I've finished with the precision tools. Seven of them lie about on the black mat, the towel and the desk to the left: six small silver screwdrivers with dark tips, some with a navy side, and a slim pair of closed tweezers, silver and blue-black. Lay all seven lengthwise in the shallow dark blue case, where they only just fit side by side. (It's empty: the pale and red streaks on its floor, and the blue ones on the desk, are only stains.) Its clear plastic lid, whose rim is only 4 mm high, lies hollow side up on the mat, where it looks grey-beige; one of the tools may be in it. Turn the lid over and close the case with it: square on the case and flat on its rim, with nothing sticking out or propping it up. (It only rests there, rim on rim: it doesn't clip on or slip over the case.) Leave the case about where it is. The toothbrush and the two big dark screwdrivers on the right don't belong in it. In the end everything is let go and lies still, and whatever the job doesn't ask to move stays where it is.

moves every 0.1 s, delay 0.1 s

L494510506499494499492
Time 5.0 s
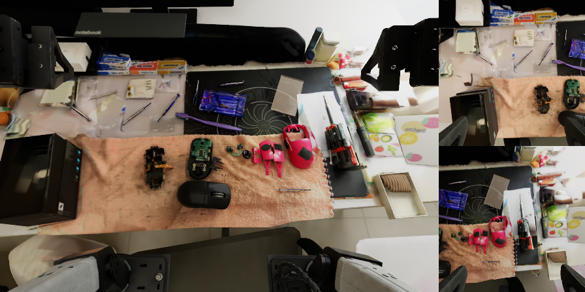C566 R564563308501587549600499500094 L437563306498589546600502501094

L487520512498488499492
L481530518496483498487
L476535523496479497490
L478527521498481498495
L477526521499480498490
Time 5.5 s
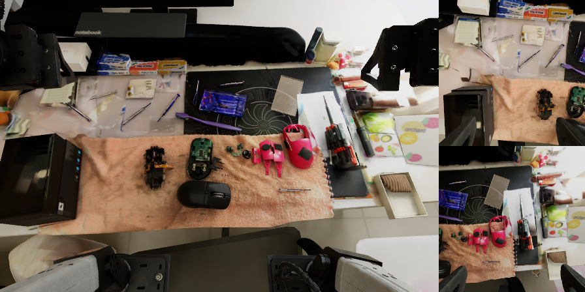C566 R564563308501587549600499500094 L432574311494592539599500516077

L477526522500478499490
L479523518499481499495
L478527519498480499490
L475529520498478498490
L478526517498480499495
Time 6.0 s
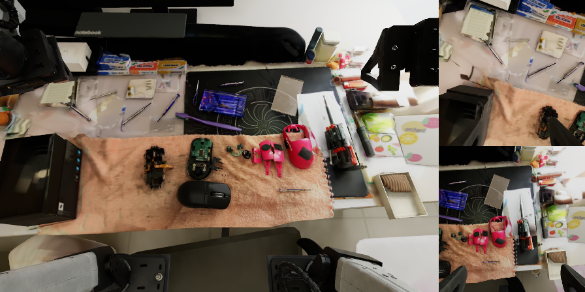C566 R564563308501587549600499500094 L426583318487593535593499537059

L477529517498479498490
L477530518498478499490
L478526515498481499495
L477530516497480499490
L476531517497478499490
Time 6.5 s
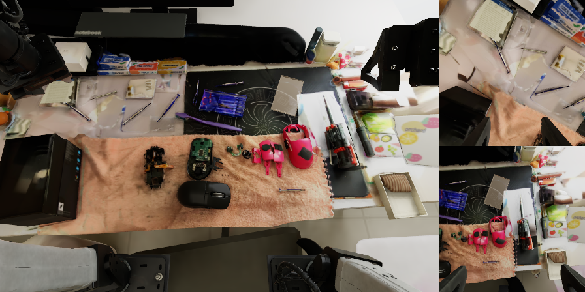C566 R564563308501587549600499500094 L419594324484595528584498555047

L478525515498480499495
L477526517498479499490
L476523519499478500490
L478517518500481501495
L480523515500482501495
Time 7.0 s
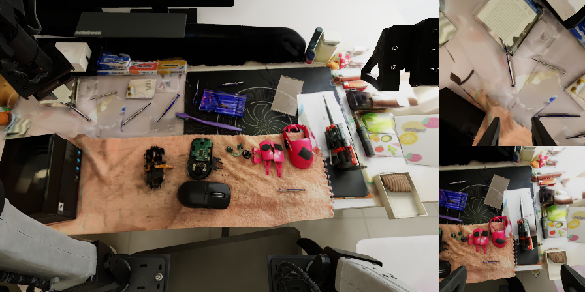C566 R564563308501587549600499500094 L413607330482597517569500572031

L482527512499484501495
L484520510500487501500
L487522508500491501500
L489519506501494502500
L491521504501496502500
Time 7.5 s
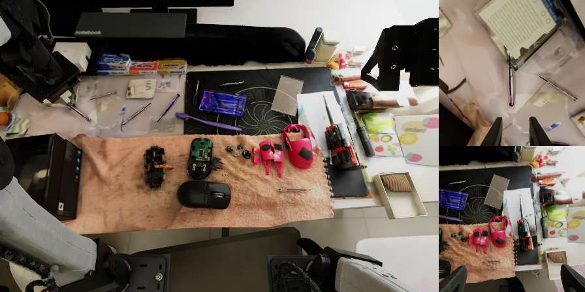C566 R564563308501587549600499500094 L409616334480597514558500581026

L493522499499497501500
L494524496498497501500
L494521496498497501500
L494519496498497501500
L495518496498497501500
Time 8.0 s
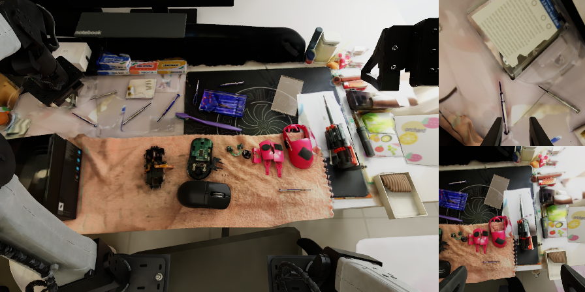C566 R564563308501587549600499500094 L409621335479597516558499582026

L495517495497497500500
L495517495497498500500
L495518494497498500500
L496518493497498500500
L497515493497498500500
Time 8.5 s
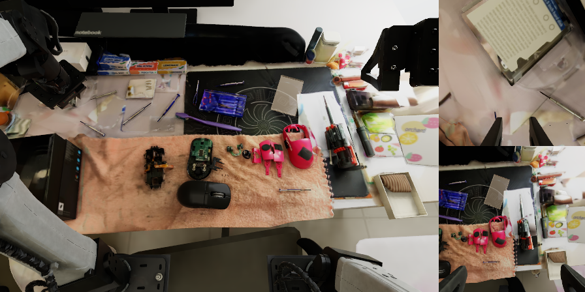C566 R564563308501587549600499500094 L408625335479596516557499582026

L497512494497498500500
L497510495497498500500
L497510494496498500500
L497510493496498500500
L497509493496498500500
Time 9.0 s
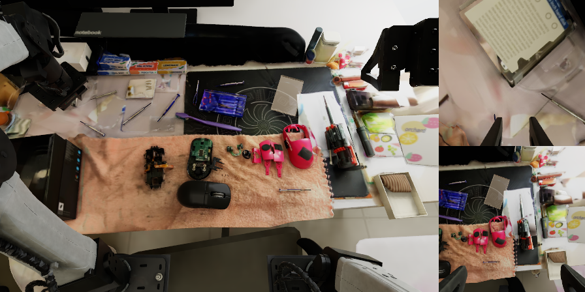C566 R564563308501587549600499500094 L408626335479596516557499582026

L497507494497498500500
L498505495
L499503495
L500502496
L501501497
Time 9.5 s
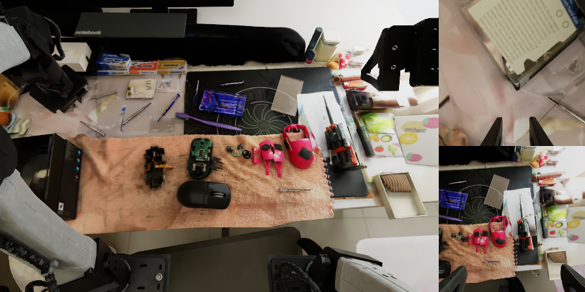C566 R564563308501587549600499500094 L407628334479597514556500583026

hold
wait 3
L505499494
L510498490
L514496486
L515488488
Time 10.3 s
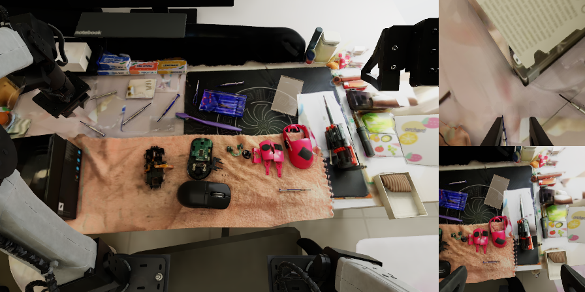C566 R564563308501587549600499500094 L408631331480598510555503583026

L514480492506500504500
L515477496507500507500
L515480498507499510500
L512483500507498512500
L507484503508498510500
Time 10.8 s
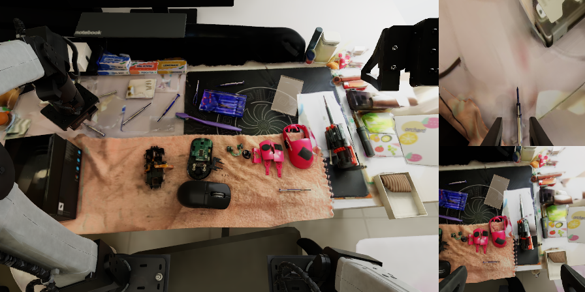C566 R564563308501587549600499500094 L414632323476597506554508584026

L504483505508497510500
L502482506509497510500
L504483505508498510500
L504484505508498508500
L504484506508498508495
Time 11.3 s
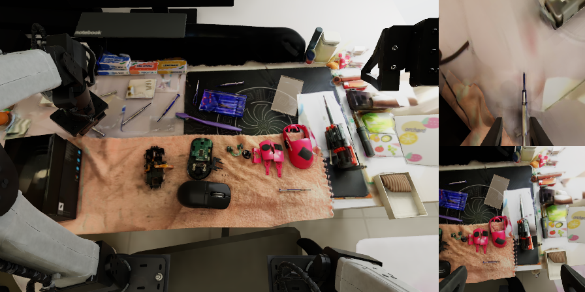C566 R564563308501587549600499500094 L417632320467594504551514585026

L504484505508498509495
L504483506508499507500
L502483508508500505500
L500482510508500504500
L500483510508500503500
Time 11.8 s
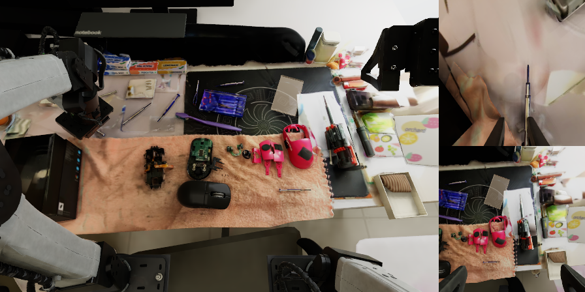C566 R564563308501587549600499500094 L418632319462592504548516586022

L501484510508501503500
L501484510507501502500
L501486509506501502500
L501492506504501501500
L500496504
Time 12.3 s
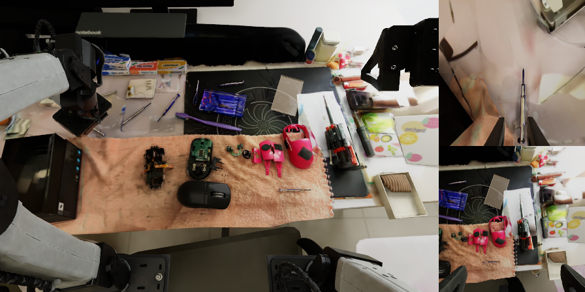C566 R564563308501587549600499500094 L418628320459591509548513587022

L500498503
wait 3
L501505501
L502510501500502500500
L502510501
L502513498
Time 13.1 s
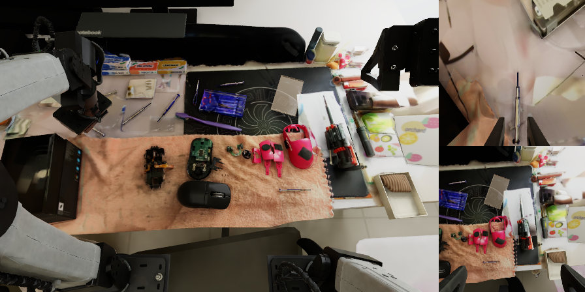C566 R564563308501587549600499500094 L418628322459590512548511587022

L501514498
L501515497
L501516496497502500500
L501516496497501500500
L501517495496502500500
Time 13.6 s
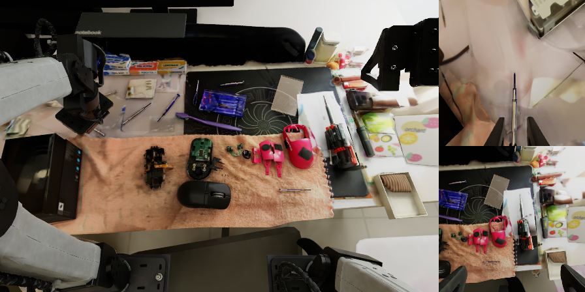C566 R564563308501587549600499500094 L418630322459590514548509587022

L501516496496501500500
L501517495495501500500
L501520495495501499500
L501523494495501499500
L501524493494501499500
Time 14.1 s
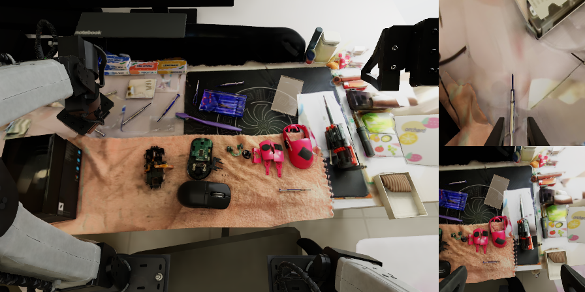C566 R564563308501587549600499500094 L418630323458590515548508587022

L501522493494501499500
L501519494495501499500
L501517494495501499500
L501517493495501499500
L501516493494501499500
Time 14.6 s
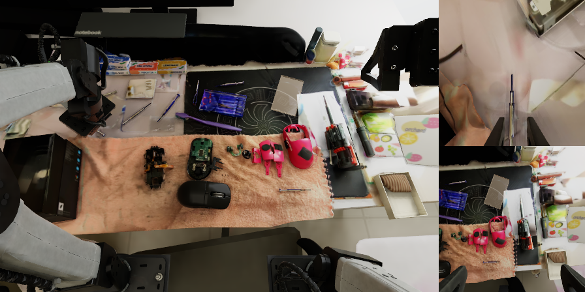C566 R564563308501587549600499500094 L418632323458590515548508587022

L501516493494501499500
L501514493495501499500
L501509495496501499500
L501506496
L501506496
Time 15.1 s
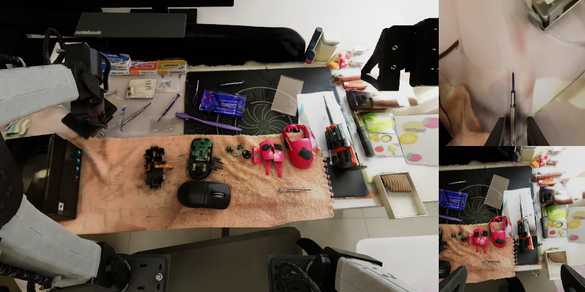C566 R564563308501587549600499500094 L418635322459590513549510587022

L501506496
L501506496
L501505496
L501505496
L501505496
L501505496
L501505496
L501505496
L501505496498500499495
L501505496498500499495
L501505496498500499493
L502505495498500499493
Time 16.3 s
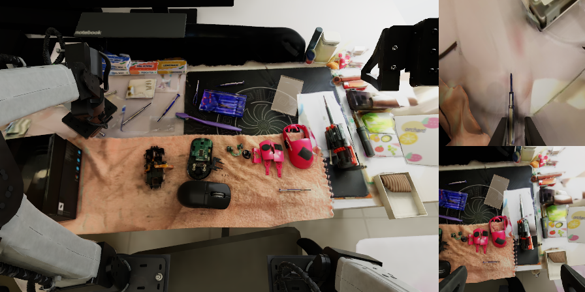C566 R564563308501587549600499500094 L418635323459590514550510586015

L502505495498500499494
L502504494497500499495
L502504494497500499495
L501504493497500499495
L501504492497500499495
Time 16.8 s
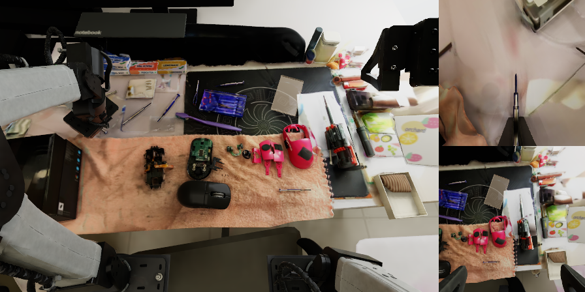C566 R564563308501587549600499500094 L419635324458590515550509586005

L501504492497500499495
L501504492497500499500
L501504492497500499507
L501490492497500499500
L501476492497500499500
L506455494497500499500
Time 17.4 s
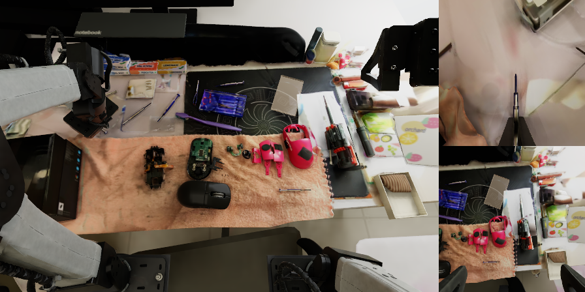C566 R564563308501587549600499500094 L419635324458590515550509586005

L511434497
L514433507503508500500
L517439512507515500500
L521455509506522500500
L523466511506525500500
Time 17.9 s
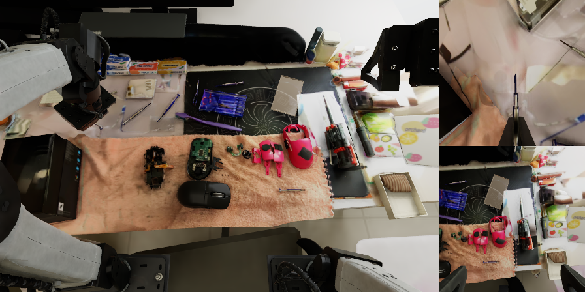C566 R564563308501587549600499500094 L423623322460591512559516579005

L526472513506528500500
L528474515507529499500
L529473520510529499500
L530472524512529499500
L531471525512529499500
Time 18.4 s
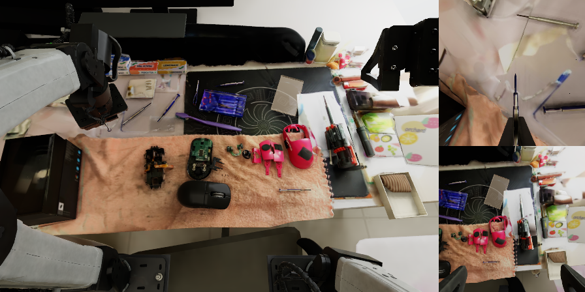C566 R564563308501587549600499500094 L432623322467592519582518553005

L531471526513529498500
L531470526513529498500
L532470526513529498500
L533469527513530497500
L534469527513530497500
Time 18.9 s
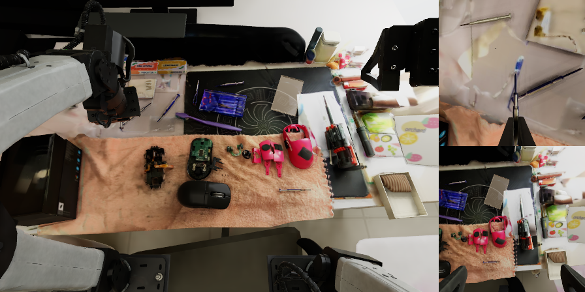C566 R564563308501587549600499500094 L441624326476593528595517525005

L534469525513530497500
L535469525513530496500
L536470525513530496500
L536470525513530496500
L537470526513530496500
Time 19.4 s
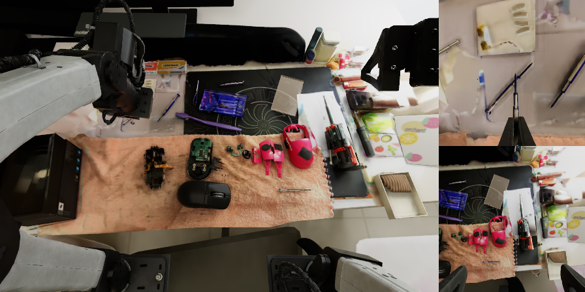C566 R564563308501587549600499500094 L450624329488593534598516491005

L538470526513531496500
L538470528512531495500
L539470529512531495500
L540469531512531495500
L540468530513531495500
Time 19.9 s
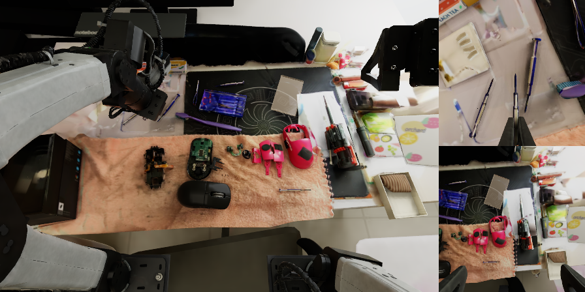C566 R564563308501587549600499500094 L461624332504594535588513455005

L541468529512531494500
L540469527511531494500
L540469526511531494500
L540470522509531494500
L540471519508531494500
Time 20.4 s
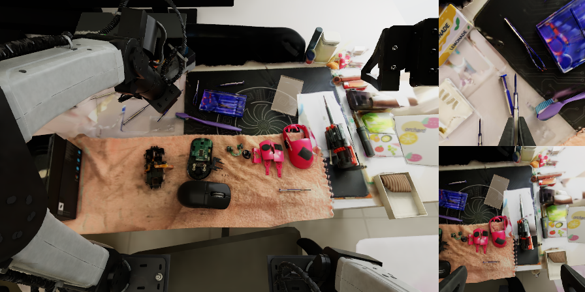C566 R564563308501587549600499500094 L470623338516592534570514430005

L541472517507531495500
L541472515507532495500
L540472513507532494500
L539472512506531494500
L539473512506531494500
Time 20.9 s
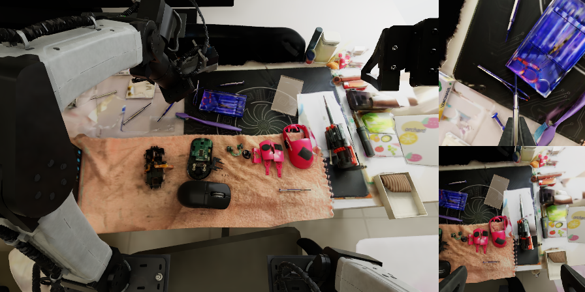C566 R564563308501587549600499500094 L482623344529592526538514408005

L539473511505531494500
L539474509505531494500
L536475506504531494500
L533477503503531494500
L532482502503528494500
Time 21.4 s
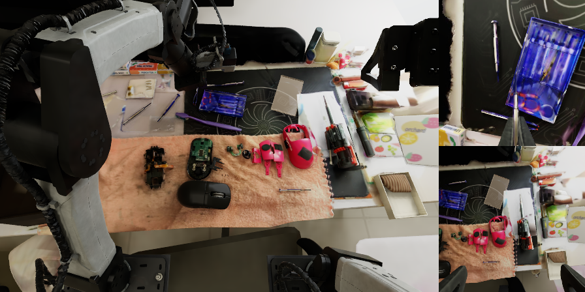C566 R564563308501587549600499500094 L492623349536592516507515401005

L530486501502523494500
L525485498502517494500
L520486498502511494500
L515485499503506494500
L514485502503504493500
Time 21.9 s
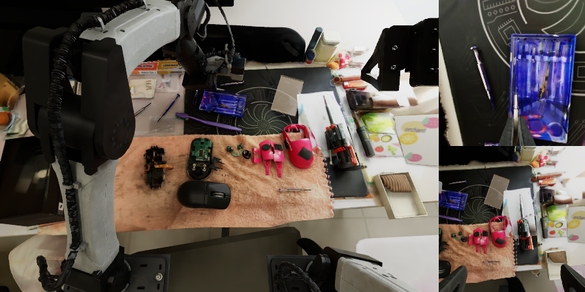C566 R564563308501587549600499500094 L497627349538592507485513402005

L514487502503503493500
L514489503503502493500
L514490502503502493500
L514491503503502493500
L514492504503502493500
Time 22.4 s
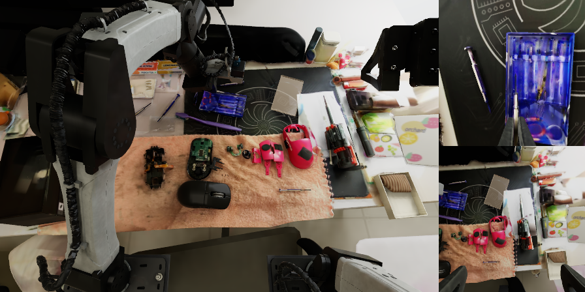C566 R564563308501587549600499500094 L497629348538592506484513402005

L514489504504502493500
L514486504504502493500
L514483504504502493500
L514481505504502493500
L514481505504502493500
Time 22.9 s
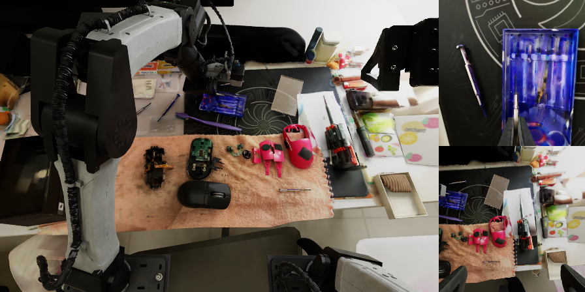C566 R564563308501587549600499500094 L497631348538592505484512402005

L514481505504502493500
L512482505504501494500
L509483505504501495500
L506484506504500497500
L503485506503500498500
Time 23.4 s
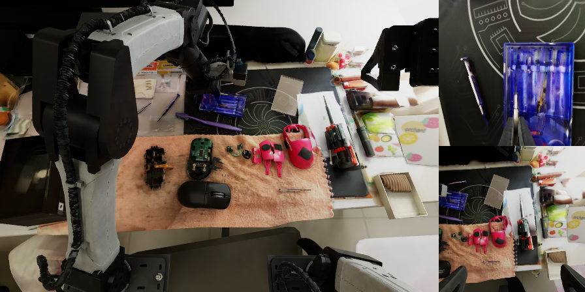C566 R564563308501587549600499500094 L500630348543590505482513402005

L501486505503500499500
L500490503
L499494500
L499495499
L499495499
L499496500
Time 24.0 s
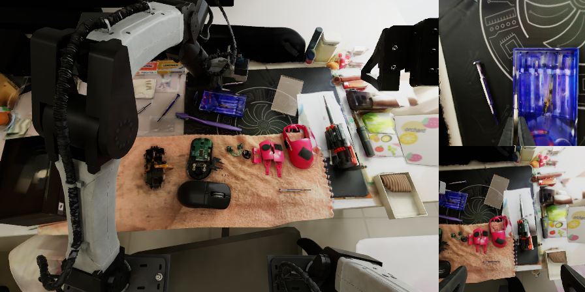C566 R564563308501587549600499500094 L501628350544589507483516403005

L499497500
hold
L499501499
L499501499
L499501499
L499501499
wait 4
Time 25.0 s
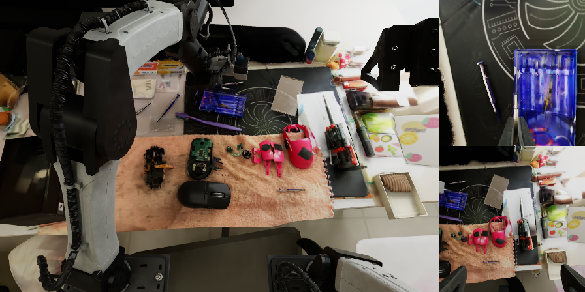C566 R564563308501587549600499500094 L501627350544589508483517403005

hold
L501504499
L503507499
L504508499
L504510499500501500500
L504513499
L502514500
L501516499
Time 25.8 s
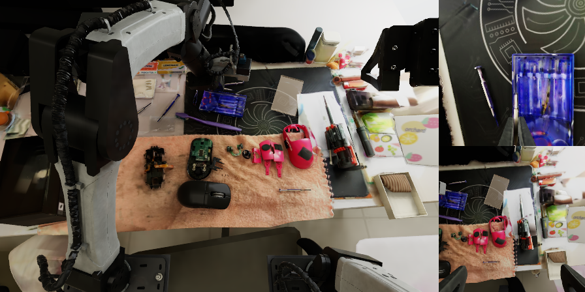C566 R564563308501587549600499500094 L503627349544589507481517403005

L501519499
L500519499
L500518499
L500517499
L500517498
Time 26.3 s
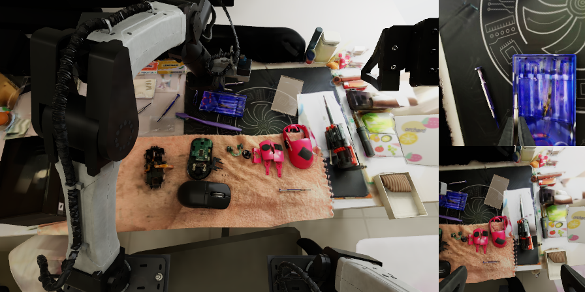C566 R564563308501587549600499500094 L503627349545589508481517403005

L500517498
L500517498
L500514498
L500511500
L500509499
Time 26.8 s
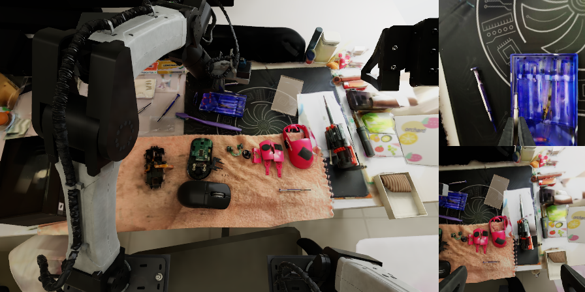C566 R564563308501587549600499500094 L503629349545589508481518403005

L500508499
L499508498
L499507498
L499506498
L499504499
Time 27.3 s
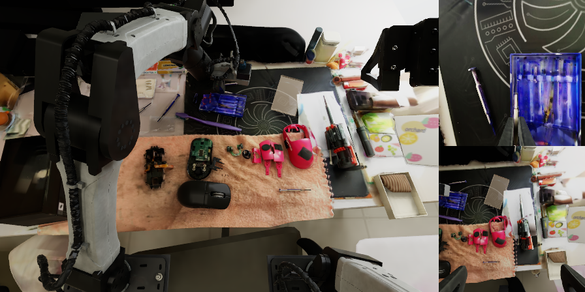C566 R564563308501587549600499500094 L503631349544589507481517403005

hold
hold
hold
hold
L500499500500500500514
L500499500500500500507
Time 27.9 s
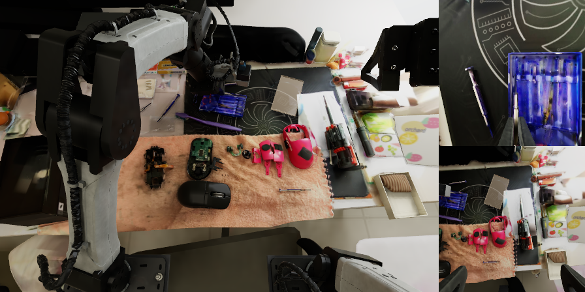C566 R564563308501587549600499500094 L503631349544589507481516403007

hold
hold
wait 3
L500486500
L500472500
L502459505499497499500
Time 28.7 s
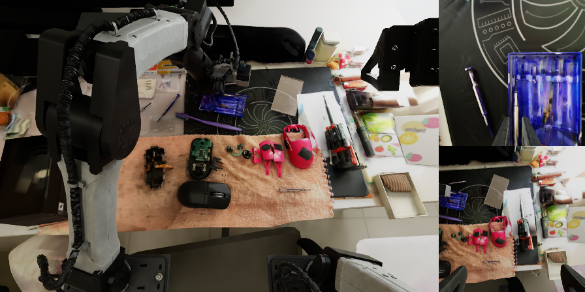C566 R564563308501587549600499500094 L503631349544589506481516403012

L505449510498494497500
L506458512494488495506
L506477509489484493506
L506497505483480491508
L508505506482479489505
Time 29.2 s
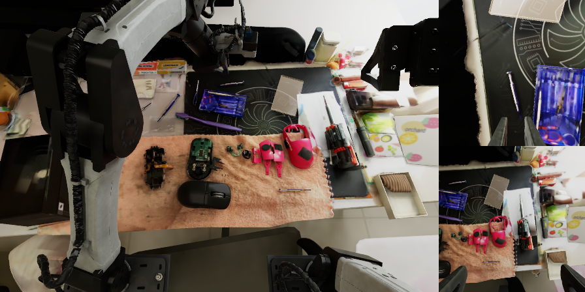C566 R564563308501587549600499500094 L506617355547587512493517402018

L509507509485481489506
L509506511490484490500
L507502512494488491500
L504502511498492493500
L503503510500496494500
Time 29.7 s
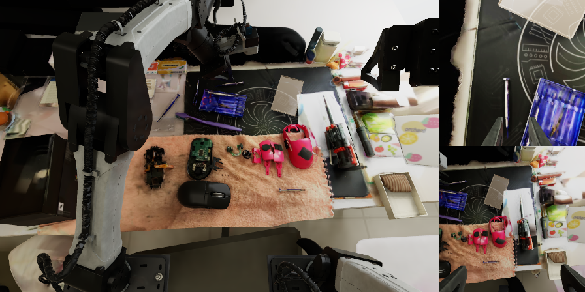C566 R564563308501587549600499500094 L508623356551586507513500401025

L502505508501498495500
L501508506500499496500
L500509504500499496500
L500509504500499496500
L499508504500500496500
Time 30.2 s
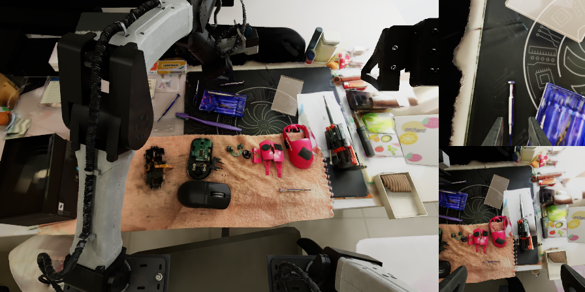C566 R564563308501587549600499500094 L509626357552585508516499401025

L500506505501500496500
L500503505501500496500
L499502504501500496500
L499501504501500496500
L499500503501500496500
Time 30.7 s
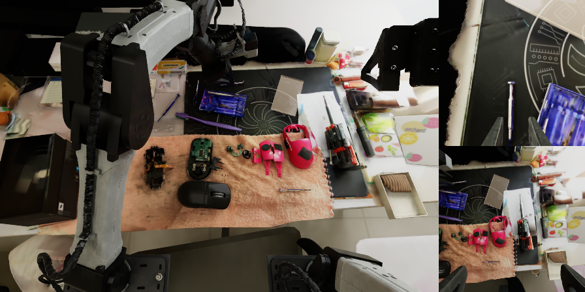C566 R564563308501587549600499500094 L509628357552585508516500401025

L499499504501500496500
L499498504501500496500
L499497504501500497500
L500498502
hold
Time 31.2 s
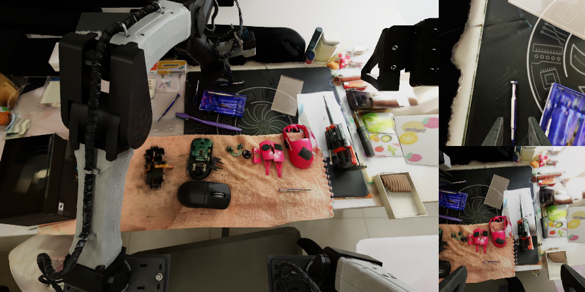C566 R564563308501587549600499500094 L508628358554584509516500401025

hold
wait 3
L500506500
L499511501500501501500
L499514501
L500514502
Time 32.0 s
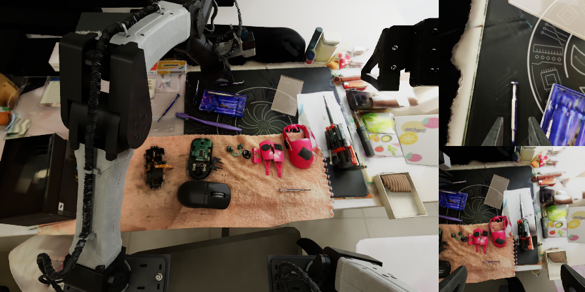C566 R564563308501587549600499500094 L509629358555583509516499401025

L499512501
L499509501
L499508501
L500508501
L500507502
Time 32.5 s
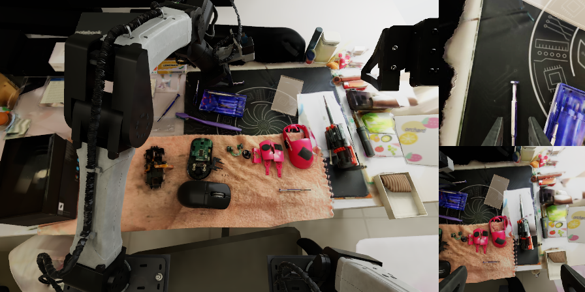C566 R564563308501587549600499500094 L509632358555583508516499401025

L499508501
L499510501
L499511500
L499510501
L499507501
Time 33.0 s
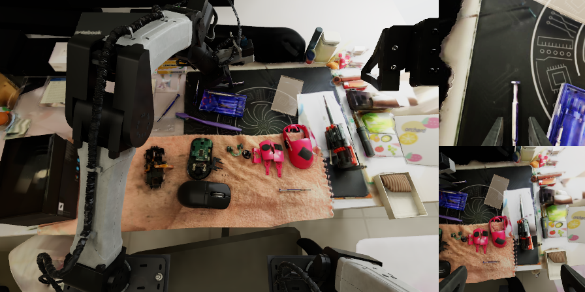C566 R564563308501587549600499500094 L509634358555583508516499401025

L499505501500501500495
L499504501500501500495
L499504500500501501493
L499504500500501501493
L499504499499500501493
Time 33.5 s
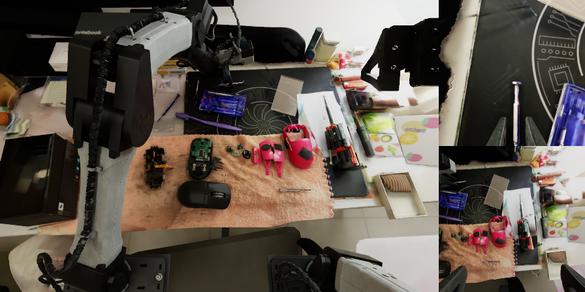C566 R564563308501587549600499500094 L509634359555583509515500401017

L499504499499500501493
L499504498498500501494
L499504498498500501495
L499503498498500501495
L499503497498500501495
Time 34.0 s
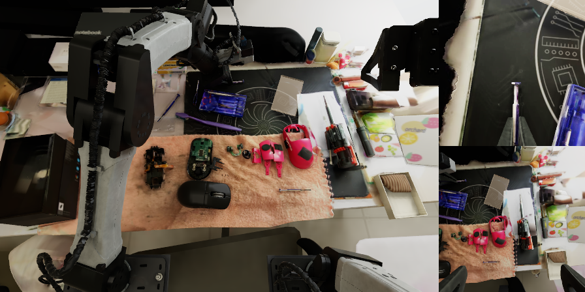C566 R564563308501587549600499500094 L509634360556582510515501401005

L499503496498500501495
L499503496498500501495
L499503496498500501507
L498491496
L498478495
L497458491
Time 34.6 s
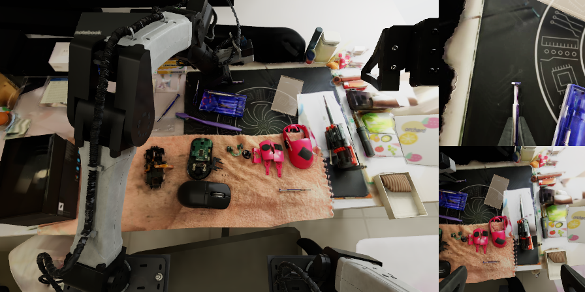C566 R564563308501587549600499500094 L509634359556583508515500401005

L497439490
L497438487505508499500
L498437484508516498500
L498443479510522497500
L499449476510525495500
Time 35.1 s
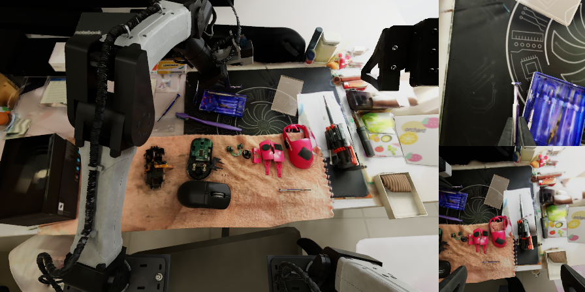C566 R564563308501587549600499500094 L507630352552585496507491401005

L501462477509523494500
L503468483509520493500
L505470491510514493500
L506474497509509494500
L506478500507505494500
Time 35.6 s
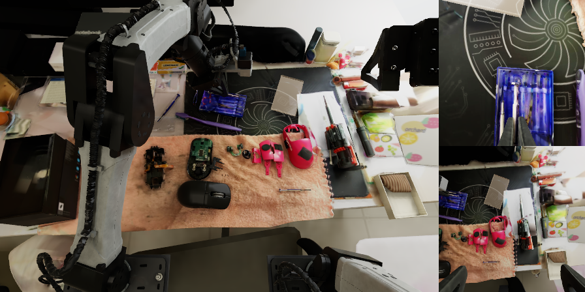C566 R564563308501587549600499500094 L505628345551585485484493402005

L506479503507502494500
L507482504506501495500
L507483504506501495500
L508483508507501494500
L507485509507500494500
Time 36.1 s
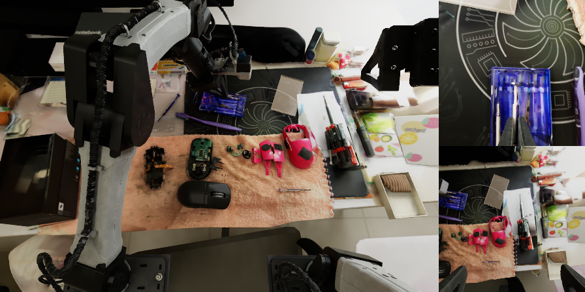C566 R564563308501587549600499500094 L505629344551585484481493402005

L508487510507500494500
L508487509507500495500
L508487508506500495500
L507487507505500495500
L507486507505500495500
L507486507505500495500
L507486507505500495500
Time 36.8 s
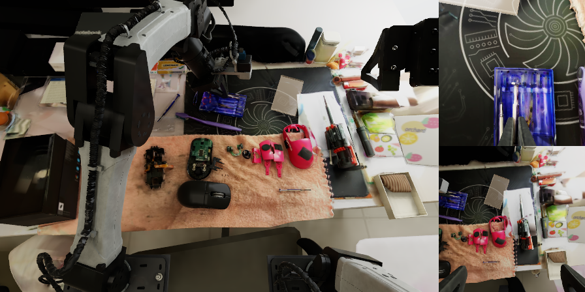C566 R564563308501587549600499500094 L505629345551585485481494402005

L506487507505500496500
L505488506505500496500
L503489504504500497500
L502490502503500498500
L500490500
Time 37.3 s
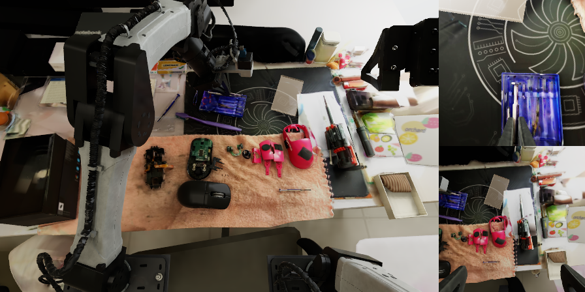C566 R564563308501587549600499500094 L507629346554583487481498402005

L499490500
L499490500
L500492500
L500496500
hold
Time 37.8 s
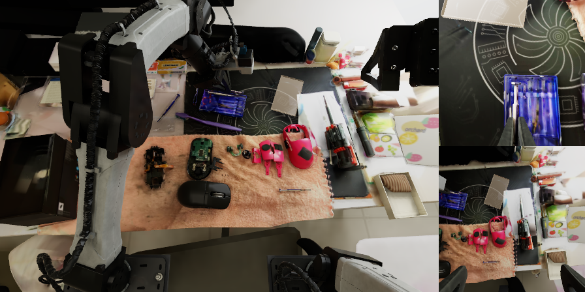C566 R564563308501587549600499500094 L507626347555583489481500402005

L499503499
L499503499
L499503499
L499503499
L500503499
L500502499
L500502499
L499502499
L499502499
L498506499
L497509499
L496510499
L497510501
L498510503
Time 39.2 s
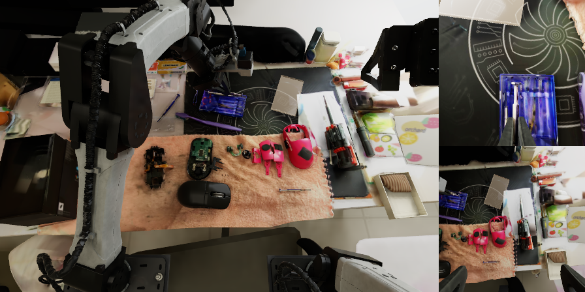C566 R564563308501587549600499500094 L507627345555583488481498402005

L498510504
L498512504
L499512505
L499510506
L499508506
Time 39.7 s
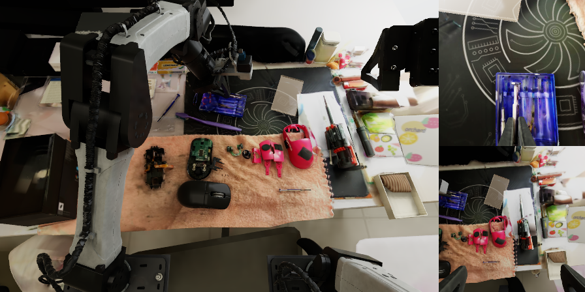C566 R564563308501587549600499500094 L507629345554583487480498402005

L499507505
L498507504
L498507504
L498507504
L498506504
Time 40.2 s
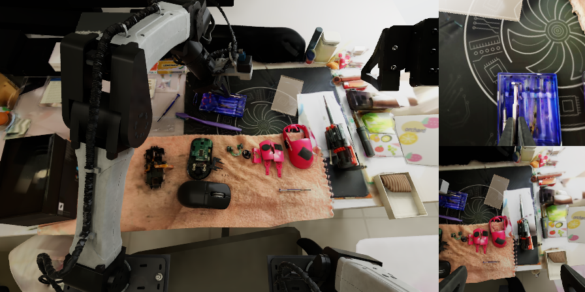C566 R564563308501587549600499500094 L507630345555583488480499402005

L498506503
L499506501
L499506500
L500505499
L500505499
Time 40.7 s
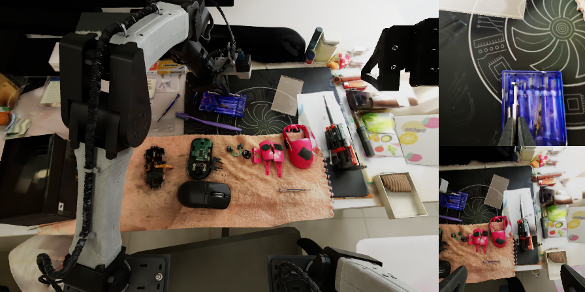C566 R564563308501587549600499500094 L506630347555583490480501402005

L500504499
L500502499
hold
hold
hold
L500499500500500501514
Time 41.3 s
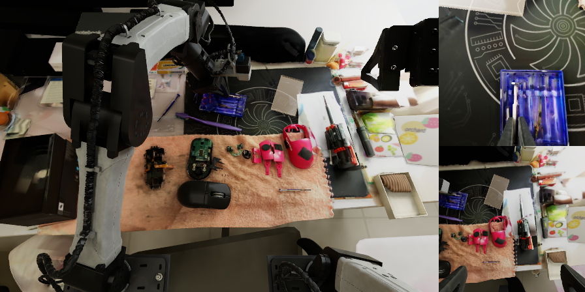C566 R564563308501587549600499500094 L506631346555583489480500402005

L500499500500500501507
hold
hold
hold
hold
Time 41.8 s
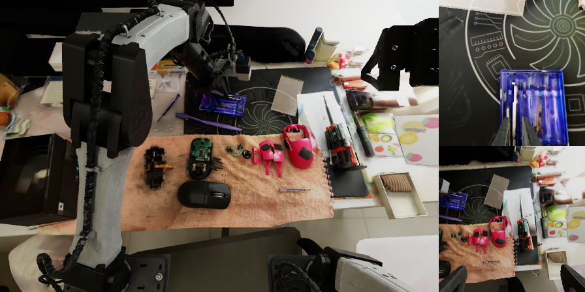C566 R564563308501587549600499500094 L506631346555583489480500402013

hold
L498486497
L496473494
L486460490500496502500
L477448488501494503500
L465449489501487506500
L456457489500480508500
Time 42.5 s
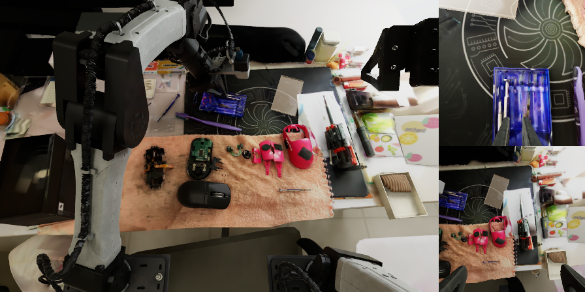C566 R564563308501587549600499500094 L504626344554584488482497402012

L451474488498477510500
L450486491498475512500
L465490498501482509500
L465489502503481509505
L461487502504480509505
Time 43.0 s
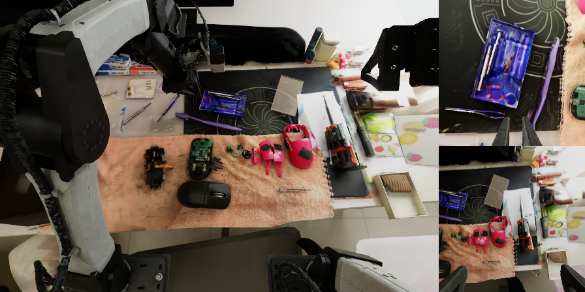C566 R564563308501587549600499500094 L486620339545589495509490401014

L467486502504483508500
L462484503505482509500
L460485502505480510500
L467487499504484508500
L462486500504482509500
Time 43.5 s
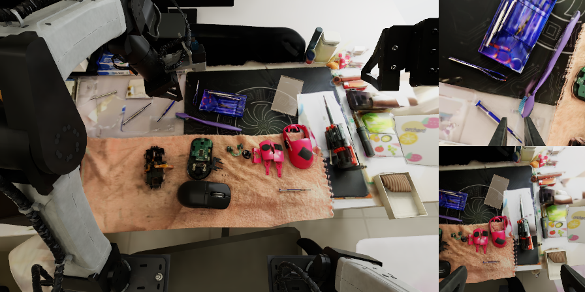C566 R564563308501587549600499500094 L473620336536593501531489406017

L459486501504480510500
L466488500504483509500
L462487499504482510506
L459487499504480511506
L465487499504483510500
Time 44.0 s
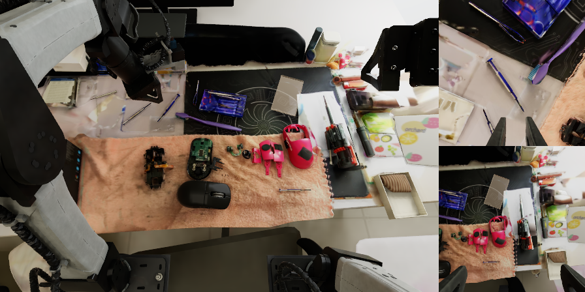C566 R564563308501587549600499500094 L462620335528596504548490413021

L462489499504481511500
L462491499504480512500
L470492499504484510500
L473498501505487508500
L477502502506490507500
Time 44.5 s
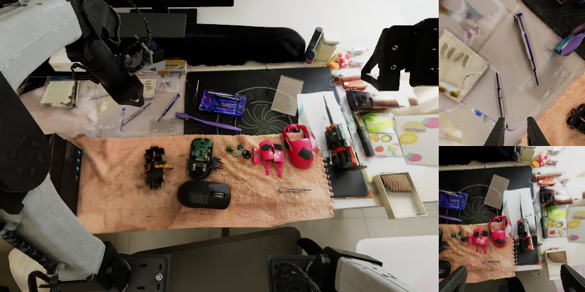C566 R564563308501587549600499500094 L450621333517598505565493425022

L478505501506492506500
L482498504506494505500
L487497506507496504500
L492498507507497504500
L493501505506497503500
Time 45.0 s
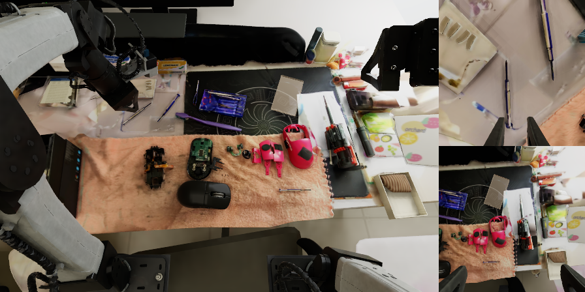C566 R564563308501587549600499500094 L446625332513599506570495429022

L493501505506497503500
L493500505506498503500
L493501505506498503500
L493502504505498503500
L493502504505498503500
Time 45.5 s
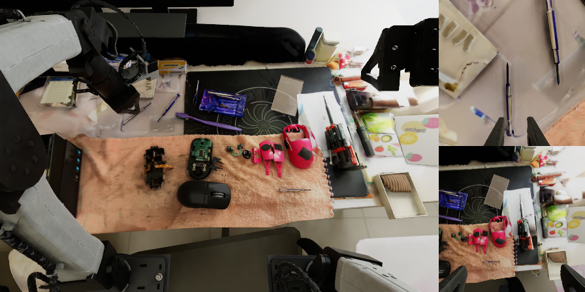C566 R564563308501587549600499500094 L446628332513599507570496429022

L493500504505498503500
L493498504504498503500
L493497504504498503500
L493496504504498503500
L493496504504498503500
L493496504504498503500
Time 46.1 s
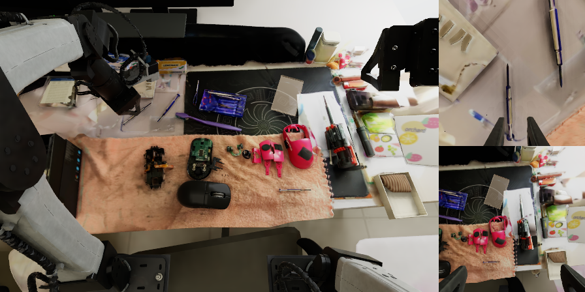C566 R564563308501587549600499500094 L446629332513599508570497429022

L494496502503498503500
L496495502503498502500
L498494502503499501500
L499494502
L500495502
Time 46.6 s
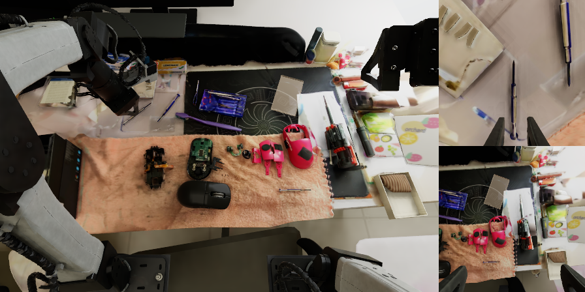C566 R564563308501587549600499500094 L444629333510599510571500430022

L500498500
hold
hold
hold
hold
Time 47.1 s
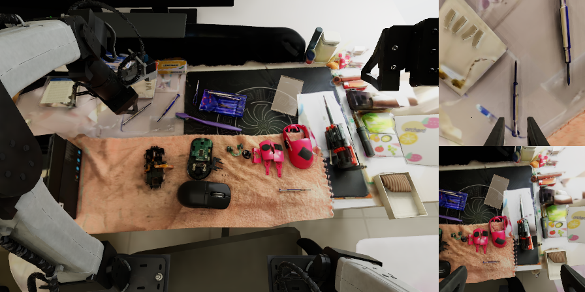C566 R564563308501587549600499500094 L444628333510599511571501430022

hold
L500505499
L500511499499499500500
L500513499
L500513501
L500512502
L500511502
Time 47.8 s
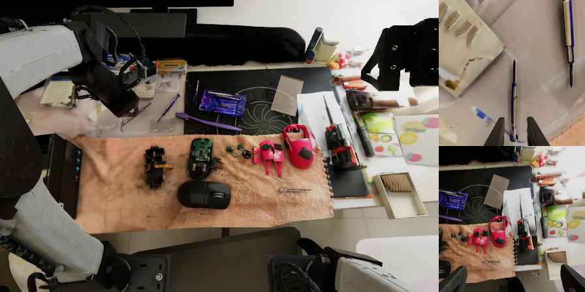C566 R564563308501587549600499500094 L444631332510599511572501430022

L500512501
L500513500
L500514499
L500514499
L500516499
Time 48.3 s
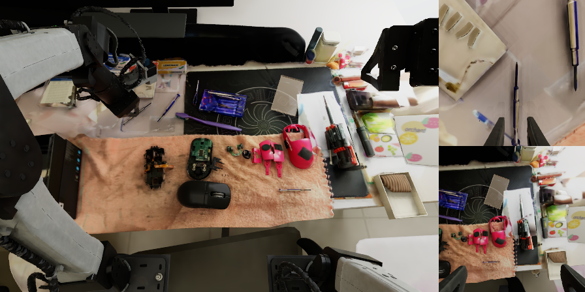C566 R564563308501587549600499500094 L444632333510599513572502431022

L500518499
L500517499
L500516499
L500515498497500500495
L500515498497500500495
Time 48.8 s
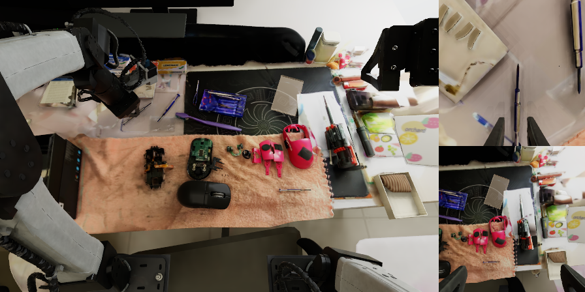C566 R564563308501587549600499500094 L444633333510599514572503431021

L500513497497500500493
L500509498497500500493
L500504499499500500493
L500503500499500500495
L500503499499500500495
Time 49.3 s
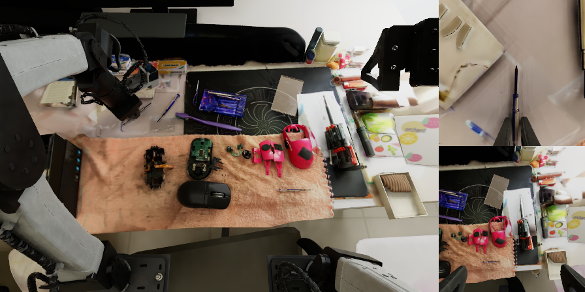C566 R564563308501587549600499500094 L444635333510599512572501431010

L500503499499500500495
L500503499499500500495
L500503499499500500495
L500503499499500500495
L500503499499500500507
L500490499
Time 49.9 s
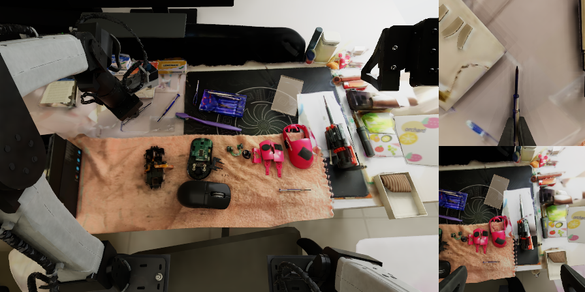C566 R564563308501587549600499500094 L444635333510599512572501431005

L500477499
L504456501
L508436502
L520437504503507500500
L529445501504514500500
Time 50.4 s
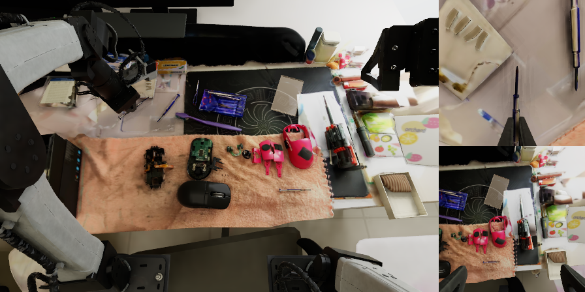C566 R564563308501587549600499500094 L444628335510599511573500431006

L543460497504521500500
L548466500505525501500
L536469502506520500500
L535471505507520500500
L538476506507521500500
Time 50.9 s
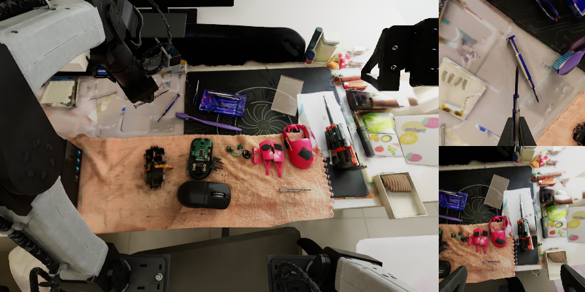C566 R564563308501587549600499500094 L458622336511599510556502417006

L532478505506518500500
L539481506506521500500
L541484506506522500500
L533485505505518500500
L537484505505520500500
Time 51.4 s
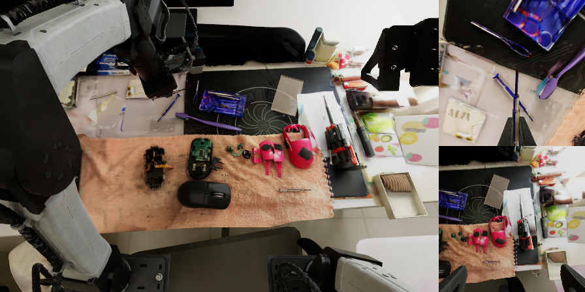C566 R564563308501587549600499500094 L472621339513598512534507406006

L540483508506522500500
L534482507506519500500
L538483505505520500500
L540483504505522500500
L533483505505518499500
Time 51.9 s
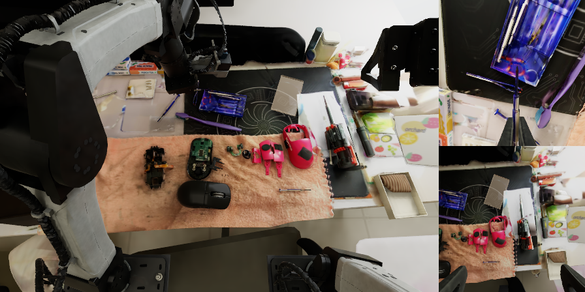C566 R564563308501587549600499500094 L483620342514598513516510402006

L536485502505521500500
L536486501505522500500
L531485503505519499500
L529490501504517499500
L524493500503514499500
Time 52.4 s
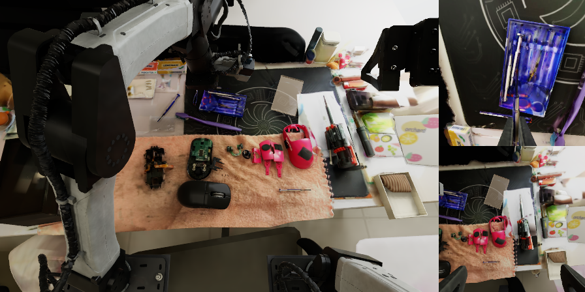C566 R564563308501587549600499500094 L496622345516598513492515401006

L522494500503512499500
L519495499503510499500
L515494500503507498500
L512493502504505498500
L510494502504504498500
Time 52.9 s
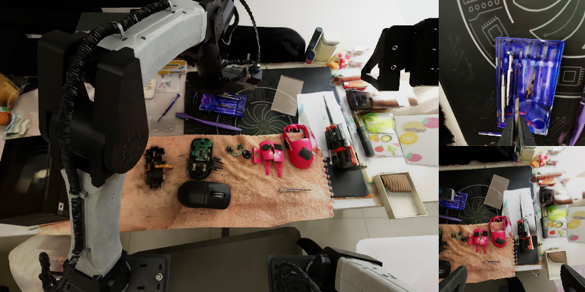C566 R564563308501587549600499500094 L500625345516598510485513402006

L510494502504504498500
L509497500503504498500
L508499499503504498500
L508500498502504498500
L508497499502504498500
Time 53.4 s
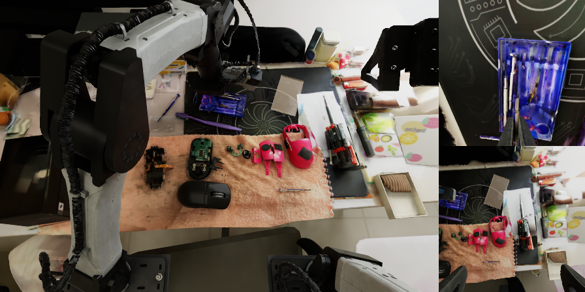C566 R564563308501587549600499500094 L500627345516598512485514402006

L509493500503504498500
L509491499503504498500
L508490499503504498500
L508491498502504498500
L508490498502504498500
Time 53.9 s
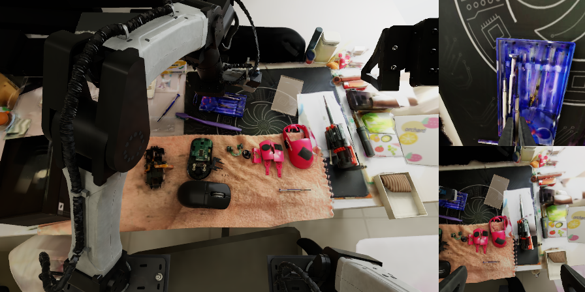C566 R564563308501587549600499500094 L500629346516598512485514402006

L508490498502503498500
L506491499502502498500
L504491500
L502491501
L501491501
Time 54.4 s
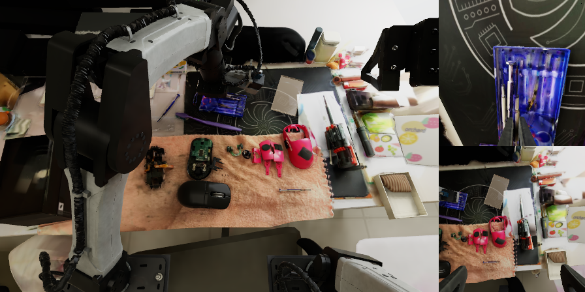C566 R564563308501587549600499500094 L502628345517598512482515403006

L501491501
L501492501
L501492501
L501494500
L501497500
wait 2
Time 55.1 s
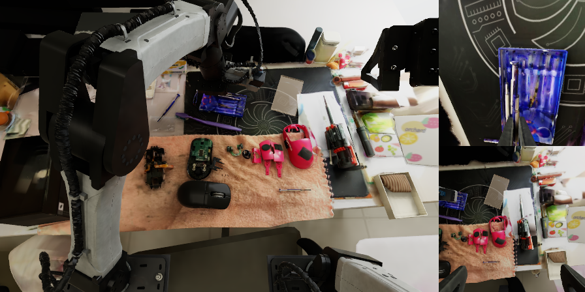C566 R564563308501587549600499500094 L502626345518597513482517403006

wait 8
L500506500
L501509499
L501509499
L501509500
L502509501
L502509501
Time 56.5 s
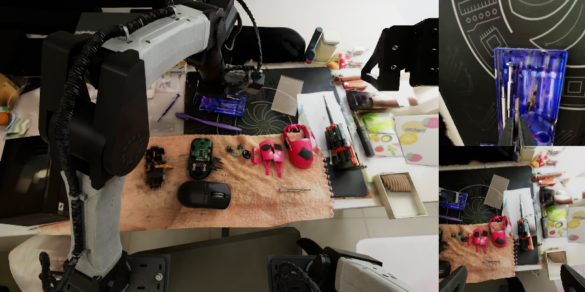C566 R564563308501587549600499500094 L502628345518597513482516403006

L502510501
L502510501
L502509500
L501509499
L501508499
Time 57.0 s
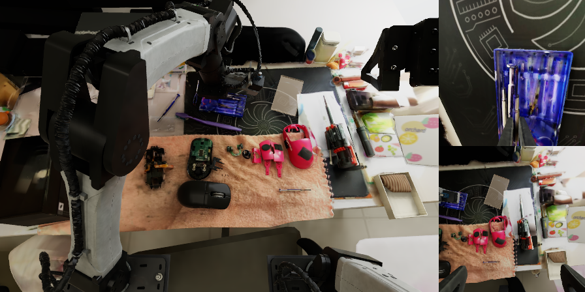C566 R564563308501587549600499500094 L502630345519597514482517403006

L501507499
L501506499
L501506499
L501506499
L501506499
L501506499
L501506499
L500506499
L499505500
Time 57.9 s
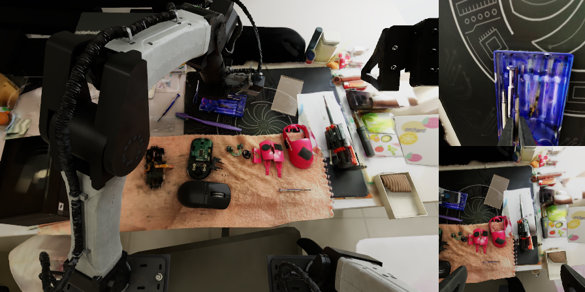C566 R564563308501587549600499500094 L503630345519597514482518403006

L499505500
L499503500
hold
hold
hold
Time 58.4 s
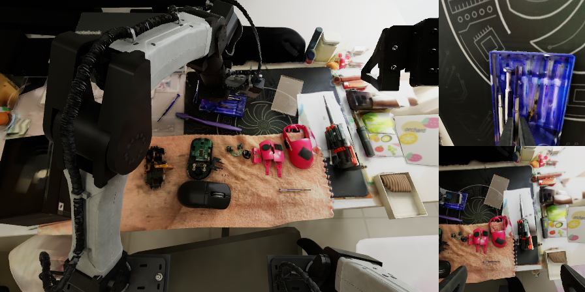C566 R564563308501587549600499500094 L503632345518597513482516403006

hold
L500499501500501500514
L500498501500501500507
hold
hold
hold
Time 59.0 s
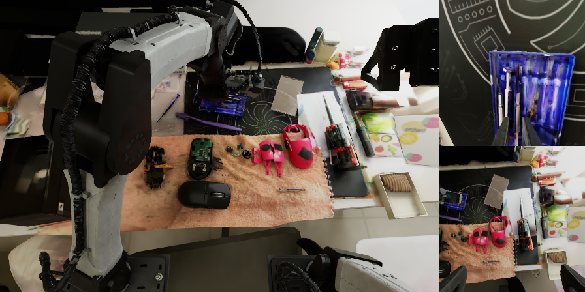C566 R564563308501587549600499500094 L503632345518597513482516403013

hold
L501498502
L500484501
L500470500
L483458498499497500500
L466453495497494500500
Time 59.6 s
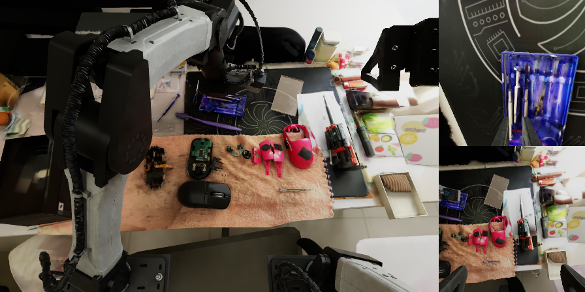C566 R564563308501587549600499500094 L504627347519597515482519403013

L454464489495492500500
L446468491497490498500
L447472492498490497500
L464480488498494498500
L466487487497494498504
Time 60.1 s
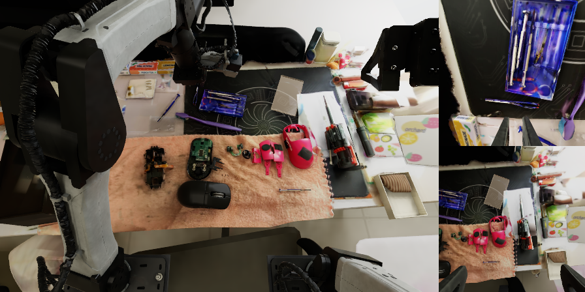C566 R564563308501587549600499500094 L487619348518597514494515401013

L464490486497494498500
L458489486497493497500
L465485489499494498500
L463484490499494498500
L464485488498494498500
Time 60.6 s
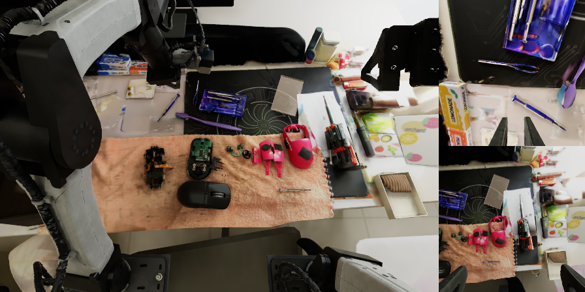C566 R564563308501587549600499500094 L472620347518598512504511401016

L459486485497493497500
L467487485497494498500
L465487485497494498505
L465486485498494497505
L461486485497493497500
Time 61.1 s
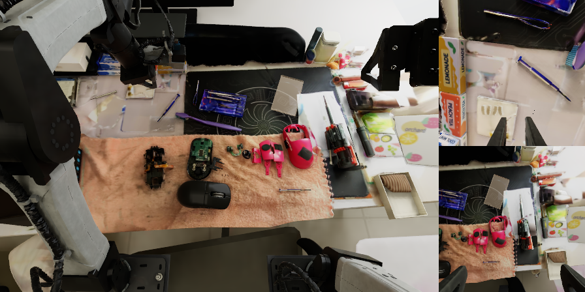C566 R564563308501587549600499500094 L458620347519598511514509401019

L468486486498494497500
L467486487498494498500
L467486488498494497500
L462486489498493497500
L470486491498494498500
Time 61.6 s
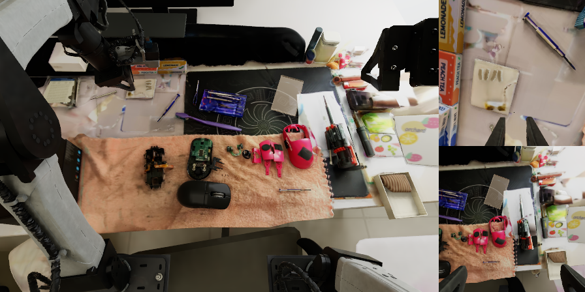C566 R564563308501587549600499500094 L443619345520597511524506403021

L468492492497494498500
L468498492495493497500
L463502492494492496500
L471504490494493496500
L477510493494496497500
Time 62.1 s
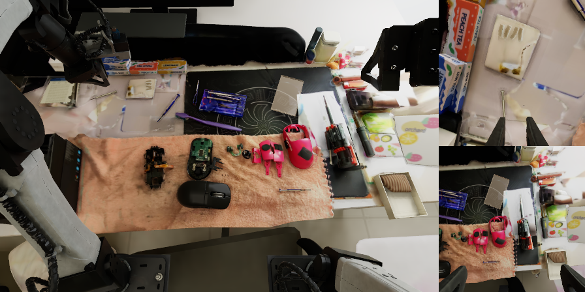C566 R564563308501587549600499500094 L427617346520597513535506406021

L487513497495499497500
L490516502496500497500
L493514498496500497500
L496511498497499497500
L496508499498499498500
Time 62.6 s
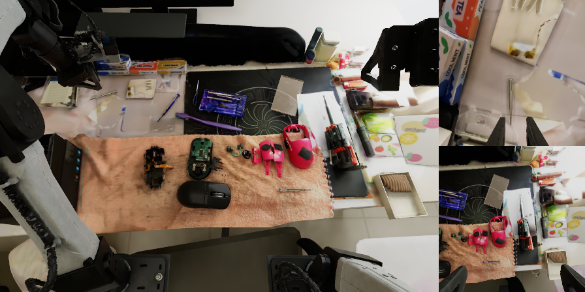C566 R564563308501587549600499500094 L421623347521597510538502407021

L497507501
L498508501
L498507501
L498507502
L498507504
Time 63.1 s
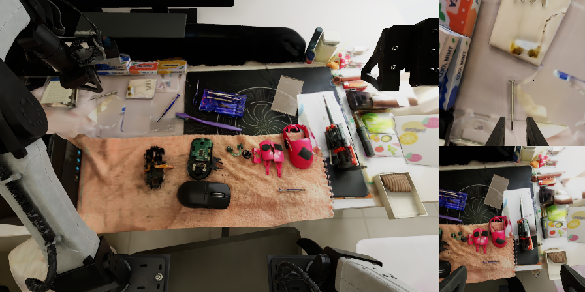C566 R564563308501587549600499500094 L421626348521597509538500407021

L497507504
L498505503
L498502502
hold
hold
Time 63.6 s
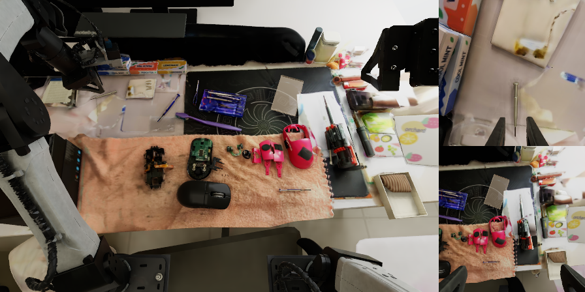C566 R564563308501587549600499500094 L420628349521597508538500407021

hold
hold
hold
L498506499
L497512498
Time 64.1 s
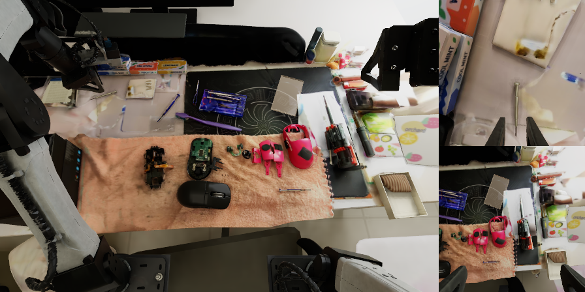C566 R564563308501587549600499500094 L420628350522597509538500408021

L498515498
L500517495
L502516494
L502514494
L502513494
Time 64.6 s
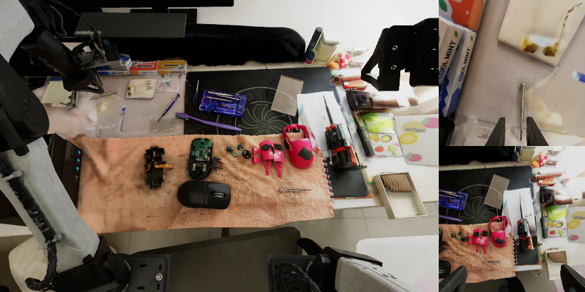C566 R564563308501587549600499500094 L419631351521597511539502408021

L502513494498501499500
L503513493497501499500
L503513493497501499500
L503514492497501499500
L503515492497501499500
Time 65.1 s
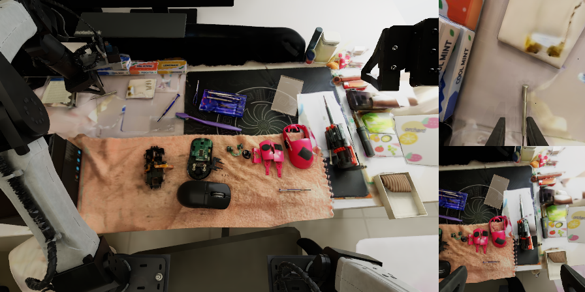C566 R564563308501587549600499500094 L419632351521597512538503408021

L503514492497501499500
L503511493497500499500
L503509493497500499495
L503508493497500499495
L503508492497500499493
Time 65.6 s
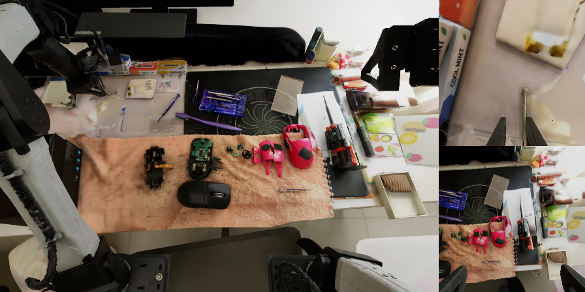C566 R564563308501587549600499500094 L419634351521597511538503407018

L503508492497500499493
L502508493497500499494
L502507493497500500495
L501508494497501500495
L501508494497501501495
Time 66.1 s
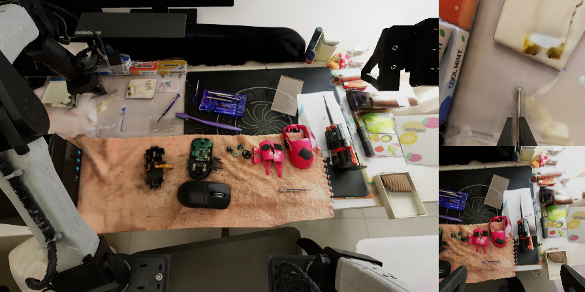C566 R564563308501587549600499500094 L419634350523597511538502408003

L500507494
L500508495
L500508494497501501500
L500508494497500501500
L500508494497500501500
L501496490497500501500
L502484485497500501500
L507464478497500501500
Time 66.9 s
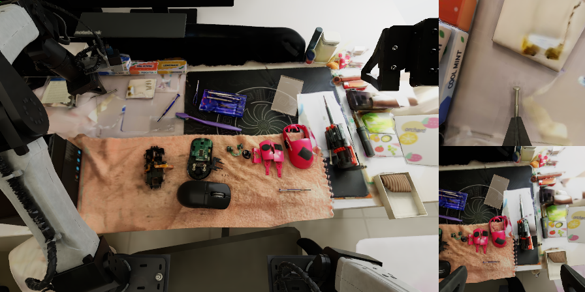C566 R564563308501587549600499500094 L420634350523597512538502407000

L511445472497500501500
L523441475499503502500
L533441482503506503500
L539451485503508503500
L546466489503510502500
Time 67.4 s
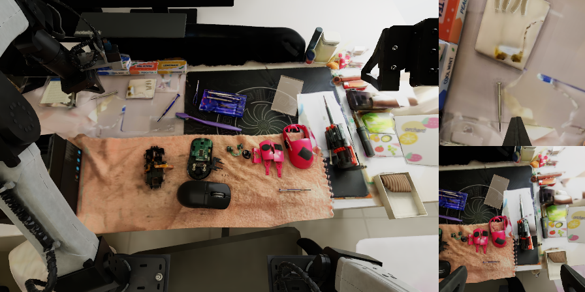C566 R564563308501587549600499500094 L425624344524597510535500406000

L546476492503509502500
L545479494504508502500
L544477500507507502500
L543474505509507502500
L543473506510506502500
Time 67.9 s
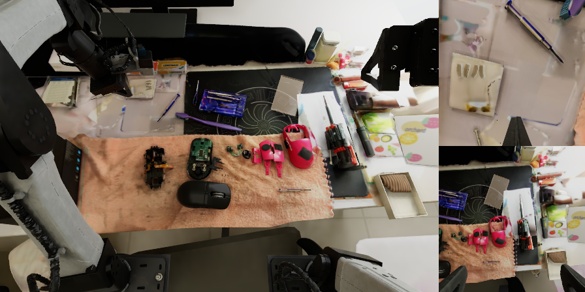C566 R564563308501587549600499500094 L445623340526597503521498402000

L543474507510506502500
L544475506510506502500
L544475506510506502500
L544475506510506501500
L543474506511506501500
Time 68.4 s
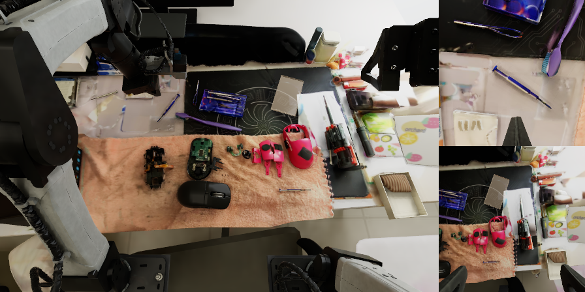C566 R564563308501587549600499500094 L463623341526596503508501400000

L542474506511506501500
L542474506511506501500
L543474507511506501500
L543474508511506501500
L544474510511506501500
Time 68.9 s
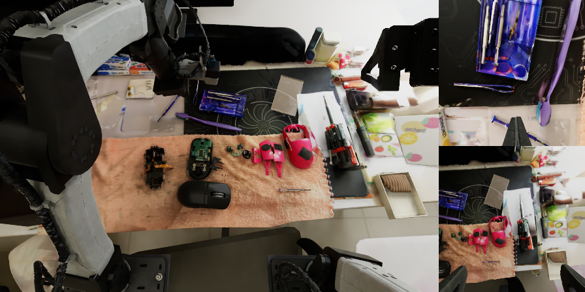C566 R564563308501587549600499500094 L483623339526596504494505400000

L545474513511506500500
L545478514511506500500
L531484512508503500500
L525494510506502501500
L522496511506502501500
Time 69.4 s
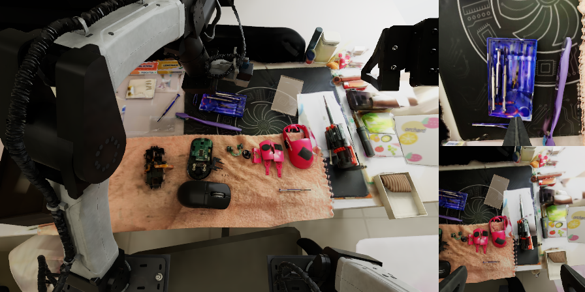C566 R564563308501587549600499500094 L498620339527596506483511402000

L523496512507502500500
L523493512508502500500
L517494512508501500500
L511495513507499499500
L507496513506498499500
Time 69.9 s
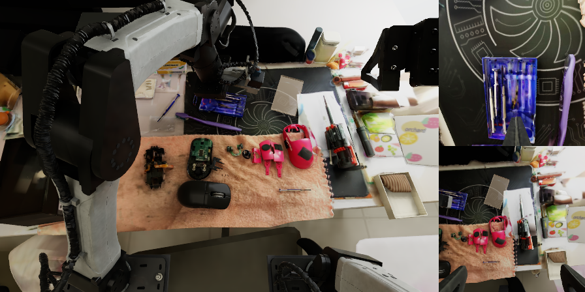C566 R564563308501587549600499500094 L503624340527596506480512403000

L506499511505498500500
L505499508504498500500
L504501506504498501500
L503502505504498501500
L503502505504498501500
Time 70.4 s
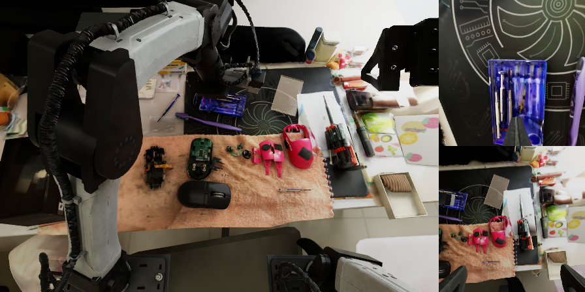C566 R564563308501587549600499500094 L504626341528596508480514403000

L504498506504499500500
L504495507504499500500
L504494506504499500500
L504494505503499500500
L504494505503499501500
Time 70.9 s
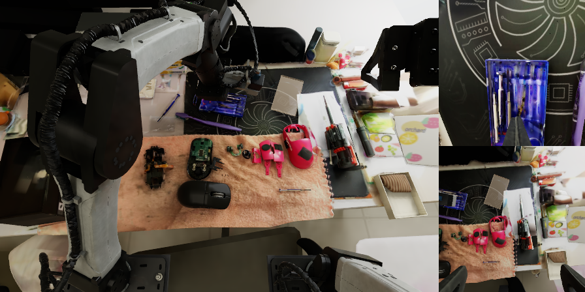C566 R564563308501587549600499500094 L504627341528596509480514403000

L504494505503499501500
L504494505503499500500
L503494505
L502494505
L501494504
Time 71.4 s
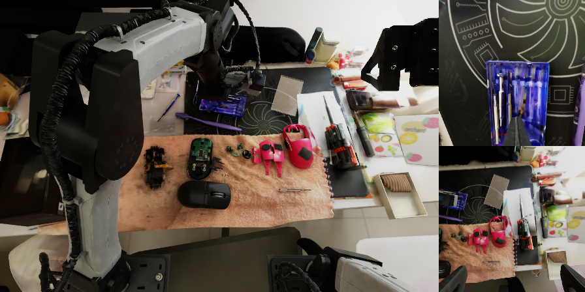C566 R564563308501587549600499500094 L505627342527596509481515403000

L501494504
L502494503
L502495503
L501497501
L500498500
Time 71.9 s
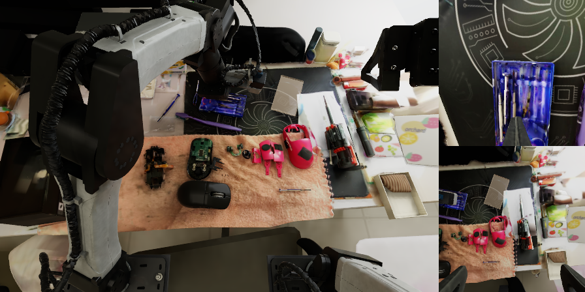C566 R564563308501587549600499500094 L505626343527596511481516403000

hold
L500498500
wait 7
L498485500
L496471500
L482469500499497500507
L466474496497494501507
L453482490494491501506
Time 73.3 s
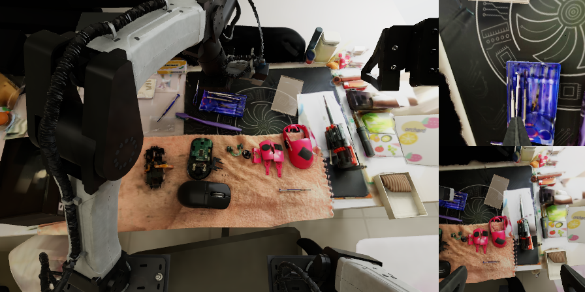C566 R564563308501587549600499500094 L505620345528595514482520404001

L445488491494490501506
L444495488493490501505
L448501485492492500500
L465503485492495500500
L466502485493496499500
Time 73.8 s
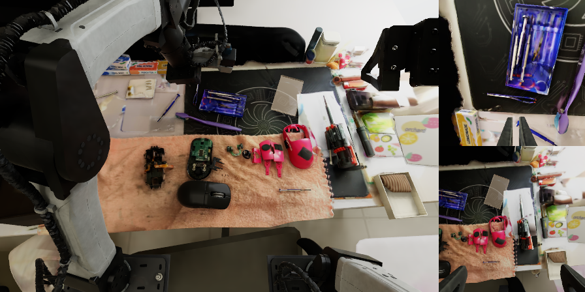C566 R564563308501587549600499500094 L485616346525596516497517402007

L464500485493495499500
L457499484493494498500
L465498485494495498500
L465499485493495498508
L466499484493495497508
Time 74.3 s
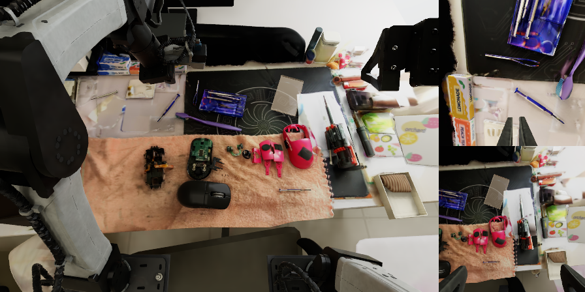C566 R564563308501587549600499500094 L470617347522596516507515401008

L461500483492494497505
L469499484493496497500
L468499484493495497500
L468499484493495497500
L462498485493494496500
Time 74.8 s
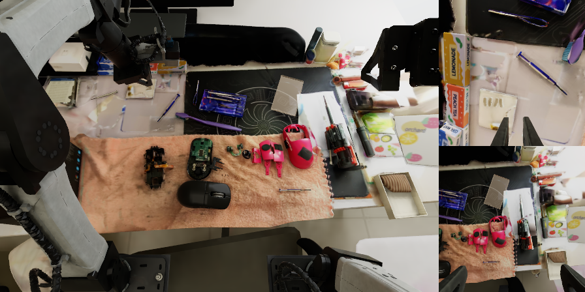C566 R564563308501587549600499500094 L456617346521597514516511402014

L470498487494495496500
L469498489494495496508
L469500490494495496508
L464502490493494496500
L472506489492496496500
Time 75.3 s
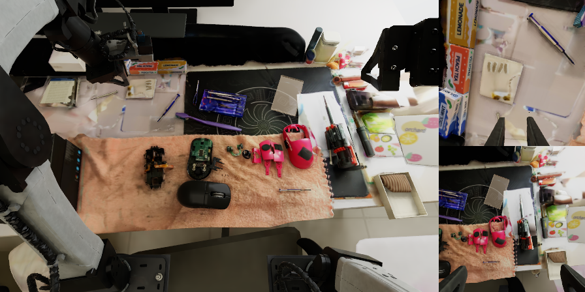C566 R564563308501587549600499500094 L441614345520597516525511404021

L471513488490495495505
L470517488489494495505
L465517490489493495500
L473515489491494495500
L480520492492497495500
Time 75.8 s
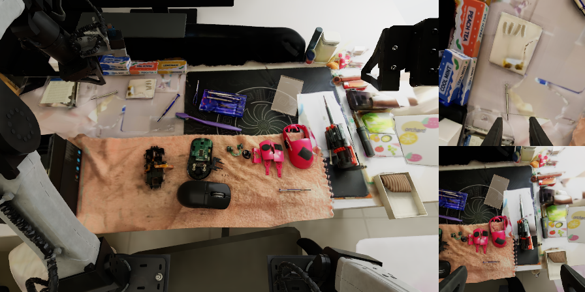C566 R564563308501587549600499500094 L424615346518597516537508407026

L490525494492499495500
L491529499492500495500
L495527497492501495500
L497524497493501495500
L498520495494500495500
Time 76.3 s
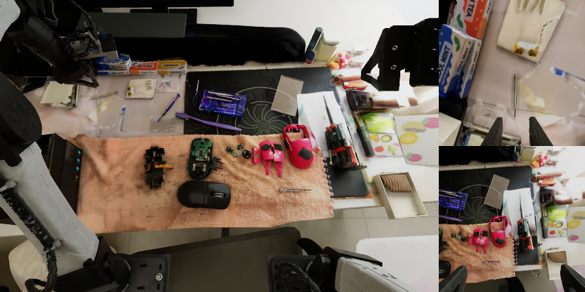C566 R564563308501587549600499500094 L420620349519597514537506407026

L499519495495500495500
L499520495495500495500
L499520496495500496500
L499520498496500496500
L498520500496500496500
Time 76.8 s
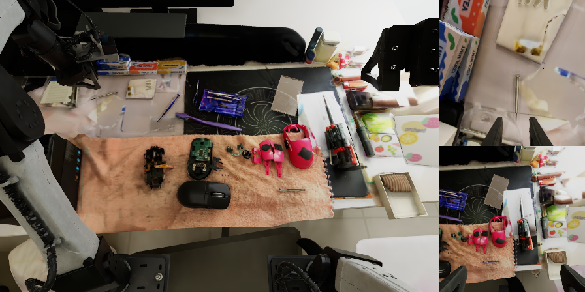C566 R564563308501587549600499500094 L420623349519597512538504407026

L498519501497500496500
L499517499497500496500
L500515496497500496500
L500513496497500496500
L500513495496500496500
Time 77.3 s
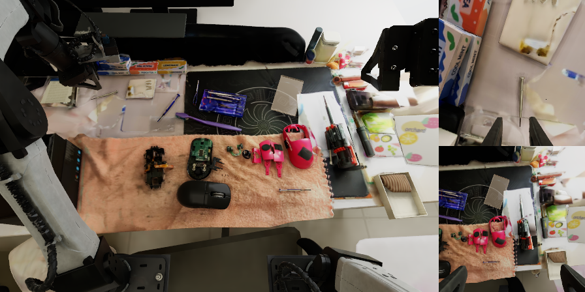C566 R564563308501587549600499500094 L419625350519597512538504407026

L500513495496500496500
L500513495496500496500
L501511494496500496500
L501507495497500497500
L502502496
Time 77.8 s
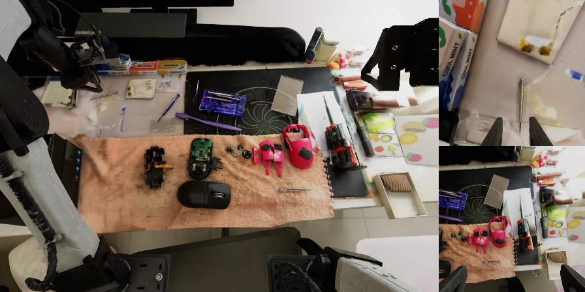C566 R564563308501587549600499500094 L419628350521597510538502408026

L503499496
L502499496
L501499497
L501499498
hold
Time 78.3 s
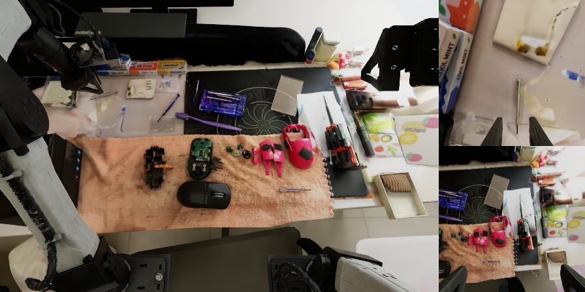C566 R564563308501587549600499500094 L419628349522597509538500407026

hold
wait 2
L501505500501501500500
L503510500501503500500
L503510500
L503513500
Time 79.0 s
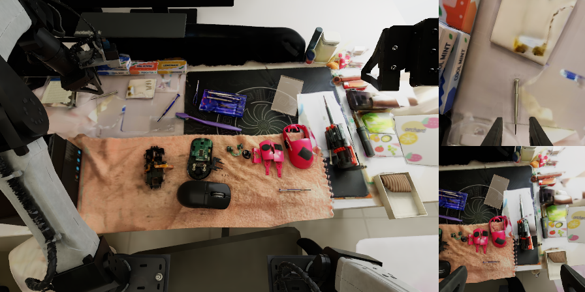C566 R564563308501587549600499500094 L420629349523597508537499407026

L502514502
L502514502
L502513503
L502513502
L502513502
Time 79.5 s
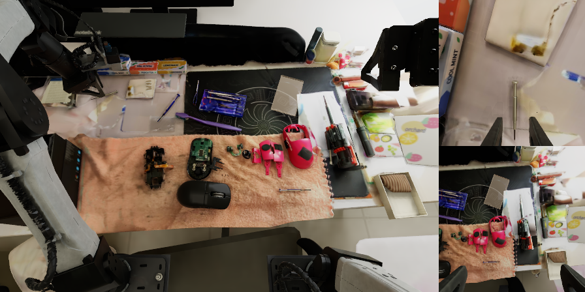C566 R564563308501587549600499500094 L420631348523597508536499407026

L502514501
L502514502
L502515501
L502516502
L502516501
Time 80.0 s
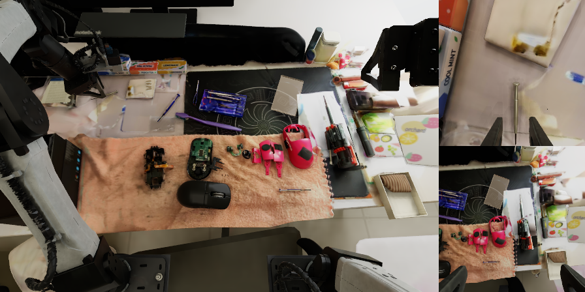C566 R564563308501587549600499500094 L420632349523597509536500407026

L502514501
L502512501
L503511501
L503511500
L503511500
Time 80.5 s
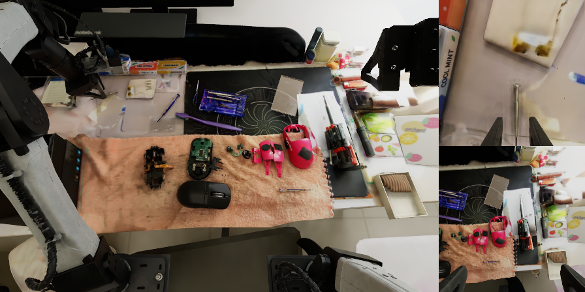C566 R564563308501587549600499500094 L420634349523597509536500407026

L502509500
L500505502
L500504502
L500503502
L500503501
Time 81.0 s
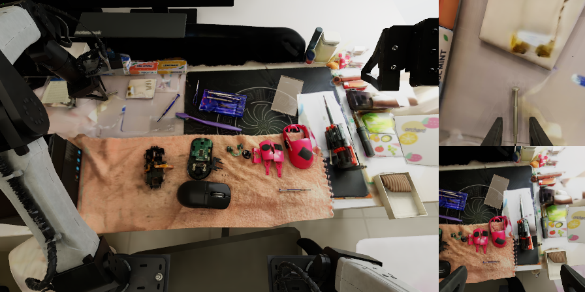C566 R564563308501587549600499500094 L420635349523597509536500407026

L499503500
L499503500
L500503499
L500503499
L500503499
L500503499
L500503499
L500504499
L500504499
L500504499499500500495
L500504499499500500495
L500504498499499500493
L499504498499499501493
L499504498498500501493
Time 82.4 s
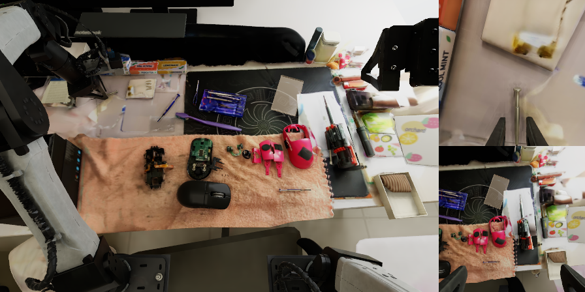C566 R564563308501587549600499500094 L420635349523597510536501407019

L499504498498500501493
L499504498498500501494
L498504498498500501495
L498504498499500501495
L498504498498500502495
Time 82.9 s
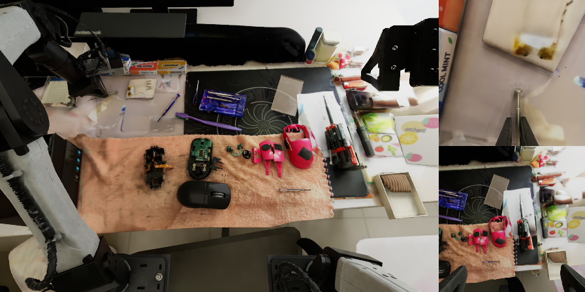C566 R564563308501587549600499500094 L420635349524597510536501407005

L498504497498500502495
L498504497
L498504497
L498504497
L498504497498500502507
L498504497
L498504497
L498504497
L498504497
L498504497
L498504497
L498504497
L498504497
L498504497
L498504497
L498504497
L498504497
L498504497
L498499497
L498494497
L498490497
L498486497
L498483497
L498481497
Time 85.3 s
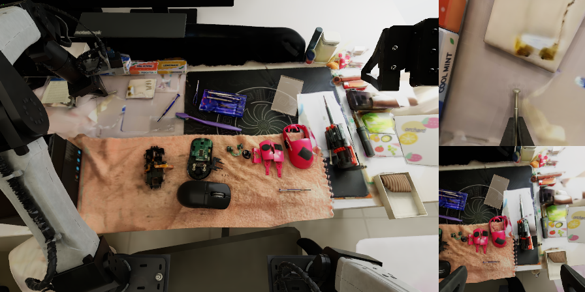C566 R564563308501587549600499500094 L420635349524596511536501407003

L498481497
L498481497
L498481498
L498481498
L498481499
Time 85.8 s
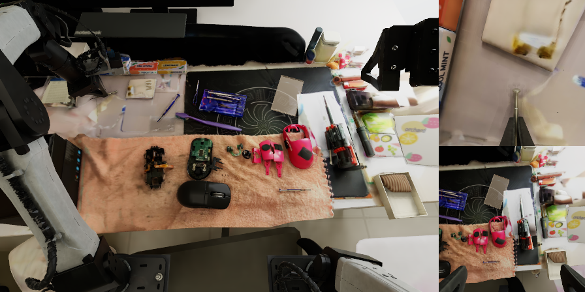C566 R564563308501587549600499500094 L420635349524597509536500407003

L498481499
L499484499
L500489497
L501492497
L501492499
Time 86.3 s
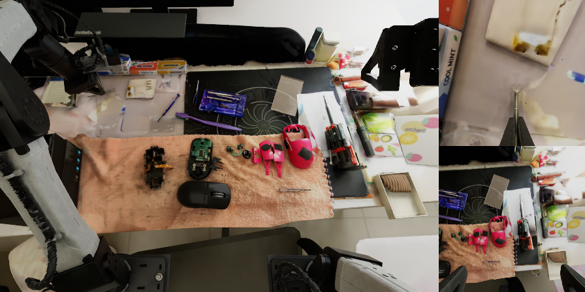C566 R564563308501587549600499500094 L419632348523597508536499407003

L500492502
L500492503
L500493503
L500494503
L500494502
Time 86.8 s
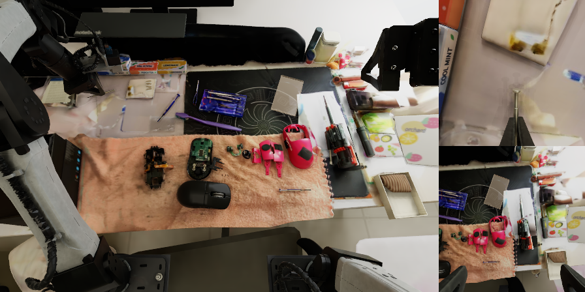C566 R564563308501587549600499500094 L419632348523597507536498407003

L500494502
L500495502
L500497502
hold
hold
hold
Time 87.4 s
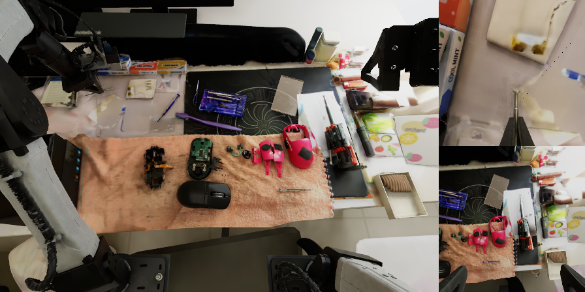C566 R564563308501587549600499500094 L419630348522597508536500407003

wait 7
L502489494
L503477488
L517463480501502499500
L531454472500504499500
L544466474499506499500
L550484480498508498500
L550502485497508498500
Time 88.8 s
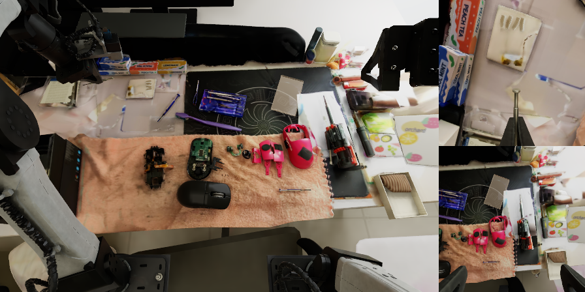C566 R564563308501587549600499500094 L428615345521597514530507405003

L532510488496504497500
L529508493498503498500
L531503498502504499500
L539501498503505499500
L532500499503504499500
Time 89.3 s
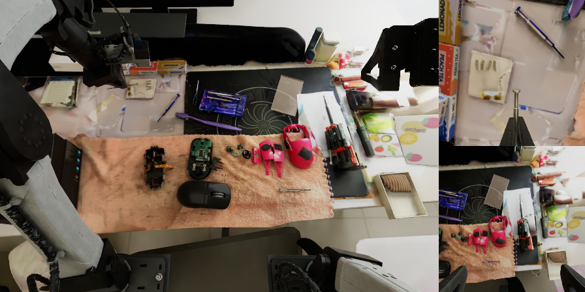C566 R564563308501587549600499500094 L445616342523597509519504402003

L532500500503504499500
L533502500503504499500
L539503499502505499500
L530502499502504499500
L531502499502504499500
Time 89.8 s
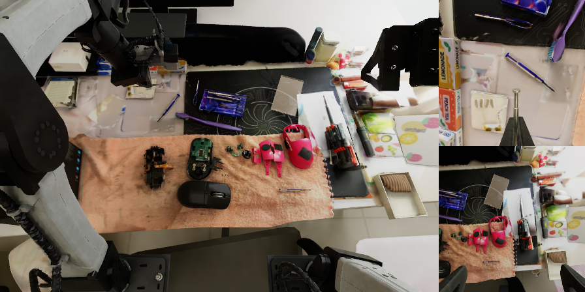C566 R564563308501587549600499500094 L459616343524597510509508401003

L531502499502504499500
L537502499503505499500
L529502498502504499500
L531502499502504499500
L531503500502504499500
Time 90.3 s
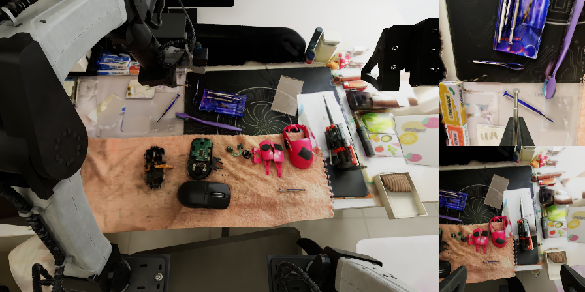C566 R564563308501587549600499500094 L474616342525596510499510401003

L538503501503505500500
L529503502503504500500
L531503504503504500500
L531504508504504500500
L537504510504505500500
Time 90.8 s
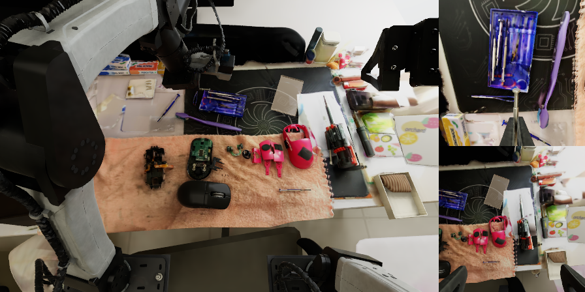C566 R564563308501587549600499500094 L488615340527596509490512401003

L529509508502503501500
L527519506501503501500
L521525506500502502500
L520527508500502502500
L518525508
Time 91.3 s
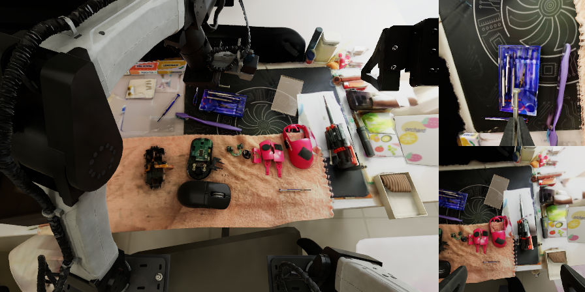C566 R564563308501587549600499500094 L500614341528595512482517403003

L512525508
L506524509
L502525509
L500528507
L500530504
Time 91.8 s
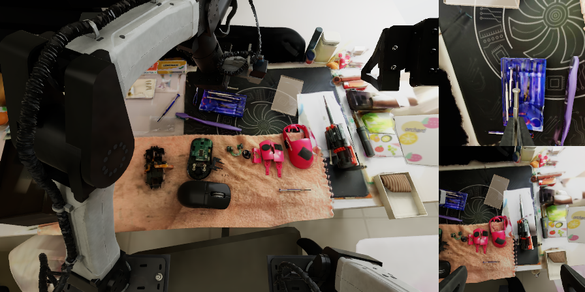C566 R564563308501587549600499500094 L504616342529595513480519404003

L499532501497499502500
L498534500497499502500
L498534500497499502500
L498531500497499502500
L498527501497499502500
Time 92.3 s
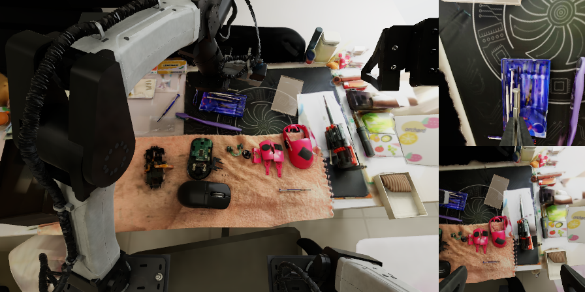C566 R564563308501587549600499500094 L504619343529595514481520404003

L498525500497499502500
L498525500497499502500
L498525499496499502500
L498525499496499502500
L497523498496499502500
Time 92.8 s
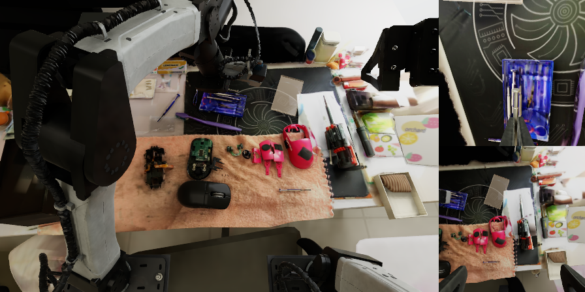C566 R564563308501587549600499500094 L505622343529595513481519404003

L498514499
L499503501
L500497503
L500497502
L499497501
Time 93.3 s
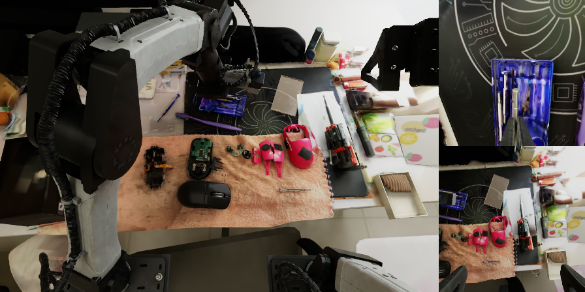C566 R564563308501587549600499500094 L504627343528596511481516403003

L499497501
L499497501
L499497501
L500497501
L500497501
L500498501
L500501500
L501505500
L501506500
L501509499
L500512498
L500513497
L500513497
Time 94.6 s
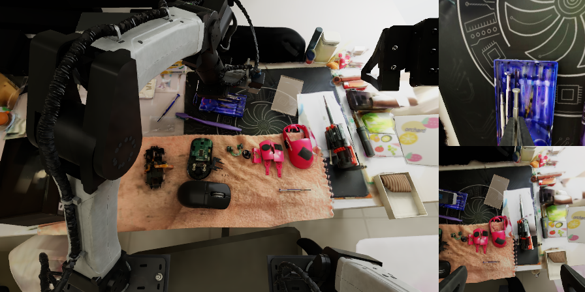C566 R564563308501587549600499500094 L504627343528595512481518403003

L500514497
L500513496
L499512497
L500510497
L500510496
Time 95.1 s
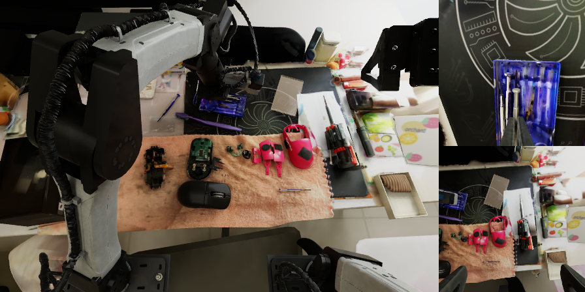C566 R564563308501587549600499500094 L505628344528595513482519403003

L499511496
L499510496
L499510496
L500507497
L500504498
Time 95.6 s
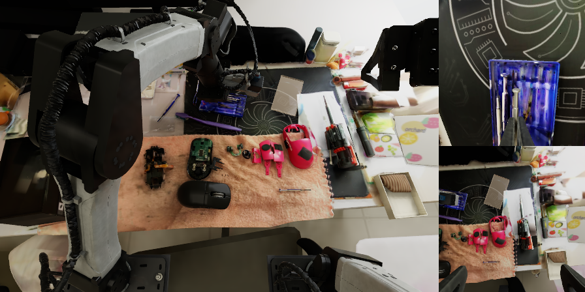C566 R564563308501587549600499500094 L504630343528595511481517403003

hold
hold
hold
L501500500500500500514
L501500500500500500507
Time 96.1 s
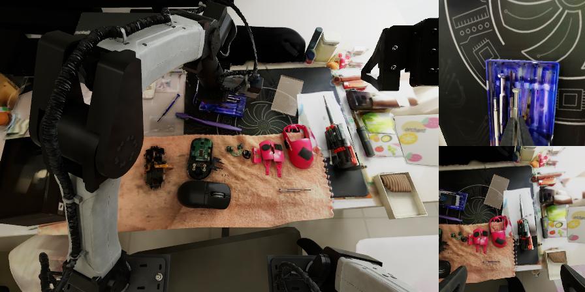C566 R564563308501587549600499500094 L504631343528595511481517403005

hold
hold
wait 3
L500486500
L500472500
L493460500500496500500
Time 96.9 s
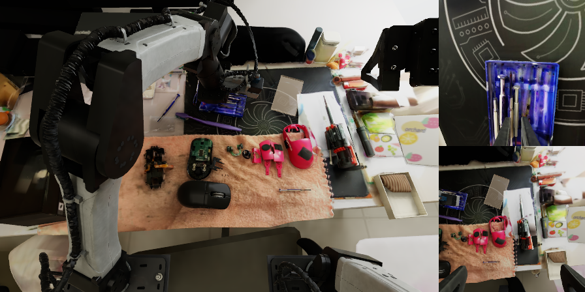C566 R564563308501587549600499500094 L504630343528595511481517403011

L486451500500492500500
L479458497498485501500
L476461497497479500500
L471463500498474500500
L468466501499471500500
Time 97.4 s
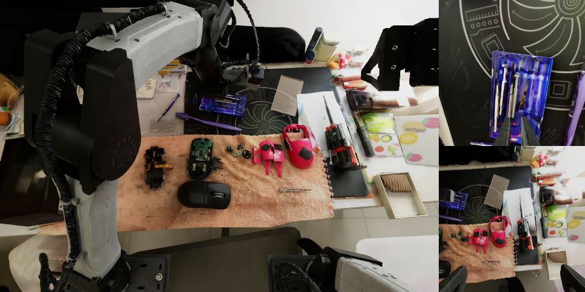C566 R564563308501587549600499500094 L502625342525596510493512401011

L466470500499470500505
L465476497498470500505
L465479496497471500505
L465480497498470500500
L465480498498470500500
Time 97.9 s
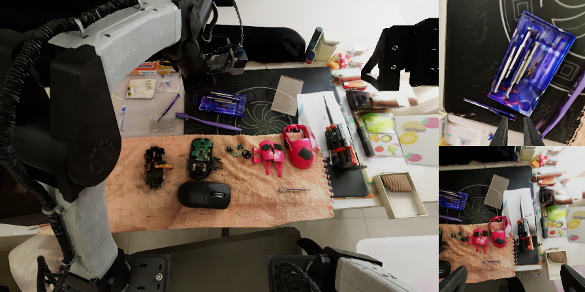C566 R564563308501587549600499500094 L491622342520597513527507404016

L465479498498471500500
L466478498499471500500
L465479496498471500500
L466480494498471500506
L467481495498470501506
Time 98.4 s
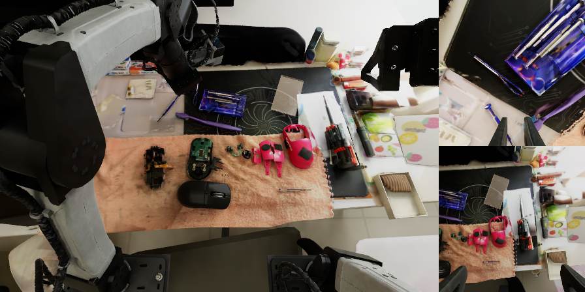C566 R564563308501587549600499500094 L481622342514598514558503419018

L469483495498470501505
L472485494497470501500
L473492494498476501500
L474497494499482501500
L477499494500488501500
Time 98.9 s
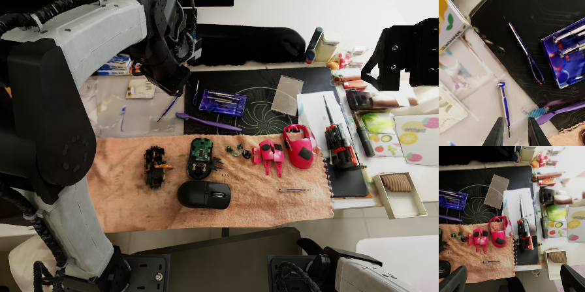C566 R564563308501587549600499500094 L472623341509599512581500442024

L484498499503493500500
L490495504505496500500
L493494506506497500500
L493493507506498500500
L493493506506498500500
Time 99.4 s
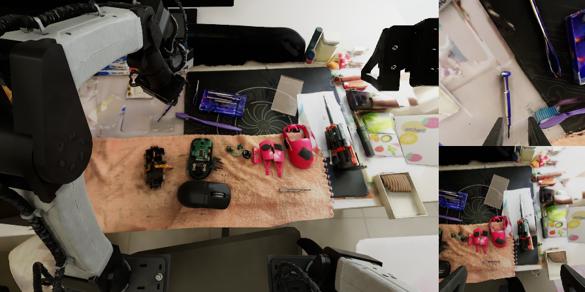C566 R564563308501587549600499500094 L469628339507599509585498448024

L493494505505498500500
L493495505505498500500
L493494506505498500500
L493493506505499500500
L493491505504499500500
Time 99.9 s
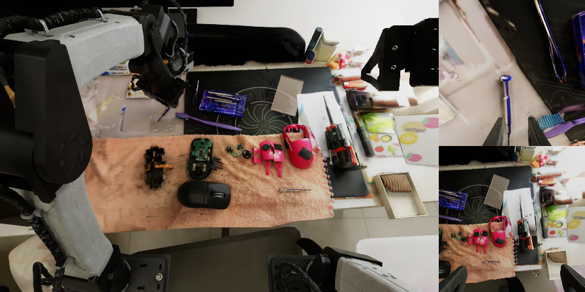C566 R564563308501587549600499500094 L469631339507599510585499448024

L493490505504499500500
L493489504503499500500
L493490504503499500500
L493490504503499500500
L494490503503499500500
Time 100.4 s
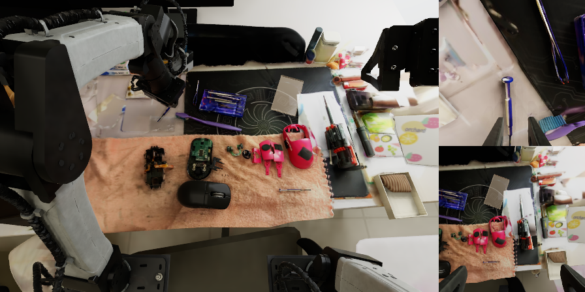C566 R564563308501587549600499500094 L468631339507599511586499449024

L497490503503500500500
L499490502503500500500
L500491502
L500494501
hold
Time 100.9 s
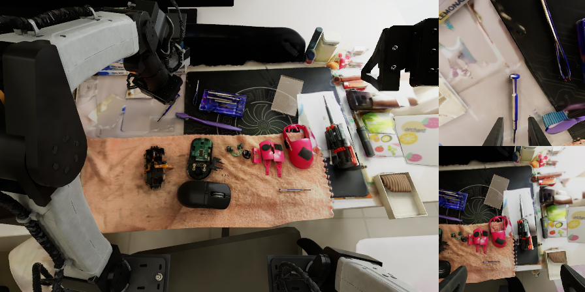C566 R564563308501587549600499500094 L467629340508599513586500449024

hold
hold
L500502500
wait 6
L500508500
L500514501
L500516501
L500516501
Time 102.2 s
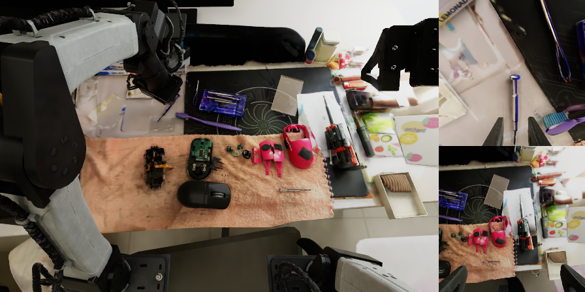C566 R564563308501587549600499500094 L467630340508599514586501449024

L500515501
L500515500
L500515500
L500516499
L500517498497499501500
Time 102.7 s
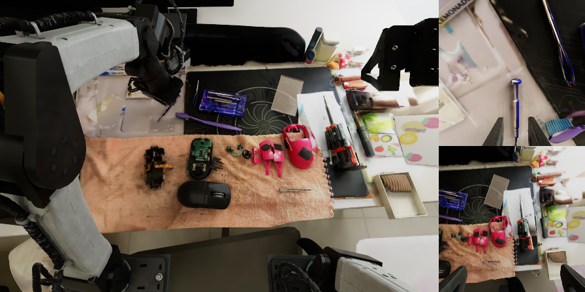C566 R564563308501587549600499500094 L467631341508598516586501449024

L500518498497499501500
L500520498497499501500
L500522498496499501500
L500521498496499500500
L501518498496499500500
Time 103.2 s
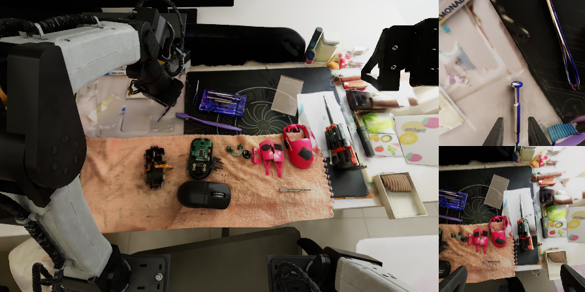C566 R564563308501587549600499500094 L467633341508598517586502449024

L501515497497499500495
L500514498497499501495
L500514497497499501493
L500513498497499500493
L501511497497500500493
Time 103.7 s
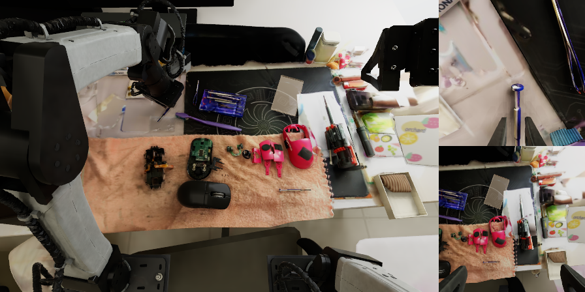C566 R564563308501587549600499500094 L467634341508598516586502449016

L501508498497500500494
L500506498498500500495
L500506498498500500495
L500506498498500501495
L500506497498500501495
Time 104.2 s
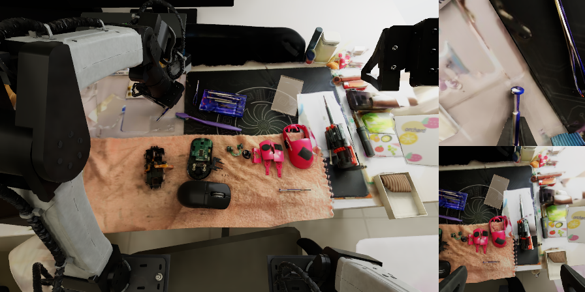C566 R564563308501587549600499500094 L467635341508598516586501449006

L500506497498500500495
L499506497498499500495
L499491497498499500507
L500477497
L505456498
L511435499499500500500
L515437500502509500500
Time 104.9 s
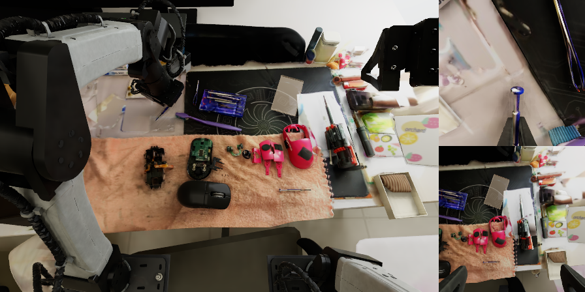C566 R564563308501587549600499500094 L467630342507599513587501450006

L519450496503517501500
L522466488502524502500
L525470490504528501500
L528469496507530500500
L530470499508530500500
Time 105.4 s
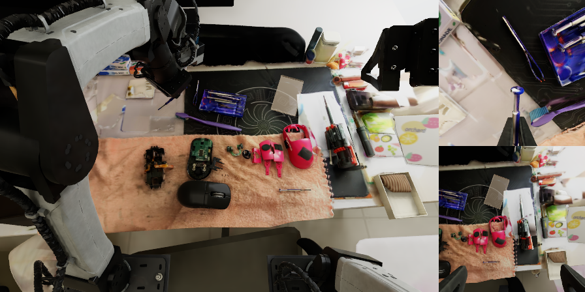C566 R564563308501587549600499500094 L474624341507599511575502434006

L532471500508531499500
L534472501508531499500
L534475500507531499500
L534478499506531499500
L534482498505531499500
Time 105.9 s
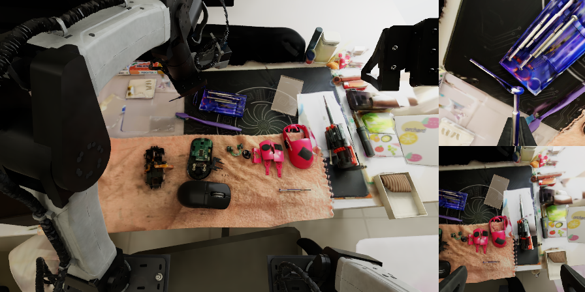C566 R564563308501587549600499500094 L485621342509598515547509412006

L534483497505531498500
L534482497505532498500
L535481497505532498500
L534482497505532497500
L532484496504532497500
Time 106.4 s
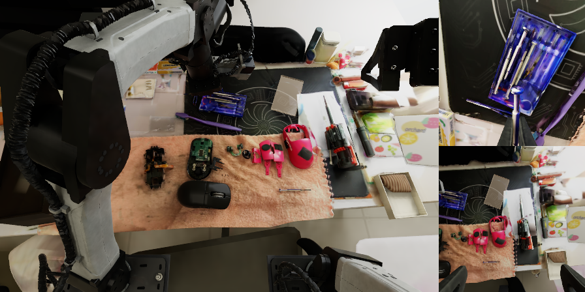C566 R564563308501587549600499500094 L495622342511598515514514402006

L530489495503529497500
L528492495503525497500
L524490495502518496500
L519491497502512495500
L515491499503508494500
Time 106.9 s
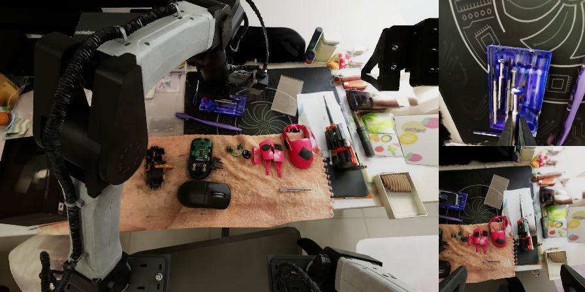C566 R564563308501587549600499500094 L503625341513598512485514402006

L513492501503505494500
L513494499502504494500
L512495498501504494500
L512497497501504495500
L512498497501504495500
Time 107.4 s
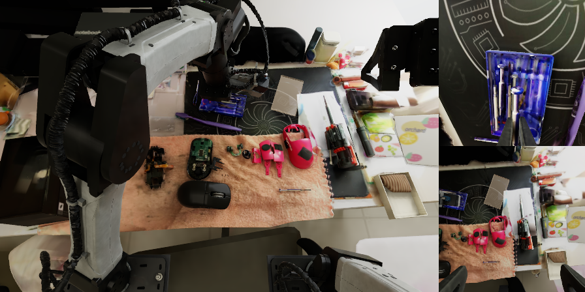C566 R564563308501587549600499500094 L503627342513598513484515402006

L511499496501504495500
L511495497501504495500
L511492497501504495500
L512489498501504495500
L511488498501504495500
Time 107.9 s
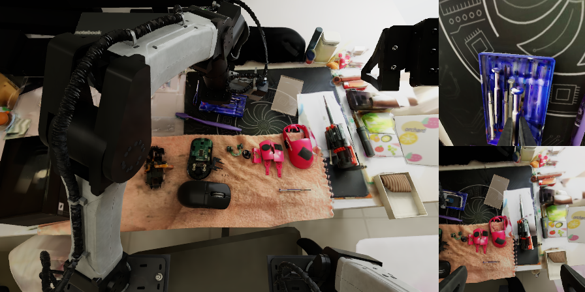C566 R564563308501587549600499500094 L503630341513598513484515402006

L511488498501504495500
L511488498501504495500
L510488498501503495500
L508488500502502496500
L505489501502501497500
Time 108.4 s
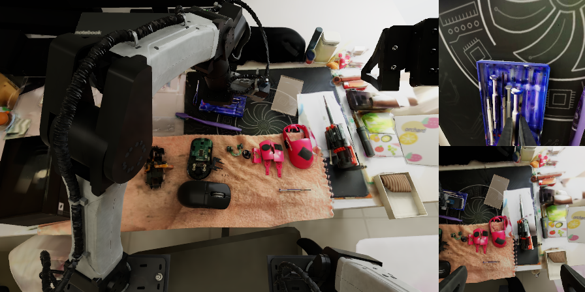C566 R564563308501587549600499500094 L505630340516598512482514403006

L502489502502500498500
L501489503503500498500
L501490503503499499500
L500490503
L500491502
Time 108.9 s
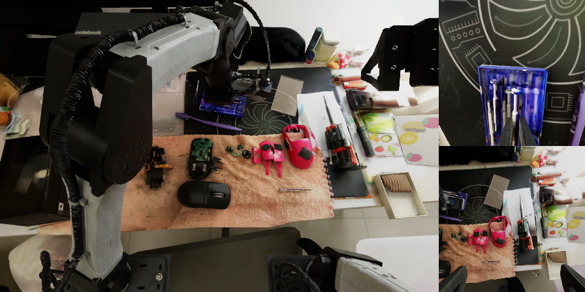C566 R564563308501587549600499500094 L506629340518598512481515403006

L500495501
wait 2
L499502500
L499502500
L499502500
L499502500
L499502500
L498502500
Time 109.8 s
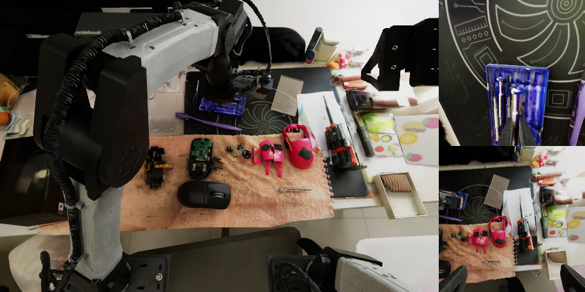C566 R564563308501587549600499500094 L506627341519597514482517403006

L498502500
L498502500
L499506500
L500509500
L500510499
L500513498
L500515497
L500514497
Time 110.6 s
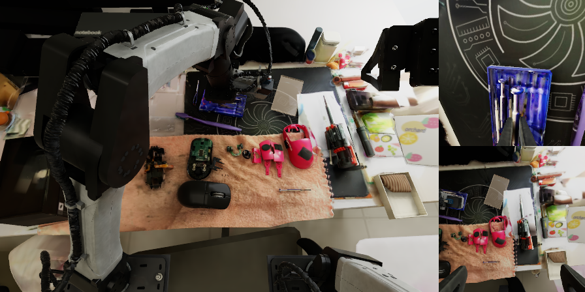C566 R564563308501587549600499500094 L507627341519597515482518403006

L500515497
L499515498
L498514498
L498513498
L498513497
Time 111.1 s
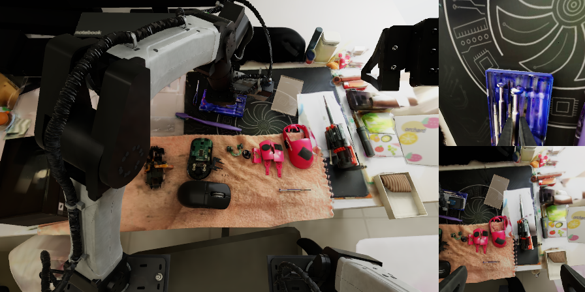C566 R564563308501587549600499500094 L507629341519597516482519404006

L498513497497500502500
L497513497497500502500
L497513497497500502500
L497512497497500502500
L498512497497500502500
L498511497
L498508497
L499503498
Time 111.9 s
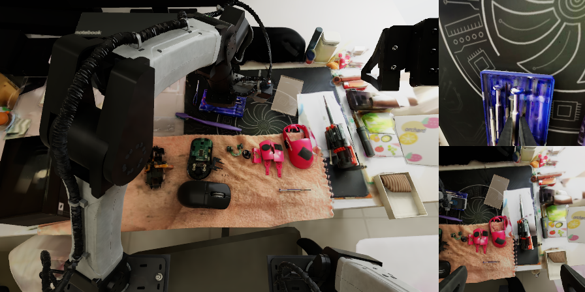C566 R564563308501587549600499500094 L507632341518597514482517403006

hold
hold
hold
L500499500500500500514
L500499500500500499507
hold
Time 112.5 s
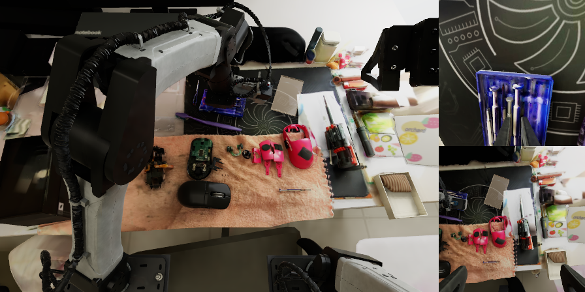C566 R564563308501587549600499500094 L507632340518597514482517403014

hold
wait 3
L500486499
L500472500
L496459504500497499500
L492448509501494498500
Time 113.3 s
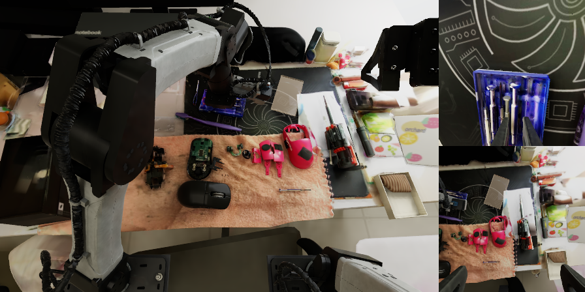C566 R564563308501587549600499500094 L507631340517598513482516403014

L490456508500486498500
L487468504498479498500
L485476503498474498500
L486476505499472498500
L486474509501471498500
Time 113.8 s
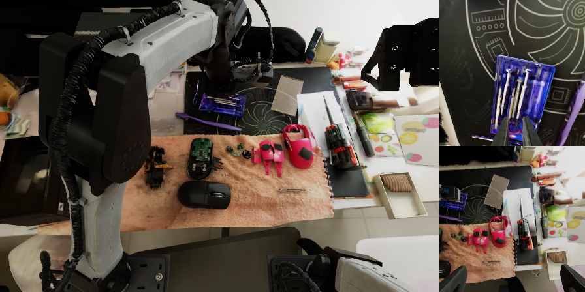C566 R564563308501587549600499500094 L505624342516598512499513401014

L485474511501470498500
L484473513502469498500
L483473514503469497500
L483475514503469498500
L483475514502469498500
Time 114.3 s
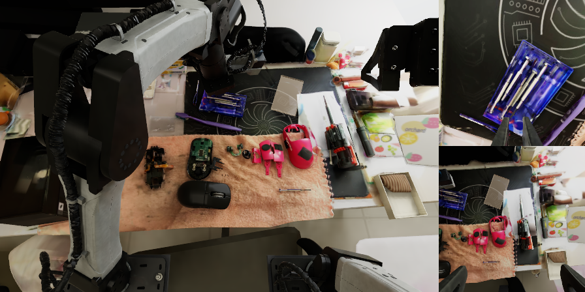C566 R564563308501587549600499500094 L501623343513598513533508406014

L483475514503470498504
L483476515503470498500
L482480514502470498500
L482480515502469498500
L482481515502469499500
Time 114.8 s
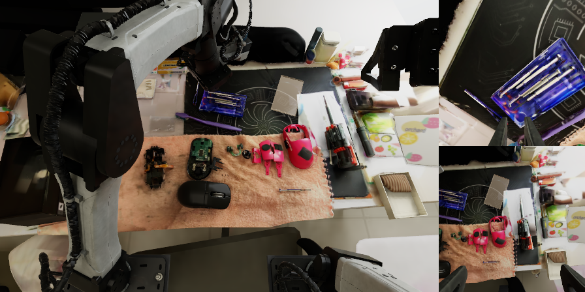C566 R564563308501587549600499500094 L496621346510598515563506423017

L482484514501469499500
L483488512500469499500
L483493511499469500500
L483497510498469500500
L483500510498470500500
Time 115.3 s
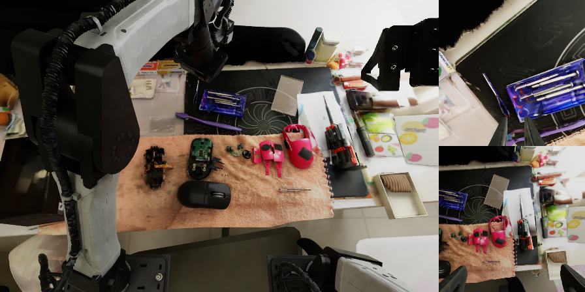C566 R564563308501587549600499500094 L492618349508598518586503449017

L483500509498470500505
L484499510498469500505
L483504512499474501500
L482508512499479501500
L482509509500486502500
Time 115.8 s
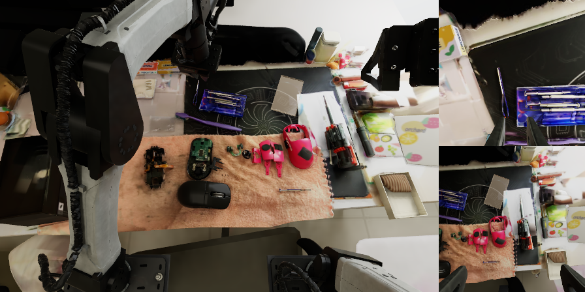C566 R564563308501587549600499500094 L489620351504599516598499479021

L486510508501491502500
L490510507502495502500
L492512505501497502500
L493511507502497502500
L494508509503497502500
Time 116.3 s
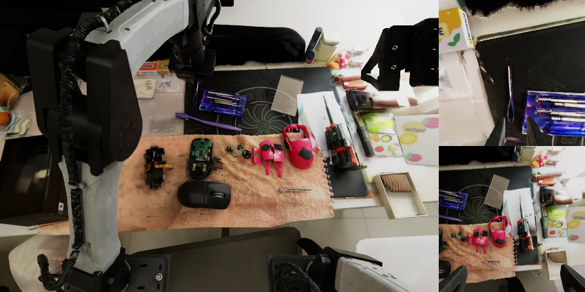C566 R564563308501587549600499500094 L486624351503599513599499487021

L494510509503498502500
L493511508502498502500
L493512508502498502500
L493510508502498502500
L493507507502498502500
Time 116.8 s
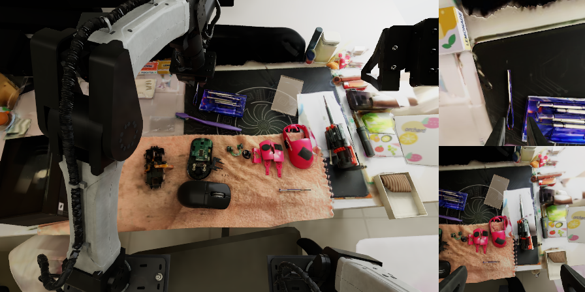C566 R564563308501587549600499500094 L486627352503599513599499488021

L493505507502498502500
L493504507502498502500
L493504507502498502500
L493504507502498502500
L494503505502498502500
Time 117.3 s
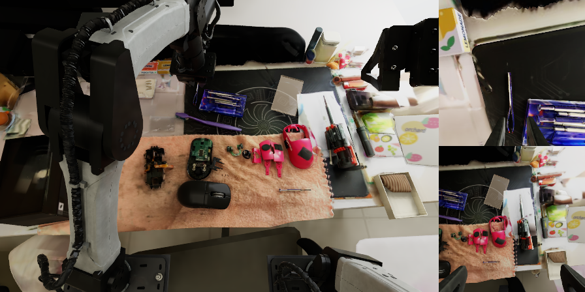C566 R564563308501587549600499500094 L486627352503599514599499488021

L495503503
L498501502
hold
hold
hold
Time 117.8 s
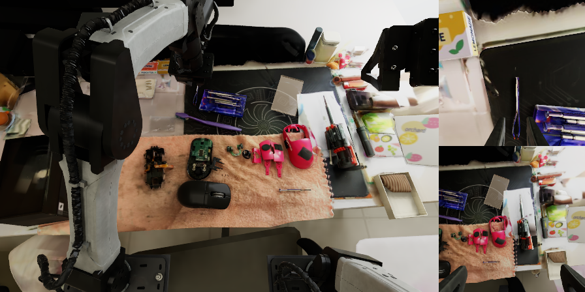C566 R564563308501587549600499500094 L484628353501599515599501490021

hold
L500504502
L500509503500501500500
L500509503
L499510501
L499509500
L499508500
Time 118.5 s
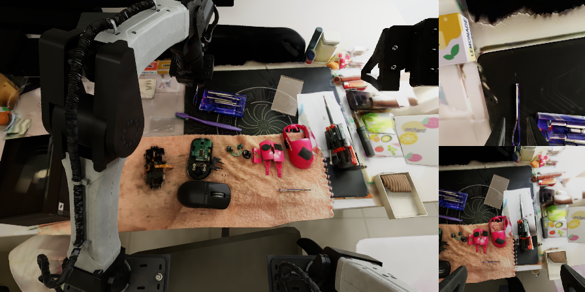C566 R564563308501587549600499500094 L485631354501599516600501490021

L499507500
L499507500
L499507499
L500508499
L499508498
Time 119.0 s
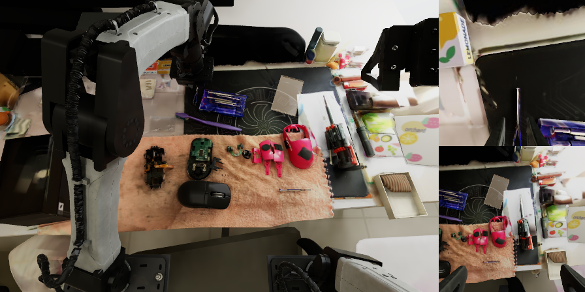C566 R564563308501587549600499500094 L484633354501599516600501490021

L500509498
L499510498
L500507499
L500505499
L500505499
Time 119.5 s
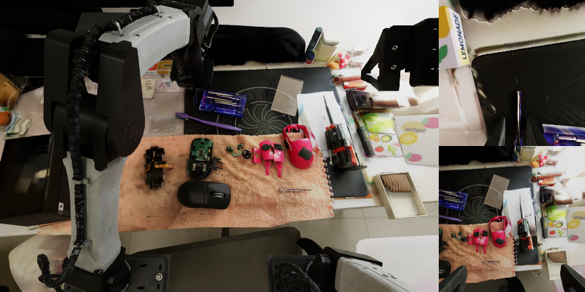C566 R564563308501587549600499500094 L484635354501599516600501490021

L500504499
L500504499
L500505499
L500505499
L500504499
L500504499
L500504499
L500504499
L500504499
L500504499
L500505499
L500505499
L500505499499501500495
L500505499499501500495
L499505499499501500493
L500505498499501500493
L499505497498501500494
L500505496498501500495
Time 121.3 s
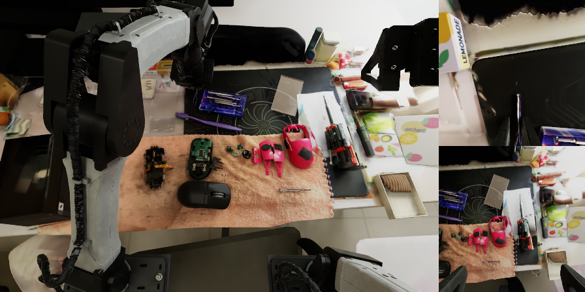C566 R564563308501587549600499500094 L484635355501599517599501490012

L500505496498501500495
L500505495498500500495
L500505495497500500495
L500505494
L500505494
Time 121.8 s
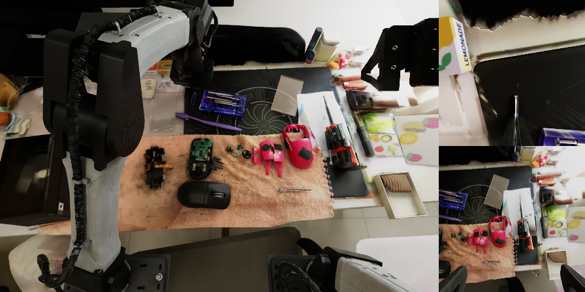C566 R564563308501587549600499500094 L484635355501598518599501489003

L500505494
L500491495497500500507
L500477495
L504457492
L509438490498501500500
L512440491501509500500
L510452489502517500500
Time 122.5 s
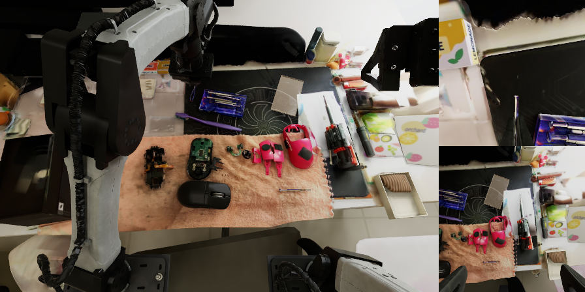C566 R564563308501587549600499500094 L484627356500599517599502489003

L512465484502524501500
L514465485503528500500
L516461486505529500500
L518457489507530498500
L520456489508531497500
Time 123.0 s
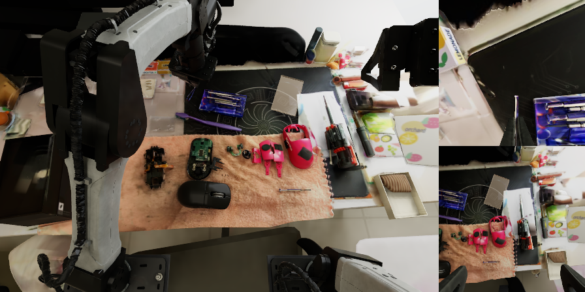C566 R564563308501587549600499500094 L485628352499599513593506464003

L521457490508531496500
L523460491509531496500
L525461492509531495500
L526461493510531495500
L526460494510531495500
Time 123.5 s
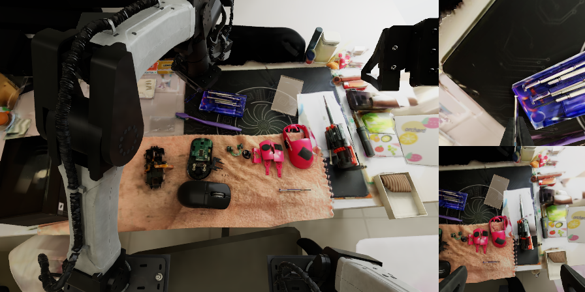C566 R564563308501587549600499500094 L489627347502599511575506434003

L526460494510531494500
L526460493510531494500
L525461493510531494500
L526461492510532494500
L526462493509532494500
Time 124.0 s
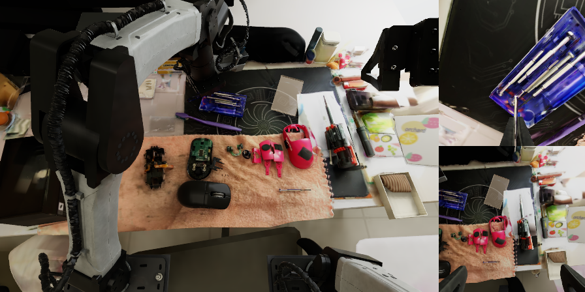C566 R564563308501587549600499500094 L493627344506599512547508412003

L525462493509532494500
L524463493509531494500
L523464492509531494500
L523464492509531494500
L523464493509531494500
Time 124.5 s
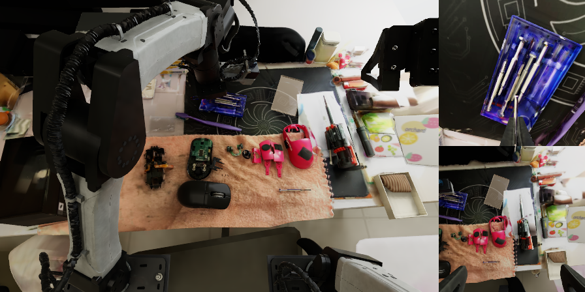C566 R564563308501587549600499500094 L497627342509599510514509401003

L524467492508529494500
L525471490508526494500
L522471491507518493500
L519474493506512493500
L517472498507507492500
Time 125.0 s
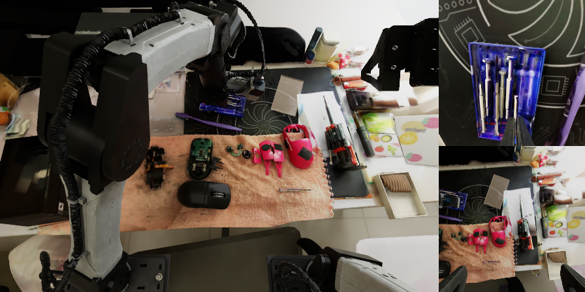C566 R564563308501587549600499500094 L501630339511599508486510402003

L516473500507504492500
L516473500506503492500
L517470500506503492500
L517471501506503492500
L516473499506503493500
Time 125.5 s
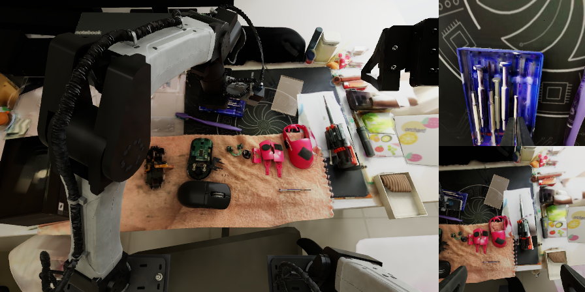C566 R564563308501587549600499500094 L501632339512599509483511402003

L515475499505502493500
L515472500505502493500
L515471500505502493500
L515471499505502493500
L515471499505502493500
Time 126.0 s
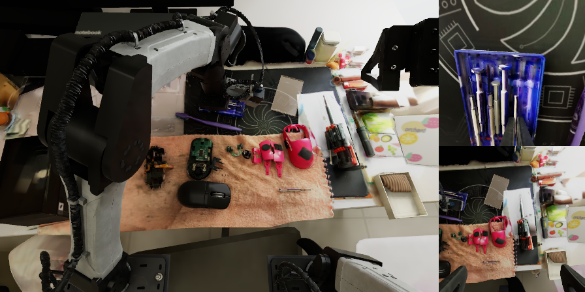C566 R564563308501587549600499500094 L502634339513599510483512402003

L515471499504502493500
L515471499504502493500
L513472499504502494500
L509474501504501495500
L504482502502500497500
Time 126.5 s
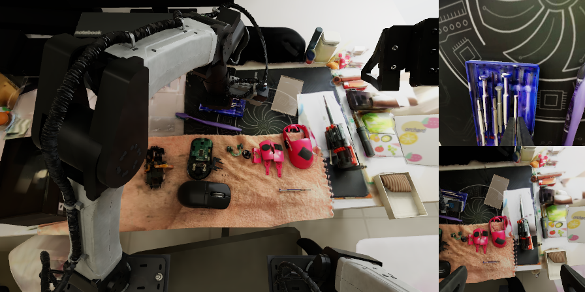C566 R564563308501587549600499500094 L505628338518598513482516403003

L501493502
hold
L499501501
L498503500
L498504499
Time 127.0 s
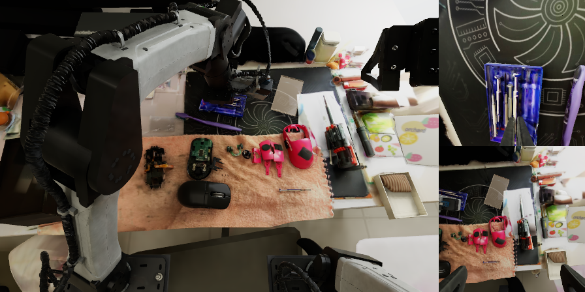C566 R564563308501587549600499500094 L506625339520597515482519403003

L498505499
L498505500
L498506499
L498505500
L499505500
L499505500
L501510499
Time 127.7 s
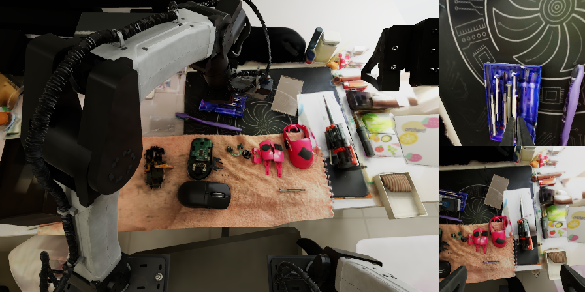C566 R564563308501587549600499500094 L506625339520597514482518403003

L502512498
L502511498
L502512498
L503515497
L504517496
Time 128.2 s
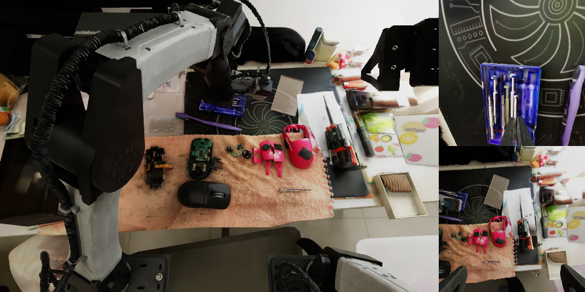C566 R564563308501587549600499500094 L506626339519597513482517403003

L504516496
L503516497
L503515498
L502514499
L502512499
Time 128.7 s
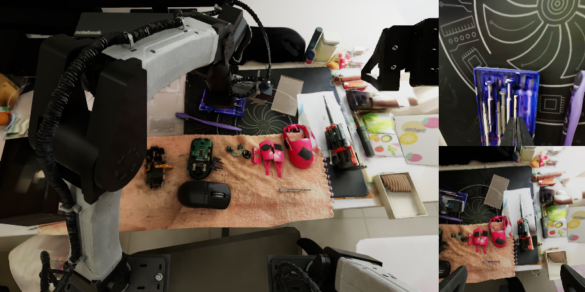C566 R564563308501587549600499500094 L506629338519597513482516403003

L502510499
L502509498
L501509498
L501507498
L501504500
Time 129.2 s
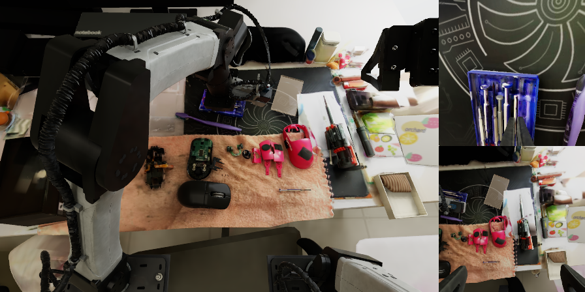C566 R564563308501587549600499500094 L507631338519597512482516403003

hold
hold
hold
hold
hold
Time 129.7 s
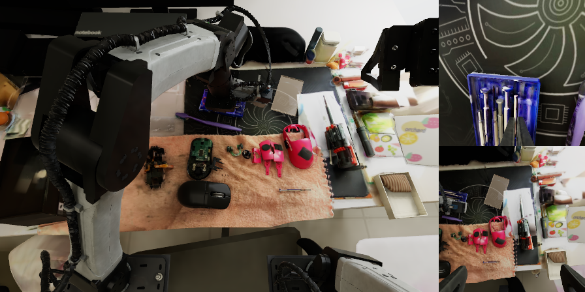C566 R564563308501587549600499500094 L507632338520597513482517403003

L499500500500501501514
L499500500500501501507
hold
hold
hold
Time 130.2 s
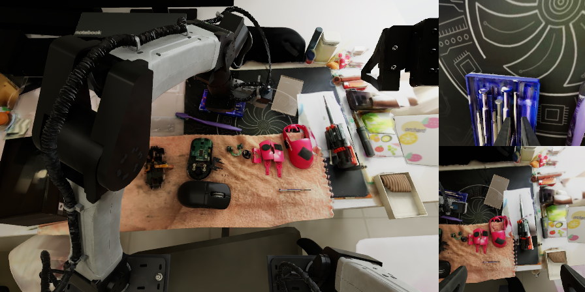C566 R564563308501587549600499500094 L507632338519597513482517403010

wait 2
R497507496499493499494 L500484500
R494514492498486498494 L500470500
R491520489497480498490 L495456501501498499500
R489518489499477498493 L490447501501495498500
R489512492501479498500 L487450498501494498500
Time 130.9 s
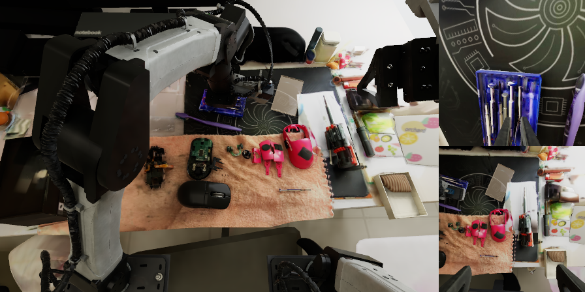C566 R563568305497590544599498511084 L507628338519597513482516403010

R488513492502477498493 L482449498502487495505
R487516491501475498493 L476448501503480492505
R486520489500472498489 L468449503503474490507
R485521489500470498492 L464455500501471489500
R485522489500470498490 L464461497500471489506
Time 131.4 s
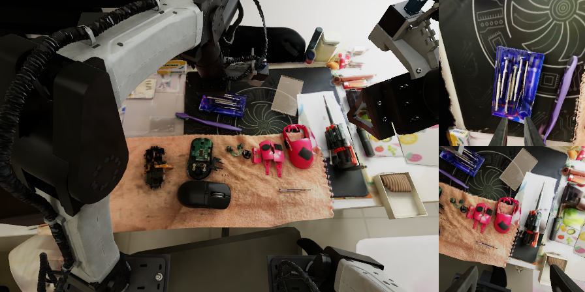C566 R559576300488592538593497538070 L500616339520596518499518402017

R485521488501469498493 L467464497500471488500
R485521488501469498490 L469463497501471487507
R485521487500469498493 L470462497501471486505
R484522487500469499489 L470461498502471486506
R484522486499469499492 L471461499502471486500
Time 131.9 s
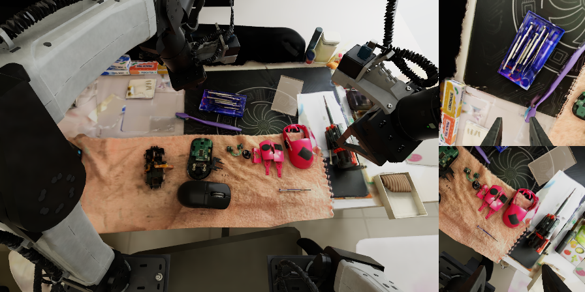C566 R555585295480594528574496567054 L486607339520595524534516407027

R483522485499469499490 L470462498502471486507
R482522485499469499493 L470463497502471486505
R482523484499469500490 L469464496502471486507
R482523484499469500493 L470464495502471486500
R483523484499469500490 L470464495502472486506
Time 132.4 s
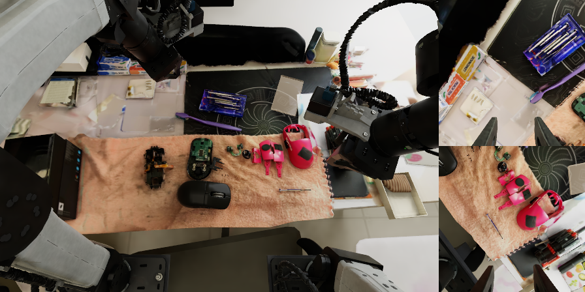C566 R551595290475596516547497588038 L473598340519592533566513426037

R483523484498469499492 L470464495502472486500
R485524484497470499489 L474466495502475487505
R487526484497470499493 L477467495503477488500
R491532485496476499494 L484468496504482490500
R493538486496482498500 L488467497506486491500
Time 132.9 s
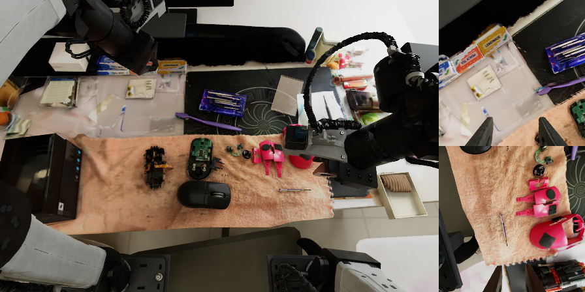C566 R546604285473596506513498599023 L462593340517591537586505450044

R495540490497488499500 L494469498506491492500
R497536494498493499500 L497471499507494494500
R499530497499496499500 L499472499507496495500
R499521498499497499500 L500472499507497495500
R498519497499497500500 L500472499507498495500
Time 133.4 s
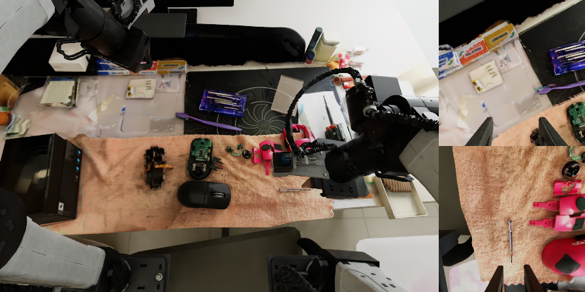C566 R544617283474597501502499600021 L460592339516591538590502457044

R499517496498497500500 L500472499507498495500
R498518494497498500500 L500475500507499496500
R498516493496498500500 L500483501505499497500
R498514493496498500500 L501495501
R498513492496498500500 L500502502
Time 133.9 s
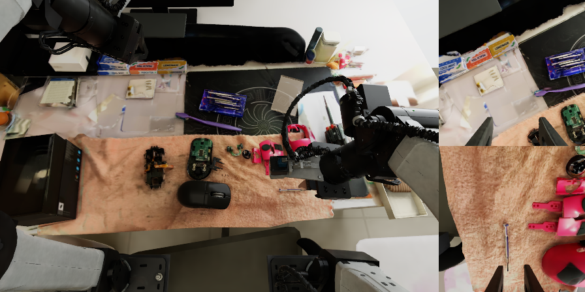C566 R544622284474597503501497600021 L460584339519587545591501459044

R499514491496498500500 L500504501
R498514490496498500500 L499504501
R498511491496498500500 L499504502
R499508491496498500500 L499504501
R498506491496498500500 L500504501
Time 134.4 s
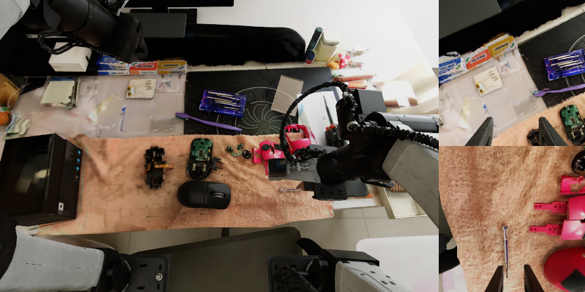C566 R544625284474597504501497600021 L460584339519587545591501459044

R498506490495498500500 L500504501
R498506489495498500500 L500504501
R498506489494498500500 L500504501
R499505490495499500500 L500504501
R500503492496499500500 L500504501
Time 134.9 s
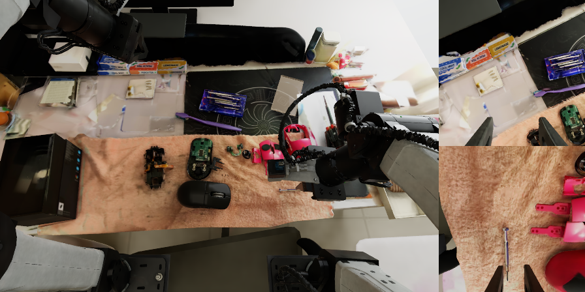C566 R544626283474597502500498600021 L460584339519587545591501459044

R500501493 L500504501
R500500494 L500504501
R500500495 L500504501
R500500495 L500503501
R500500497 L500503501
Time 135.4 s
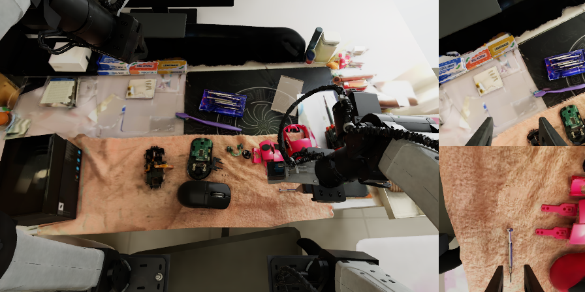C566 R544626282474597500499500600021 L460585339519587544591501459044

R500500498 L500502500
hold
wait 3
R498505501
R497511501
R497510502
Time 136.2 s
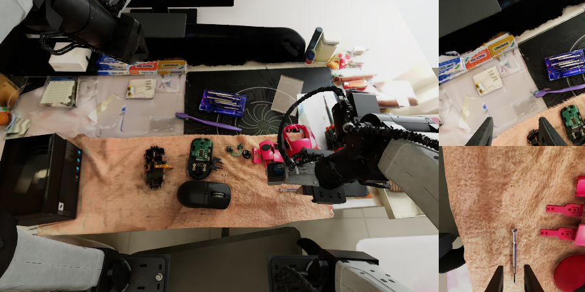C566 R544627281474597498499502600021 L460585339519588544591500459044

R499509506503501500500
R500507511505502500500
R500507511505502500500
R500507511505502500500
R500506511505502500500
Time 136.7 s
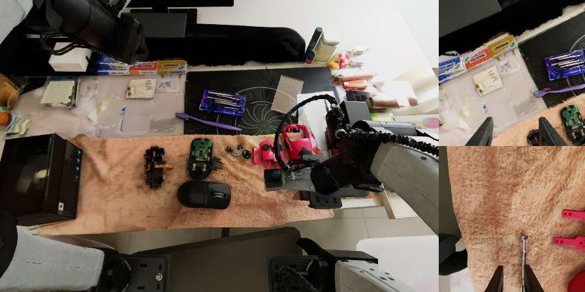C566 R543631279474596495498505600021 L460585339519588544591500459044

R500505511505502500500
R500505511504502500500
R500505510504502500500
R500507510504502500500
R500509510504502500500
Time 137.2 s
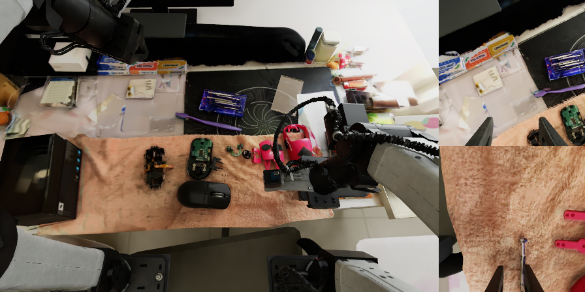C566 R543632279474596495498504600021 L460585339519588544591500459044

R500509510504502500500
R500507509504502500500
R500505508504502500500
R500505508504502500500
R500505508504502500500
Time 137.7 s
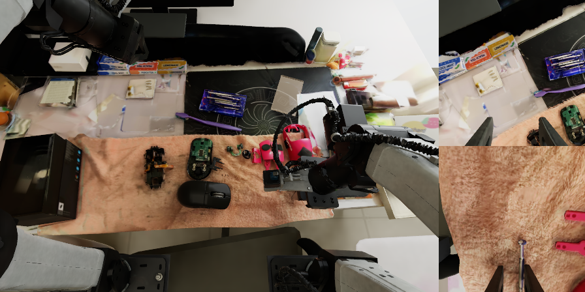C566 R543633280474596496498504600021 L460585339519588544591500459044

R500505508504502500500
R500505508504502500500
R500505508504502500500
R500505508504502500500
R500505508504502500500
R500505508504502500500
R500505508504502500500
R500505508504502500500
R500505508504502500500
R500505508504502500495
R500505508504502500495
R500505508504502500493
R500505508504502500493
R500505508504502499494
R501505508504502499495
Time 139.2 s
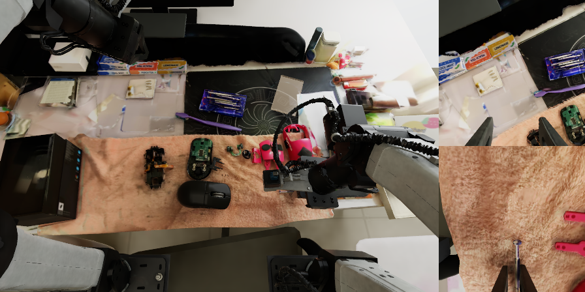C566 R543633280474596496498504600010 L460585339519588544591500459044

R501505508504502499495
R501505508504502499495
R501505508504501499495
R501505508504501499500
R501505507503501499500
R501505507503501499507
R501492507503501499500
R501479507503501499500
R499458510504501499500
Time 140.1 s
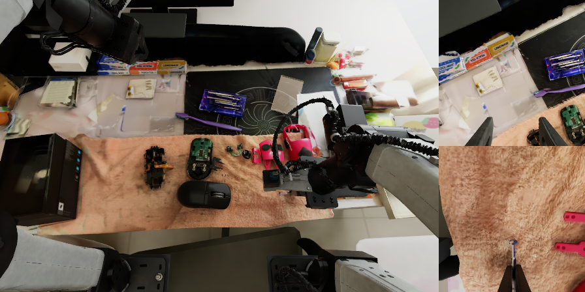C566 R543633280474596496498504600004 L460585339519588544591500459044

R497437513504501500500
R488441522504503500500
R480457524500505501500
R476474522497506501500
R475485527497508501500
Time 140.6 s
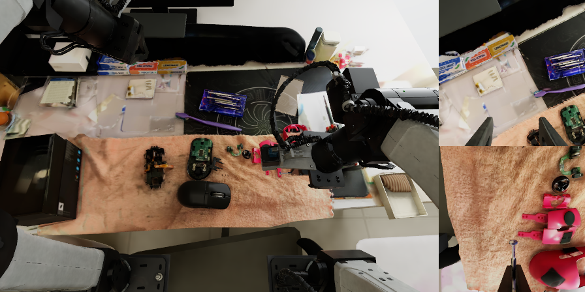C566 R539617288475597501497499600004 L460585339519588544591500459044

R474488534499509501500
R473489539501509501500
R472490545503509501500
R471490548505509501500
R470489551506508501500
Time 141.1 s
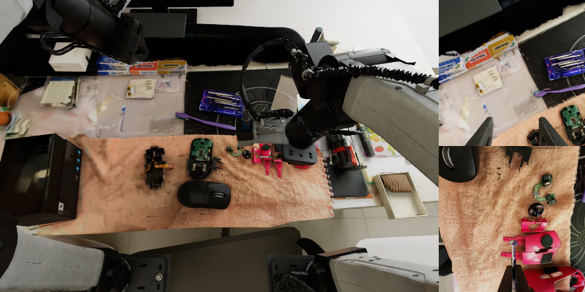C566 R529616297476597495503506600004 L460585339519588544591500459044

R470489552507508502500
R469490552507508502500
R469491551507508502500
R468491551506508502500
R468490551506508502500
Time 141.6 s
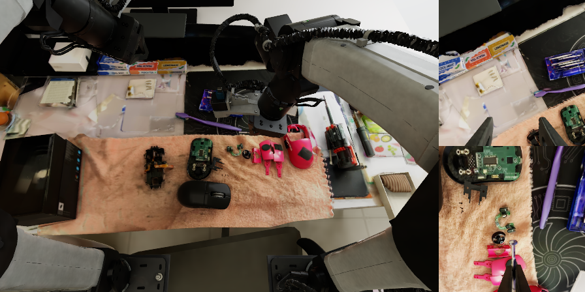C566 R518616312476597497509505599004 L460585339519588544591500459044

R469490550506508502500
R469492548505507502500
R470494545504507502500
R473495540503507501500
R479503530501506501500
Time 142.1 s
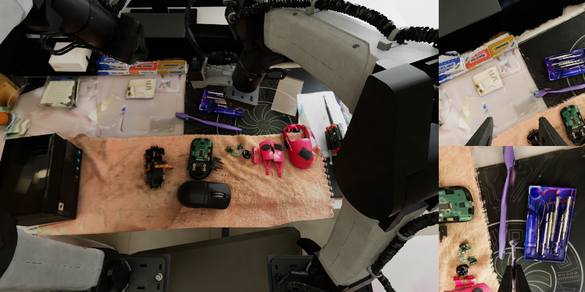C566 R506617330475597502515501599004 L460585339519588544591500459044

R484508523501505501500
R488511518501504501500
R490506517502503501500
R490503517504503502500
R491501517506502503500
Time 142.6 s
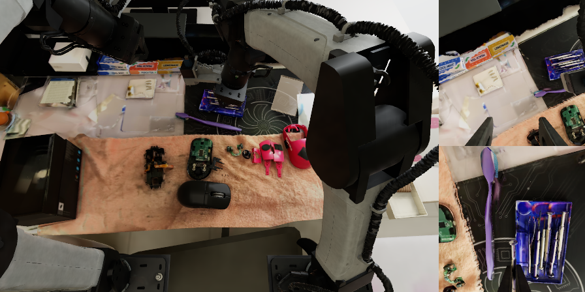C566 R502623334477597499518505598004 L460585339519588544591500459044

R492502516506502503500
R493505515505502502500
R494507512504501502500
R495510510504501502500
R495511509503501502500
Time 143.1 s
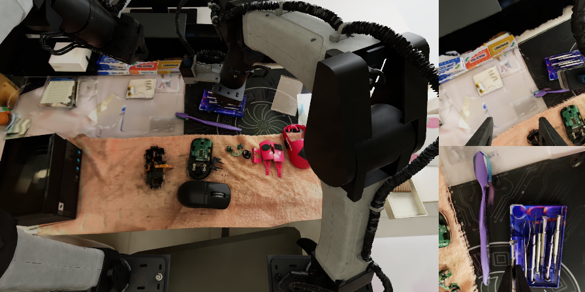C566 R501624335477597501519504598004 L460585339519588544591500459044

R495510510503501502500
R494505512504501502500
R494504511504501502500
R495503510504501502500
R495503509503501502500
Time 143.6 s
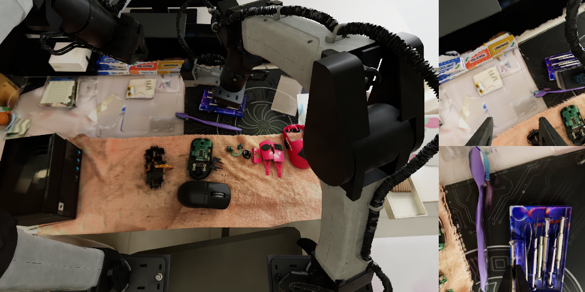C566 R501626335477597501519503598004 L460585339519588544591500459044

R495502509503501502500
R495501510503501502500
R495501509503501501500
R496500507
R497498505
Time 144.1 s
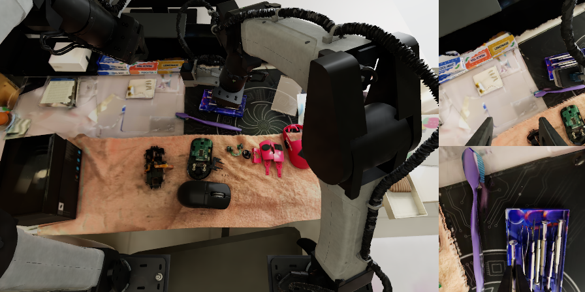C566 R501627336476597502520502598004 L460585339519588544591500459044

R498496504
R499496503
R500497503
R500497503
R499497502
R500497502
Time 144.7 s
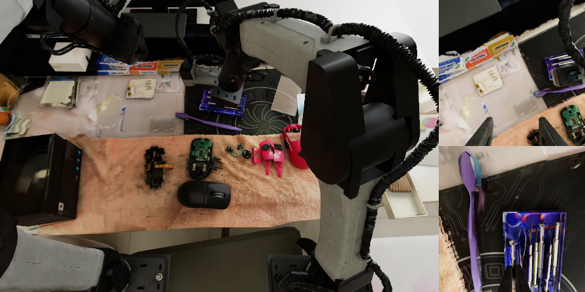C566 R500627337476597504520501598004 L460585339519588544591500459044

hold
hold
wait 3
R497503499
R494506499
R494507499
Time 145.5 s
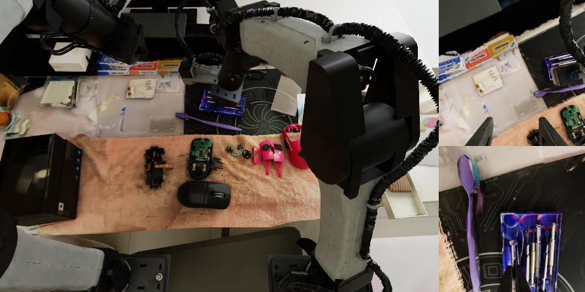C566 R500627338476597504520501598004 L460585339519588544591500459044

R493509499
R494509500
R495509500
R496511500
R497513499
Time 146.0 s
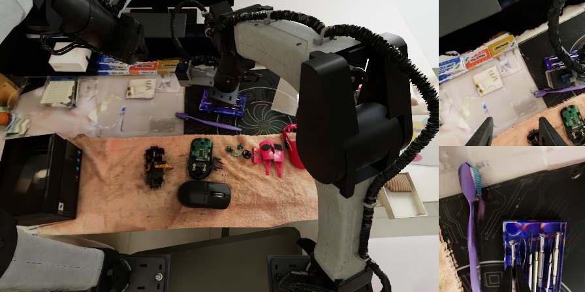C566 R497628338475597505520500598004 L460585339519588544591500459044

R499512498
R500510497
R501510496
R501510495
R501510495
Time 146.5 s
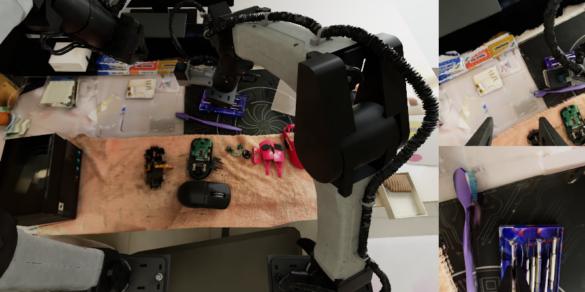C566 R497629339475597506520499598004 L460585339519588544591500459044

R502510495
R502509494
R501507495
R500503498
R500501500
hold
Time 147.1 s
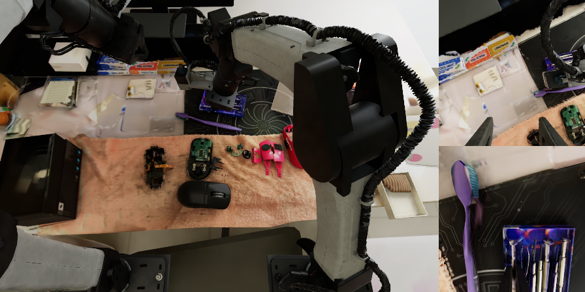C566 R497631337476597504520501598004 L460585339519588544591500459044

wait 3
R501500499500499500514
R501500500500499501507
R500499500
hold
hold
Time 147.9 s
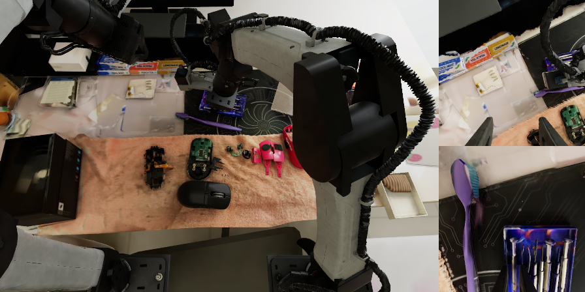C566 R497632337476597504520501598012 L460585339519588544591500459044

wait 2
R500484500
R500470500
R506458503501504501500
R512448507501508501500
R520454506501516502509
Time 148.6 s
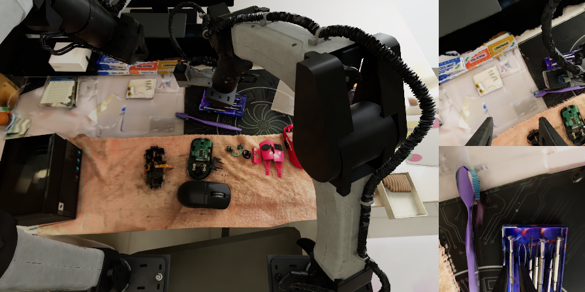C566 R497628338476597505520500598012 L460585339519588544591500459044

R525460505502523502509
R528468505503527502512
R529475505503529501507
R531482509504530501510
R531484514506531501507
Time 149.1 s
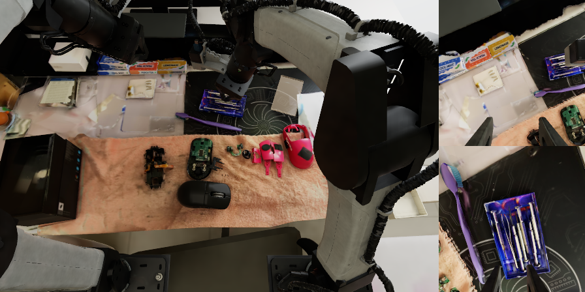C566 R506621340476597509544502590028 L460585339519588544591500459044

R532482517508531501510
R531479519509531501507
R531478521510532502510
R531479520510532502507
R532480520509532501510
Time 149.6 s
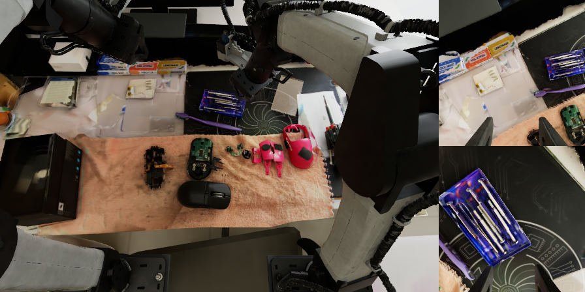C566 R517622344481596519572501569043 L460585339519588544591500459044

R532480520509532501507
R533479520510532501510
R534479518510532500507
R534478519510532500510
R534478520510532500507
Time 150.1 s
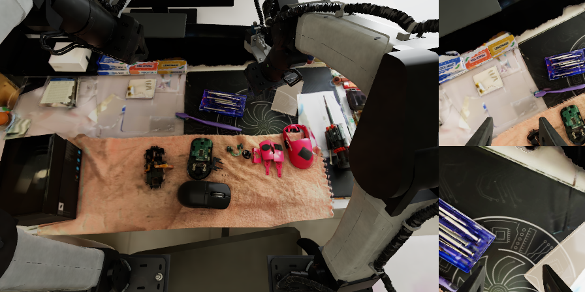C566 R529622349490596527593499537061 L460585339519588544591500459044

R535478519510532500510
R536479518510532500507
R536480518510532500511
R535481518510533500507
R533483517510533499510
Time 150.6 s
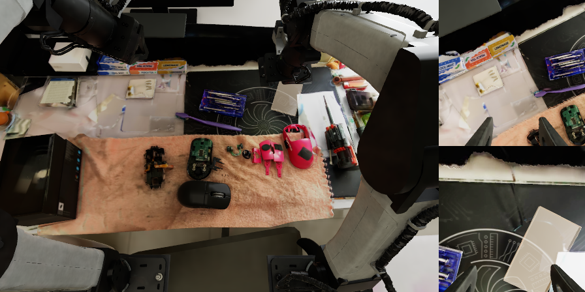C566 R540622353499595532600499506075 L460585339519588544591500459044

R531485517509533499507
R529492518509528499507
R528498518508523499500
R524500518508517498500
R517505515506512498500
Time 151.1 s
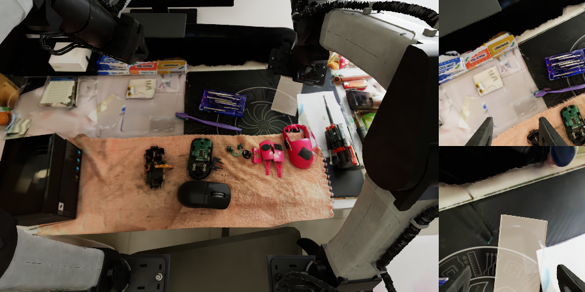C566 R549622356509593535597500474086 L460585339519588544591500459044

R512506512505508497500
R509508509504506497500
R509509506503505497500
R509508505503505497500
R509507506503504497500
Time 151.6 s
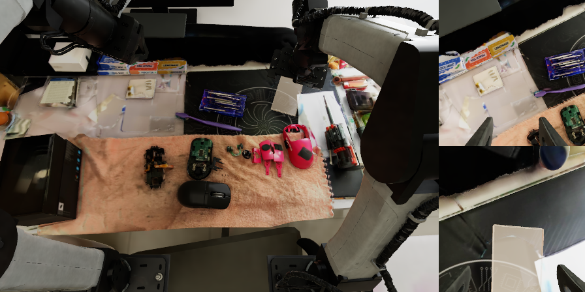C566 R550625357510593536596501471086 L460585339519588544591500459044

R509507506503504497500
R509508506503504497500
R509506505503504497500
R509503506503504497500
R509500506503504497500
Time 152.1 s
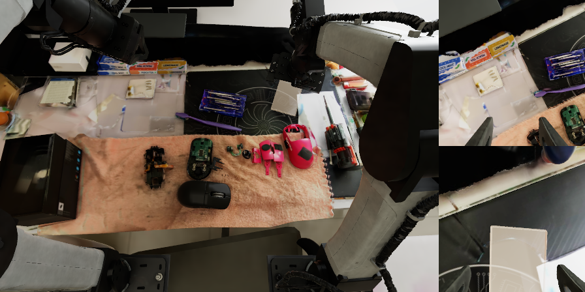C566 R550628357510592537596501471086 L460585339519588544591500459044

R509499506503504497500
R509499505502504497500
R509500505502504497500
R508500504502504498500
R505499504501503498500
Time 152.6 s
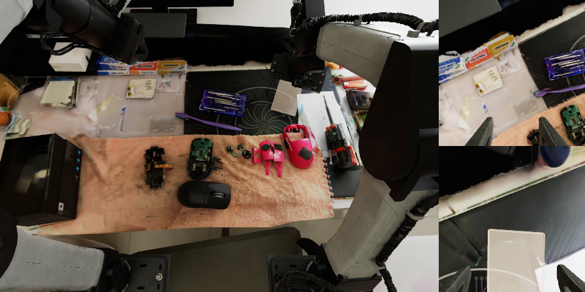C566 R552628358512592538595500469086 L460585339519588544591500459044

R503498503
R500498502
R499497502
R499496502
R498496502
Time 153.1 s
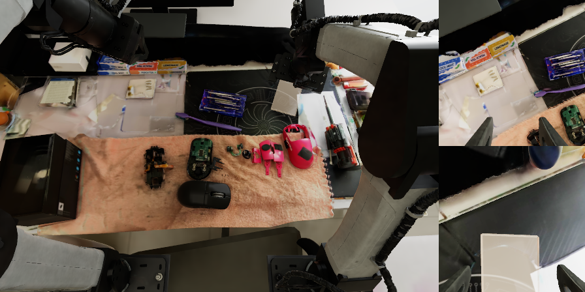C566 R553629358514592537594499467086 L460585339519588544591500459044

R498496502
R498496502
R499497501
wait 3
R499504504
R499510509
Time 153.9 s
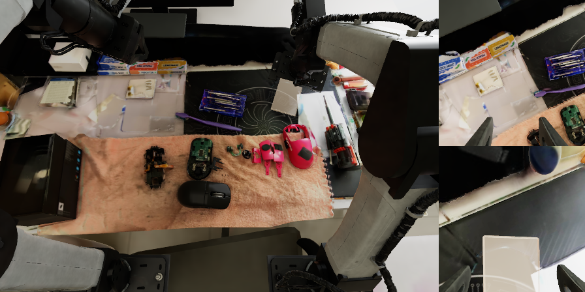C566 R553628359514591538594499467086 L460585339519588544591500459044

R499513509
R500515504
R500511501
R500507502
R499508502
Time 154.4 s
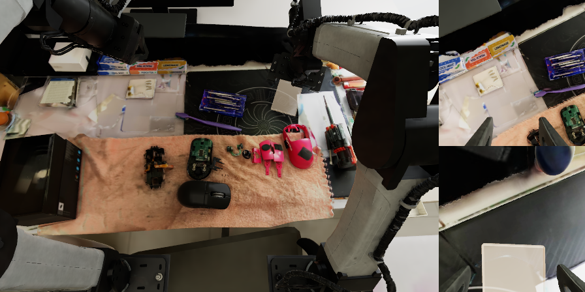C566 R553631361514592537594499467086 L460585339519588544591500459044

R499509502
R499511501
R500513499
R500515499
R500516498
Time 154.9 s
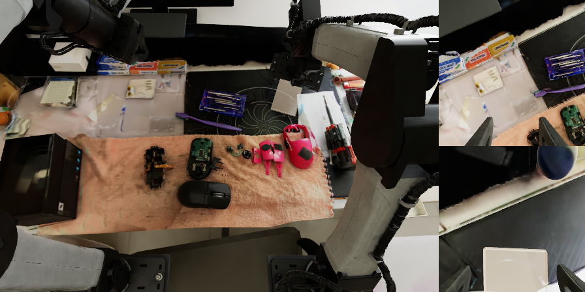C566 R553631362514591538594499467086 L460585339519588544591500459044

R500516497
R500515495
R500514495499500500495
R500513495499500500495
R500513494499500500492
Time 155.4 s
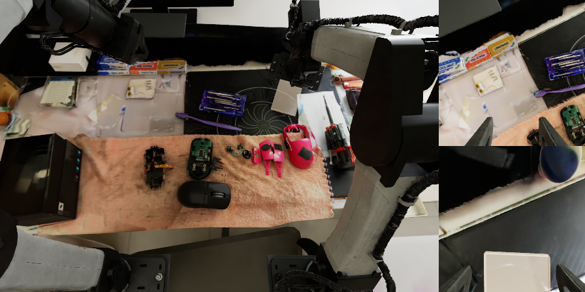C566 R553632362514591539594499467084 L460585339519588544591500459044

R500512495499500500492
R500510495499500500492
R500507496498500500492
R501507495497500500492
R500507494497500500492
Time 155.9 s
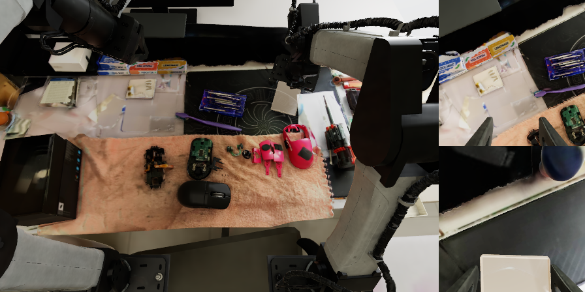C566 R553634363514590541594500467068 L460585339519588544591500459044

R500507494497500500492
R500507494497500500495
R500507494497500500495
R500495494497500500506
R500484494497500500500
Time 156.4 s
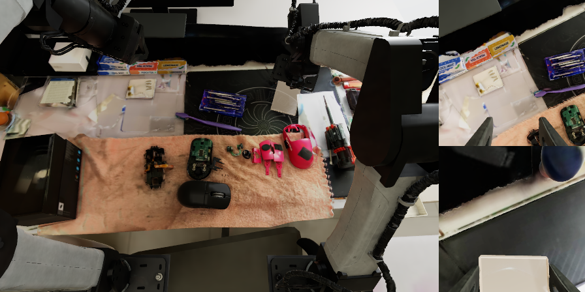C566 R553634363514590541594500467067 L460585339519588544591500459044

R500469494
R499454495
R498440498
R491431502504499505500 L504501499498499494505
R485425504508499510500 L507502498496498487505
R479430501510498518500 L512504497494497479508
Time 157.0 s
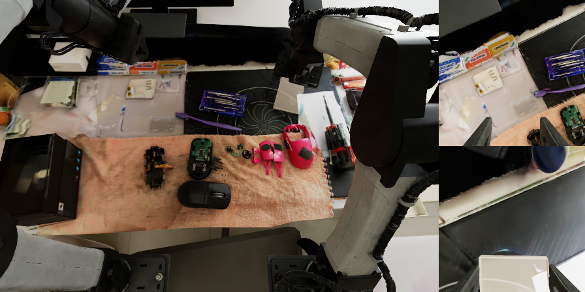C566 R553628359514594532594497467067 L460585339520587544591499459048

R475434501512497524500 L514505495492495474505
R470439502513496527500 L518508494491495471507
R468445501513496529500 L521508495491496469505
R466452498512495530500 L522505497492496468507
R463454498513495531500 L521502499493496468505
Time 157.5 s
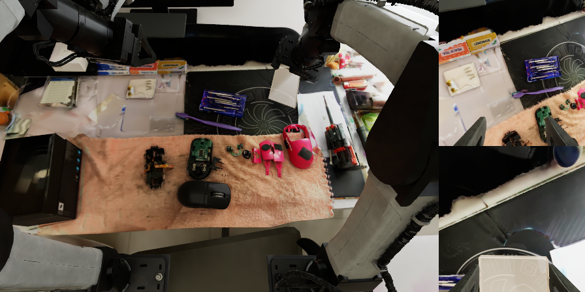C566 R545618357491593535592521468067 L463587336540583539590471467059

R462450503515495532500 L521501500494496468507
R462446506517495532500 L521500500494496467505
R462442508519495533500 L521498500494496467507
R462441508519495533500 L521495500495496467505
R462440508519495533500 L520493500495496467507
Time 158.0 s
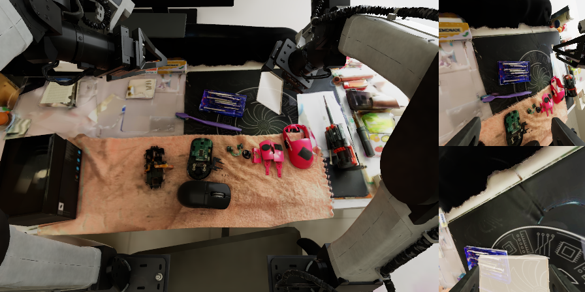C566 R534617352461585536581550469067 L469591334564569535577440478069

R462438508520494533500 L519491500496496468505
R463437507520494533500 L518487501497496468507
R464435506521494533500 L517484501498496468505
R464434506521494532500 L516481501499496467507
R464432506522494532500 L515480501499496468505
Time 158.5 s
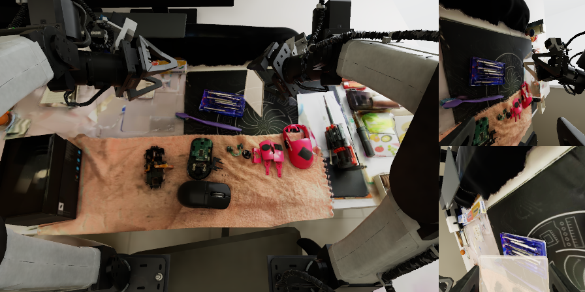C566 R523614350435565540559576472067 L475595333581547535553415493080

R463430505522493533500 L514479502500496468507
R471432506521493525500 L510476504502498476505
R469431504522492525500 L510475504503499477500
R468430502523492526500 L511473503504499476505
R465434497522492529500 L513479499502499473500
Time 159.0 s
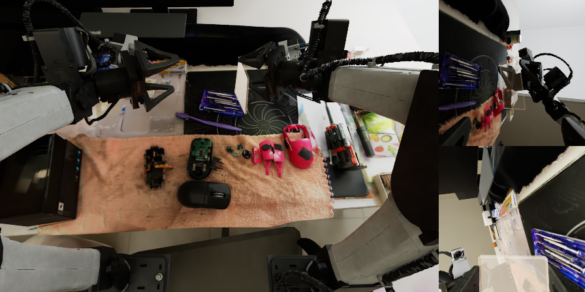C566 R515609350421541545533591476067 L478595333588523542524403504089

R468436497521491526500 L521482498502501478500
R474438499521492522500 L528484499503502484500
R480446499519493517500 L529487497504502489500
R485454497517493513500 L522488500505500494500
R486459496515493510500 L516493503504498497500
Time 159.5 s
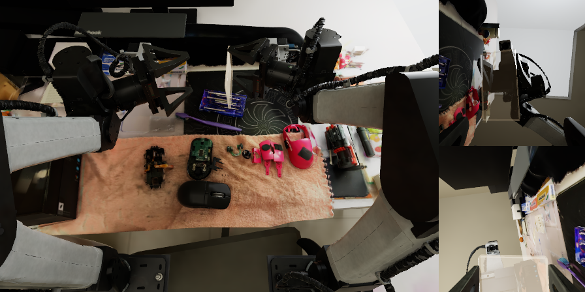C566 R507601349413514547508598485067 L488591331591504541502400504092

R488463496514494508500 L512499504502498498500
R489466495513494507500 L511503504
R490468495513494505500 L509504504
R491470495513495504500 L509505504
R492471494512495503500 L509505504
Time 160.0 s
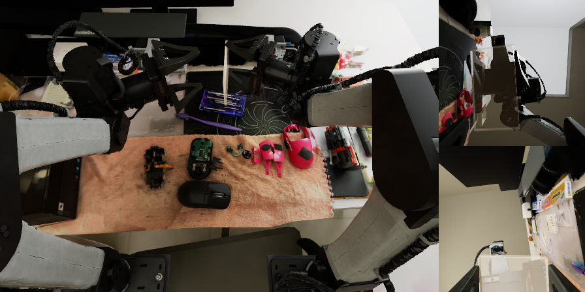C566 R505598350412508546502599487067 L492589331591502541501400502092

R492473494512495502500 L509506504
R493474495511495502500 L506506504
R493474495511495501500 L503506504
R494476496510496501500 L502505504
R496479498509497501500 L502505503
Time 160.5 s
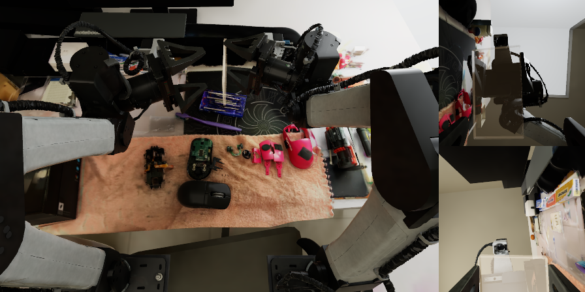C566 R504596349411505545501600490067 L494590331591502541501400502092

R498481500508498501500 L502504502
R500483501506499501500 L501502501
R500486502504500500500
R501489502
R501493501
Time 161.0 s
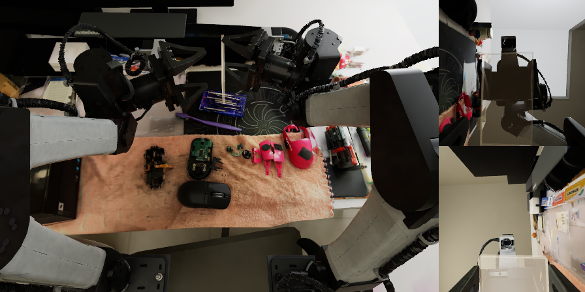C566 R503593348409502542500600496067 L494591332590501543501400502092

R501497501
hold
R501503501
R501502501
R501503501
R501502501
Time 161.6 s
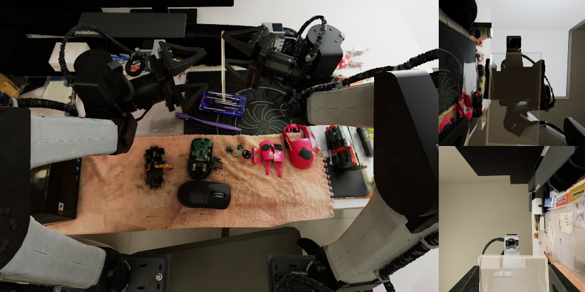C566 R503591348409501542500600498067 L494591332590501543501400502092

R501502501
hold
hold
hold
hold
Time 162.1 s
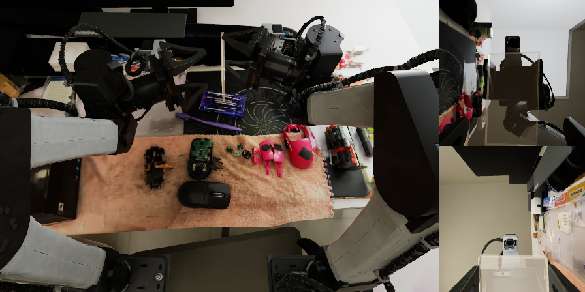C566 R503591348409502542500600497067 L494591332590501543501400502092

L505502499501500499500
L510504497502501497500
L514504497503501496500
L513500498504500495500
L508493500506499496500
L506490501506499497500
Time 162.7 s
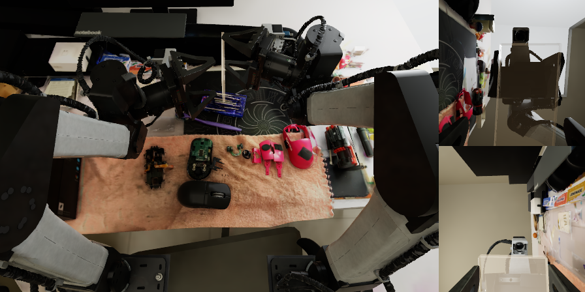C566 R503591348409502542500600497067 L499595330592499540498400503092

L505490502505498498500
L505493502504498498500
L506495503503498499500
L507495503502498499500
L505495503
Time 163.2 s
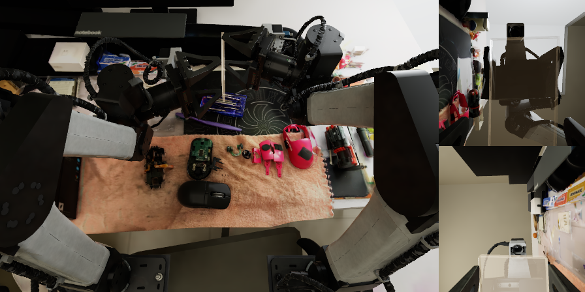C566 R503591348409502542500600497067 L502594330592496540496400500092

L502495504
L499495504
L498495504
L498495504
L498495504
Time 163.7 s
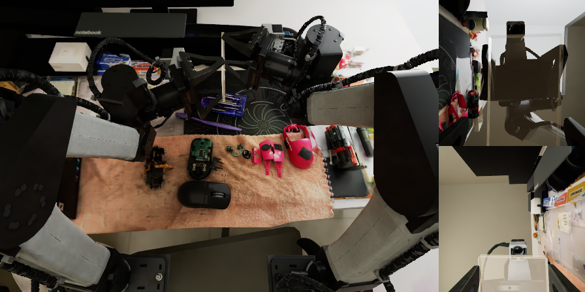C566 R503591348409502542500600497067 L503594330591496540496400500092

L499495503
L499495503
L499495502
L499496502
L499496502
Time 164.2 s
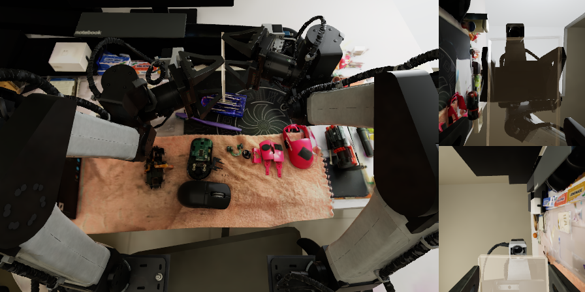C566 R503591348409502542500600497067 L503594330591496541496400500092

L500496502
L500497501
L500497501
L500498501
hold
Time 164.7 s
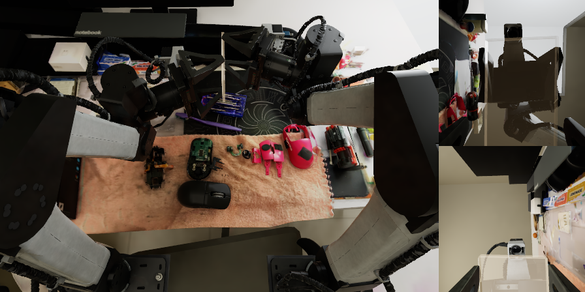C566 R503591348409502542500600497067 L503593331591496541495400499092

hold
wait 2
L500500500500500500495
L500500500500500500495
L500500500500500500492
L500500500500500500492
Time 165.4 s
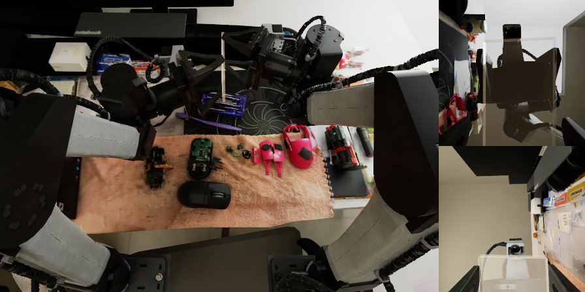C566 R503591348409502542500600497067 L503593331591495541495400499086

L500500500500500500492
L500500500500500500492
L500500500500500500492
L500500500500500500492
L500500500500500500492
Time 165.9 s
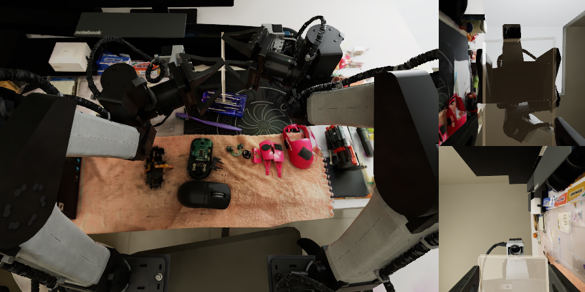C566 R503591348409502542500600497067 L503592331591495541495400498072

L500501500500500500492
L500502499499500500492
L500503500499500500495
L500502500499500500495
R500500500500500500516 L500502500499500500506
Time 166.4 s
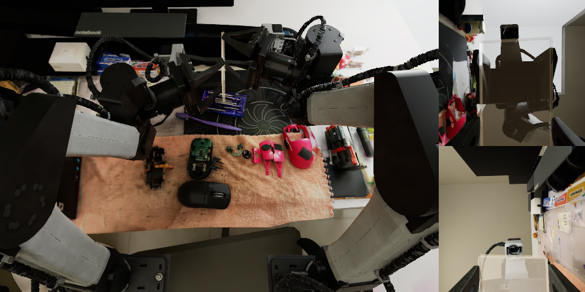C566 R503591348409502542500600497067 L503592331591495541495400498068

R500500500500500500516 L500502500
R500500500500500500510 L500502500
L500502500
L500502500
L500502500
R511499500 L486504500
R523498500 L472505500
R536497498 L470508501503504504500
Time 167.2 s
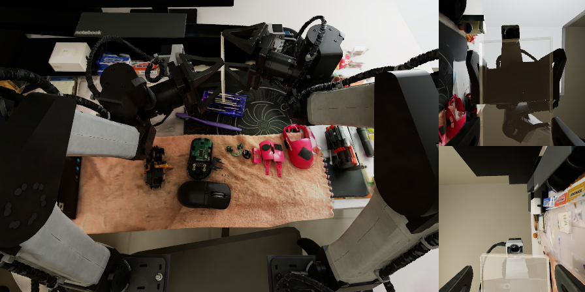C566 R505591349410501543500600497082 L500593332590495543495400499068

R543496496 L476511498508509507500
R529499493499497500500 L491510493508512507500
R526500487498496500500 L500507492510514508500
R527500484497495500500 L502504492512515509500
R529499483497495500500 L501505494512514510500
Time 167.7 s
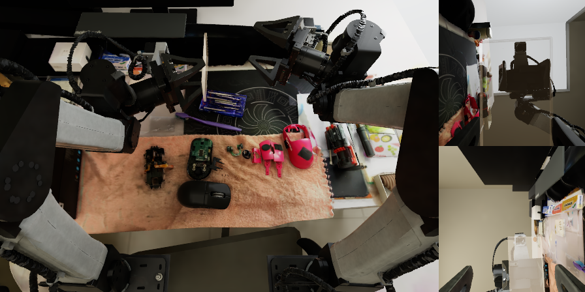C566 R519587349411500546500600501082 L494595333593497538500400492068

R535500482495496501500 L500508495513516512500
R533502480493496501500 L500511495513517513500
R526504480492495501500 L500511494515519514500
R521506481492495502500 L500511491516520514500
R513509483492495502500 L500511488515521514500
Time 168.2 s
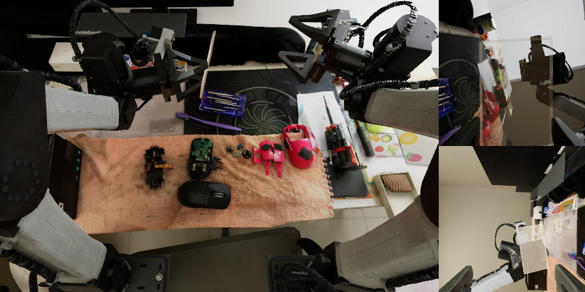C566 R535580345411499546501600505082 L494598337597509522516406471068

R509512486491496502500 L500511484515522514500
R504511489492496502500 L500512482515523514500
R501512491492497502500 L500516481515525515500
R499513493492497502500 L501518478515526516500
R500513494492498502500 L501517476516527517500
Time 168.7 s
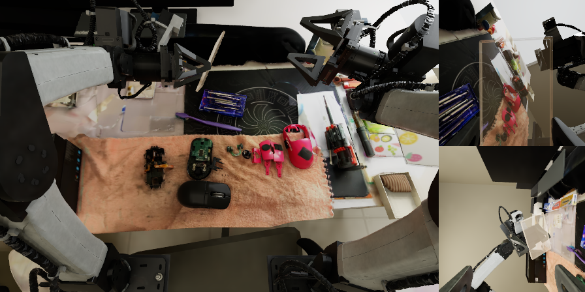C566 R537580343410499544501600504082 L494600340597521512524415452068

R500513494492498502500 L502514476517528518500
R500513494493499502500 L501512475517528518500
R500511495494499502500 L502511472514527517500
R500509496496499501500 L504511471511525515500
R500505499497500501500 L504510473508522514500
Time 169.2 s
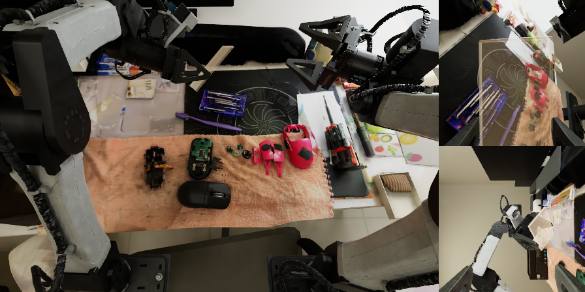C566 R537582342409500542500600500082 L493606341589546495526441423068

R500503500 L503509479508520513500
R500503500 L502508483508519512500
L502508485508518512500
L502508486508518513500
L503508486508518513500
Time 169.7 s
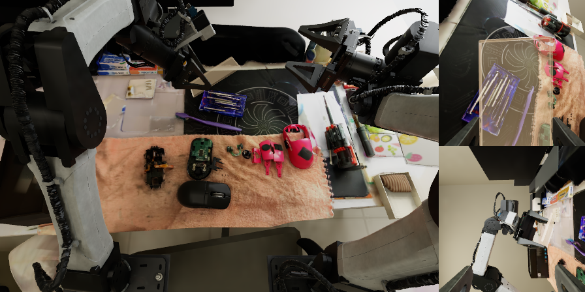C566 R537583342409500542499600498082 L494609341577563489519461410068

L503508486508518513500
L502509486508518513500
L501510486508517513500
L501510487508517514500
L501509489509518514500
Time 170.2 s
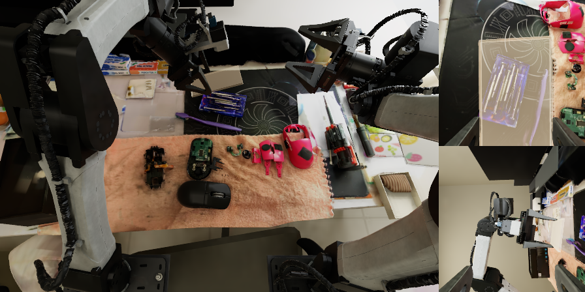C566 R537583342409500542499600497082 L494613342561579489505482402068

L501507491511518514500
L501505493512518513500
L500505494513518513500
L503509497509513509500
L505513497504509505500
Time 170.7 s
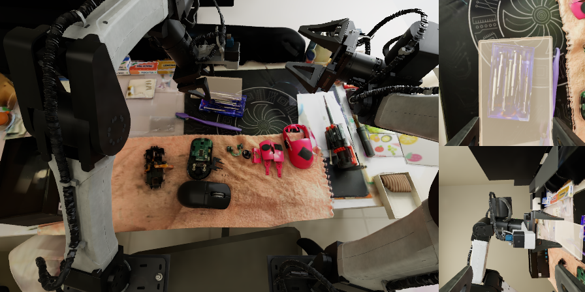C566 R537583342409500542499600497082 L495618343541591494486500401068

L505513496501505502500
L505516495498503501500
L506519492495503500500
L507519490494503500500
L507519489493503500500
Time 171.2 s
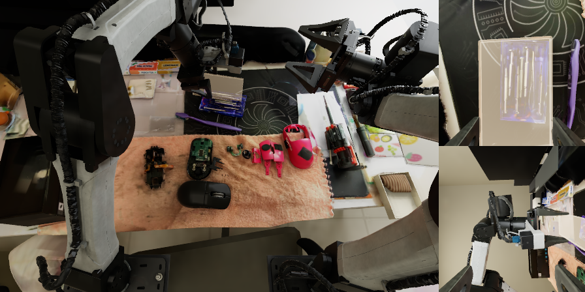C566 R537583342409500542499600497082 L496621346539592498483505402068

L506515488494502500500
L506513489494502499500
L507513489494502499500
L506514488493502499500
L506513486493502499500
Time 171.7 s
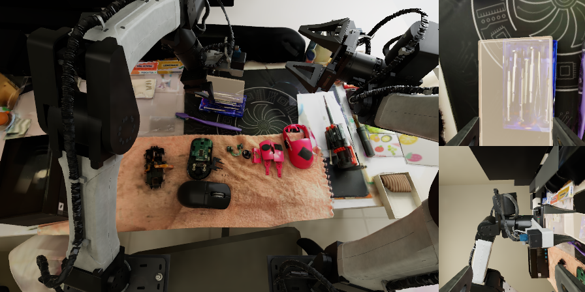C566 R537583342409500542499600498082 L497624347539592499483506402068

L505510486493502499500
L505507485493502499500
L504507485493502499500
L504507485493501499500
L504507485493501499500
L504506485493501499500
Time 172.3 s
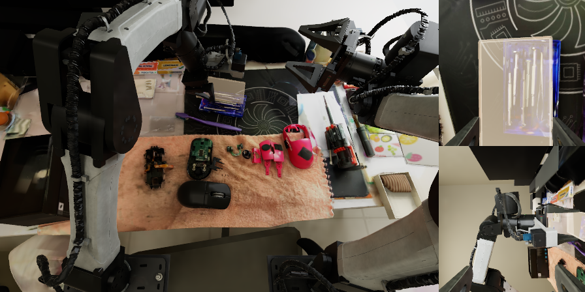C566 R537583342409500542499600498082 L498625347539592498482506402068

L503505487493501499500
L501503489494501499500
L500500491496500499500
L501498495
L501497497
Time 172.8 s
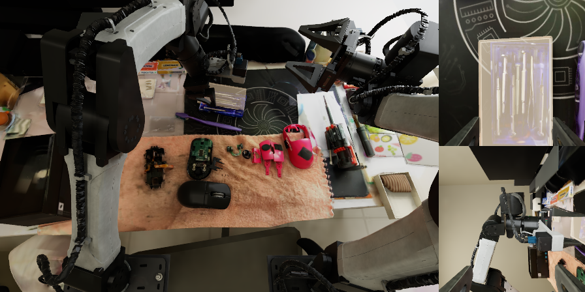C566 R537583342409500542499600498082 L499628344539592493481500402068

L501495499
L500495500
L500496501
L500496501
L500496501
L500496501
L500496501
L500496501
L500496501
L500500499501501500500
L501502498
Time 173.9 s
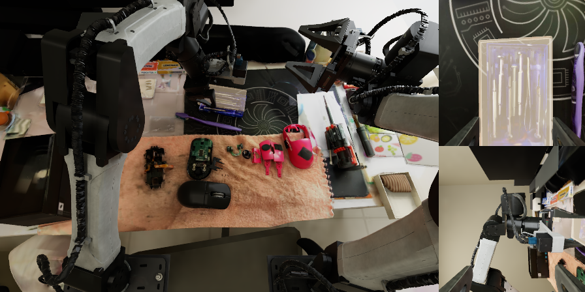C566 R537583342409500542499600498082 L499628343539592492481499402068

L501503498
L502501502503502499500
L503499506505502498500
L503498509506501498500
L503499509505501498500
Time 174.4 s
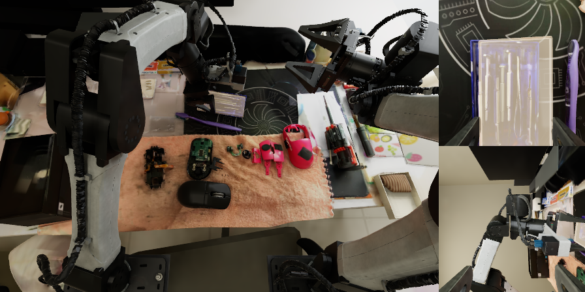C566 R537583342409500542499600498082 L498631341538592488481495402068

L503498509506501498500
L503499509505501498500
L503499509505501498500
L503498509505501498500
L503499508505501499500
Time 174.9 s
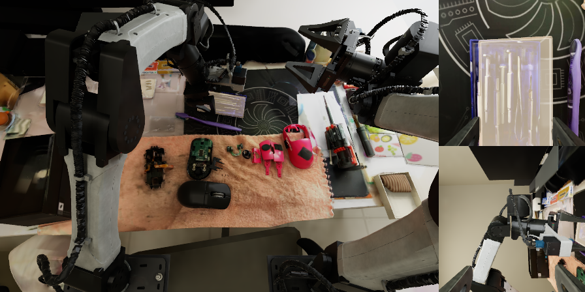C566 R537583342409500542499600498082 L499632341538592489481496402068

L503499508505501499500
L502498508504501499500
L502498507504501499500
L501498505503501499500
L501498504
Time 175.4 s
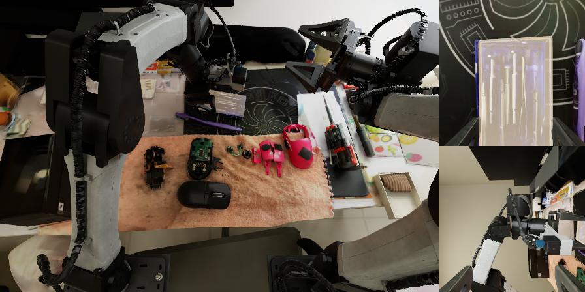C566 R537583342409500542499600498082 L499632342539592491480498402068

L500498502
hold
hold
hold
L500499500500500500514
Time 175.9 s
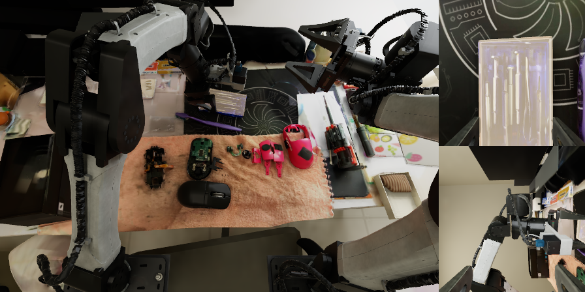C566 R537583342409500542499600498082 L499632343539592492480500402068

L500499500500500500513
L500499500500500500508
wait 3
L500486500
L500474500
L500460496
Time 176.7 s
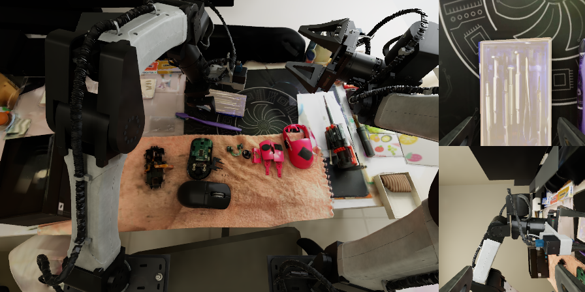C566 R537583342409500542499600498082 L499630343540592492479500402080

L499452491
L498458486
L497467484496500501500
L498480484495500502500
L498488485495499502500
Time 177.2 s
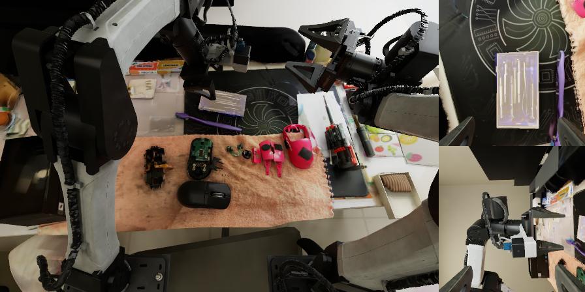C566 R537583342409500542499600498082 L499615343541591496479505402080

L499494488496499501500
L499495492497499501500
L499499493496499501500
L499503493495499502500
L499503494496499501500
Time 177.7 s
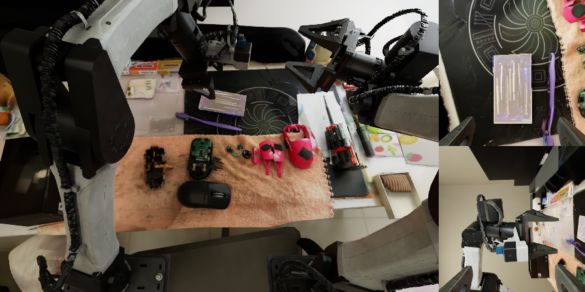C566 R537583342409500542499600498082 L499612341540591495479504402080

L499503495496499501500
L500503496497499501500
L500503497497499501500
L500503498
L500502500
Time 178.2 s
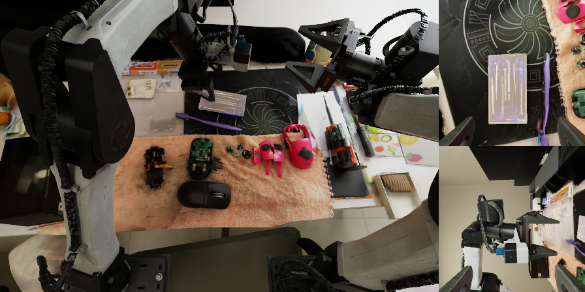C566 R537583342409500542499600498082 L499612339540591493479501402080

L500503501
L500503502
L500504501
L500504501
L500505500
L500505500
L500505500
L500505500
L500504500
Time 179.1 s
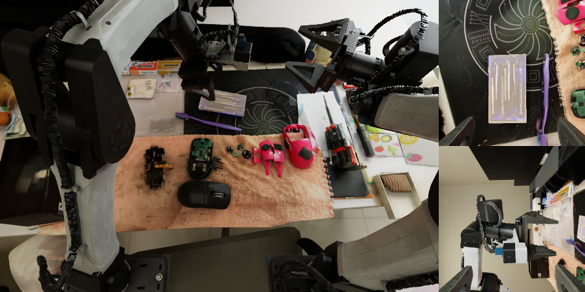C566 R537583342409500542499600498082 L499612339540591493480501402080

L500502500
hold
hold
hold
hold
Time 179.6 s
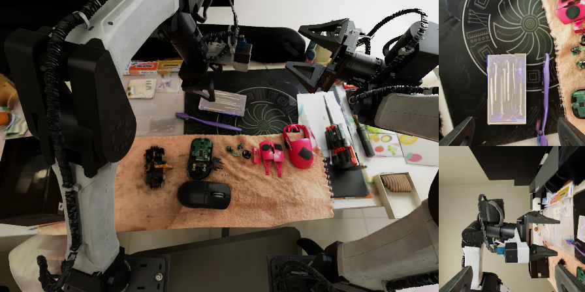C566 R537583342409500542499600498082 L499612339540591492480500402080

hold
hold
hold
hold
hold
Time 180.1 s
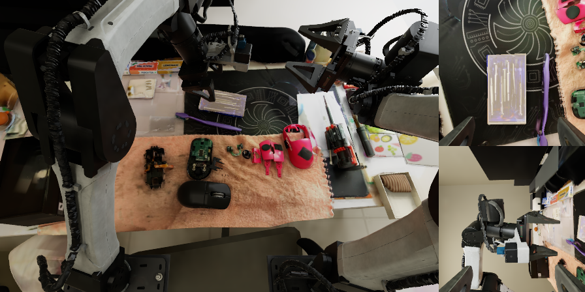C566 R537583342409500542499600498082 L499612339540591492480500402080

done
